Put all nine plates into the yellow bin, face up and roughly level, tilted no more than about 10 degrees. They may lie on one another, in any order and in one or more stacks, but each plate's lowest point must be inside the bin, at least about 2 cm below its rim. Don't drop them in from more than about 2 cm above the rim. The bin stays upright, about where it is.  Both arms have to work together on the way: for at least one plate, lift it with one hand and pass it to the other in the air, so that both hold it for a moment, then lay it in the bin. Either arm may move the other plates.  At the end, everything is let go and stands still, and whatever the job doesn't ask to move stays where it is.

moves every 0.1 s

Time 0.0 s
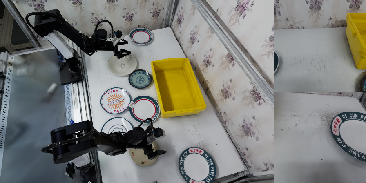C559 R539710301590542512517491402091 L488703447595526519520499402091

R493500514505497501500 L499497502500499502489
R486500528511495503500 L497493505499499504489
R484500531513494503500 L498490506499499503494
R482498534516494504488 L500483507500498502472
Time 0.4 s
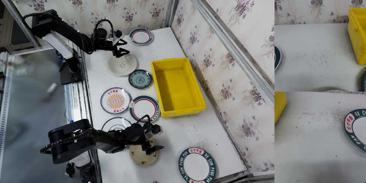C559 R536711307588543519522497402088 L486703448593530520521498402074

R481498536518494506488 L501482506500499503472
R479498539518493506493 L500484506499499504485
R478498541519493508483 L500483507499499504474
R477500541519493509483 L500485507499499504475
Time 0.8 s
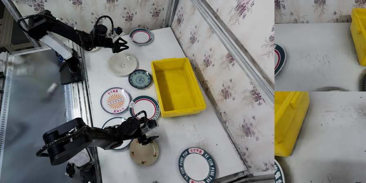C559 R530711319584544531528513405067 L485700450591534521523498403035

R478500540518493510490 L499486505499499504487
R478498541518493510482 L499485505499500504500
R479496543518493511482 L499483505500500503500
R480493543519494510491 L499482506500499503500
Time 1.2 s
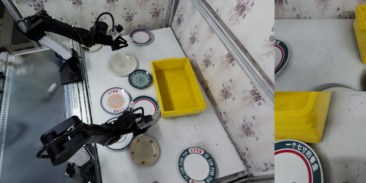C559 R522715330576548544533529410046 L484697451589540522525498403028

R482490545519494511482 L499482505500500503500
R482490547518494511483 L499483505500500503500
R483491547517494512491 L499483506500500503500
R481494547516494513500 L499483505500500502500
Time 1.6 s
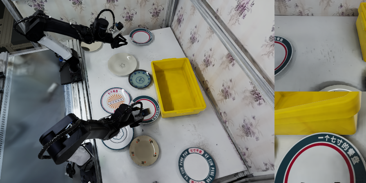C559 R516714344568548556535546418029 L483695453587544523527498404028

R480497546515494515500 L499483505500500502500
R479497545514494516500 L499482505501500502500
R479496546513493516500 L498482506501500502500
R478496547512493517500 L498483506
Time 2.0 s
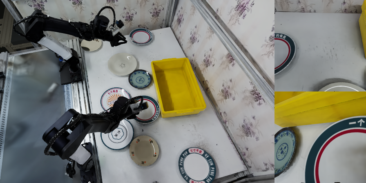C559 R510715357557550565532559426029 L482694454584548524528498404028

R477498547512493517500 L498484507501501501500
R476498547511493518500 L499485504
R476498546510494519500 L501485502
R476497547509494519500 L502486500
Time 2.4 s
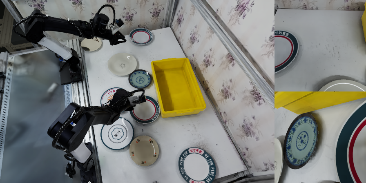C559 R503716370545552573526570434029 L480693456583551524529498404028

R482496534507495514500 L503486500501502498500
R481498533506495514500 L503485501502501497500
R480499535505495516500 L504484501502501497500
R476498544505493517500 L503486501502501497500
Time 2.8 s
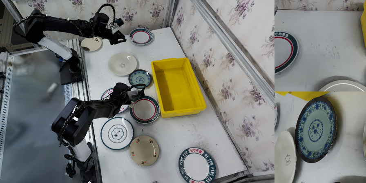C559 R498717381535554577519577438029 L481691456583550523528498404028

R481497535504494514500 L502490501
R480498533503495514500 L501495500
R478499534502495516500
R475499541503494517500
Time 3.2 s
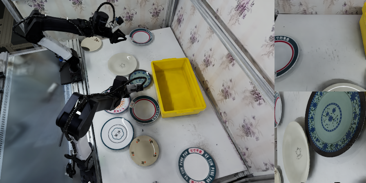C559 R492717391524555580511580441029 L481690456584549523527499404028

R478498534503494515500
R481499528501495514500
R483500524500496512500
R484499524500496511500
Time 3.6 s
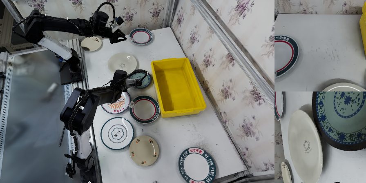C559 R487718400515557581503582442029 L481690456584549523527499404028

R484499522500495510500
R486499518500496509500
R488499515500496508500
R489499514500497507500
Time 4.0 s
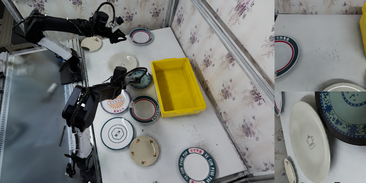C559 R485718404510558581499581442029 L481690456584549523527499404028

R489498514501497506500
R489498514501497505500
R490498514501496505500
R492497512501496504500
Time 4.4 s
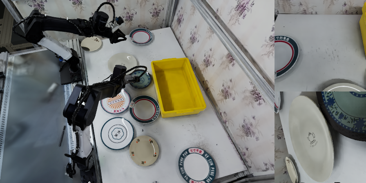C559 R483719407507558581496581442029 L481690456584549523527499404028

R493497509501497503500
R494497507501497503500
R494497506501498502500
R495497506501498502500
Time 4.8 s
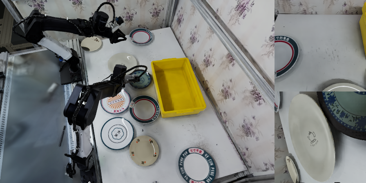C559 R482719407506559581495581442029 L481690456584549523527499404028

R495497506501498502500
R496497506
R497499504
R498500501
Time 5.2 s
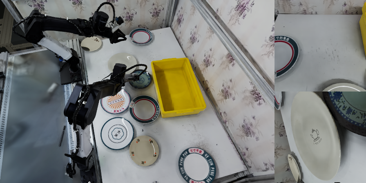C559 R481718409504558581495582442029 L481690456584549523527499404028

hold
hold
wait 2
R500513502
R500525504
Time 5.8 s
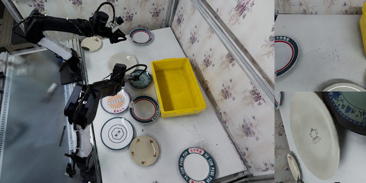C559 R481720409503559581495581442029 L481690456584549523527499404028

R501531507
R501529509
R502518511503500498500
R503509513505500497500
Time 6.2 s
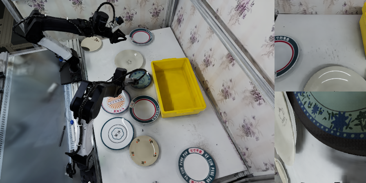C559 R480732410502562578494578438029 L481690456584549523527499404028

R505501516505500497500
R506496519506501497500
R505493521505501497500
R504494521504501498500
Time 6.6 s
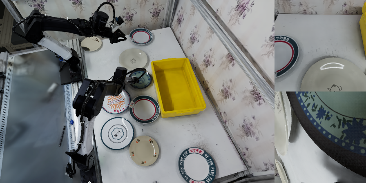C559 R480733414501560580495580440029 L481690456584549523527499404028

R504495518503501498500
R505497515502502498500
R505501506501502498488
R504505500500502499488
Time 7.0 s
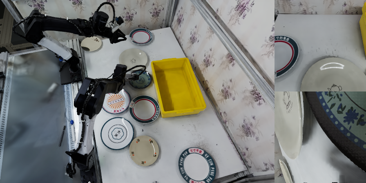C559 R480732419501558582496582442021 L481690456584549523527499404028

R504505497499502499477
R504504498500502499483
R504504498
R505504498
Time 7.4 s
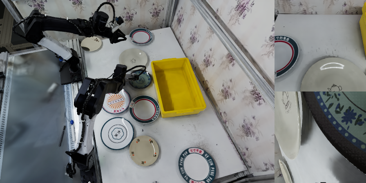C559 R480732419501558582495582442000 L481690456584549523527499404028

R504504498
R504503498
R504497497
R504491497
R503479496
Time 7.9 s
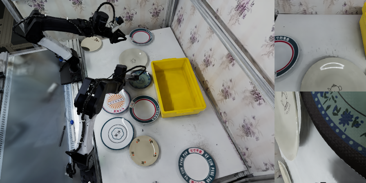C559 R480732419502558581495581442000 L481690456584549523527499404028

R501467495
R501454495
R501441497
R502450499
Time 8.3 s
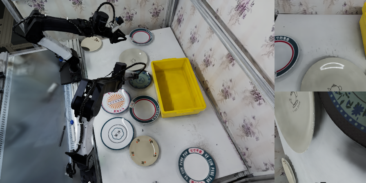C559 R480725418502559581495581441000 L481690456584549523527499404028

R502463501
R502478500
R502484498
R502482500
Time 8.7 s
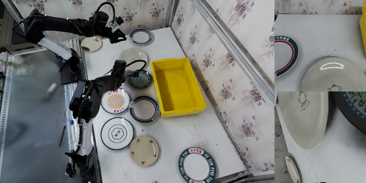C559 R480722417502559580495580441000 L481690456584549523527499404028

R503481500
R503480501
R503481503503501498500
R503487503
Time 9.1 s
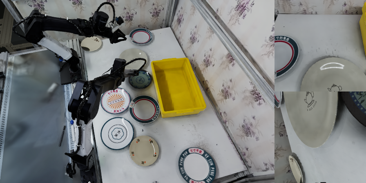C559 R480717418503558581495581442000 L481690456584549523527499404028

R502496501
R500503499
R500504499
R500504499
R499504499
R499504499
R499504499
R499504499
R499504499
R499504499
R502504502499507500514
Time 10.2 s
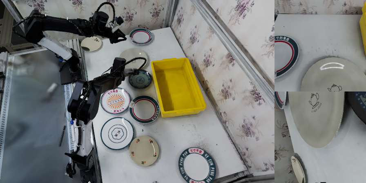C559 R481716418504558582495582443002 L481690456584549523527499404028

R504505505499514501512
R507505508500520501523
R506505511501523501514
R506504510501518501508
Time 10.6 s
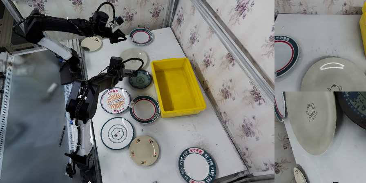C559 R481717418516559579486581443026 L481690456584549523527499404028

R510504511502518500500
R512504512502519500500
R511505511501518500500
R509506511501519500500
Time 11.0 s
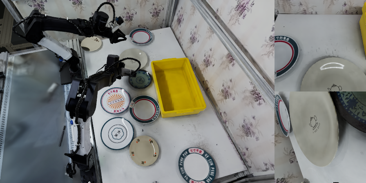C559 R483716420529558576477582447026 L481690456584549523527499404028

R508507510500520501500
R508509507499518501500
R506511503498513501500
R505513499497508501500
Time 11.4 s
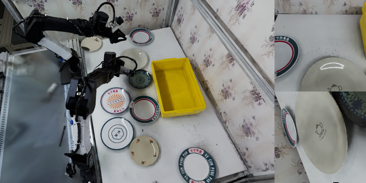C559 R484715423540556573469583453026 L481690456584549523527499404028

R504513498497505500500
R502512500497503500500
R502512500497502500500
R500511500
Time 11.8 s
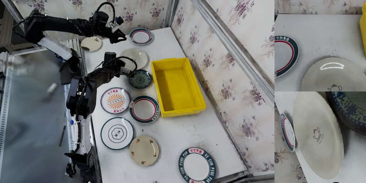C559 R485718422542557570468582453026 L481690456584549523527499404028

R499507500
R499501501
R499498502
R499498501
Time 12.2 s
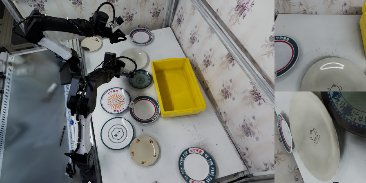C559 R485719422542558570467581452026 L481690456584549523527499404028

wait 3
R500512501
R500523503
R502530506
R503532508
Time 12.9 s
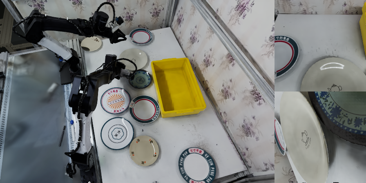C559 R485726422542560568467580449026 L481690456584549523527499404028

R504522510
R505511512504500499500
R507499515506500499500
R509495517506500499500
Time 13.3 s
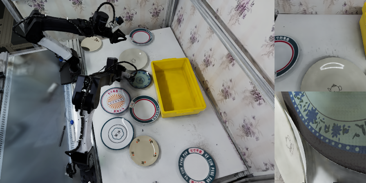C559 R485733424542561567467579449026 L481690456584549523527499404028

R510494518505500499500
R510496519504500499500
R510498515
R510499511
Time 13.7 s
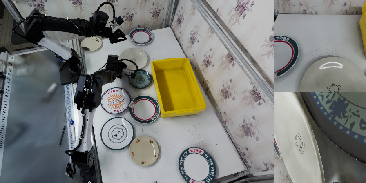C559 R487731430542558570467582452026 L481690456584549523527499404028

R508503503500499500490
R505506498499499500490
R504508496499499500478
R503507497499499500484
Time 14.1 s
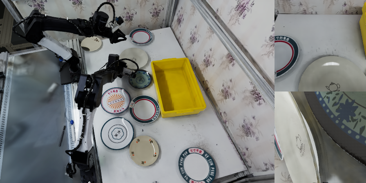C559 R488731431543557571467582454004 L481690456584549523527499404028

R502507497
R501510495497499501500
R501511494496499501500
R501511494496499501500
R501506494496499501498
R500500493496499501498
R500488492496499501498
R499476491496499501498
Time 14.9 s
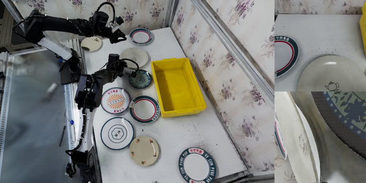C559 R488730432543556571468583454003 L481690456584549523527499404028

R499463491496499501498
R499452492497499500498
R499457495
R500465498
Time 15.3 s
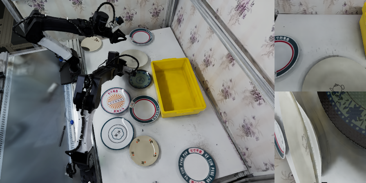C559 R487725429542561567467579449003 L481690456584549523527499404028

R501467503504500499499
R501468504505500499499
R501468504505500499499
R501468504505500499499
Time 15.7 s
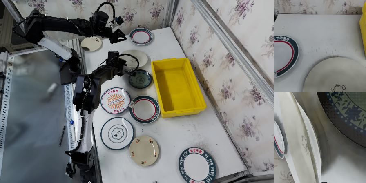C559 R487725428541562566467578447003 L481690456584549523527499404028

R501470505506500499499
R502471507507500499499
R503474509507500499499
R503479509507500499499
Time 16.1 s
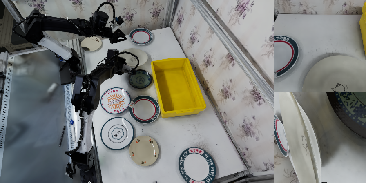C559 R487720428541561568467579448003 L481690456584549523527499404028

R502487507505500499499
R501495504503500499499
R500498503
R500499503
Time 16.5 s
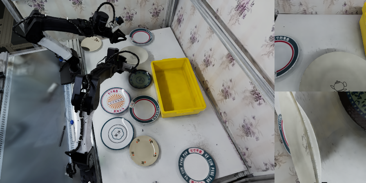C559 R488718429542559569467581451003 L481690456584549523527499404028

R500500502
hold
R500502500
R500504499
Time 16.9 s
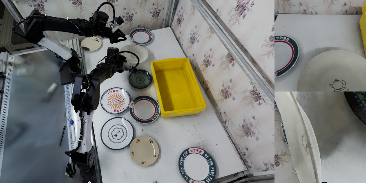C559 R488717430542558570468582452003 L481690456584549523527499404028

R499504499
R499504499
R499504499
R499504499
R500481498499498500499
R502458496499495500499
R512440487500493500499
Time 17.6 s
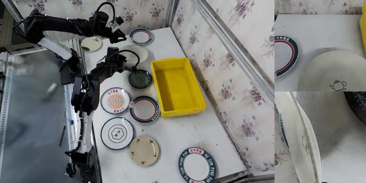C559 R488714429540559570469581450003 L481690456584549523527499404028

R524425480502492499499
R534435473502492499499
R535456471500492499499
R529480471498491500499
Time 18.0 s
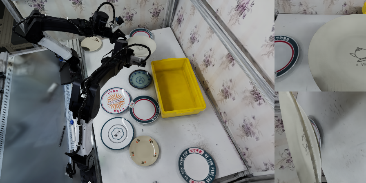C559 R501692422540553575473585454003 L481690456584549523527499404028

R514498479495491502499
R511505478495491503499
R514505475496491503499
R519501470497490502499
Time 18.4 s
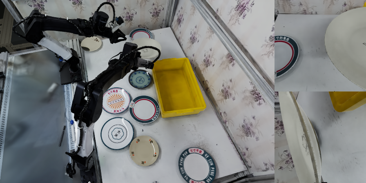C559 R509692416535555576476583451003 L481690456584549523527499404028

R517497475498492502499
R519496475499492501499
R517498475499491501499
R518500473499490502499
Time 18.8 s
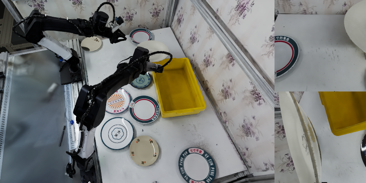C559 R520690408533554577478584450003 L481690456584549523527499404028

R512502478498491503499
R515502476498491503499
R515502476499490503499
R519499475500489503499
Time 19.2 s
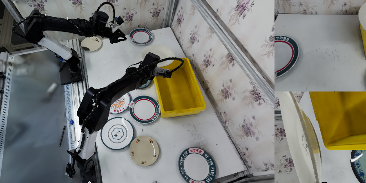C559 R529691400530556577480583448003 L481690456584549523527499404028

R513498481500490502499
R516498481501491502499
R517500482501490502499
R520502480501488503499
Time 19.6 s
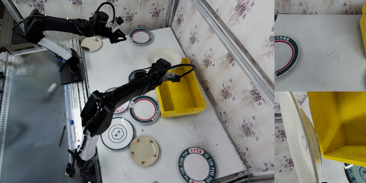C559 R538688392528554579484584448003 L481690456584549523527499404028

R515506485500489504499
R518515483499490505499
R516523482498489506499
R517526481498488507499
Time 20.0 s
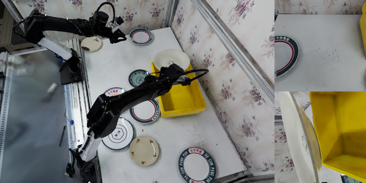C559 R549686385526553581488585448003 L481690456584549523527499404028

R512524485498489507499
R510523486499490507499
R504523490500490507499
R501523493500490508499
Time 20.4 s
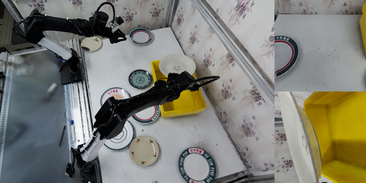C559 R557689379524554581491584447003 L481690456584549523527499404028

R499523495500491508499
R497522497500492508499
R497520497501493508499
R497519497501493508499
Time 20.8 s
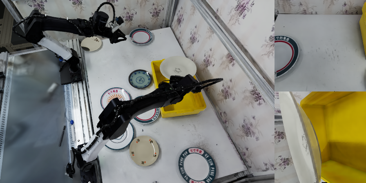C559 R559691377522554581493584446003 L481690456584549523527499404028

R497519497501493508499
R497519498501494509499
R496519498501494509499
R494518500501494509499
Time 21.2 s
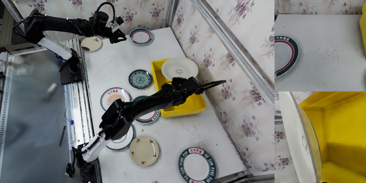C559 R561692375521554581494584446003 L481690456584549523527499404028

R491517501501494509499
R490516502501495509499
R490516503501495509499
R490515503501495509499
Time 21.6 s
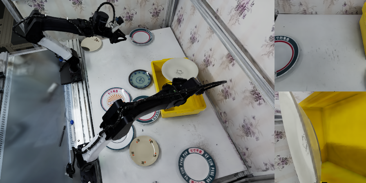C559 R561692375520554582494584446003 L481690456584549523527499404028

R490515503501495509499
R490515502501496508499
R492510501501497506499
R495504500501498504499
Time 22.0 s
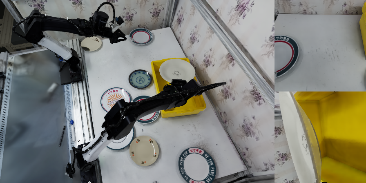C559 R559696376514555582491583446003 L481690456584549523527499404028

R497501500
hold
hold
hold
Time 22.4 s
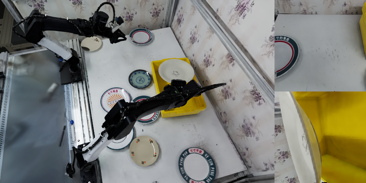C559 R558696376512555583489584446003 L481690456584549523527499404028

hold
R501514506496501500499
R501527512492501500499
R501537515489501501499
R499547514488501501499
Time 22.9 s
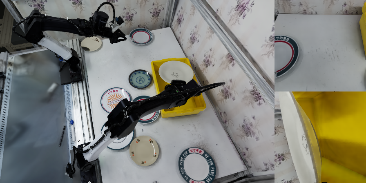C559 R559703379510558580488581443003 L481690456584549523527499404028

R498549511489501500499
R500548506491502499499
R503534502493503497499
R504529500495502496499
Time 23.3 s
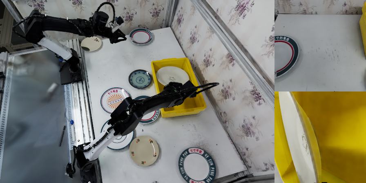C559 R558715381508564576486577437003 L481690456584549523527499404028

R504526500496502496499
R504523501497502496499
R502523500497502497499
R501519500497501498499
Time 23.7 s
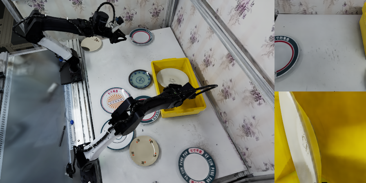C559 R558719381510564576487577437003 L481690456584549523527499404028

R501515500497501498499
R502512501497501497499
R502510501498501497499
R502509501498501497535
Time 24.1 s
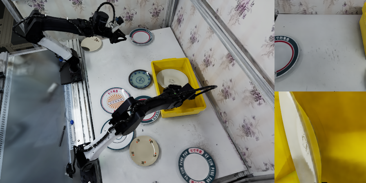C559 R558721381510564576487577437008 L481690456584549523527499404028

R501509500498501497535
R500510499497501498523
R498511499497501499500
R497512498496501500500
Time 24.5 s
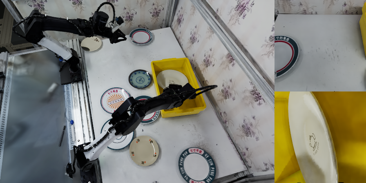C559 R559720381511563577489577438036 L481690456584549523527499404028

R497511498496502500500
R498506496497501500500
R498500494
R500491490
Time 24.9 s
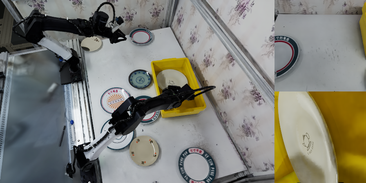C559 R558724381510566575488575436036 L481690456584549523527499404028

R500484485
R500476481
R500466478
R501445473501501497500
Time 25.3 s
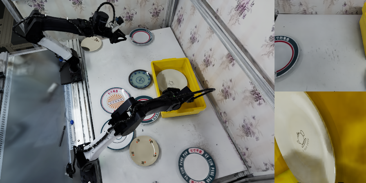C559 R557724377510567574488574434036 L481690456584549523527499404028

R499431469
R495436462502503499500
R492448457502505500500
R490461453502507502500
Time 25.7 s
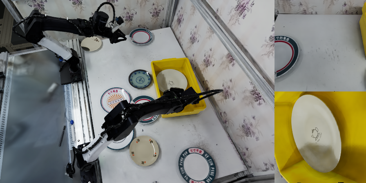C559 R558708366516566574488575436036 L481690456584549523527499404028

R491474464502505503500
R492480465503507502494
R491482463504509501494
R491480457504512501500
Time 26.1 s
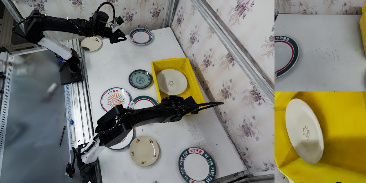C559 R555708353519567572480574436031 L481690456584549523527499404028

R498474467505511498500
R503472466506512496500
R502477463506514496500
R499483457505516497500
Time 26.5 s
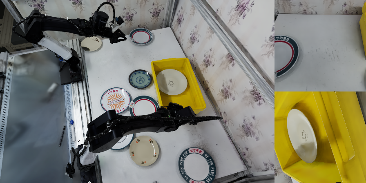C559 R553705341528565571473576441031 L481690456584549523527499404028

R502482465505513497500
R505482464505514496500
R505484462504515495500
R501488455504518496500
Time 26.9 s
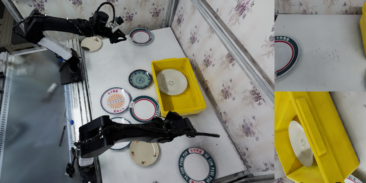C559 R552705329538562568466578448031 L481690456584549523527499404028

R503486465503514496500
R505486464503515495500
R506488462503516495500
R501493455503519496500
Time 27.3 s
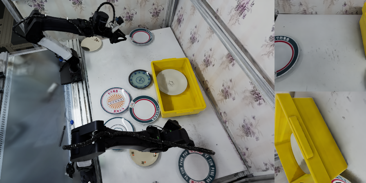C559 R551706318548560564460580455031 L481690456584549523527499404028

R504491464503515496500
R505490463503515495500
R506490462502516494500
R503494455502518494500
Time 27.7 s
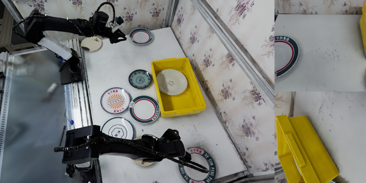C559 R551708307558558557455581462031 L481690456584549523527499404028

R504492464502515495500
R506492463502515494500
R506493461502516494500
R503497455502518494500
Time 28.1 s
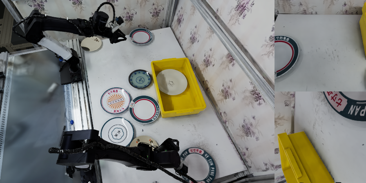C559 R550710295566556549452583470031 L481690456584549523527499404028

R504495461501515495500
R505495461501515494500
R506496459501515493500
R504500457501516494500
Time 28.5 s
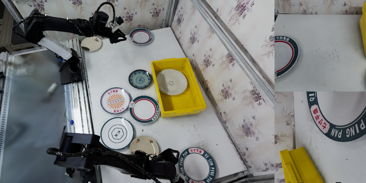C559 R550713284574554540450584478031 L481690456584549523527499404028

R504499461501514495500
R507501469500512495500
R507505475500510495500
R506511478500509497500
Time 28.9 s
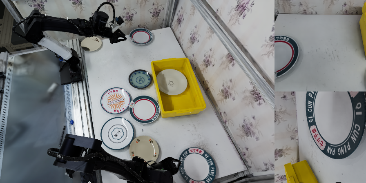C559 R550714275580551532452586483031 L481690456584549523527499404028

R505512480501508498500
R506508480501508498500
R506504483500507497500
R505503485500507498500
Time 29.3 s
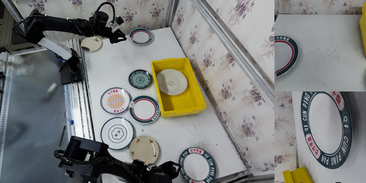C559 R551718272582550529452587485031 L481690456584549523527499404028

R503504486500506499500
R503505485501506499500
R502507485501506499500
R502506488501506500500
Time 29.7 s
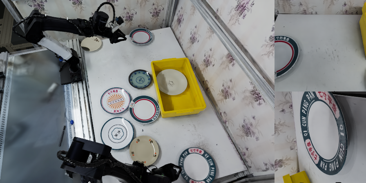C559 R552720269583549527453587487031 L481690456584549523527499404028

R501503491501505500500
R502499493500504499500
R502499493500503499500
R501500493500503500500
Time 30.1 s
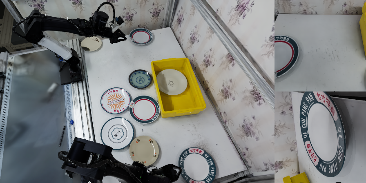C559 R552720269584549526453587488031 L481690456584549523527499404028

R501500493500503500500
R500501494
R500501496
R500501498
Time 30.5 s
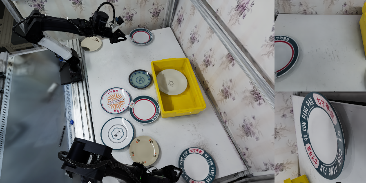C559 R552719267584548524453587488031 L481690456584549523527499404028

hold
hold
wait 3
R501510499
R502520498
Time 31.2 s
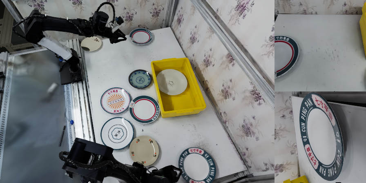C559 R552721267584549523452587489031 L481690456584549523527499404028

R504527500
R507526501
R511515502
R513508501499500496500
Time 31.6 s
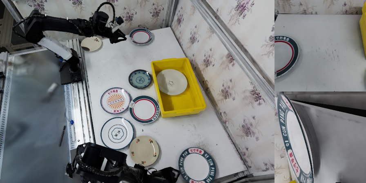C559 R552732267582552523449586490031 L481690456584549523527499404028

R516500502499500496500
R518498504499500496500
R520498506
R521499507
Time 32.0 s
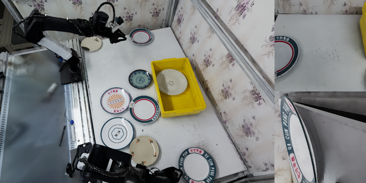C559 R556732267584549523452587489031 L481690456584549523527499404028

R520499506
R518499506
R511501504500499501486
R505503503500499501486
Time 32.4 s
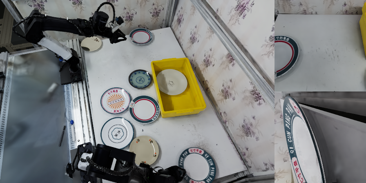C559 R560733268585548523453588489021 L481690456584549523527499404028

R502503502501499501476
R503501502500499501483
R503499502
R500505502501500503500
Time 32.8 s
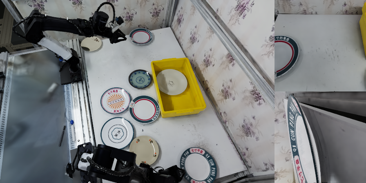C559 R561732268586546523456589489003 L481690456584549523527499404028

R499506502501500504500
R499506502501500504500
R498501502501500504498
R497495502501500504498
R495484501501500504498
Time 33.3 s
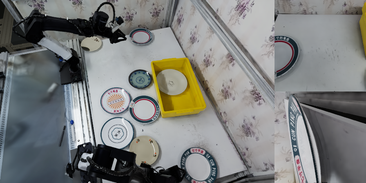C559 R562731268586546523455589489003 L481690456584549523527499404028

R493473501501500504498
R494462501
R497454501
R502458500499499497499
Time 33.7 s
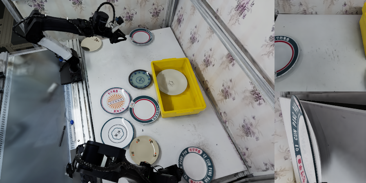C559 R558726269581554523447584491003 L481690456584549523527499404028

R507463500499499494499
R509471500498499493499
R509474500498499492499
R511472499498499491499
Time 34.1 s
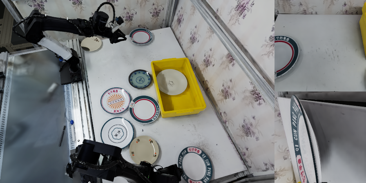C559 R556726269580556523444583491003 L481690456584549523527499404028

R512470500498499490499
R512470500498499490499
R511475500498499491499
R508483500499499493499
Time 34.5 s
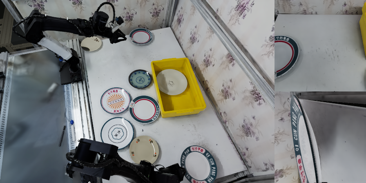C559 R559719268583551522450586490003 L481690456584549523527499404028

R504493500500499496499
R501498501
hold
hold
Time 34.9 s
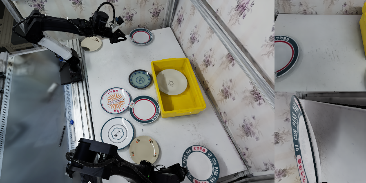C559 R560718268584549522452587489003 L481690456584549523527499404028

R499502501
R499502501
R499503500
R499503500
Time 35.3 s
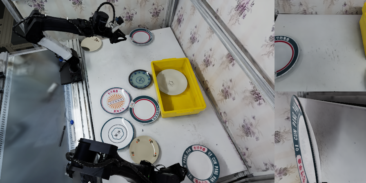C559 R560717269584548523453588489003 L481690456584549523527499404028

R499503500
R499503499
R499503499
R499482504500495501499
R498461510500489501499
R498444524499484500499
R497435537499481499499
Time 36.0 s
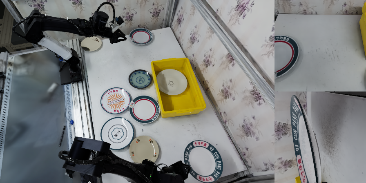C559 R562705271583546530456589485003 L481690456584549523527499404028

R493452544499482502499
R489475551500482506499
R487491550501484508499
R488500532501489508499
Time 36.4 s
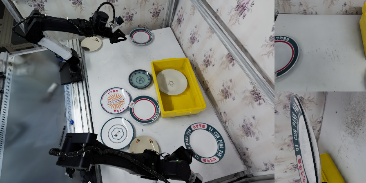C559 R563694286577545544461589477003 L481690456584549523527499404028

R490495531500490506499
R493489534500490504499
R495485544500488502499
R495489534500490502499
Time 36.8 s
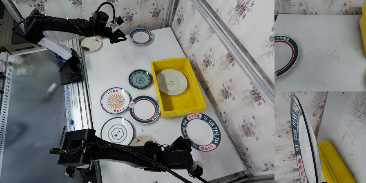C559 R562691297572546552462589474003 L481690456584549523527499404028

R495492533500490502499
R495495534500490503499
R496495541499489503499
R496499535499490503499
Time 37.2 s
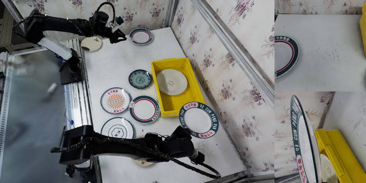C559 R562686308567545559467589470003 L481690456584549523527499404028

R496505535499490504499
R496510535499490505499
R497509541499489505499
R496508533499491505499
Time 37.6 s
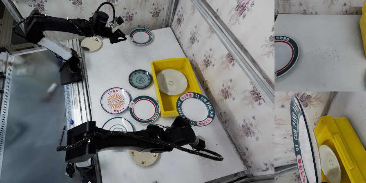C559 R562686320561545565469589467003 L481690456584549523527499404028

R496507534499491504499
R497508535499490504499
R499508542499489504499
R497509534499491504499
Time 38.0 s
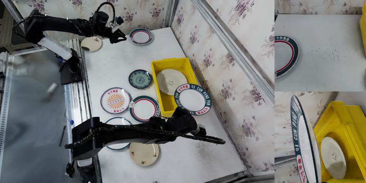C559 R562685332554545571473589464003 L481690456584549523527499404028

R495510534499490504499
R495511534499490504499
R498511542499488504499
R495511534499490504499
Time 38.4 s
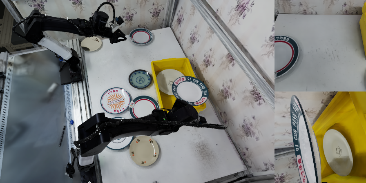C559 R563685343548544576477590462003 L481690456584549523527499404028

R494512535498489504499
R494513535498489504499
R497513542498488503499
R494514533498490504499
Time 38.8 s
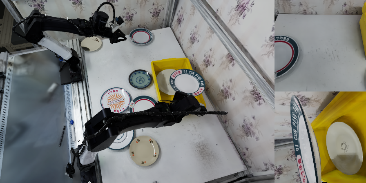C559 R563686355540544580481590460003 L481690456584549523527499404028

R492517533498490505499
R493518533498489505499
R496517537498489504499
R494517532498490504499
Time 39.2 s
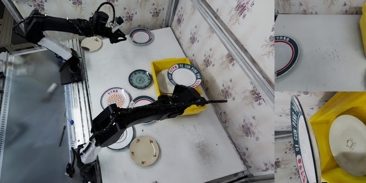C559 R563688366533544584485590458003 L481690456584549523527499404028

R490521527498490505499
R492521520498492505499
R495521517498493504499
R494521516498493504499
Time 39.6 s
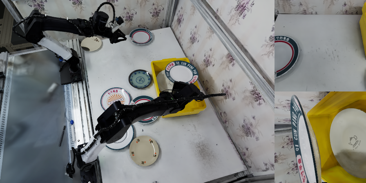C559 R563691372527544585488590457003 L481690456584549523527499404028

R493519514498493504499
R493517513498494504499
R493515511498494504499
R493515510498495504499
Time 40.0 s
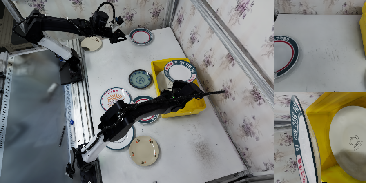C559 R563693376524544586489590457003 L481690456584549523527499404028

R492516510498495504499
R492516510498495504499
R493515508498496504499
R493513506498496504499
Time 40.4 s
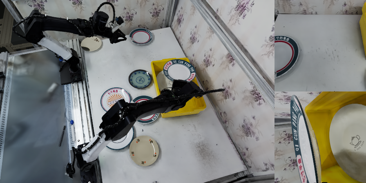C559 R563695378522544587491590457003 L481690456584549523527499404028

R493512503498497505499
R494511503498497505499
R494511503498497505499
R494512503498497504499
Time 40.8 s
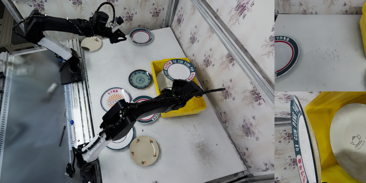C559 R563695378521545587490589456003 L481690456584549523527499404028

R493512502498498504499
R494509501498499503499
R496505501
R498502500
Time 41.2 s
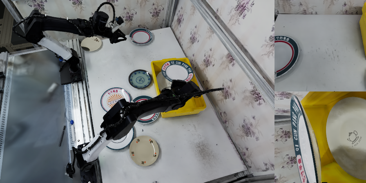C559 R561697379518547586489588455003 L481690456584549523527499404028

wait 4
R499515505 L501504504504500501500
R498529510498500501499 L502507508509500503500
R497541515 L503510510512501504500
R498550515 L503512512514501505500
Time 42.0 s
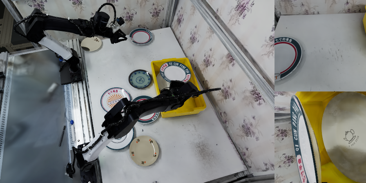C559 R559705382515548586488588453003 L482691458583549526527505404028

R501551511498502500499 L503513513515501506500
R506547507498503498499 L503513513515501506500
R510530504499504497499 L501510510512501505500
R510521502500504496499 L501510512514501506500
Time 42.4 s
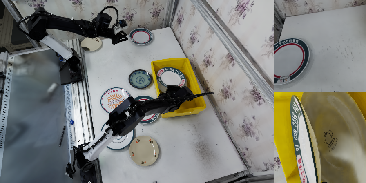C559 R558720384513551585486586451003 L483693461581550531525518405028

R509515501500504496499 L502512515517501507500
R507513501500504496499 L503515518519502509500
R506514500500504497499 L503516519520502510500
R505513500499503498499 L503514519520502510500
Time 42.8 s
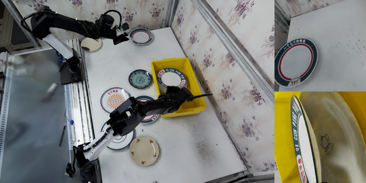C559 R558722384514549586488587452003 L484697466578551536520534408028

R506510500499503498499 L503513519520501510500
R506507499499503498499 L503513519519501510500
R506505500500503498499 L503511519519501510500
R506503500500503498535 L503510519518502510500
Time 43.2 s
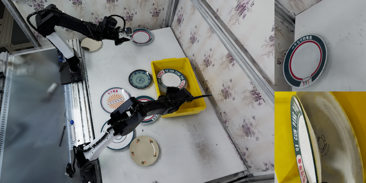C559 R558724384514549586488587452008 L485702471573553543514551415028

R506504499500503498535 L503509519518502510500
R505505500491503500523 L503508518517501510500
R504507501483504502500 L504506518517501509500
R503505498480503503500 L505505518516501509500
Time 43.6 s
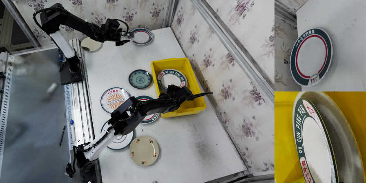C559 R560723386516554583488584448036 L485706476568555549504563423028

R500504493481502503500 L506504517516501508500
R495506483485502504500 L506503517515501508500
R494508475488503505500 L507501516515501508500
R494504470491503504500 L507500515514501508500
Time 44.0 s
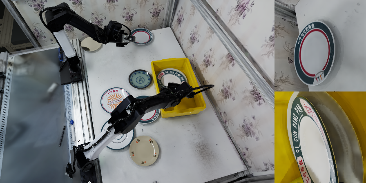C559 R559722384514562577487578439036 L485710480564555554495572431028

R494495469493502502500 L507500515513501508500
R496472471495503500500 L506501513512501507500
R498449477497502498500 L506501512511500506500
R496443483498502498500 L505501510509500505500
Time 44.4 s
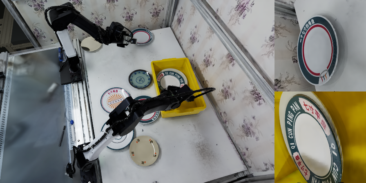C559 R557719378513565575485576437036 L486712483560555558488578438028

R490445480498501498500 L505500510508500505500
R485449476 L506499509508500504500
R480451471 L506500508508500505500
R483464474 L505499506506500503500
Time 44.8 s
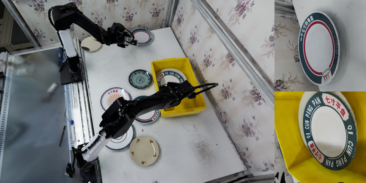C559 R554704374515564575487577437036 L486713485557555561483580443028

R478475470498500501494 L505499505506500503500
R472485466498499502494 L505499506506500503500
R465488460498499503500 L506501506506500504500
R474484469 L505501505505500504500
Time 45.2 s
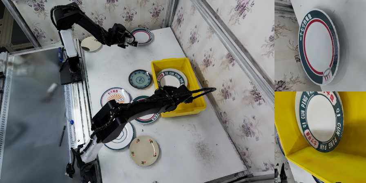C559 R547701365514565574486576436031 L487714486555555563479582446028

R475482471 L505500505505500503500
R472487469501498499500 L505500505505500503500
R465494463 L505501505505500504500
R475493471 L505501504505500503500
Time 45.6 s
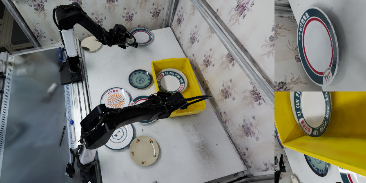C559 R538700356512565575485576436031 L487715487554555564476583449028

R477493473502498498495 L505500504505500503500
R475496472502497497495 L505501504505500503500
R468501466502496499500 L505502504505500504500
R476499472501497499500 L504501504504500503500
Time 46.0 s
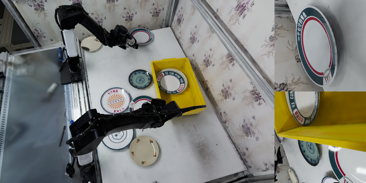C559 R531701347512564576487577437027 L487716487552555565472583452028

R476499474502497498500 L504501504504500503500
R471503473501497499500 L504500504504500503500
R464508467501497500500 L505502504504500504500
R473504474 L504501504504500503500
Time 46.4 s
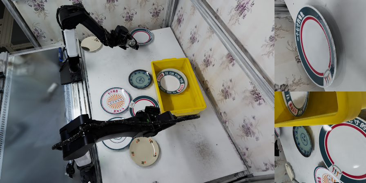C559 R524703339511563577489577438027 L488717488551555566469583454028

R474505474501497499500 L504500503503500502500
R471508473501496500500 L503499502
R464512468501496501500 L503498502
R470509474501497502500 L503499502
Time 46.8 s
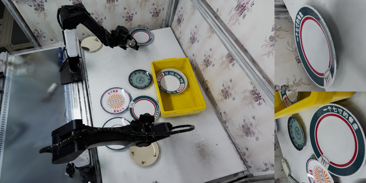C559 R518705330512562577492578438027 L488717488550555567468583456028

R468509475501496502500 L503499502
R465511474502496502500 L502499501
R458516470502495504500
R464512476501496504500
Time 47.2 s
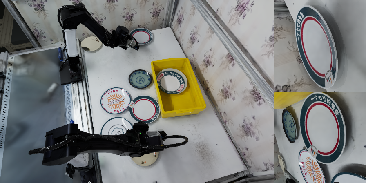C559 R512709321512561578493579439027 L488717488550554567468584456028

R464511478501495504500
R462512476502495504500
R456515470502496505500
R462511478502496505500
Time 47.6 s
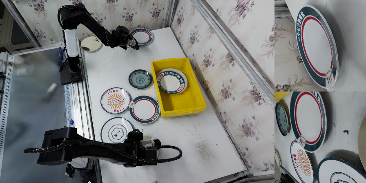C559 R506713312511561578495579439027 L488717488550554568468584456028

R460510481502495505500
R459509480503494505500
R457510478503496506500
R454510476503495506500
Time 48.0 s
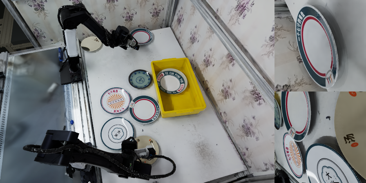C559 R500716304512561578498579439027 L488717488550554568468584456028

R452510479504494507500
R452509480504494508500
R454508485503494509500
R456505490502493509500
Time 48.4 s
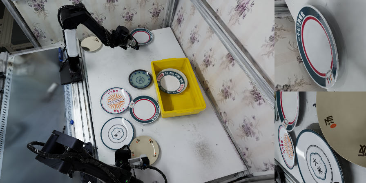C559 R494719295513560579500580440027 L488717488550554568468584456028

R459503494502493510500
R461502497503494511500
R463501500504495512500
R465499502504495512500
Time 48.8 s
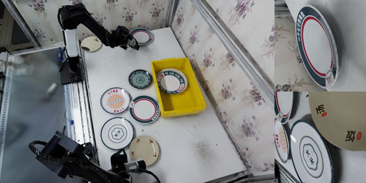C559 R490720291512561578503579438027 L488717488550554568468584456028

R467498503504496512500
R467498503505496513500
R468498503505497513500
R469497505506497513500
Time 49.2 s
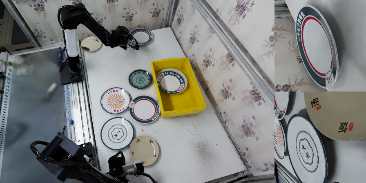C559 R488721288511562578504578438027 L488717488550554568468584456028

R472496508506497513500
R473495510506497513500
R474495511506497513500
R475494511506498513500
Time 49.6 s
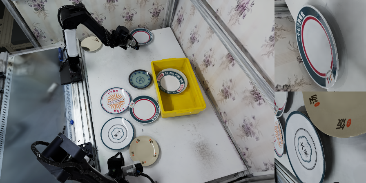C559 R487721288510562578505578437027 L488717488550554568468584456028

R476494511506498513500
R478494511506499512500
R482494510505499510500
R487494507504499508500
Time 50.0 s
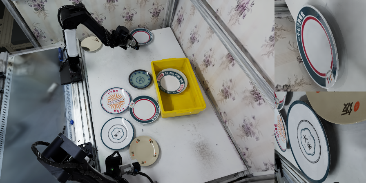C559 R482721290505560580500580440027 L488717488550554568468584456028

R492495505503500505500
R496496503502500503500
R499498502
R500499501
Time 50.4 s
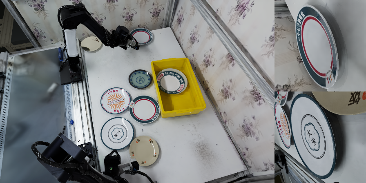C559 R480720291502559581497581441027 L488717488550554568468584456028

hold
hold
R501509504
R501518507
R502526509
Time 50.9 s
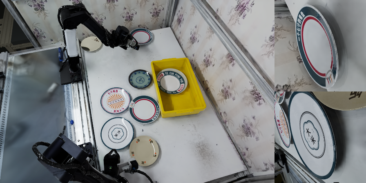C559 R478723293500558581495581442027 L488717488550554568468584456028

R507529508
R511525506499502495500
R514521505499503494500
R514515507499503494500
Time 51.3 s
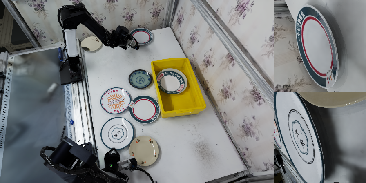C559 R477730295498559581494581441027 L488717488550554568468584456028

R514511510500503494500
R513506513500503495500
R513503514501503495500
R513501513501504494500
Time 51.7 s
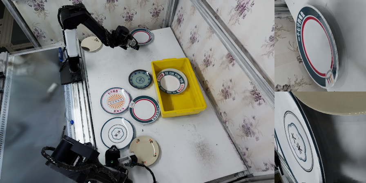C559 R477733299497559580495580441027 L488717488550554568468584456028

R514499511501504494500
R514500506501504494490
R514502501502504494490
R513502499502504495478
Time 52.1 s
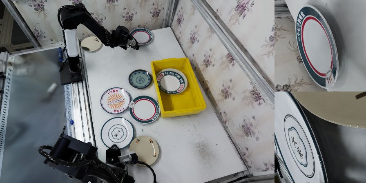C559 R478733301498560580495580440012 L488717488550554568468584456028

R511501500502503495483
R510499501502502495495
R509504497498500495500
R508506495497500495500
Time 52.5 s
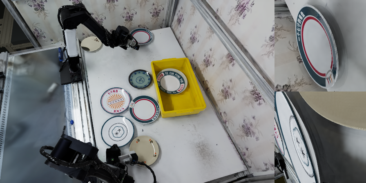C559 R478732302500556583493583444005 L488717488550554568468584456028

R508507495496500495497
R508501494496500495497
R507495494496500495497
R507483493496500495497
R507473493497500495497
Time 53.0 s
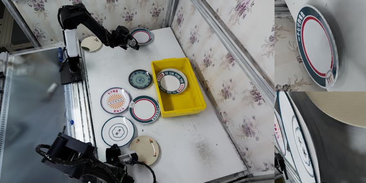C559 R479729302502557582495582444004 L488717488550554568468584456028

R506463493497499497497
R503459495
R498467500
R492476505504500504499
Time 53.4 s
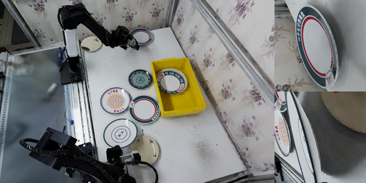C559 R483721299505562578500578438003 L488717488550554568468584456028

R490486507505500506499
R493488506505500504499
R496489505505501502499
R497489505505501502499
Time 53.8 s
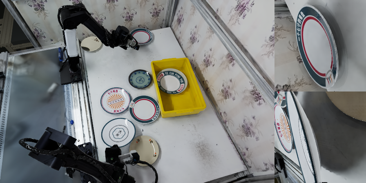C559 R480720299502561579498579439003 L488717488550554568468584456028

R499490504504501501499
R501491504504501500499
R503493503503501499499
R503495503503501498499
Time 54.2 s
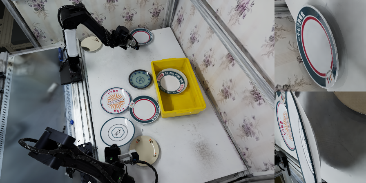C559 R480718300501560580496580440003 L488717488550554568468584456028

R503497502
R502498501
hold
hold
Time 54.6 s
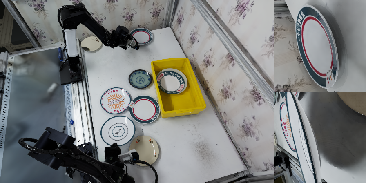C559 R480718300502558581497581442003 L488717488550554568468584456028

hold
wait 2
R507489506 L503506502
R513477513 L505511504500500498500
R519467518 L507515506
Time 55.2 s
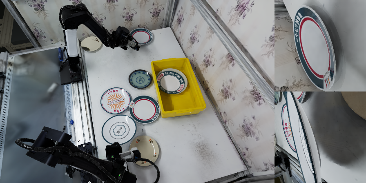C559 R483714302502559580501580441003 L489719488550555567467584456028

R522468523501502502499 L508516507
R524472526502504505499 L508513507502499497500
R525477527502505506499 L508511509502499497500
R532479527502506503499 L507507510502499497500
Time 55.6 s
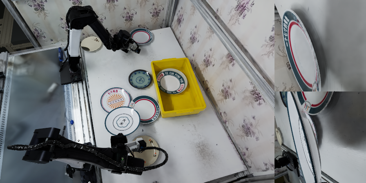C559 R488705310499559581499581441003 L490726489550556566467583456028

R537479527503506501499 L507504510502499497500
R540479529503506499499 L506502510502499497500
R534485521503505499499 L505501509502500497500
R535486522503505498499 L504501509
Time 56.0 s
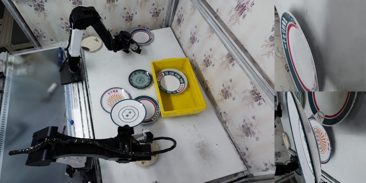C559 R495700318499558582495581442003 L492728490551554567469584456028

R538486525503505498499 L505501510
R542483531503503496499 L506501511
R537485525502503495499 L505500509
R539485525503504494499 L505500510
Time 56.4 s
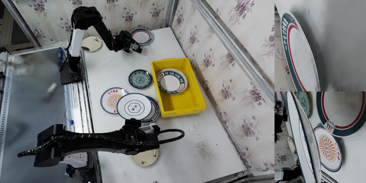C559 R502696325499557582493582443003 L493728492551553567469584456028

R540485527503504494499 L505500512
R545483532503503494499 L507500514
R539486525503503493499 L505501512
R540486526503504493499 L504501509
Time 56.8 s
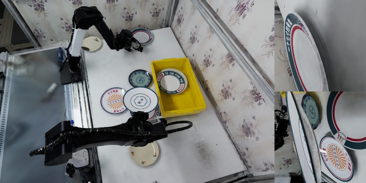C559 R510693333499556583491583445003 L495728495552553567470585457028

R541486528503504493499 L502502508
R547484535503503492499 L502502509
R541486527502503491499 L501502509
R541487527502504491499 L500504506501499502488
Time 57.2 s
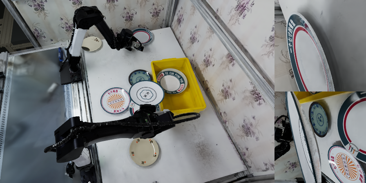C559 R517691341499554584490584446003 L496727496552552568471585457025

R543488528502504491499 L498507503500500502488
R549487535502504491499 L497508502500500502493
R542490527502504490499 L497505502
R542490527502505490499 L498503502501499501483
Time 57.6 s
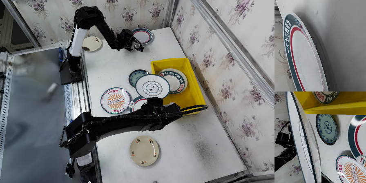C559 R525689349498552585488585448003 L496728496552553567470585457010

R544490528502505490499 L498503502501499501484
R551489536502505489499 L498503502
R543490529501504489499 L494510500499500504500
R542492528501505489499 L495506500499500504500
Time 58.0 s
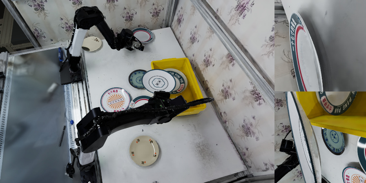C559 R533688357499551586488585449003 L497727497553550568473586458003

R544492530502505489499 L495502499499500504500
R551493535502505489499 L494499499499500504497
R542494529502505489499 L494499499499500504497
R542498529502505489499 L494491498499500504497
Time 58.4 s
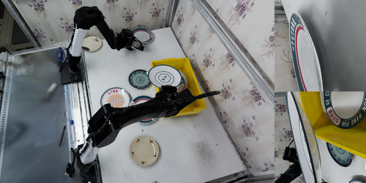C559 R541689365500550586487586450003 L497727497553550568472586458003

R542499530502505490499 L494483498499500504497
R548499534503505489499 L493478498499500504497
R541499529502505489499 L495478498
R533504522502505489499 L498475500
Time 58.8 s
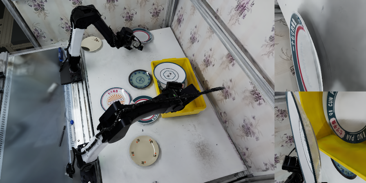C559 R549692372500550587486586451003 L495725496550555567467584456003

R529504518502505489499 L501472501
R529504517503505488499 L503470502502500497497
R530503517503505488499 L504468503502500496497
R528500516503504487499 L506467504503500495497
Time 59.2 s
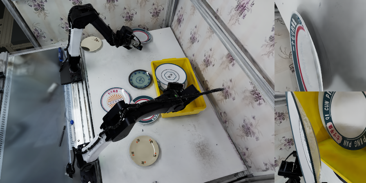C559 R551697374500550587484586451003 L493724495548558566464582454003

R527497516503504487499 L507466504503500494497
R526495515503504486499 L508466505504500493497
R526494515503504486499 L509465505504499492497
R525495515503504487499 L509463506504499492497
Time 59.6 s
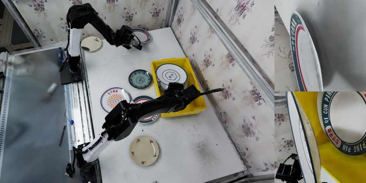C559 R553700376500550587485586451003 L493723494547559565463581454003

R525496515503504487499 L510462506504499492497
R523494513503504487499 L510463506504499491497
R522492512503504487499 L510465506505499491497
R522490511503504487499 L509467506505499491497
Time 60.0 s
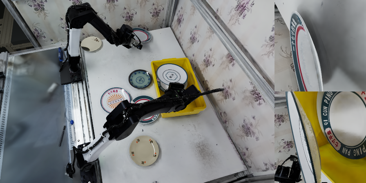C559 R554701377501549587485586451003 L493722494547559565463580454003

R521490510503504487499 L509468506504499491497
R521490510502504487499 L509468506504499491497
R520490510502504488499 L509470506504499492497
R518491509502503489499 L507478505503499494497
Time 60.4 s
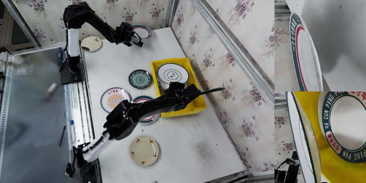C559 R555701378503550587487586451003 L495715495550555567467584456003

R516491508503502490499 L503490503502499497497
R513491505503502492499 L500498502
R510492503503501494499
R506493503502500495499
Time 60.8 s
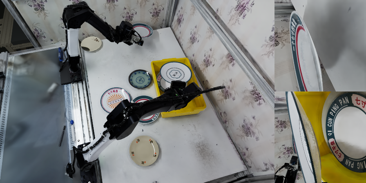C559 R559699379508548587491588453003 L495714496551554567468584457003

R503495502502500497499
R501497501
hold
L499502500
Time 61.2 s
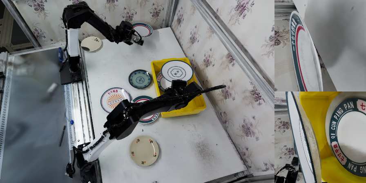C559 R560698380510546588494589454003 L495713496551553568469585457003

R498502499 L499503500
R497502499 L499503500
R498502499 L499503499
R498502499 L499504499
R498502499 L499504499
R498502499 L499503499
R498502499 L499503499
R498501499 L499503499
L499503499
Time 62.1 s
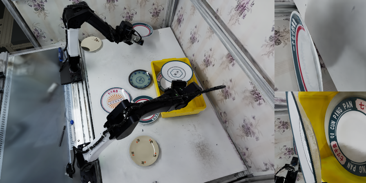C559 R560698380509547588493588454003 L495713496551553568470585457003

L499503499
L499503499
L499503499
R499513506499500500499 L502499490500504500497
R499526512498500501499 L505495480501508500497
R500535516 L506492475501510499497
R502545516497500500499 L511482468502513498497
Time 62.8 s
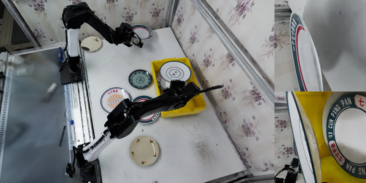C559 R558703382507547588493588453003 L495715492552554566466584458003

R503553513497501499499 L514472467502515496497
R505554510497502499499 L515467466502516495497
R507543506498502498499 L514469462502518496497
R508531505499502497499 L513473458502519498497
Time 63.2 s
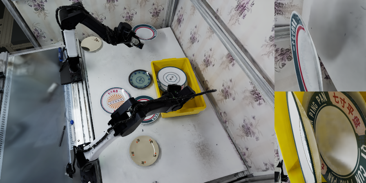C559 R557718385506550586490586451003 L500706483564549560466587465003

R508517503500502496499 L509481464501517500497
R507512503500501496499 L509481464501517500497
R506511503500501496499 L508481462501518501497
R505512502499501497499 L505485468501515501497
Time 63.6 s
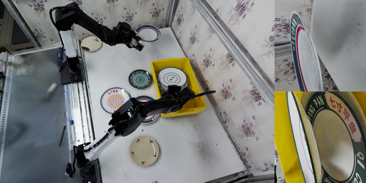C559 R558719385507549587492587452003 L504701475572547551463588471003

R504514502 L507483463501517500497
R504515501 L508482461501518500497
R504515501 L508481457501519500497
R503514501 L509479454501520500497
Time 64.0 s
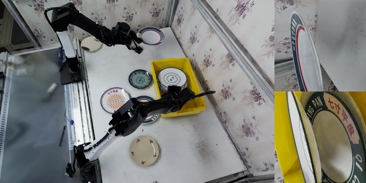C559 R558720385507549587492587452003 L507696465579546541460589478003

R503512501498501499530 L510478455501520499497
R503511501499501498530 L510478457501519499497
R503512502490501499521 L512477458501518498497
R503513503482501500500 L513475459501518497497
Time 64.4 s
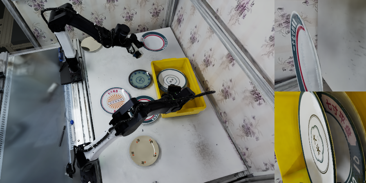C559 R559721385508551586493586450031 L510694454584547529456588485003

R502510500480501501500 L514473460501518495497
R498507494480501502500 L513473461501517495497
R494508483484501503500 L513475462501516495497
R494508476488501504500 L513476463501516494497
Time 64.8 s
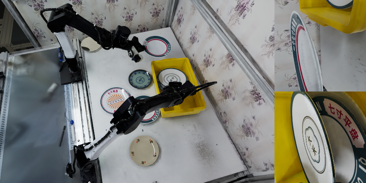C559 R559719386508561579494579439032 L513693444587546518455589491003

R495505472491501503500 L513481466500515494497
R496496470494501502500 L512486468500515494497
R494477480495501501505 L512491474500513494497
R491456494497501499505 L511496479500512494497
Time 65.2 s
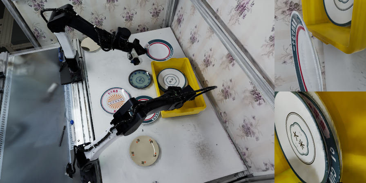C559 R558723380506565575490575435035 L516692438589544509456590495003

R488446506498500497500 L510501483500511495497
R486440513502500497509 L507499486500509496497
R485439515504499497509 L504498489500508497497
R485441513506500499505 L502497490500506497497
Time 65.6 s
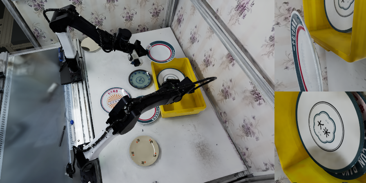C559 R554710384506563577493577437044 L518692436591542506458591497003

R490451508505500500500 L502498491500506498497
R488450509509499500500 L501499492500505498497
R486447511513497500500 L501499492500505499497
R483444513516496499500 L501499493500504499497
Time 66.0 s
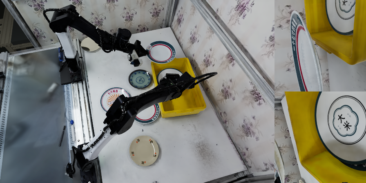C559 R552700388505557582493582443044 L518692435591541503459591498003

R486452511514496499500 L501500495500503499497
R486459513512496499500 L501500497
R487466513511497499500 L500501498
R486470513510497499500
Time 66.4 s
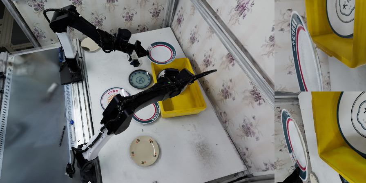C559 R549693392503548588495588452044 L519692434592540501460592499003

R486470512509497499500
R489468510509498498500
R491469507508499498500
R492471505507499498500
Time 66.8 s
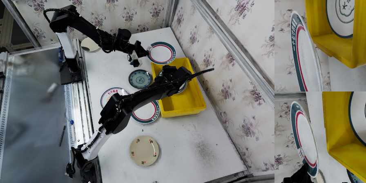C559 R546689395501543590495590458044 L519692434592540501460592499003

R493472505506499498500
R492474506506498498500
R491475505506498498500
R492477503505499498500
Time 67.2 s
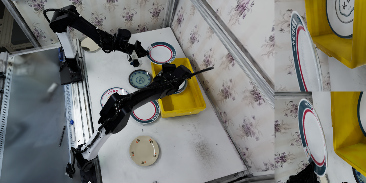C559 R545687397500539592495592461044 L518692434592540501460592499003

R494479501503499498500
R496479500503500498500
R496480500503500498500
R496480500502500498500
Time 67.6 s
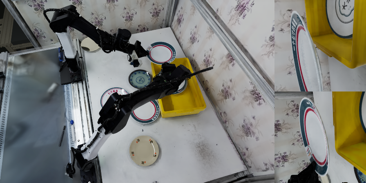C559 R545687398500538592495592462044 L518692434592540501460592499003

R496481499502499497500
R496483499502499498500
R497488499
R498495500
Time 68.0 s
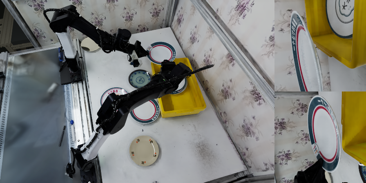C559 R544681398500536593497593464044 L518692434592540501460592499003

hold
R500503500
R500503500
R501503500
R501503500
R501502500
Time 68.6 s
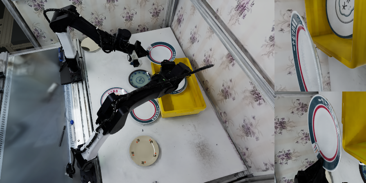C559 R544681398500536593497593464044 L518692434592540501460592499003

R501502500
hold
R501501501
R501501500
R501502501
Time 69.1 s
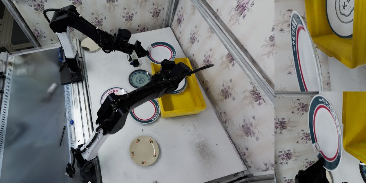C559 R544681398500536593497593464044 L518692434592540501460592499003

R501503500
R501503500
R500518503
R500533505
R500538506
R500543510
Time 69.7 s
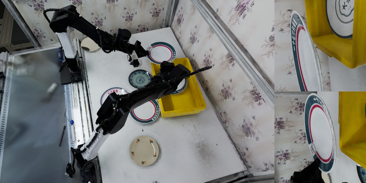C559 R543686398500536593498593464044 L518692434592540501460592499003

R501541513
R502533518
R502527521
R503520516
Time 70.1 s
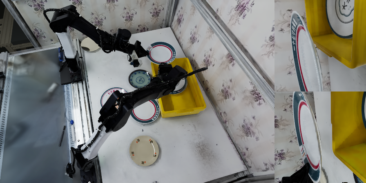C559 R542694404497536593497593464044 L518692434592540501460592499003

R506511516500503499500
R508506514500504498500
R510504515500504498500
R509508512500504498500
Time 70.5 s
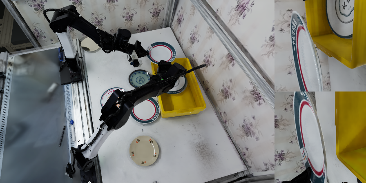C559 R542693408497535594498594465044 L518692434592540501460592499003

R508511510499504499500
R507513509498504500500
R508512510499504500500
R507511509499504500500
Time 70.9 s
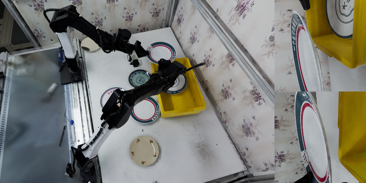C559 R542693410497535594499594465044 L518692434592540501460592499003

R506512507498504500500
R507512506498504500500
R508511505499504500491
R507512503498504500491
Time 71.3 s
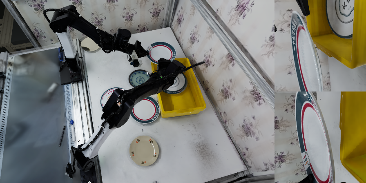C559 R542693412497535594499594465039 L518692434592540501460592499003

R507512502498504500485
R507512502498504500490
R506512503498503500483
R506511503498503500488
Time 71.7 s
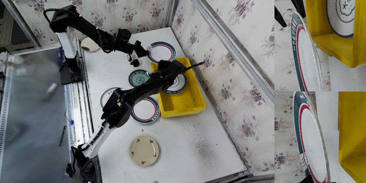C559 R542695412498536593498593464018 L518692434592540502460592499003

R505509502499503500480
R503504501500502500485
R502501500
hold
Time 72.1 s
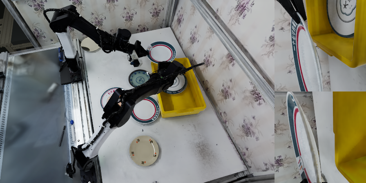C559 R543696412499537593497593463003 L519692435592540502460592498003

hold
hold
hold
hold
hold
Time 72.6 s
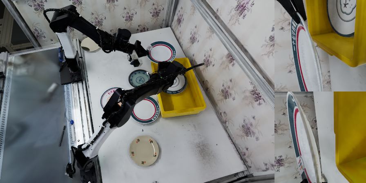C559 R543696413499536593497593464003 L519692435592539502461592499003

hold
hold
L500501498
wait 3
L499500498499501501517
L499500499499501501517
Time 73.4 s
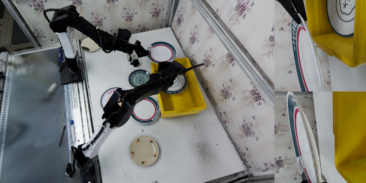C559 R544697412501536593497593464003 L519692434592540501460592499012

L492497499500501501519
R497495501 L486494502500499501507
R496494501501497501498 L472489503
R496493501501497501498 L462487504
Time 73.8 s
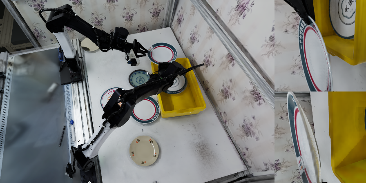C559 R544698412503538593497593462003 L514688433593538499462593499025

R496493501501497501498 L469494504501498502500
R503490489 L479501511501498505500
R510488476 L487511519501497508500
R516485466500501500498 L487516524501497510500
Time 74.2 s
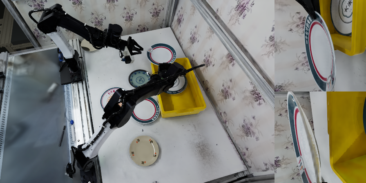C559 R545698410500538593497593462003 L508685435592539498461592499025

R522481457499505500498 L486511528501497508500
R520477455498507500498 L486506525501498507500
R515473457497507499498 L486505523502499507500
R512471460497506498498 L487506522502500507500
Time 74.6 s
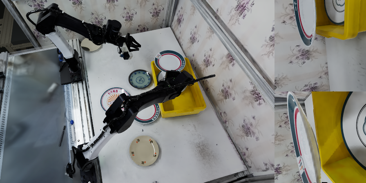C559 R554697395507541591492591460003 L504686442590543500457590498025

R511475463497506498498 L488505521502500507500
R507482470497505499498 L491503517501499505500
R505494475497505500498 L493500515501499504500
R504502479497505500498 L494498514501499503500
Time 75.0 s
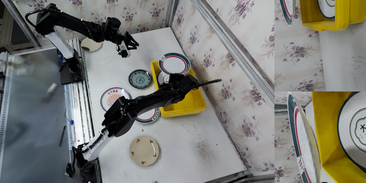C559 R557695387511543590491590458003 L502687446588547499453588498025

R503504482497505500498 L495497515502499503500
R504500485497505498498 L496495514502499502500
R505493487499505497498 L497494512
R506490488499504496498 L497494511
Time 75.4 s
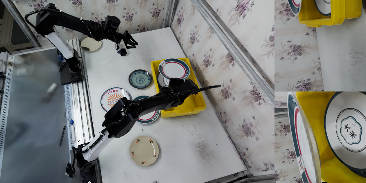C559 R557700384512546588486588455003 L500688448587549499451587498025

R506488489500504495498 L498494511501499501500
R507487490500504495498 L498495511
R506489489500504495498 L498495511502498502500
R505487491500503495498 L499495510502498502500
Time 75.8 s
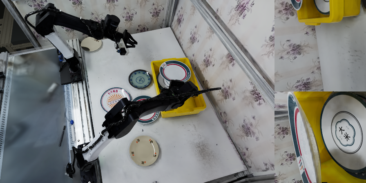C559 R558702381513548587486588454003 L500688450587549499451587499025

R504485493501503495498 L499494508
R504482495501503495498 L500494508
R503482495501502495498 L499495508
R503482496501502495498 L500495508
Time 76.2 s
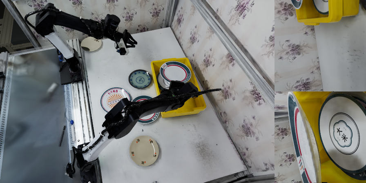C559 R559703381514548587486588454003 L499688450587550499450587499025

R503482496501502495498 L500494508
R503483496501502496498 L500495507
R503488497501501497498 L500497505
R502496498 L499500503
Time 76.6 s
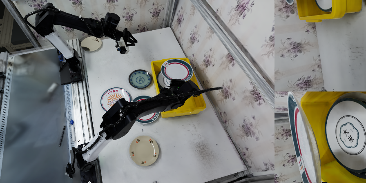C559 R560697380517546587489589456003 L499686451587550500450587499025

R500503500 L500501502
R499506500
R499506501
R499505501
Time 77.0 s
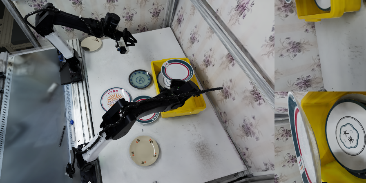C559 R560697380518546587489589456003 L499686451586550500450586499025

R499504501
R499504501
R500504501
R500504500
R500504500
R499517507
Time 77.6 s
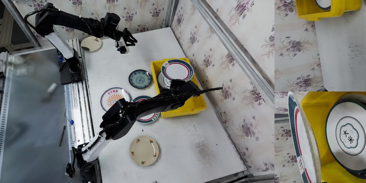C559 R560697380518546587489589456003 L499686452586550501450586499025

R497531513
R498542516
R497553518
R498558516
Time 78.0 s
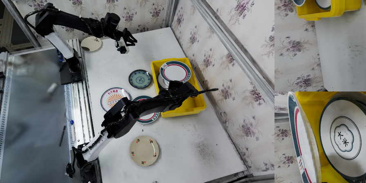C559 R559706383517546587490589455003 L499686452586550501450586499025

R500556513
R503539509
R504528506
R503520505
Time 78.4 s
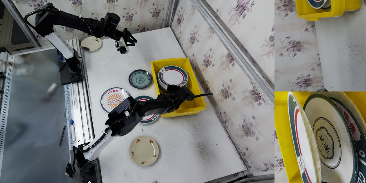C559 R559718385517547587489588454003 L499686452586550501450586499025

R502517505
R500520504
R498521503
R498520502
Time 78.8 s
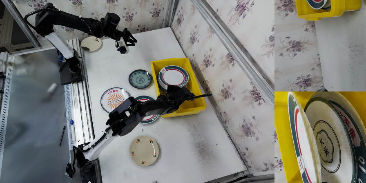C559 R560719385518545587491589456003 L499686452586550501450586499025

R498518503
R498516503
R498515503500501502514
R498515502500501503514
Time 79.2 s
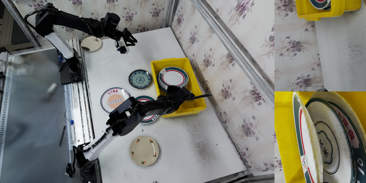C559 R560720385519545588491589456010 L499686452586550501450586499025

R497515502499501503511
R496516502499501504500
R496516501498501504500
R496514501498500503500
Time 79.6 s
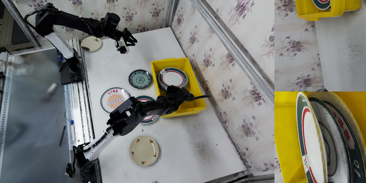C559 R559722386518545587489589456015 L499686452586550501450586499025

R498509501491501503500
R500503500483501504500
R500497498479500504500
R500492494478500503500
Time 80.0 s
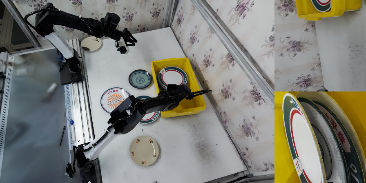C559 R560722387518555581487583446015 L499686452586550501450586499025

R495494483483500503500
R492499475487500504500
R490499469491500504500
R491487469495499502500
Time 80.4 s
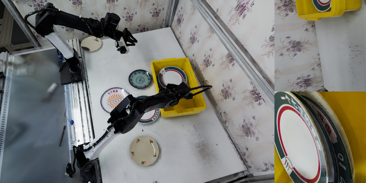C559 R557725383515565575484576437015 L499686452586550501450586499025

R495459474
R499435480
R488424479500499498508
R478420475500499498508
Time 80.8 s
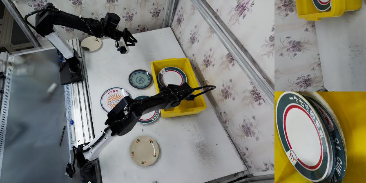C559 R556715378515566573483575436021 L499686452586550501450586499025

R479436477500499498507
R472457472
R469480468
R463492462498500503500
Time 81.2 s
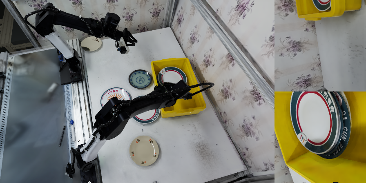C559 R547706370515567572483574435025 L499686452586550501450586499025

R466486464501501500500
R469476467504503496500
R474473472505503494500
R475476473506505494500
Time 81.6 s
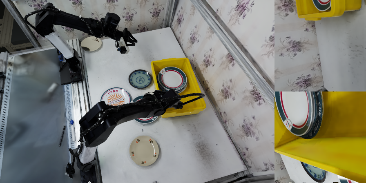C559 R535706360516568571480573435025 L499686452586550501450586499025

R475481473506507495500
R474487471505508496500
R475488471505509496500
R477488471505510495500
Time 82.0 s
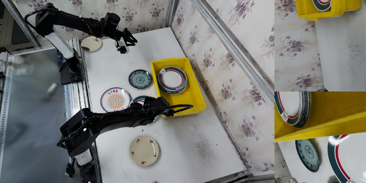C559 R524706351521566573477575438025 L499686452586550501450586499025

R477491470505511495500
R477494470504512495500
R477496470504512495500
R478498470504512496500
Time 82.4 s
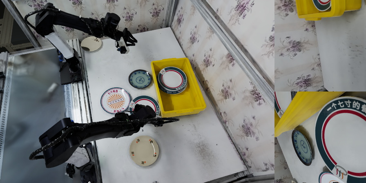C559 R513708342529563572472577443025 L499686452586550501450586499025

R478502470504512496500
R480505473504512496500
R483507476503510496500
R489504481502509496500
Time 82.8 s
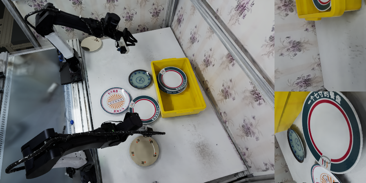C559 R504713333536561571468579448025 L499686452586550501450586499025

R496504487502508496500
R500506492502507496500
R501508494502506497500
R502506495501505497500
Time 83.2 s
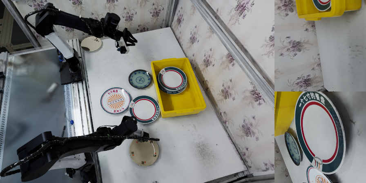C559 R502717330541560569466580451025 L499686452586550501450586499025

R503503497501504497500
R503502498501503497500
R502504497501503497500
R500506497500503498500
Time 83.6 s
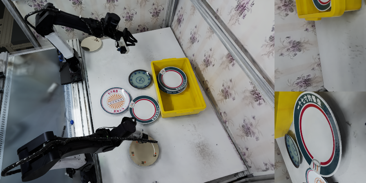C559 R502719330543558569466581452025 L499686452586550501450586499025

R500506497500503498500
R502502498500502498500
R503499498
R504497498
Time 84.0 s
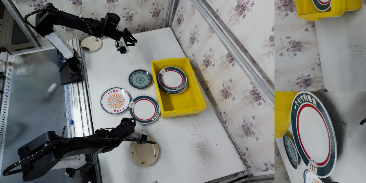C559 R501720330544558569466581453025 L499686452586550501450586499025

R503498498
R502498498
R502498498
R502499498
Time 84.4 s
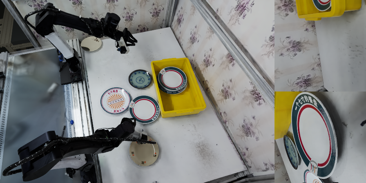C559 R501720330544558568466582453025 L499686452586550501450586499025

R502498498
R501498499
hold
hold
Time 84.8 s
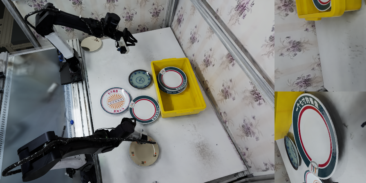C559 R502720329545557568467582453025 L499686452586550501450586499025

hold
hold
hold
R501512503
R503523506
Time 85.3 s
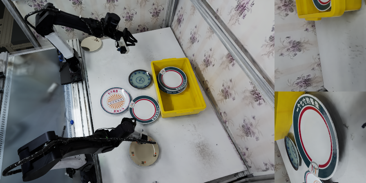C559 R502721330545558568467582453025 L499686452586550501450586499025

R505530507
R506528509
R510514511503501496500
R512506513504501494500
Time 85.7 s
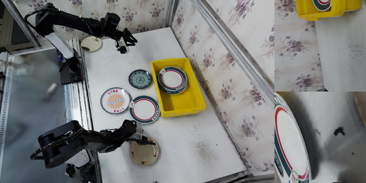C559 R502732331543562566463579451025 L499686452586550501450586499025

R512501513504500494500
R511501513503500495500
R511499515503500497500
R513496517503500497500
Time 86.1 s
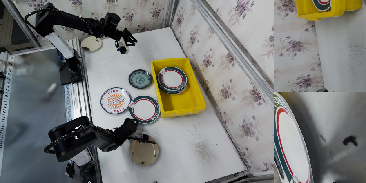C559 R504733334544559567465580452025 L499686452586550501450586499025

R513496516
R512497514
R508499509501501498491
R505501505501501498491
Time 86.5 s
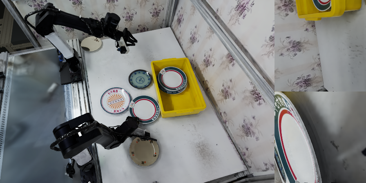C559 R506734337544559568465581452020 L499686452586550501450586499025

R504500503501500498479
R503500503501500499484
R502500503501500499495
R500505500
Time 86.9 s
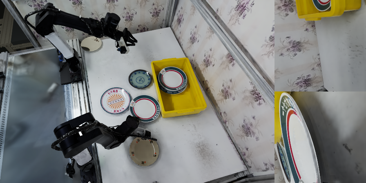C559 R507732338546555570469583455005 L499686452586550501450586499025

R499507499
R498509498498501503500
R493504497498501503497
R487498496498501503497
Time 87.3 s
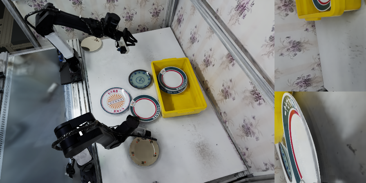C559 R508731339547554570469584456004 L499686452586550501450586499025

R480486493497501503497
R473478490497500504498
R476474489497500505500
R487465495499500503500
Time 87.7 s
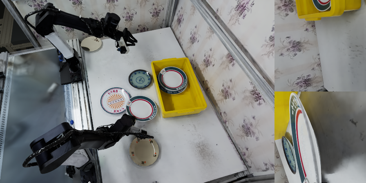C559 R501724336546557568467582454003 L499686452586550501450586499025

R494475498
R499482502
R501489504
R502488505502499498499
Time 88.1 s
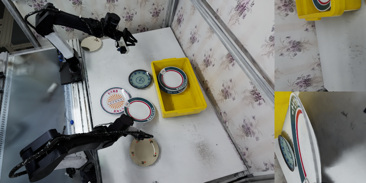C559 R499723334544562565462578451003 L499686452586550501450586499025

R505483508504498495499
R507481509505498494499
R508481509505498494499
R506483508505498495499
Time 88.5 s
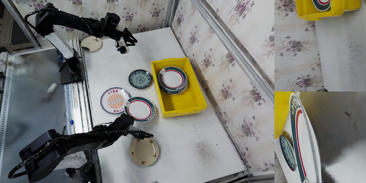C559 R500721334544561566463579451003 L499686452586550501450586499025

R504488506504499496499
R502492504503498497499
R501496503
R500498502
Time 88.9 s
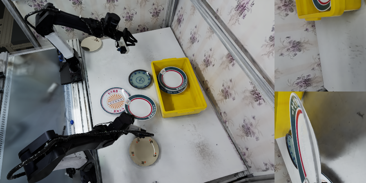C559 R501718336545558568466581453003 L499686452586550501450586499025

hold
hold
hold
R500502499
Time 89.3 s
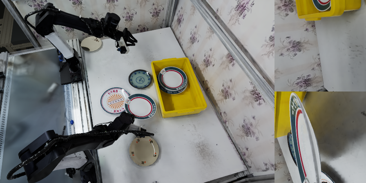C559 R501718336545557569467582453003 L499686452586550501450586499025

R499502499
R499502499
R499502499
R499502499
R499502499
R499481499500498500499
R499460499501496500499
R501440501501494499499
R503433503501492500499
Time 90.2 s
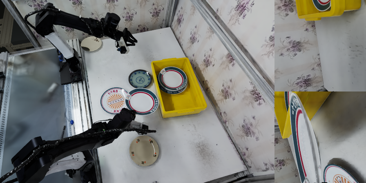C559 R504702338547551572474586456003 L499686452586550501450586499025

R509449509499491504499
R515467514497490507499
R521488520496490508499
R523499522496491507499
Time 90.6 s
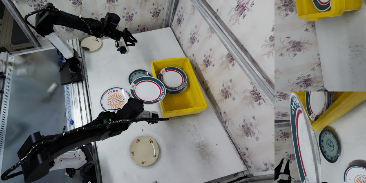C559 R512687344541550576477586455003 L499686452586550501450586499025

R524502522498492505499
R527500522499493504499
R530498523501493502499
R531498524501493501499
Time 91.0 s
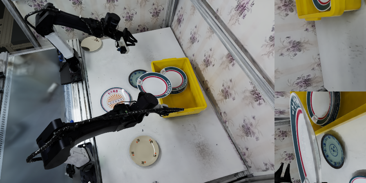C559 R523688352535552578478585453003 L499686452586550501450586499025

R531500525501493501499
R532501526502493501499
R533500526502493500499
R533502525502493500499
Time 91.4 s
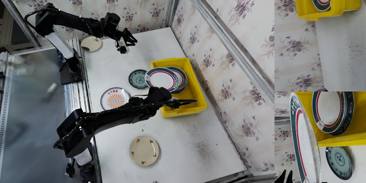C559 R535688361531551580481586452003 L499686452586550501450586499025

R533504525502493500499
R532505524502493501499
R531508524502492502499
R529510523502492503499
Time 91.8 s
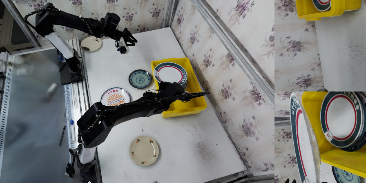C559 R548689370528548583486588454003 L499686452586550501450586499025

R525511521501493503499
R514511514500494504499
R509513511500495505499
R507514509500495505499
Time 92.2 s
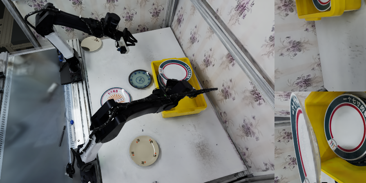C559 R555691375524546585489589455003 L499686452586550501450586499025

R508515509500495504499
R506516507499496505499
R504515505499496505499
R502512504499497505499
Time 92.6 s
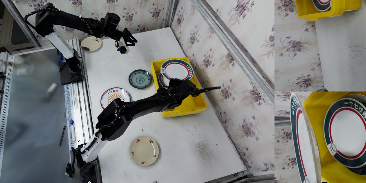C559 R559694378522546586490589455003 L499686452586550501450586499025

R502510503500497504499
R501510503500497504499
R502511503500497505499
R502511503500497505499
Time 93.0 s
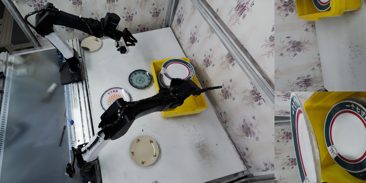C559 R561695380521546586491589455003 L499686452586550501450586499025

R499510501499497505499
R496509500499498505499
R495507499499498505499
R495506499499498505499
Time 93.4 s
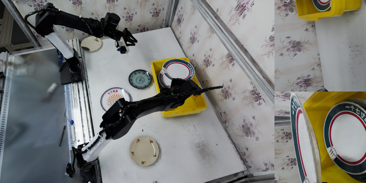C559 R561696380521546586491589455003 L499686452586550501450586499025

R495506499499498505499
R496506499499498504499
R496506499500499504499
R497506499500499503499
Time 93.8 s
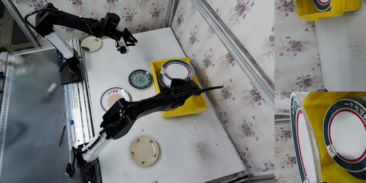C559 R561697380519546587490589455003 L499686452586550501450586499025

R498505499
R499504500
R499503500
hold
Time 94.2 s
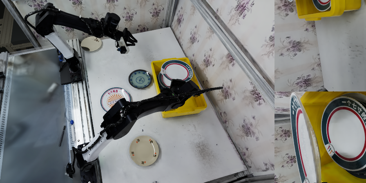C559 R560698380517547587489588455003 L499686452586550501450586499025

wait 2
R501513507
R502526514
R502533516
R501541517
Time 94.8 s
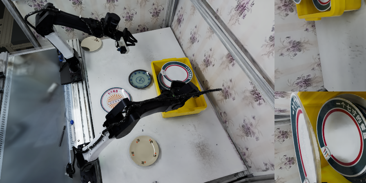C559 R561705382516547587487588454003 L499686452586550501450586499025

R499543516
R500540514
R503533509500502497499
R504525506500502497499
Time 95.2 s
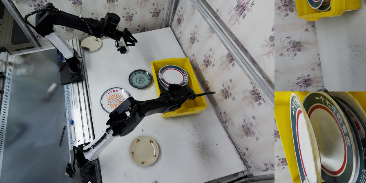C559 R559717385514548587486588454003 L499686452586550501450586499025

R505515504500503496499
R504510503500502496499
R503509503500502496499
R503510502499502497499
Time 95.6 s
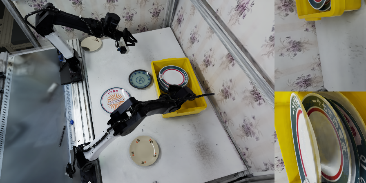C559 R560719386515546587488589455003 L499686452586550501450586499025

R502511502499502498499
R501510501
R501509501499502498521
R501507501499502498521
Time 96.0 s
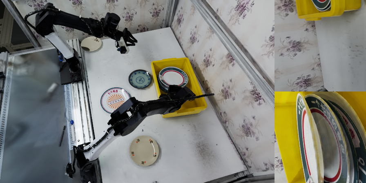C559 R561719386516546588488589456015 L499686452586550501450586499025

R500507501499502499516
R500509501
R499508500498502500500
R500507500
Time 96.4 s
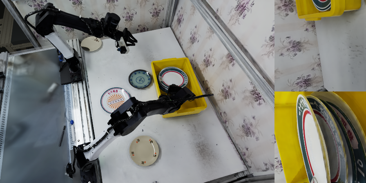C559 R561720386517546587489589456023 L499686452586550501450586499025

R500505501490502501500
R501503502483501503500
R500500499479501504500
R498497494479500504500
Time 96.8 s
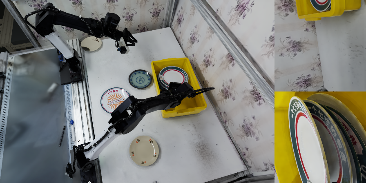C559 R562719388518555581488583446023 L499686452586550501450586499025

R493499482483500505500
R492502475488500505500
R490501469491500505500
R491491469494499503500
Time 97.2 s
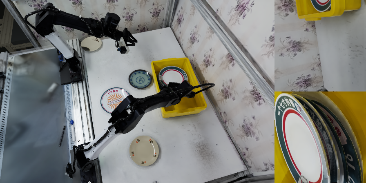C559 R559723384515565574485576437023 L499686452586550501450586499025

R488463470497500501500
R485435474
R475428476
R468436476501499497500
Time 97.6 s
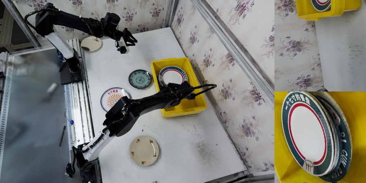C559 R556711377517565574485576437023 L499686452586550501450586499025

R461455473
R470475478
R469482479
R466483478
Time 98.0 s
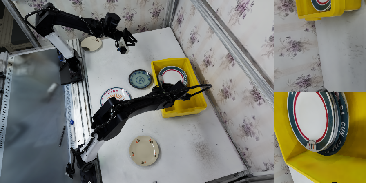C559 R545706370515567573483575436023 L499686452586550501450586499025

R459480474
R471474481
R473473483503498496500
R470479482504496496500
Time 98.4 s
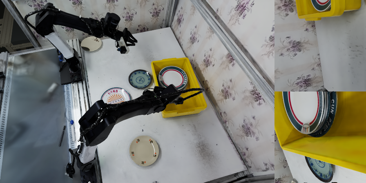C559 R535703364515567573483574435023 L499686452586550501450586499025

R460486477503494498500
R468485482504494498500
R469483484506493497500
R466485483507492497500
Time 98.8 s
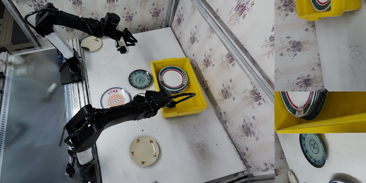C559 R525702358512566574487575435023 L499686452586550501450586499025

R459489478506491498500
R468487483506492498500
R468488485507491498500
R465492484507490498500
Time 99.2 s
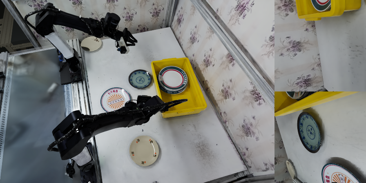C559 R515702353508563577491578438023 L499686452586550501450586499025

R457497479507489500500
R465494484506490500500
R466494486507490499500
R462499485507489500500
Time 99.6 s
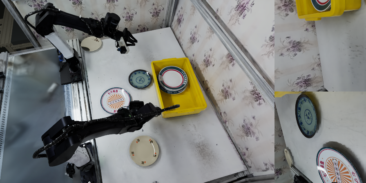C559 R505704348503560580497580440023 L499686452586550501450586499025

R454504480507489501500
R463500485507491501500
R464502488507490500500
R463507490507490501500
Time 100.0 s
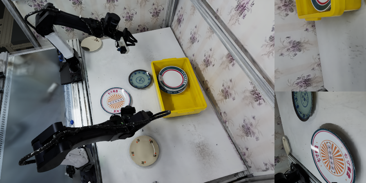C559 R494707344497557582501582443023 L499686452586550501450586499025

R460513488507490502500
R467509490506491501500
R476507496507492500500
R483506501507493500500
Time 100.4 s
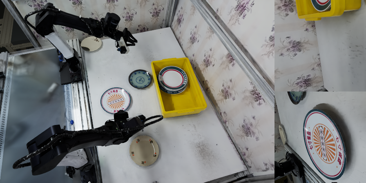C559 R486713341491555583504584445023 L499686452586550501450586499025

R485508502506494500500
R487508502505495501500
R488507503505495502500
R488505503505495502500
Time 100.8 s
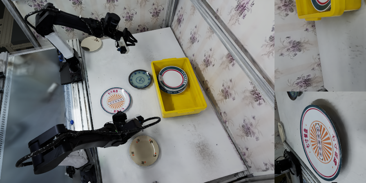C559 R484717341490553584506585448023 L499686452586550501450586499025

R489504503504495502500
R488504502504496502500
R488504502504496503500
R488504501503496503500
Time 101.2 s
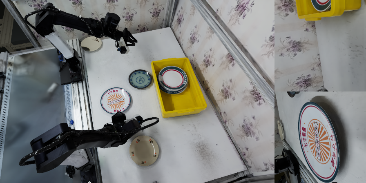C559 R483720342489552585508586449023 L499686452586550501450586499025

R490501501503496504500
R491499500503497504500
R491498500503497504500
R491498499502497504500
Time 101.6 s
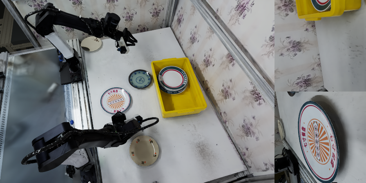C559 R483720343489551585509586450023 L499686452586550501450586499025

R491498499502497504500
R491498499502497504500
R491499499501498504500
R493500498500499504500
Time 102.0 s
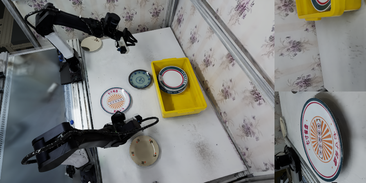C559 R481719343486549586509587452023 L499686452586550501450586499025

R495501498500499503500
R497501498
R498501499
hold
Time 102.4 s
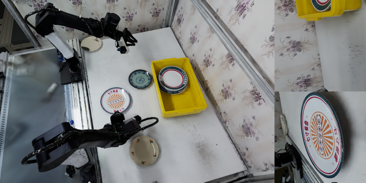C559 R480719343484549586507587452023 L499686452586550501450586499025

hold
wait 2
R502511503
R502521506
R503527509
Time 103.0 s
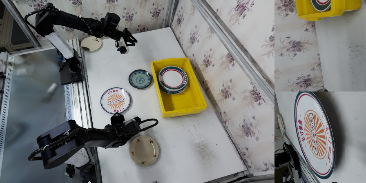C559 R478725343482550585504587450023 L499686452586550501450586499025

R505524512501501497500
R509515514502502494500
R511510515503502493500
R512506516502503493500
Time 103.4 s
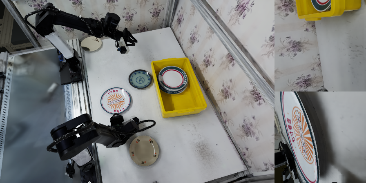C559 R476732345480549585503587451023 L499686452586550501450586499025

R511504516501503494500
R510502518501503494500
R509500520500504495500
R509500519500504495500
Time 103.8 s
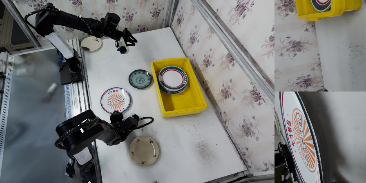C559 R475733350479548585505587452023 L499686452586550501450586499025

R510499517500505495500
R513501511500505495494
R514502506500505496494
R514502504500505496480
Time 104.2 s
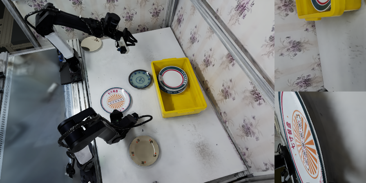C559 R475734352480548585505587451012 L499686452586550501450586499025

R513500503500504495483
R512499504500504495495
R511502501498504496500
R511504501497504496500
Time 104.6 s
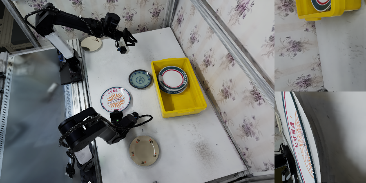C559 R476732353480546586506589454003 L499686452586550501450586499025

R511504500497505497500
R510498500497504497498
R510493499497504497498
R509480498498504497498
R508470498498503497498
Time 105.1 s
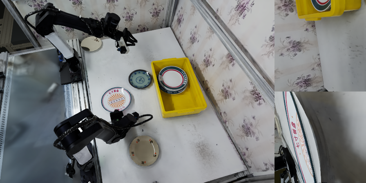C559 R477730352483549586506587451003 L499686452586550501450586499025

R506461499
R504453502
R501464502
R499478501
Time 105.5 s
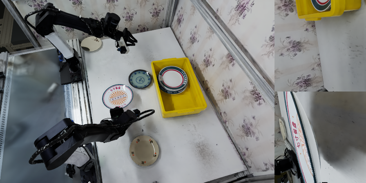C559 R479720352486551585507586450003 L499686452586550501450586499025

R497490501501498502498
R498491502502498501498
R501488504504498499498
R502486506505497498498
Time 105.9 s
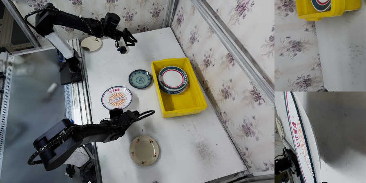C559 R478721350485553583504585447003 L499686452586550501450586499025

R502486506506497497498
R502487506506498498498
R500490504505498499498
R499492504504498499498
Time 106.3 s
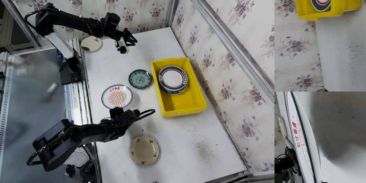C559 R478719351485551585505586449003 L499686452586550501450586499025

R500494503503499499498
R501496503
R501497502
hold
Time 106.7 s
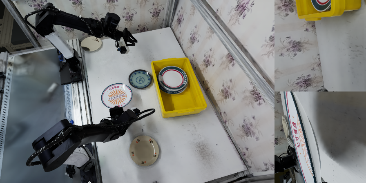C559 R478718352484549586507587451003 L499686452586550501450586499025

hold
hold
hold
R511482503500502500498
R523463507500503500498
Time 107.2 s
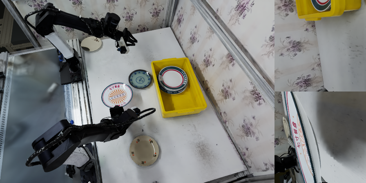C559 R480715353485548586507588452003 L499686452586550501450586499025

R538453512500504501498
R544456512498505502498
R538475509496504506498
R530493506493503509498
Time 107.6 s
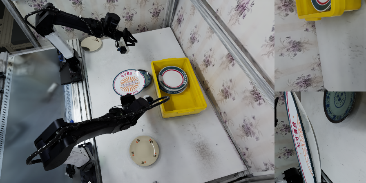C559 R497695360493544590510590457003 L499686452586550501450586499025

R527501504493503510498
R516505501494502508498
R520501503495502506498
R524499505496502505498
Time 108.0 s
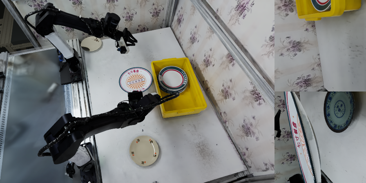C559 R505692362494546589506589455003 L499686452586550501450586499025

R533496509496502505498
R524500505497502504498
R523502505497502505498
R525503506496502506498
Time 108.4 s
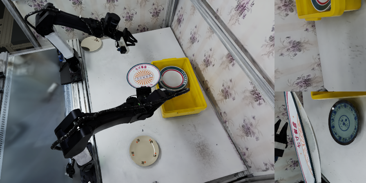C559 R515688366496545589505589455003 L499686452586550501450586499025

R535501510496503505498
R526503506497502505498
R525506505496503505498
R527507506496503506498
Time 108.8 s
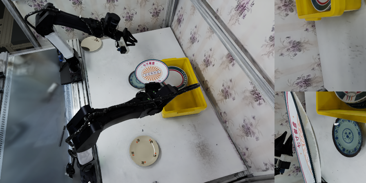C559 R526684369498545589504589455003 L499686452586550501450586499025

R536506510496503506498
R527509505496503506498
R527511504496504506498
R529514506496504507498
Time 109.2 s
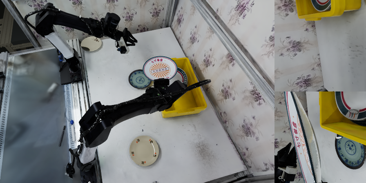C559 R536682373500544590503590456003 L499686452586550501450586499025

R538512510496504506498
R529515506496504506498
R528520504496504506498
R529524505495504507498
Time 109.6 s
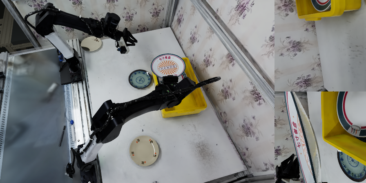C559 R547682377502544590502590456003 L499686452586550501450586499025

R536524509496505505498
R529525505496504506498
R519531501495504506498
R514532499495504506498
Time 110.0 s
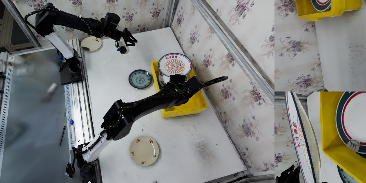C559 R555685380503543590500590457003 L499686452586550501450586499025

R512532499495504505498
R513531500496504504498
R513528500496504502498
R514524500497504501498
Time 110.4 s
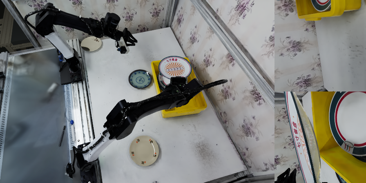C559 R556691381502545590496590456003 L499686452586550501450586499025

R514521499497504500498
R514520499497504500498
R514520499497504500498
R514520499497504500498
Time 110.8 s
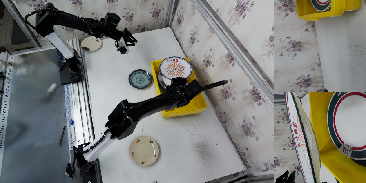C559 R558693381502544590496590456003 L499686452586550501450586499025

R512519499497504500498
R510517498497504500498
R510515497496504500498
R509515497496504500498
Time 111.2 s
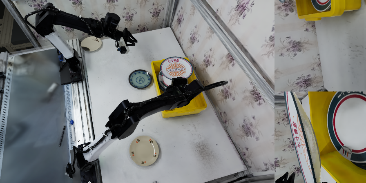C559 R559694382503544590497590456003 L499686452586550501450586499025

R508516497496504501498
R508516497496504501498
R507515497497503501498
R505511497498502501498
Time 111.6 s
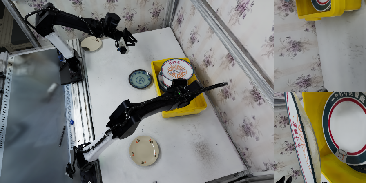C559 R560697381505546589495589454003 L499686452586550501450586499025

R503505498
hold
R499498501
R499498501
R498498501
R498498501
R498498501
R499498501
R499498500
R499498500
R499498500
R499512508
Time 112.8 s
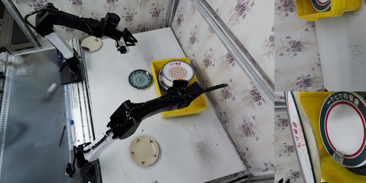C559 R561698380506547588494588454003 L499686452586550501450586499025

R499525515
R500531516
R497546517
R496556514498500502498
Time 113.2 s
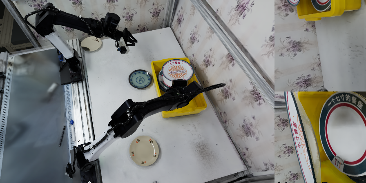C559 R561703385506545589496589455003 L499686452586550501450586499025

R498554511498501502498
R500545507
R501534504
R501524502
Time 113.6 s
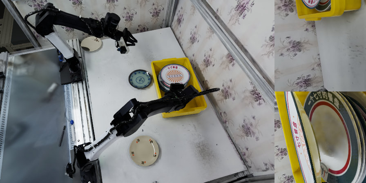C559 R561715386505546589494589455003 L499686452586550501450586499025

R500520502
R499519501
R498520501
R497521500497500502498
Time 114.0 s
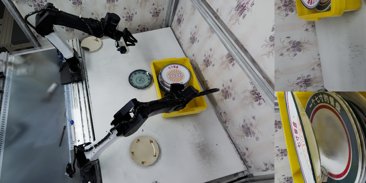C559 R562715387506544589496590456003 L499686452586550501450586499026

R496520500497500502498
R496518500497500502521
R497516500497500501521
R496516500497500501515
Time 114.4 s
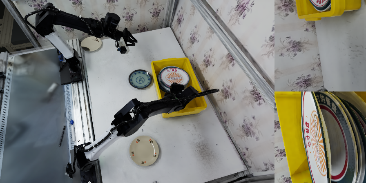C559 R562717387506545589496589456023 L499686452586550501450586499026

R496515500497500502500
R496514500
R497511500
R498507500490501501500
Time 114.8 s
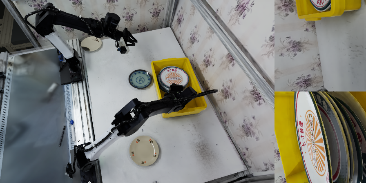C559 R561720387506547588495588453023 L499686452586550501450586499026

R499504500483501501500
R499498498480501501500
R499493493479500502500
R496493483484501503500
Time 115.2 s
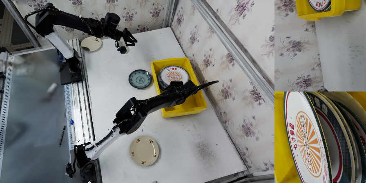C559 R562718388507559580497580441023 L499686452586550501450586499026

R495495475489501504500
R492497469492501505500
R494486468495501504500
R493455475
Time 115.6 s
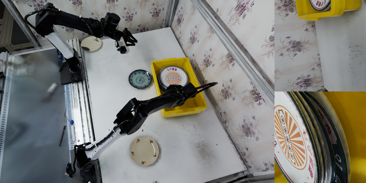C559 R559725382503567574492574433023 L499686452586550501450586499026

R490427483
R490429491502501497500
R479437495502500497500
R468452497
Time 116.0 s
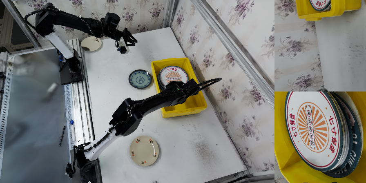C559 R556710379505566575494575434023 L499686452586550501450586499026

R458461497
R457465501501503500500
R459466502503505497500
R468469501504506497500
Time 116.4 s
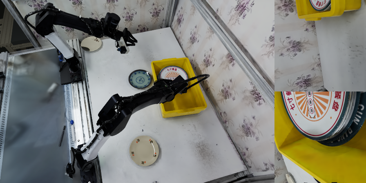C559 R540707379501569573492573432023 L499686452586550501450586499026

R471474502506509496500
R473478504507511495500
R475482502507512496500
R476481506508512495500
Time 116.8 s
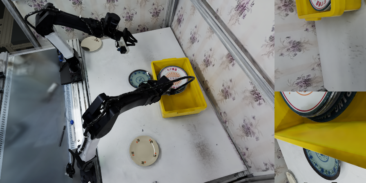C559 R526709379505568573488573433023 L499686452586550501450586499026

R477481507509514494500
R475485506509515495500
R474488508510516495500
R477490510511516494500
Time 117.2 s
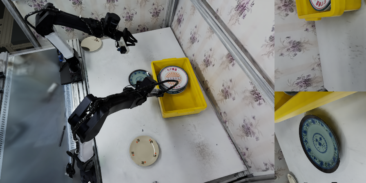C559 R513713380513566574483575436023 L499686452586550501450586499026

R481492509511516494500
R491487508510514495500
R499486509510514495500
R504486509510512495500
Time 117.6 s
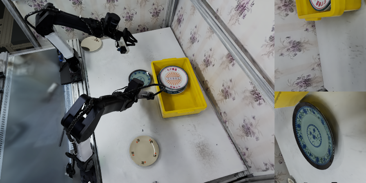C559 R505718381520563575479577440023 L499686452586550501450586499026

R503489508509511495500
R503491507508509496500
R504491507507508496500
R505492505506508497500
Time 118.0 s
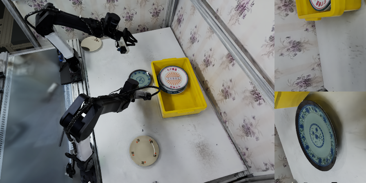C559 R503719383526559576478581445023 L499686452586550501450586499026

R504495504505507498500
R504499503504506499500
R503501503503506499500
R503503502503506499500
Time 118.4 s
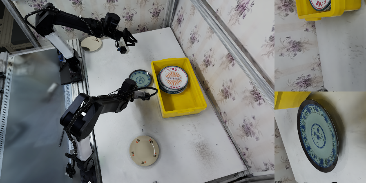C559 R502720384529557577478582447023 L499686452586550501450586499026

R503500502503505499500
R505497501503504499500
R507494501503504499500
R507494500502504500500
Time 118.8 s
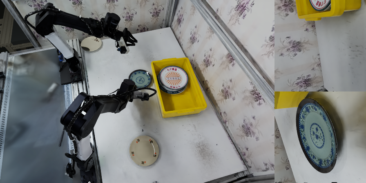C559 R501721385530556577478583448023 L499686452586550501450586499026

R506495500502504500500
R506496499502503500500
R505496500
R504496500
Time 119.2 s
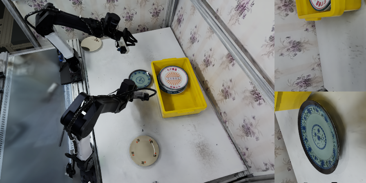C559 R502720385531555577477583450023 L499686452586550501450586499026

R502498500
R501498500
R501498500
hold
R503510502
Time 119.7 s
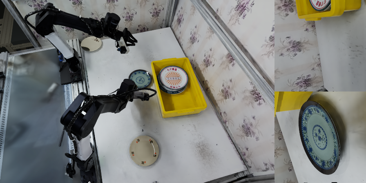C559 R502720385532555577476583450023 L499686452586550501450586499026

R506521504
R507529507
R506531507
R506520509
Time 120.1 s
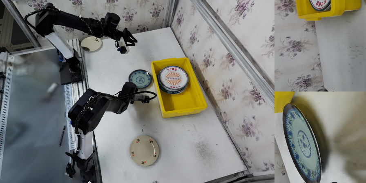C559 R503730386531558576475582448023 L499686452586550501450586499026

R507511512
R508503515503500498500
R509499518503500498500
R510495520503500498500
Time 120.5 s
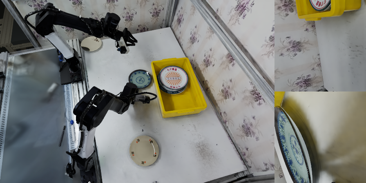C559 R504734388531557576475582449023 L499686452586550501450586499026

R510495521
R508496519
R506498516
R502502510500500500494
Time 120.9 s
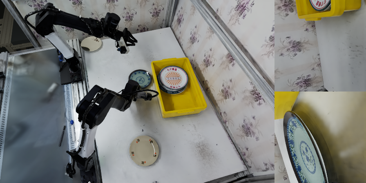C559 R507732393533554577476584451022 L499686452586550501450586499026

R499505505499499500494
R498506503499499501480
R498503504499499500483
R498502504
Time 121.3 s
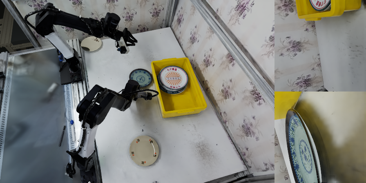C559 R507732393533553578477585452003 L499686452586550501450586499026

R498506501
R498506501
R498506501
R495500500
R491495499
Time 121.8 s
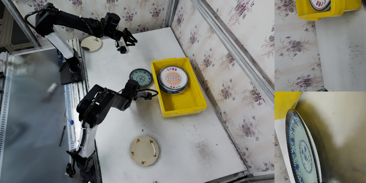C559 R507732394534553578477585452003 L499686452586550501450586499026

R487483496
R483471494
R485459494
R491449495
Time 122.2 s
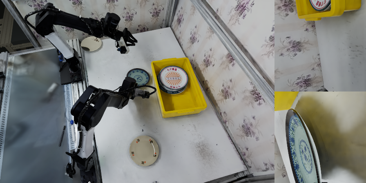C559 R503727392531557576476582448003 L499686452586550501450586499026

R498458497
R500470499
R502479502503501499498
R503481503504501499498
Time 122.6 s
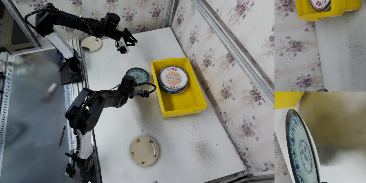C559 R502724391531560574475580446003 L499686452586550501450586499026

R503478505505500498498
R504477506506500498498
R504477506506500498498
R504479506505500498498
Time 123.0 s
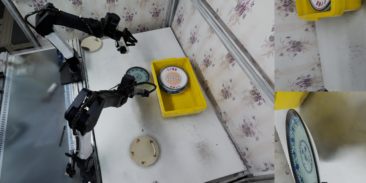C559 R502721391532558575475582448003 L499686452586550501450586499026

R503486504504500498498
R501495502
hold
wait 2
R499502500
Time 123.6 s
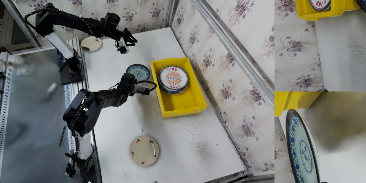C559 R503718392532555577476583450003 L499686452586550501450586499026

R499502500
R499503499
R499503499
R499504498
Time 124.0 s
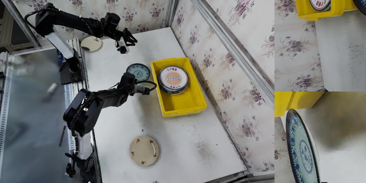C559 R503717393533554577477584451003 L499686452586550501450586499026

R499505498
R499505498
R499482498
R499459498498498501498
R510441496498497501498
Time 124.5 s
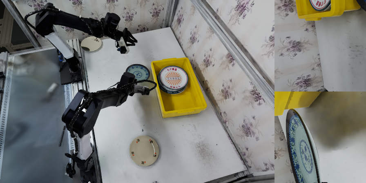C559 R502714392531556576476583449003 L499686452586550501450586499026

R523425497500497499498
R534439493500497499498
R535466487496496501498
R532488486493495503498
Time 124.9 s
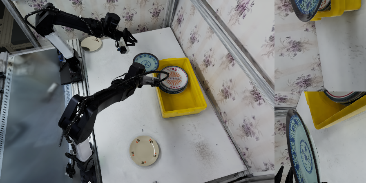C559 R516692391534550579479586454003 L499686452586550501450586499026

R518500490493495503498
R520505494494494503498
R525508494494494503498
R534504495495494503498
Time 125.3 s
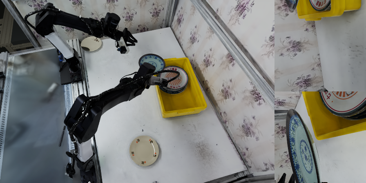C559 R525691389532553579479585451003 L499686452586550501450586499026

R528502494496496502498
R527503493497495502498
R527505494497494502498
R534506496497493502498
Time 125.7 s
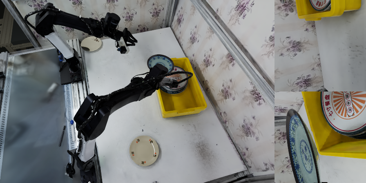C559 R536690387531554579480584451003 L499686452586550501450586499026

R525507496497495502498
R525508494497495502498
R526509494497494503498
R530509496497494503498
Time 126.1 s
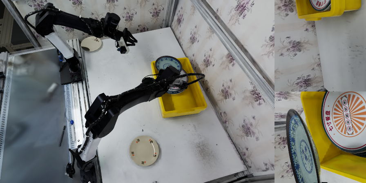C559 R548690385530554579481584450003 L499686452586550501450586499026

R524510495497495503498
R517515493497495504498
R511516496497495504498
R510516498498495503498
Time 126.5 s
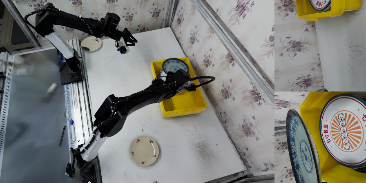C559 R556693383530555578481584449003 L499686452586550501450586499026

R508515499498495503498
R506513499498495503498
R507510498499496503498
R506509498499497503498
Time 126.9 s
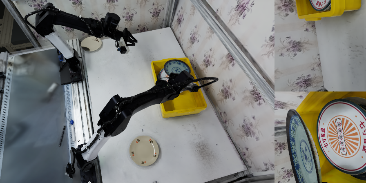C559 R560695383528555578482583448003 L499686452586550501450586499026

R504509498499497503498
R504510499499496503498
R503510499499496503498
R502509499499497503498
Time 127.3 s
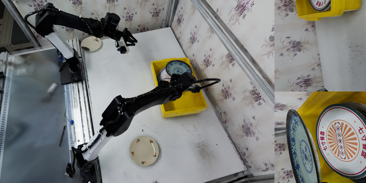C559 R562696383528555579482583448003 L499686452586550501450586499026

R499508499499497503498
R497506500499497503498
R497505501499497503498
R497506500499497503498
R497505501499497503498
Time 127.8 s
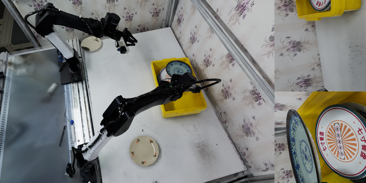C559 R562697383527555579482583447003 L499686452586550501450586499026

R497506500499498503498
R498505499499498503498
R498503499
hold
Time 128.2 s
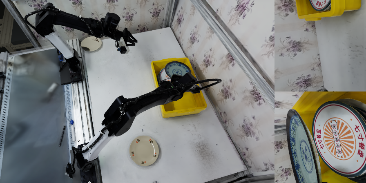C559 R561698382524557579481582446003 L499686452586550501450586499026

hold
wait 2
R501498501
hold
hold
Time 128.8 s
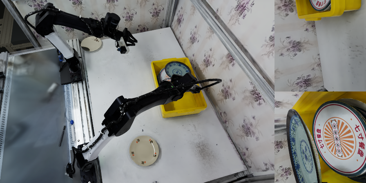C559 R561698382524557579481582446003 L499686452586550501450586499026

hold
hold
hold
R499515507 L490504503500494500500
R499528514 L480508505499487500500
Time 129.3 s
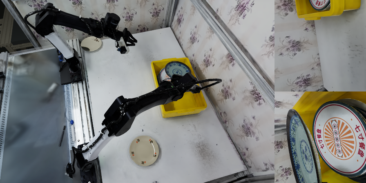C559 R562699383524557579481582446003 L498687452586551503449586498026

R500529513 L479508506499486500500
R498539514 L479505508500484499500
R497544513 L480504511500481498500
R500539510 L480506511500482499500
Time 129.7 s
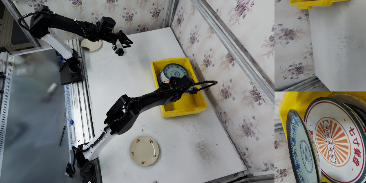C559 R561709387522557579481582446003 L490690452584552514449585491026

R502534507 L477508512499480499500
R503526503500503498498 L474508514499477499500
R503518502501503498498 L470512514499475499500
R503514501500503498498 L468513515499474500500
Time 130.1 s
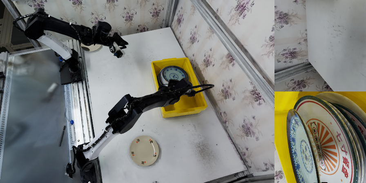C559 R561716388522557579481582446003 L483693453581551528452586482026

R502513501500503498498 L467515517499473500500
R501513500 L465517518499473501500
R500513500 L464518517499473502500
R500511500 L464518517499473502500
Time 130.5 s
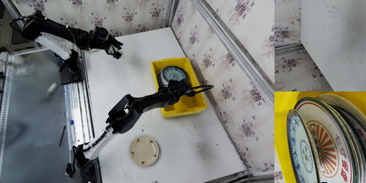C559 R561717388523556580482583447003 L473697454574552544457586471026

R500510500499503500515 L465517517499474502500
R500511500498503500515 L463518517500474502500
R500512500490503503511 L463518517500474502500
R499512500482502506500 L463518515500475502500
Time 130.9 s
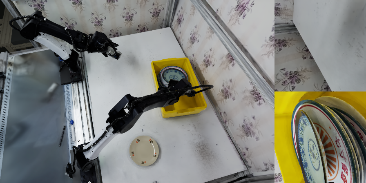C559 R562717389524558578481582446017 L465701455563553557463585461026

R498507497481502506500 L463517516501475502500
R494503490482501506500 L462517515501475502500
R488502479485501506500 L462517515502476502500
R489501475489501505500 L461517515502476503500
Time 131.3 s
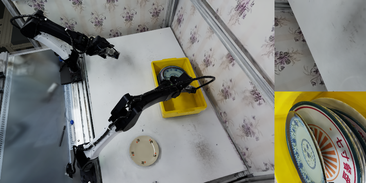C559 R562716388523567571479574436017 L457704456551554566472584453026

R489497472492500504500 L461517515502477504500
R489487471494500502500 L461515515503477504500
R490465469497500500500 L464512513503479504500
R492445470 L467509512504481503500
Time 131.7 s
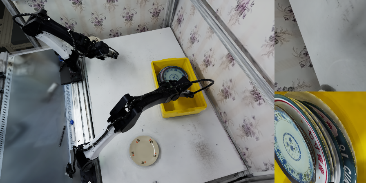C559 R558719382519572566476569432017 L449710457537557573479582447026

R492442475 L472504511504484502500
R486450470 L475500511505486502500
R478465463 L476499510505486502500
R474475456498499502500 L477499510505487502500
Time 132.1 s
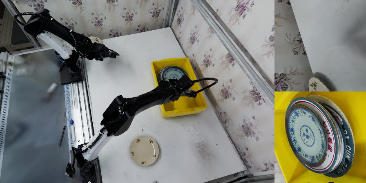C559 R556706374522571567477570433017 L443713458527559576485581443026

R475477454500499502506 L478498510505487502500
R476476454502499500506 L479496510505488502500
R476476456503498499500 L479496510506488503500
R477477458504498497500 L479495510506488503500
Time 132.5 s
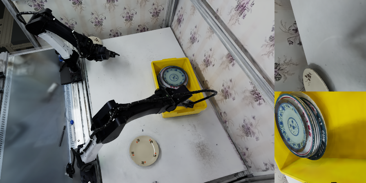C559 R550704359521572566474569432022 L439714458520560578491580441026

R478478460504498496500 L479495510506489503500
R477481460504497497500 L479494510506489503500
R477483460504497497500 L478494510507489503500
R477486459504497497500 L478494510507489504500
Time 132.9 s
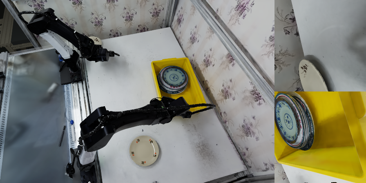C559 R544702346523571567474571434022 L435716458513560579497580440026

R475489459504497497500 L478494510507489504500
R474491460504497497505 L479492511506490504500
R474492461505497497505 L479492511506490504500
R474492461505496497500 L479492510506491504500
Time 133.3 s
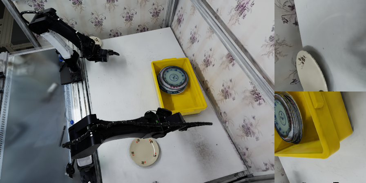C559 R538702331524569568474573436026 L432717459506560580503580440026

R474494462505496497500 L479493509506491505500
R473496462504496498500 L479493509506491506500
R470498463504496499500 L479493509505491506500
R474497476503495500500 L482492508505494506500
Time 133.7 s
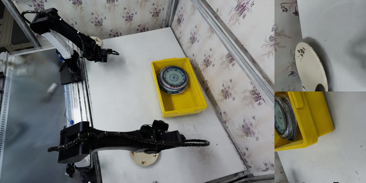C559 R535702318528566570477575438026 L428717459499560580508580441026

R472499477503495501500 L483492507505494506500
R470501474504495502500 L482493506505494506500
R465505467505496503500 L480493507504493506500
R471502475504497503500 L482493506504495506500
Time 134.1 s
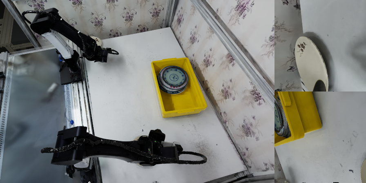C559 R531704307529565570477576439026 L426717460495559580512580441026

R469502478504496502500 L482493506504495507500
R468502478505495502500 L481493506503495507500
R464504470505495502500 L479494506503494507500
R470502479505496503500 L481494505503495508500
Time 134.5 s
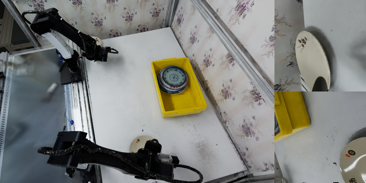C559 R527706296530564570478577439026 L425717460492559580516580442026

R468503483505495503500 L481494504503495508500
R466506482506495504500 L480494505502495508500
R463509473507496504500 L478494505502494508500
R462513470508497505500 L481494504502495508500
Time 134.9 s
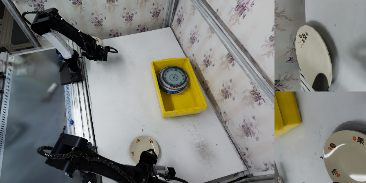C559 R522708285532564570481577439026 L423717461488559580518580443026

R461515475508495506500 L484494503502497508500
R463514481509495505500 L485494503502498508500
R468508491509495505500 L486494503502499508500
R472507496508495504500 L487494503502499508500
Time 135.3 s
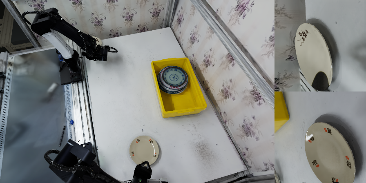C559 R517714275531563571481578440026 L422717461487559579519580443026

R475507500508496504500 L487494502503499508500
R477508501508497505500 L488494502503499507500
R478508502508498506500 L491495502502500506500
R479507504508498507500 L494495502502501505500
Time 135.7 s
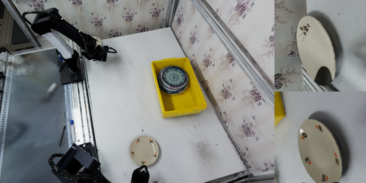C559 R515717271531562572484578440026 L419716461483558579516581444026

R479505506508498507500 L498496502502501503500
R479504506508499507500 L500497502
R479503506508499508500 L501497502
R479504506508499508500 L502498501
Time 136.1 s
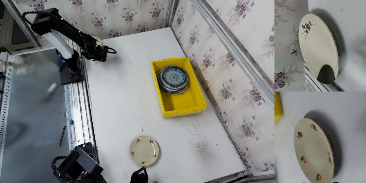C559 R514719269531561573485579440026 L419716461482557580514582445026

R479503508508499508500
R480501509508499508500
R481499511507499508500
R482498512507499509500
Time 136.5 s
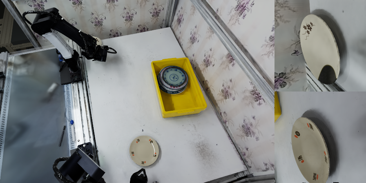C559 R514720268531561573486579440026 L419715461482557581514582445026

R482498512507499509500
R482498512507499509500
R482498512507500509500
R483498511507500509500
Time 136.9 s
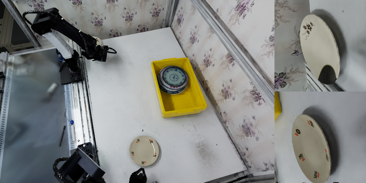C559 R512721270530560574485580442026 L419715461482557581514582445026

R486497509506500508500
R490497506505500506500
R494497504503500504500
R497498502
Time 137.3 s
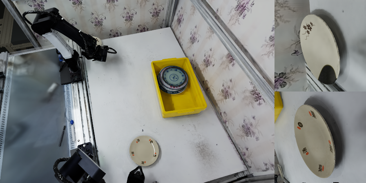C559 R509720272526558577480581445026 L419715461482557581514582445026

hold
hold
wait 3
R502509503
R503518506
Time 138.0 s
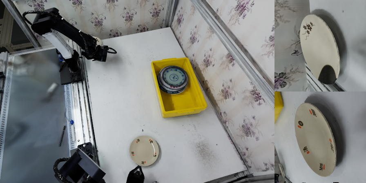C559 R508721272526558577479581446026 L419715461482557581514582445026

R504526509
R506530510
R508525508
R510520506499501496500
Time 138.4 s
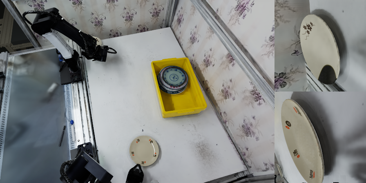C559 R508729275524559577477581446026 L419715461482557581514582445026

R511514507499501496500
R511510510500501496500
R511505514500501497500
R511502516501501497500
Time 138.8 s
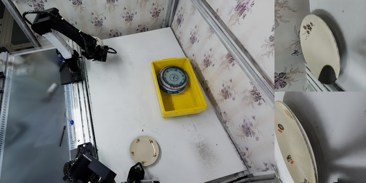C559 R509733278523560577478580444026 L419715461482557581514582445026

R512500515502502497500
R512497512502502496500
R510499506501502495490
R508501501500502495490
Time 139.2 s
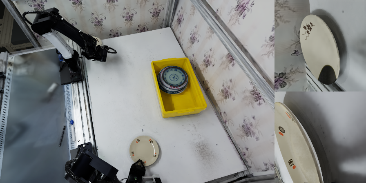C559 R510734281523559577478581445020 L419715461482557581514582445026

R507500500500502496478
R507498500500501496484
R505498501501501497500
R504501498498501498500
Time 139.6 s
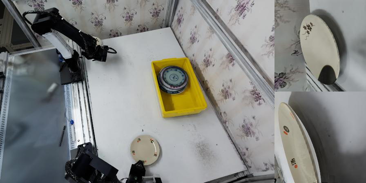C559 R511733282525556579479582448004 L419715461482557581514582445026

R503503498497500498500
R503503497497500498500
R502497497497500498498
R502492497497500498498
R501480496497500499498
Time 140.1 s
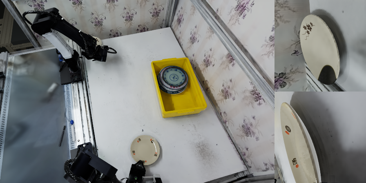C559 R511732281526557578479582447003 L419715461482557581514582445026

R501470495
R500460497
R501451499
R500461502503501500498
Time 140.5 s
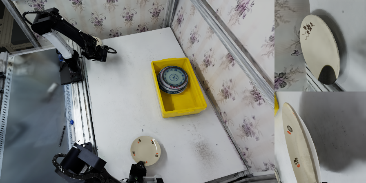C559 R512723279526561575481579442003 L419715461482557581514582445026

R498474504504501501498
R497485505505501502498
R499489504505501501498
R501489503504501499498
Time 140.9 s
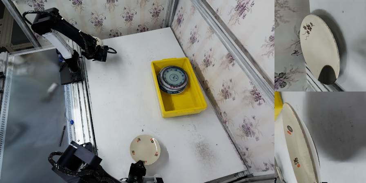C559 R511720280525561575479579443003 L419715461482557581514582445026

R502489502504501499498
R503489502503500498498
R504490502503500498498
R504492502503500497498
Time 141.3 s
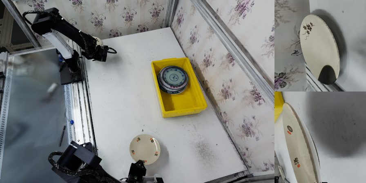C559 R511719280525560576478580444003 L419715461482557581514582445026

R503494502502500497498
R502496502
R502498501
hold
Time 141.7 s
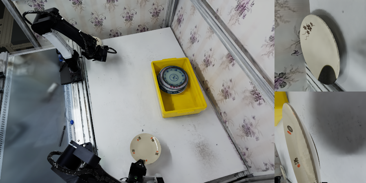C559 R511718280526558577480581445003 L419715461482557581514582445026

hold
hold
hold
R501487503 L499507504
R503472506 L498514507
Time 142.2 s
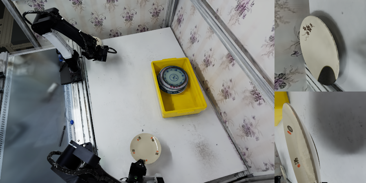C559 R512716281526558577481581445003 L419716462483557580515582445026

R504458509 L497521510
R503466509 L495518508
R503471516503501504498 L497516507
R504475523504501506498 L500514507
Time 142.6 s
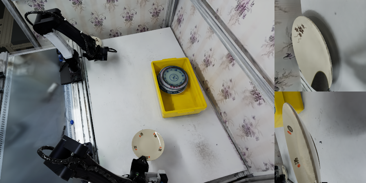C559 R514705283527558577484581444003 L419721463482558579515581443026

R508470529503501505498 L498516508
R509473522502501503498 L497512507
R512476524502502502498 L498510507503501500500
R515481527502503503498 L498508507503501500500
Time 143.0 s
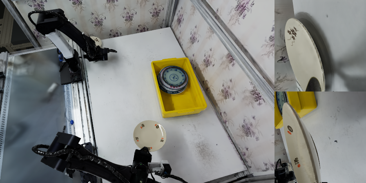C559 R516697292524558578483582445003 L419725465482559579515581443026

R518481535501502503498 L496508508503501500500
R519482526501503500498 L496506506503501501500
R524483524500504499498 L496504507503501501500
R526486527500505498498 L496503509503501501500
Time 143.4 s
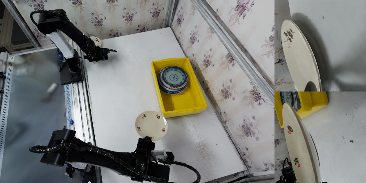C559 R519693302521557579480582446003 L418727466482559579514581443026

R529485534500504498498 L494503510503501501500
R526488526499503497498 L495501508503501501500
R529488524499505496498 L497499509504501500500
R532491526498505496498 L497498510504501500500
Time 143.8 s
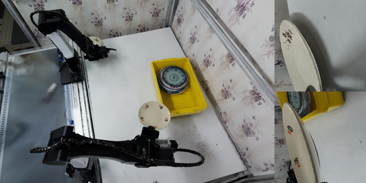C559 R522690313520556581480583448003 L418728468482559579514581443026

R535493533498504496498 L495499512504501500500
R532496526497504496498 L496499510503501500500
R535498524497506496498 L497498509503501500500
R536500526496506496498 L498498508503501500500
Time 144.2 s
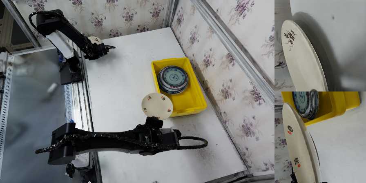C559 R526688324518555581479583448003 L417728471482558579514581443026

R540498534496505495498 L497498507503501500500
R536498527497505494498 L497499505
R537499526497506493498 L498500503503501499490
R538499528497507493498 L498502501502500499490
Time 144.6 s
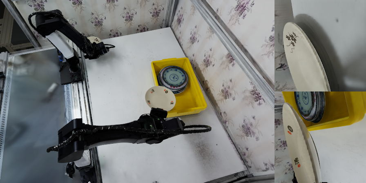C559 R531688334517556581479582447003 L417728472482558580513582444019

R542498536497506493498 L497503499502500499494
R537498530498505492498 L497503499
R538498529498506492498 L497502500502499499484
R539499530498507492498 L497502500502499499484
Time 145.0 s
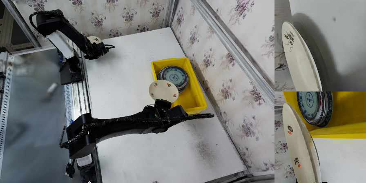C559 R536689344516557581478582446003 L417728472482557580512582444004

R543498537499506492498 L497501500503499498495
R537498531499506492498 L498504498
R537499531499506492498 L498501497
R539499532499506491498 L498497497
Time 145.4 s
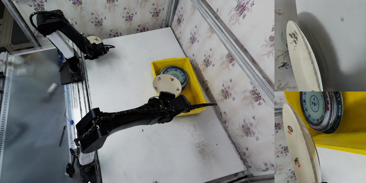C559 R542690354515558580478581446003 L417728473482555582514584447004

R542499539500506491498 L498494497
R536500532500506491498 L498494497
R535502532500506492498 L499488497
R538501533500506491498 L500482498
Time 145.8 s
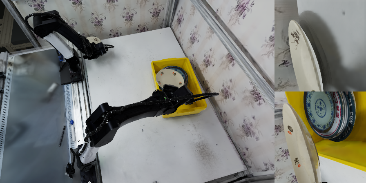C559 R547691365515558580479581446003 L416727471482556581514583445003

R541501538500506491498 L501476499
R535502532500506491498 L502477500
R530506526500506492498 L501479500
R528507520500506492498 L500481500
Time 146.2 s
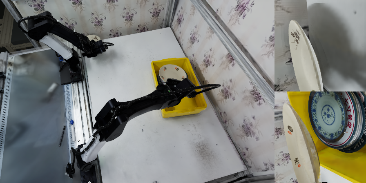C559 R551694374514558580479581446003 L416722471483557580514582444003

R530506519500506492498 L500481501
R529505518500506491498 L502481502
R526503517501506491498 L502482502
R524501515501506491498 L503484502
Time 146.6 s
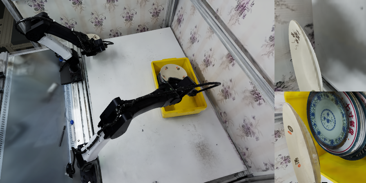C559 R554697378514558580478581445003 L415718471482557580513582444003

R525499514501506491498 L503485503
R526498514501506490498 L503485503
R525499513501506490498 L504485503
R524500513501505491498 L504484503
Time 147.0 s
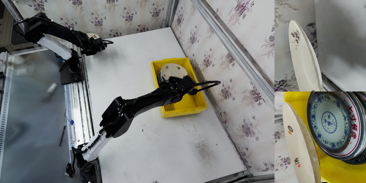C559 R555699380515558580478581445003 L415717471482557580513582444003

R523499511501505491498 L504486503
R522497509501505491498 L504488503
R520497507501506491498 L504490503
R519496507501506491498 L504490503
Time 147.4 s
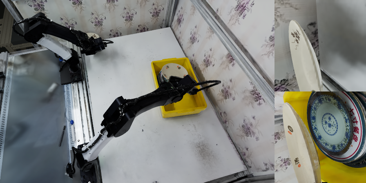C559 R556699381515558580479581445003 L415716470481558580512582444003

R519496507501505491498 L505490503
R519496507501505491498 L505490503
R518496506501505492498 L504491503
R515495505502504493498 L502494502
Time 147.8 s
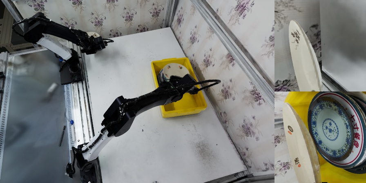C559 R558700382519558579480581445003 L416714471483557580514582444003

R512494503502502494498 L500496502
R508493502502501495498 L499498501
R504495501501500497498 L500498501
R502498501 L500498501
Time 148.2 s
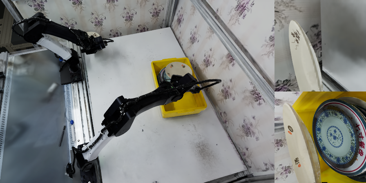C559 R561698382523556579482583447003 L416714471482557580514582444003

L500498502
L500498502
R498501499 L500498501
R498502499
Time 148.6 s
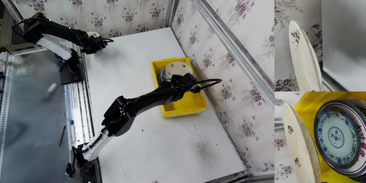C559 R561698383523556580483583447003 L416714471482557580514582445003

R498501499
R498501499
R498502499
R498501499
R498501499
R498514507 L510498491500505500497
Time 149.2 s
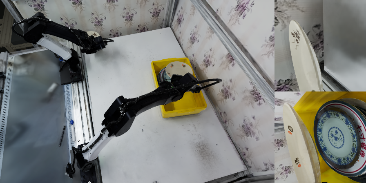C559 R561698383523556580483583447003 L416713471483556581514583445003

R497527515 L520495482500511500497
R497527515 L517496483500509501497
R496538515 L516495481500509501497
R498543513 L515494478501509502497
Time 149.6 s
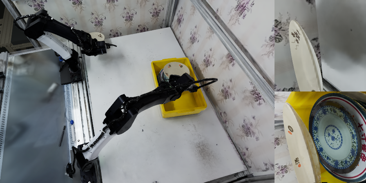C559 R560705387521556580484583446003 L424712466495556583506583444003

R502536509 L514494479501509502497
R503530506 L516492478501510501497
R503522503 L515490478502510501497
R503513501501503499498 L512492481502509502497
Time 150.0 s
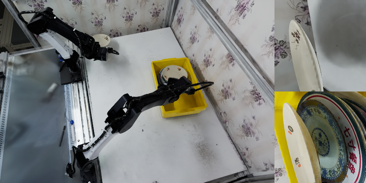C559 R560714389521557580484582446003 L433709458509555583499583445003

R503511501 L514491481502510502497
R502513501 L516490479502511503497
R501512501 L513491482502510503497
R500513500 L517490481502511503497
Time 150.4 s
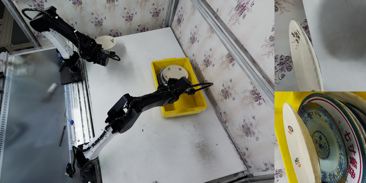C559 R560714389523555580485583447003 L441706452520555581493584446003

R499513500 L517490480503513503497
R499512499 L514492483503511504497
R499511499 L518491480504513504497
R499512499 L520490479504514505497
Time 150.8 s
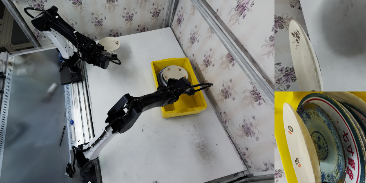C559 R560715389523555580485583447003 L447703445531553579488584448003

R499511500 L517492482504513505497
R499510500499502502515 L521491480504514504497
R499510500499502502515 L524491478504516503497
R499510499499502502512 L521492481504514503497
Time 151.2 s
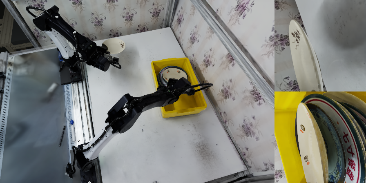C559 R561715389523555580485584447016 L454699439541552575479585452003

R499511500492501504500 L525491478503515502497
R498510500485501506500 L528490476503516502497
R499506500484501506500 L525492478503514501497
R495499495484500505500 L527491475503516500497
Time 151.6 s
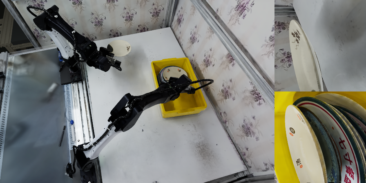C559 R562717391523562575482578441017 L462696434551551569472586457003

R492498488483500506500 L530491473503517501497
R493501487485500506500 L526491476502515500497
R492501483489500505500 L530490473502516499497
R488501479492499505500 L533490469501518499497
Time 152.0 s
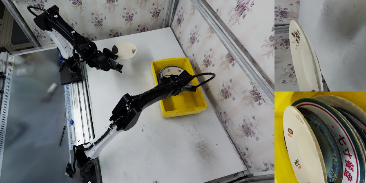C559 R561716389521570568479572433017 L469693428561549563467587464003

R489500480494499504500 L529492472500516500497
R490488478496499502500 L532491468499517499497
R493473478 L535492464498519499497
R496465479 L531495467497517499497
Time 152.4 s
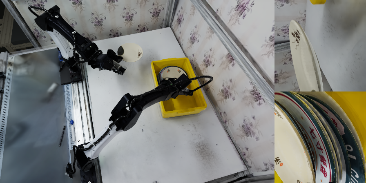C559 R558721385517574565477567430017 L477691423568547556463588472003

R492453476501500497509 L532494465497518499497
R485449472501500498509 L533493464496519499497
R480450472500499499505 L533492463496519498497
R480446473503497497518 L534491462495520498497
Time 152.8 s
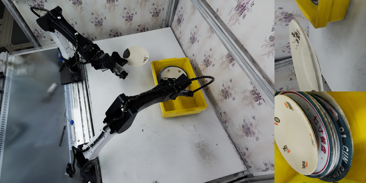C559 R555711379519574565477568430029 L485690416575547547458588479003

R478447472506495497518 L534491462495520497497
R475451470507494498510 L535490461495520497497
R476448472512491497500 L538490458495522496497
R477445475517488495500 L541489455495523495497
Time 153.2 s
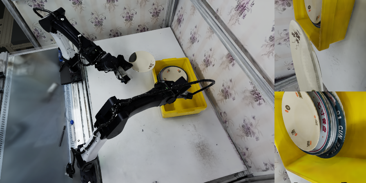C559 R549702370517570569480571433043 L493689409580548536454588486003

R480453482516488495500 L536489461494520495497
R479454483518487495500 L537488460494521494497
R477456484518486495500 L536488461493521494497
R475459484517486497500 L535488462493521494497
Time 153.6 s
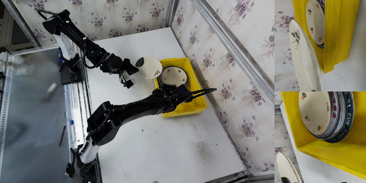C559 R545694365512559580487580442043 L502690402584548524452587493003

R477461484516487496500 L530491466493519494497
R479464486515489496500 L525491469493517493497
R478470487513490497500 L522492473493515493497
R480473489511491498500 L520490475493514493497
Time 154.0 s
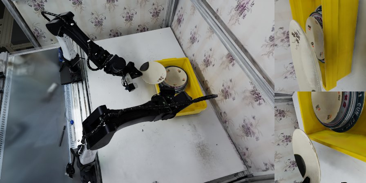C559 R541689361506550586492586450043 L508693397586549515450587498003

R482475491509492498500 L518488478493513493497
R483476491508493498500 L517487479493512492497
R483477491508494498500 L516487479493511492497
R483478490508494498500 L516488480493510492497
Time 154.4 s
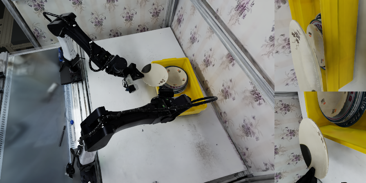C559 R539687360503546589494589454043 L510694395587549510451587500003

R484478490508495498500 L515489481493510493497
R487479492507495498500 L514487482493509493497
R488480494505496499500 L512485484493508493497
R490481496504496499500 L511483485493508493497
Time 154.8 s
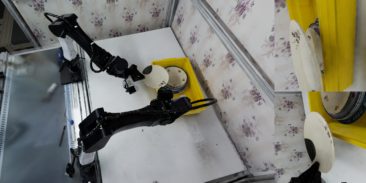C559 R538686358502543590496590457043 L511696394587549508451587501003

R490481496504497499500 L511483485493507493497
R490482496504497499500 L511483486493507493497
R490482496504497500500 L511483486493507493497
R491484496503498500500 L510484487493506493497
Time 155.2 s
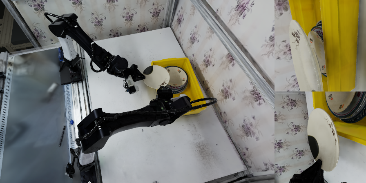C559 R537683358501541591498591459043 L512694393588548505452588501003

R493491497 L508486489495505494497
R496497499 L505490492496503496497
R498502499 L503494496498502497497
R500503499 L501497499
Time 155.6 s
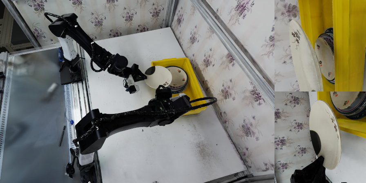C559 R535681358500539592498592461043 L514692390590544500456590499003

R501503499 L500500500
R501502500 L499502501
R501502500 L499503502
R501502501 L499503502
R501502501 L499503502
R501502500 L499503502
R501502500 L499503502
R501502500 L499503501
R501502500 L499503501
R501502500 L499503501
R501502500 L498503501
R501502500 L498502501
R501502500 L499502501
R504515501 L499502501
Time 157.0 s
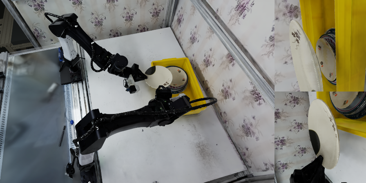C559 R535681357500540592498592460043 L515691390590543499457590499003

R506529501 L499502501
R506536505 L498502501
R506538510 L499502501
R506525517 L499502501
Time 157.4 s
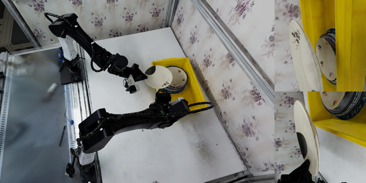C559 R536691358499540592496592460043 L515691390590543500457590499003

R506514522 L498502501
R505506519 L499502501
R504505518
R506506515
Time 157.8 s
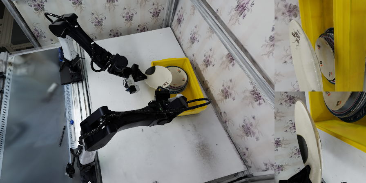C559 R535692363499539592498592461043 L514692391590543500457590499003

R506507515
R505507513
R506505511
R507504511
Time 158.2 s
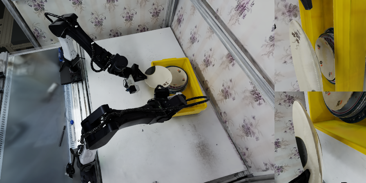C559 R535694366498539592497592461043 L514692391590543500457590499003

R507503512
R507503512
R507502511
R508500510
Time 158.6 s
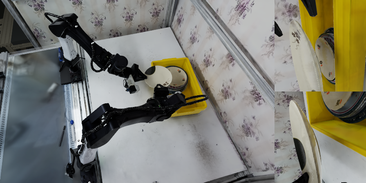C559 R535695368498540592496592460043 L514692391590543500457590499003

R508499508500502497493
R508498507500502497493
R508498506500502497486
R507499505499501498489
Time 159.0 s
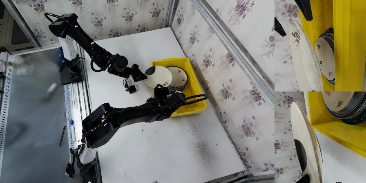C559 R535695369499539592496592461029 L514692391590543500457590499003

R507499505499501498483
R506499505499501498488
R505500504499501499480
R503500503500501499485
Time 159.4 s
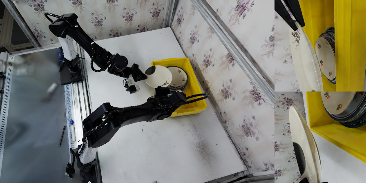C559 R536695370500540592497591460004 L514692391590543500457590499003

R502498502
R502497501 L499500498
R502497501 L499500498
R501497501 L499500498
R501497501 L499500498
R501497501 L499500498
R501497501
R501497501
R501497501
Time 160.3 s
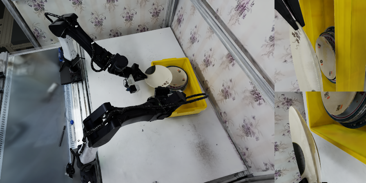C559 R536695370500540592497592460003 L515692391590543501457590499003

R501498501
R501498501
R501498500
R501498500
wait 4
L499501499500500501517
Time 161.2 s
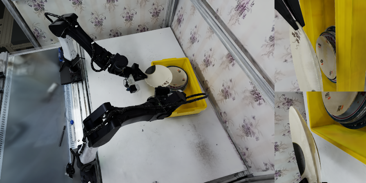C559 R537695370500540592497592460003 L515691392590543501457590499005

L498501499500500501517
L492498499500500501519
R498501499 L487492500499499500507
R498501498 L474485500
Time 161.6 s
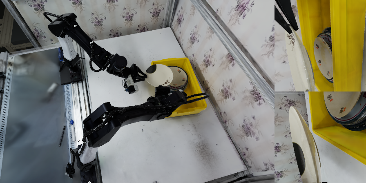C559 R537694371501539592497592461003 L512691390589545499455589500025

R497501498 L465480502
R497501498 L472485506
R502501501 L485492523500496499500
R508501504 L495501540501496501500
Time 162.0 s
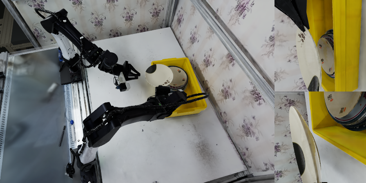C559 R538693371501539592498592461003 L503686390590544497456590498025

R509501505 L498506542502496502500
R512505507498500502499 L499502543
R513508507497501504499 L499498539
R515507508496502504499 L498499539502502500500
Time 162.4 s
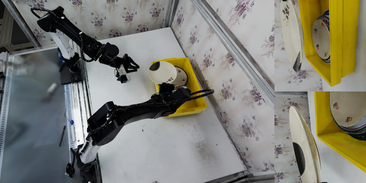C559 R543691374502538593500593462003 L502687405589546502454589497025

R517506510496504504499 L499497542
R518505511495506504499 L499497540502503500500
R518506512495507505499 L498500539502503501500
R519507512494507505499 L498501539502504501500
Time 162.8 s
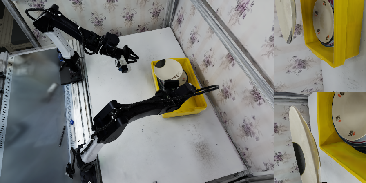C559 R550689377507539592500592461003 L502686420588546503454589496025

R520508512494508506499 L497502538502504502500
R520510511494508506499 L496502537502505502500
R519514511494509506499 L496501537502505501500
R519517511494509506499 L496502536502505501500
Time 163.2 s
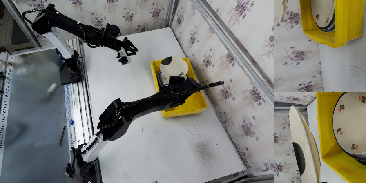C559 R557688381512542590496591458003 L501685434588548504452588495025

R518519510494508506499 L496503534502505501500
R513517507495506505499 L498503521502505501500
R508519504495506505499 L498502516502506501500
R504520503496505505499 L499500514502505500500
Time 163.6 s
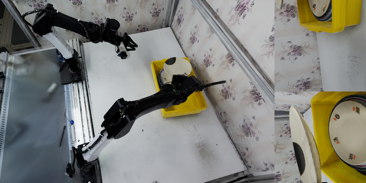C559 R561691382516545588492589456003 L499686443587550503450587496025

R504520503496504504499 L500499517502504500500
R504520504497504503499 L501498517502503499500
R504518504497503503499 L502498513502503499500
R504514504498503502499 L503497511501503499500
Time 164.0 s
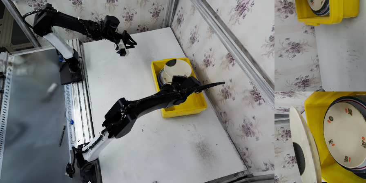C559 R562694382517548586489588454003 L498687447586550502450586497025

R503513504499503501499 L504497510501503499500
R503512504499503501499 L504497511
R504512504 L505496511
R503514504 L506495510
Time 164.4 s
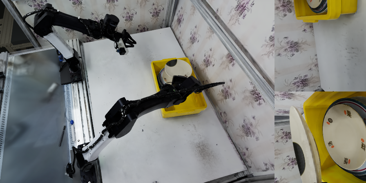C559 R562695383519548586489588454003 L498687450586551501449586497025

R502514503 L506494507502502499500
R502513503 L507494505502502498500
R501512503 L506494504
R501511503 L506495504
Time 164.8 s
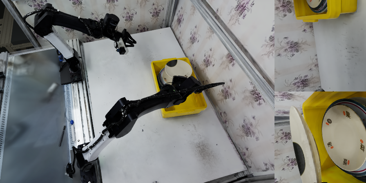C559 R562695383519548586488588454003 L498687451586551501449586497025

R501512503 L506495505
R500511502 L506495505
R500510501 L506494504
R500507500 L505494502
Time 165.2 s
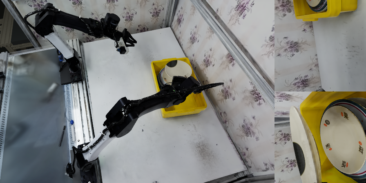C559 R563698384519548585487587453003 L499687451586551500449586498025

R500503499 L503494501
L502496501
L502497501
L501498501
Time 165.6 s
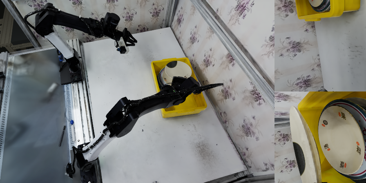C559 R563699383519549585487587453003 L499686452587550500450587499025

hold
hold
hold
hold
R499511507
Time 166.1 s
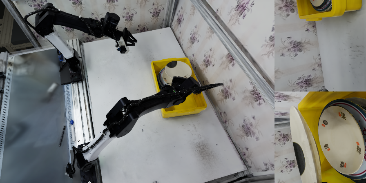C559 R563699384519549585487587453003 L499686452587550500450587499025

R499524514
R498537518
R498548519
R499538512
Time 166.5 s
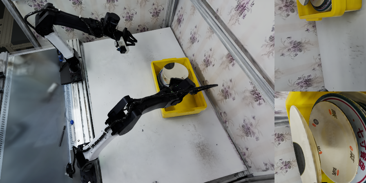C559 R561710388518550585486587452003 L499686452587550500450587499025

R503525506
R506512503501502498499
R507505502502501497499
R505507502
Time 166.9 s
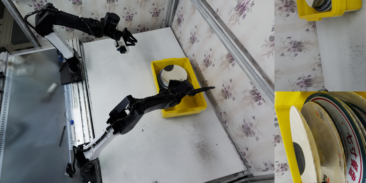C559 R561714389519549585487587453003 L499686452587550500450587499025

R503510500
R501511500
R501509500
R502506500
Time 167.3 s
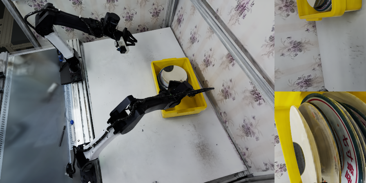C559 R561716389519549585487587453003 L499686452587550500450587499025

R502505500500501500514
R502504500500501500512
R501504499500501500509
R500505499
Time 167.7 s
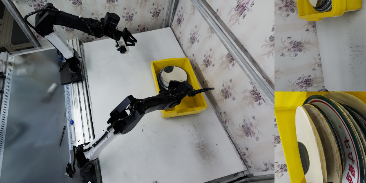C559 R562716390519548585487588453014 L499686452587550500450587499025

R500505499
R500504499
R501504500491500502500
R500504500483500504500
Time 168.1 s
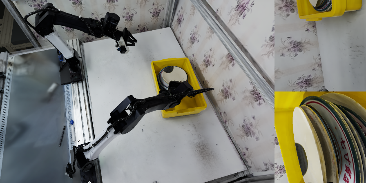C559 R563717389520551584486586451014 L499686452587550500450587499025

R499500498479500505500
R493497493477499505500
R488498485482499506500
R486501478487499506500
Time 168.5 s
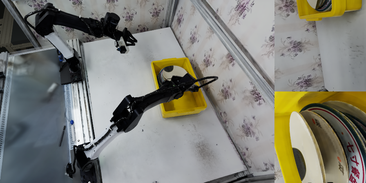C559 R564714389520563575485578439014 L499686452587550500450587499025

R485502471490499506500
R486492470494499504500
R491462475497499501507
R496433482500499497507
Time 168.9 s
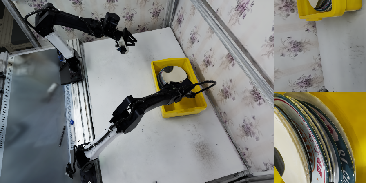C559 R560720382514570570479571432019 L499686452587550500450587499025

R498410489504501495514
R496422493504501495510
R493422491505503497506
R491424489507506498500
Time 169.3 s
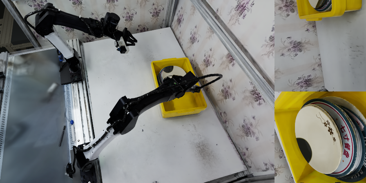C559 R561702382519567572482575436030 L499686452587550500450587499025

R492418488509509498500
R493431489507508498500
R494449490505505499500
R495472491502503500500
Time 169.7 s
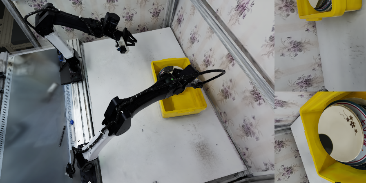C559 R560686381525561575480579442030 L499686452587550500450587499025

R496485492
R496486492
R496486492
R496486493
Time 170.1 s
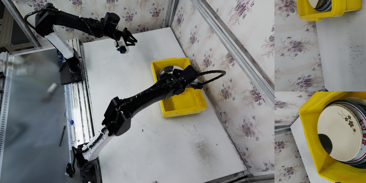C559 R560686380525562575478579442030 L499686452587550500450587499025

R496486495
R497488497
R498493499
hold
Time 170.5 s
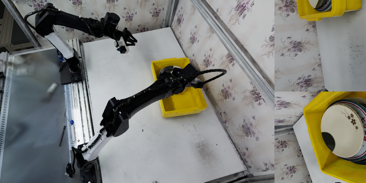C559 R559682379526561575479579443030 L499686452587550500450587499025

R501503501
R501503501
R501503501
R501502501
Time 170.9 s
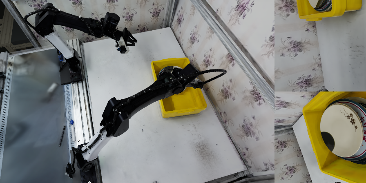C559 R559682378525561575479579443030 L499686452587550500450587499025

R501502501
R501502501
R501502501
R501502501
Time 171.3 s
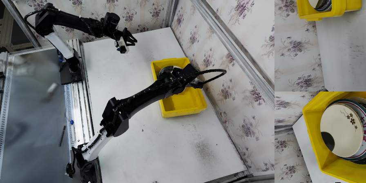C559 R559682378525561575479579443030 L499686452587550500450587499025

R501502501
R501502501
R501502501
R501502501
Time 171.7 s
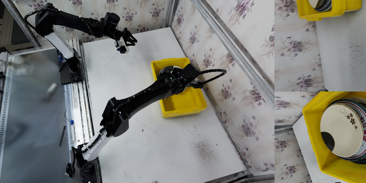C559 R559682378525561575479579443030 L499686452587550500450587499025

R501502501
R501502501
R501502501
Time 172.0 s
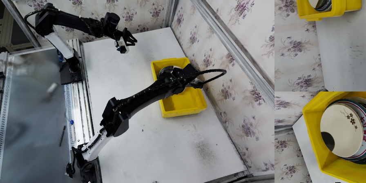C559 R559682378525561575479579443030 L499686452587550500450587499025

R501502501
R501502501
R501502501
R502501501
done
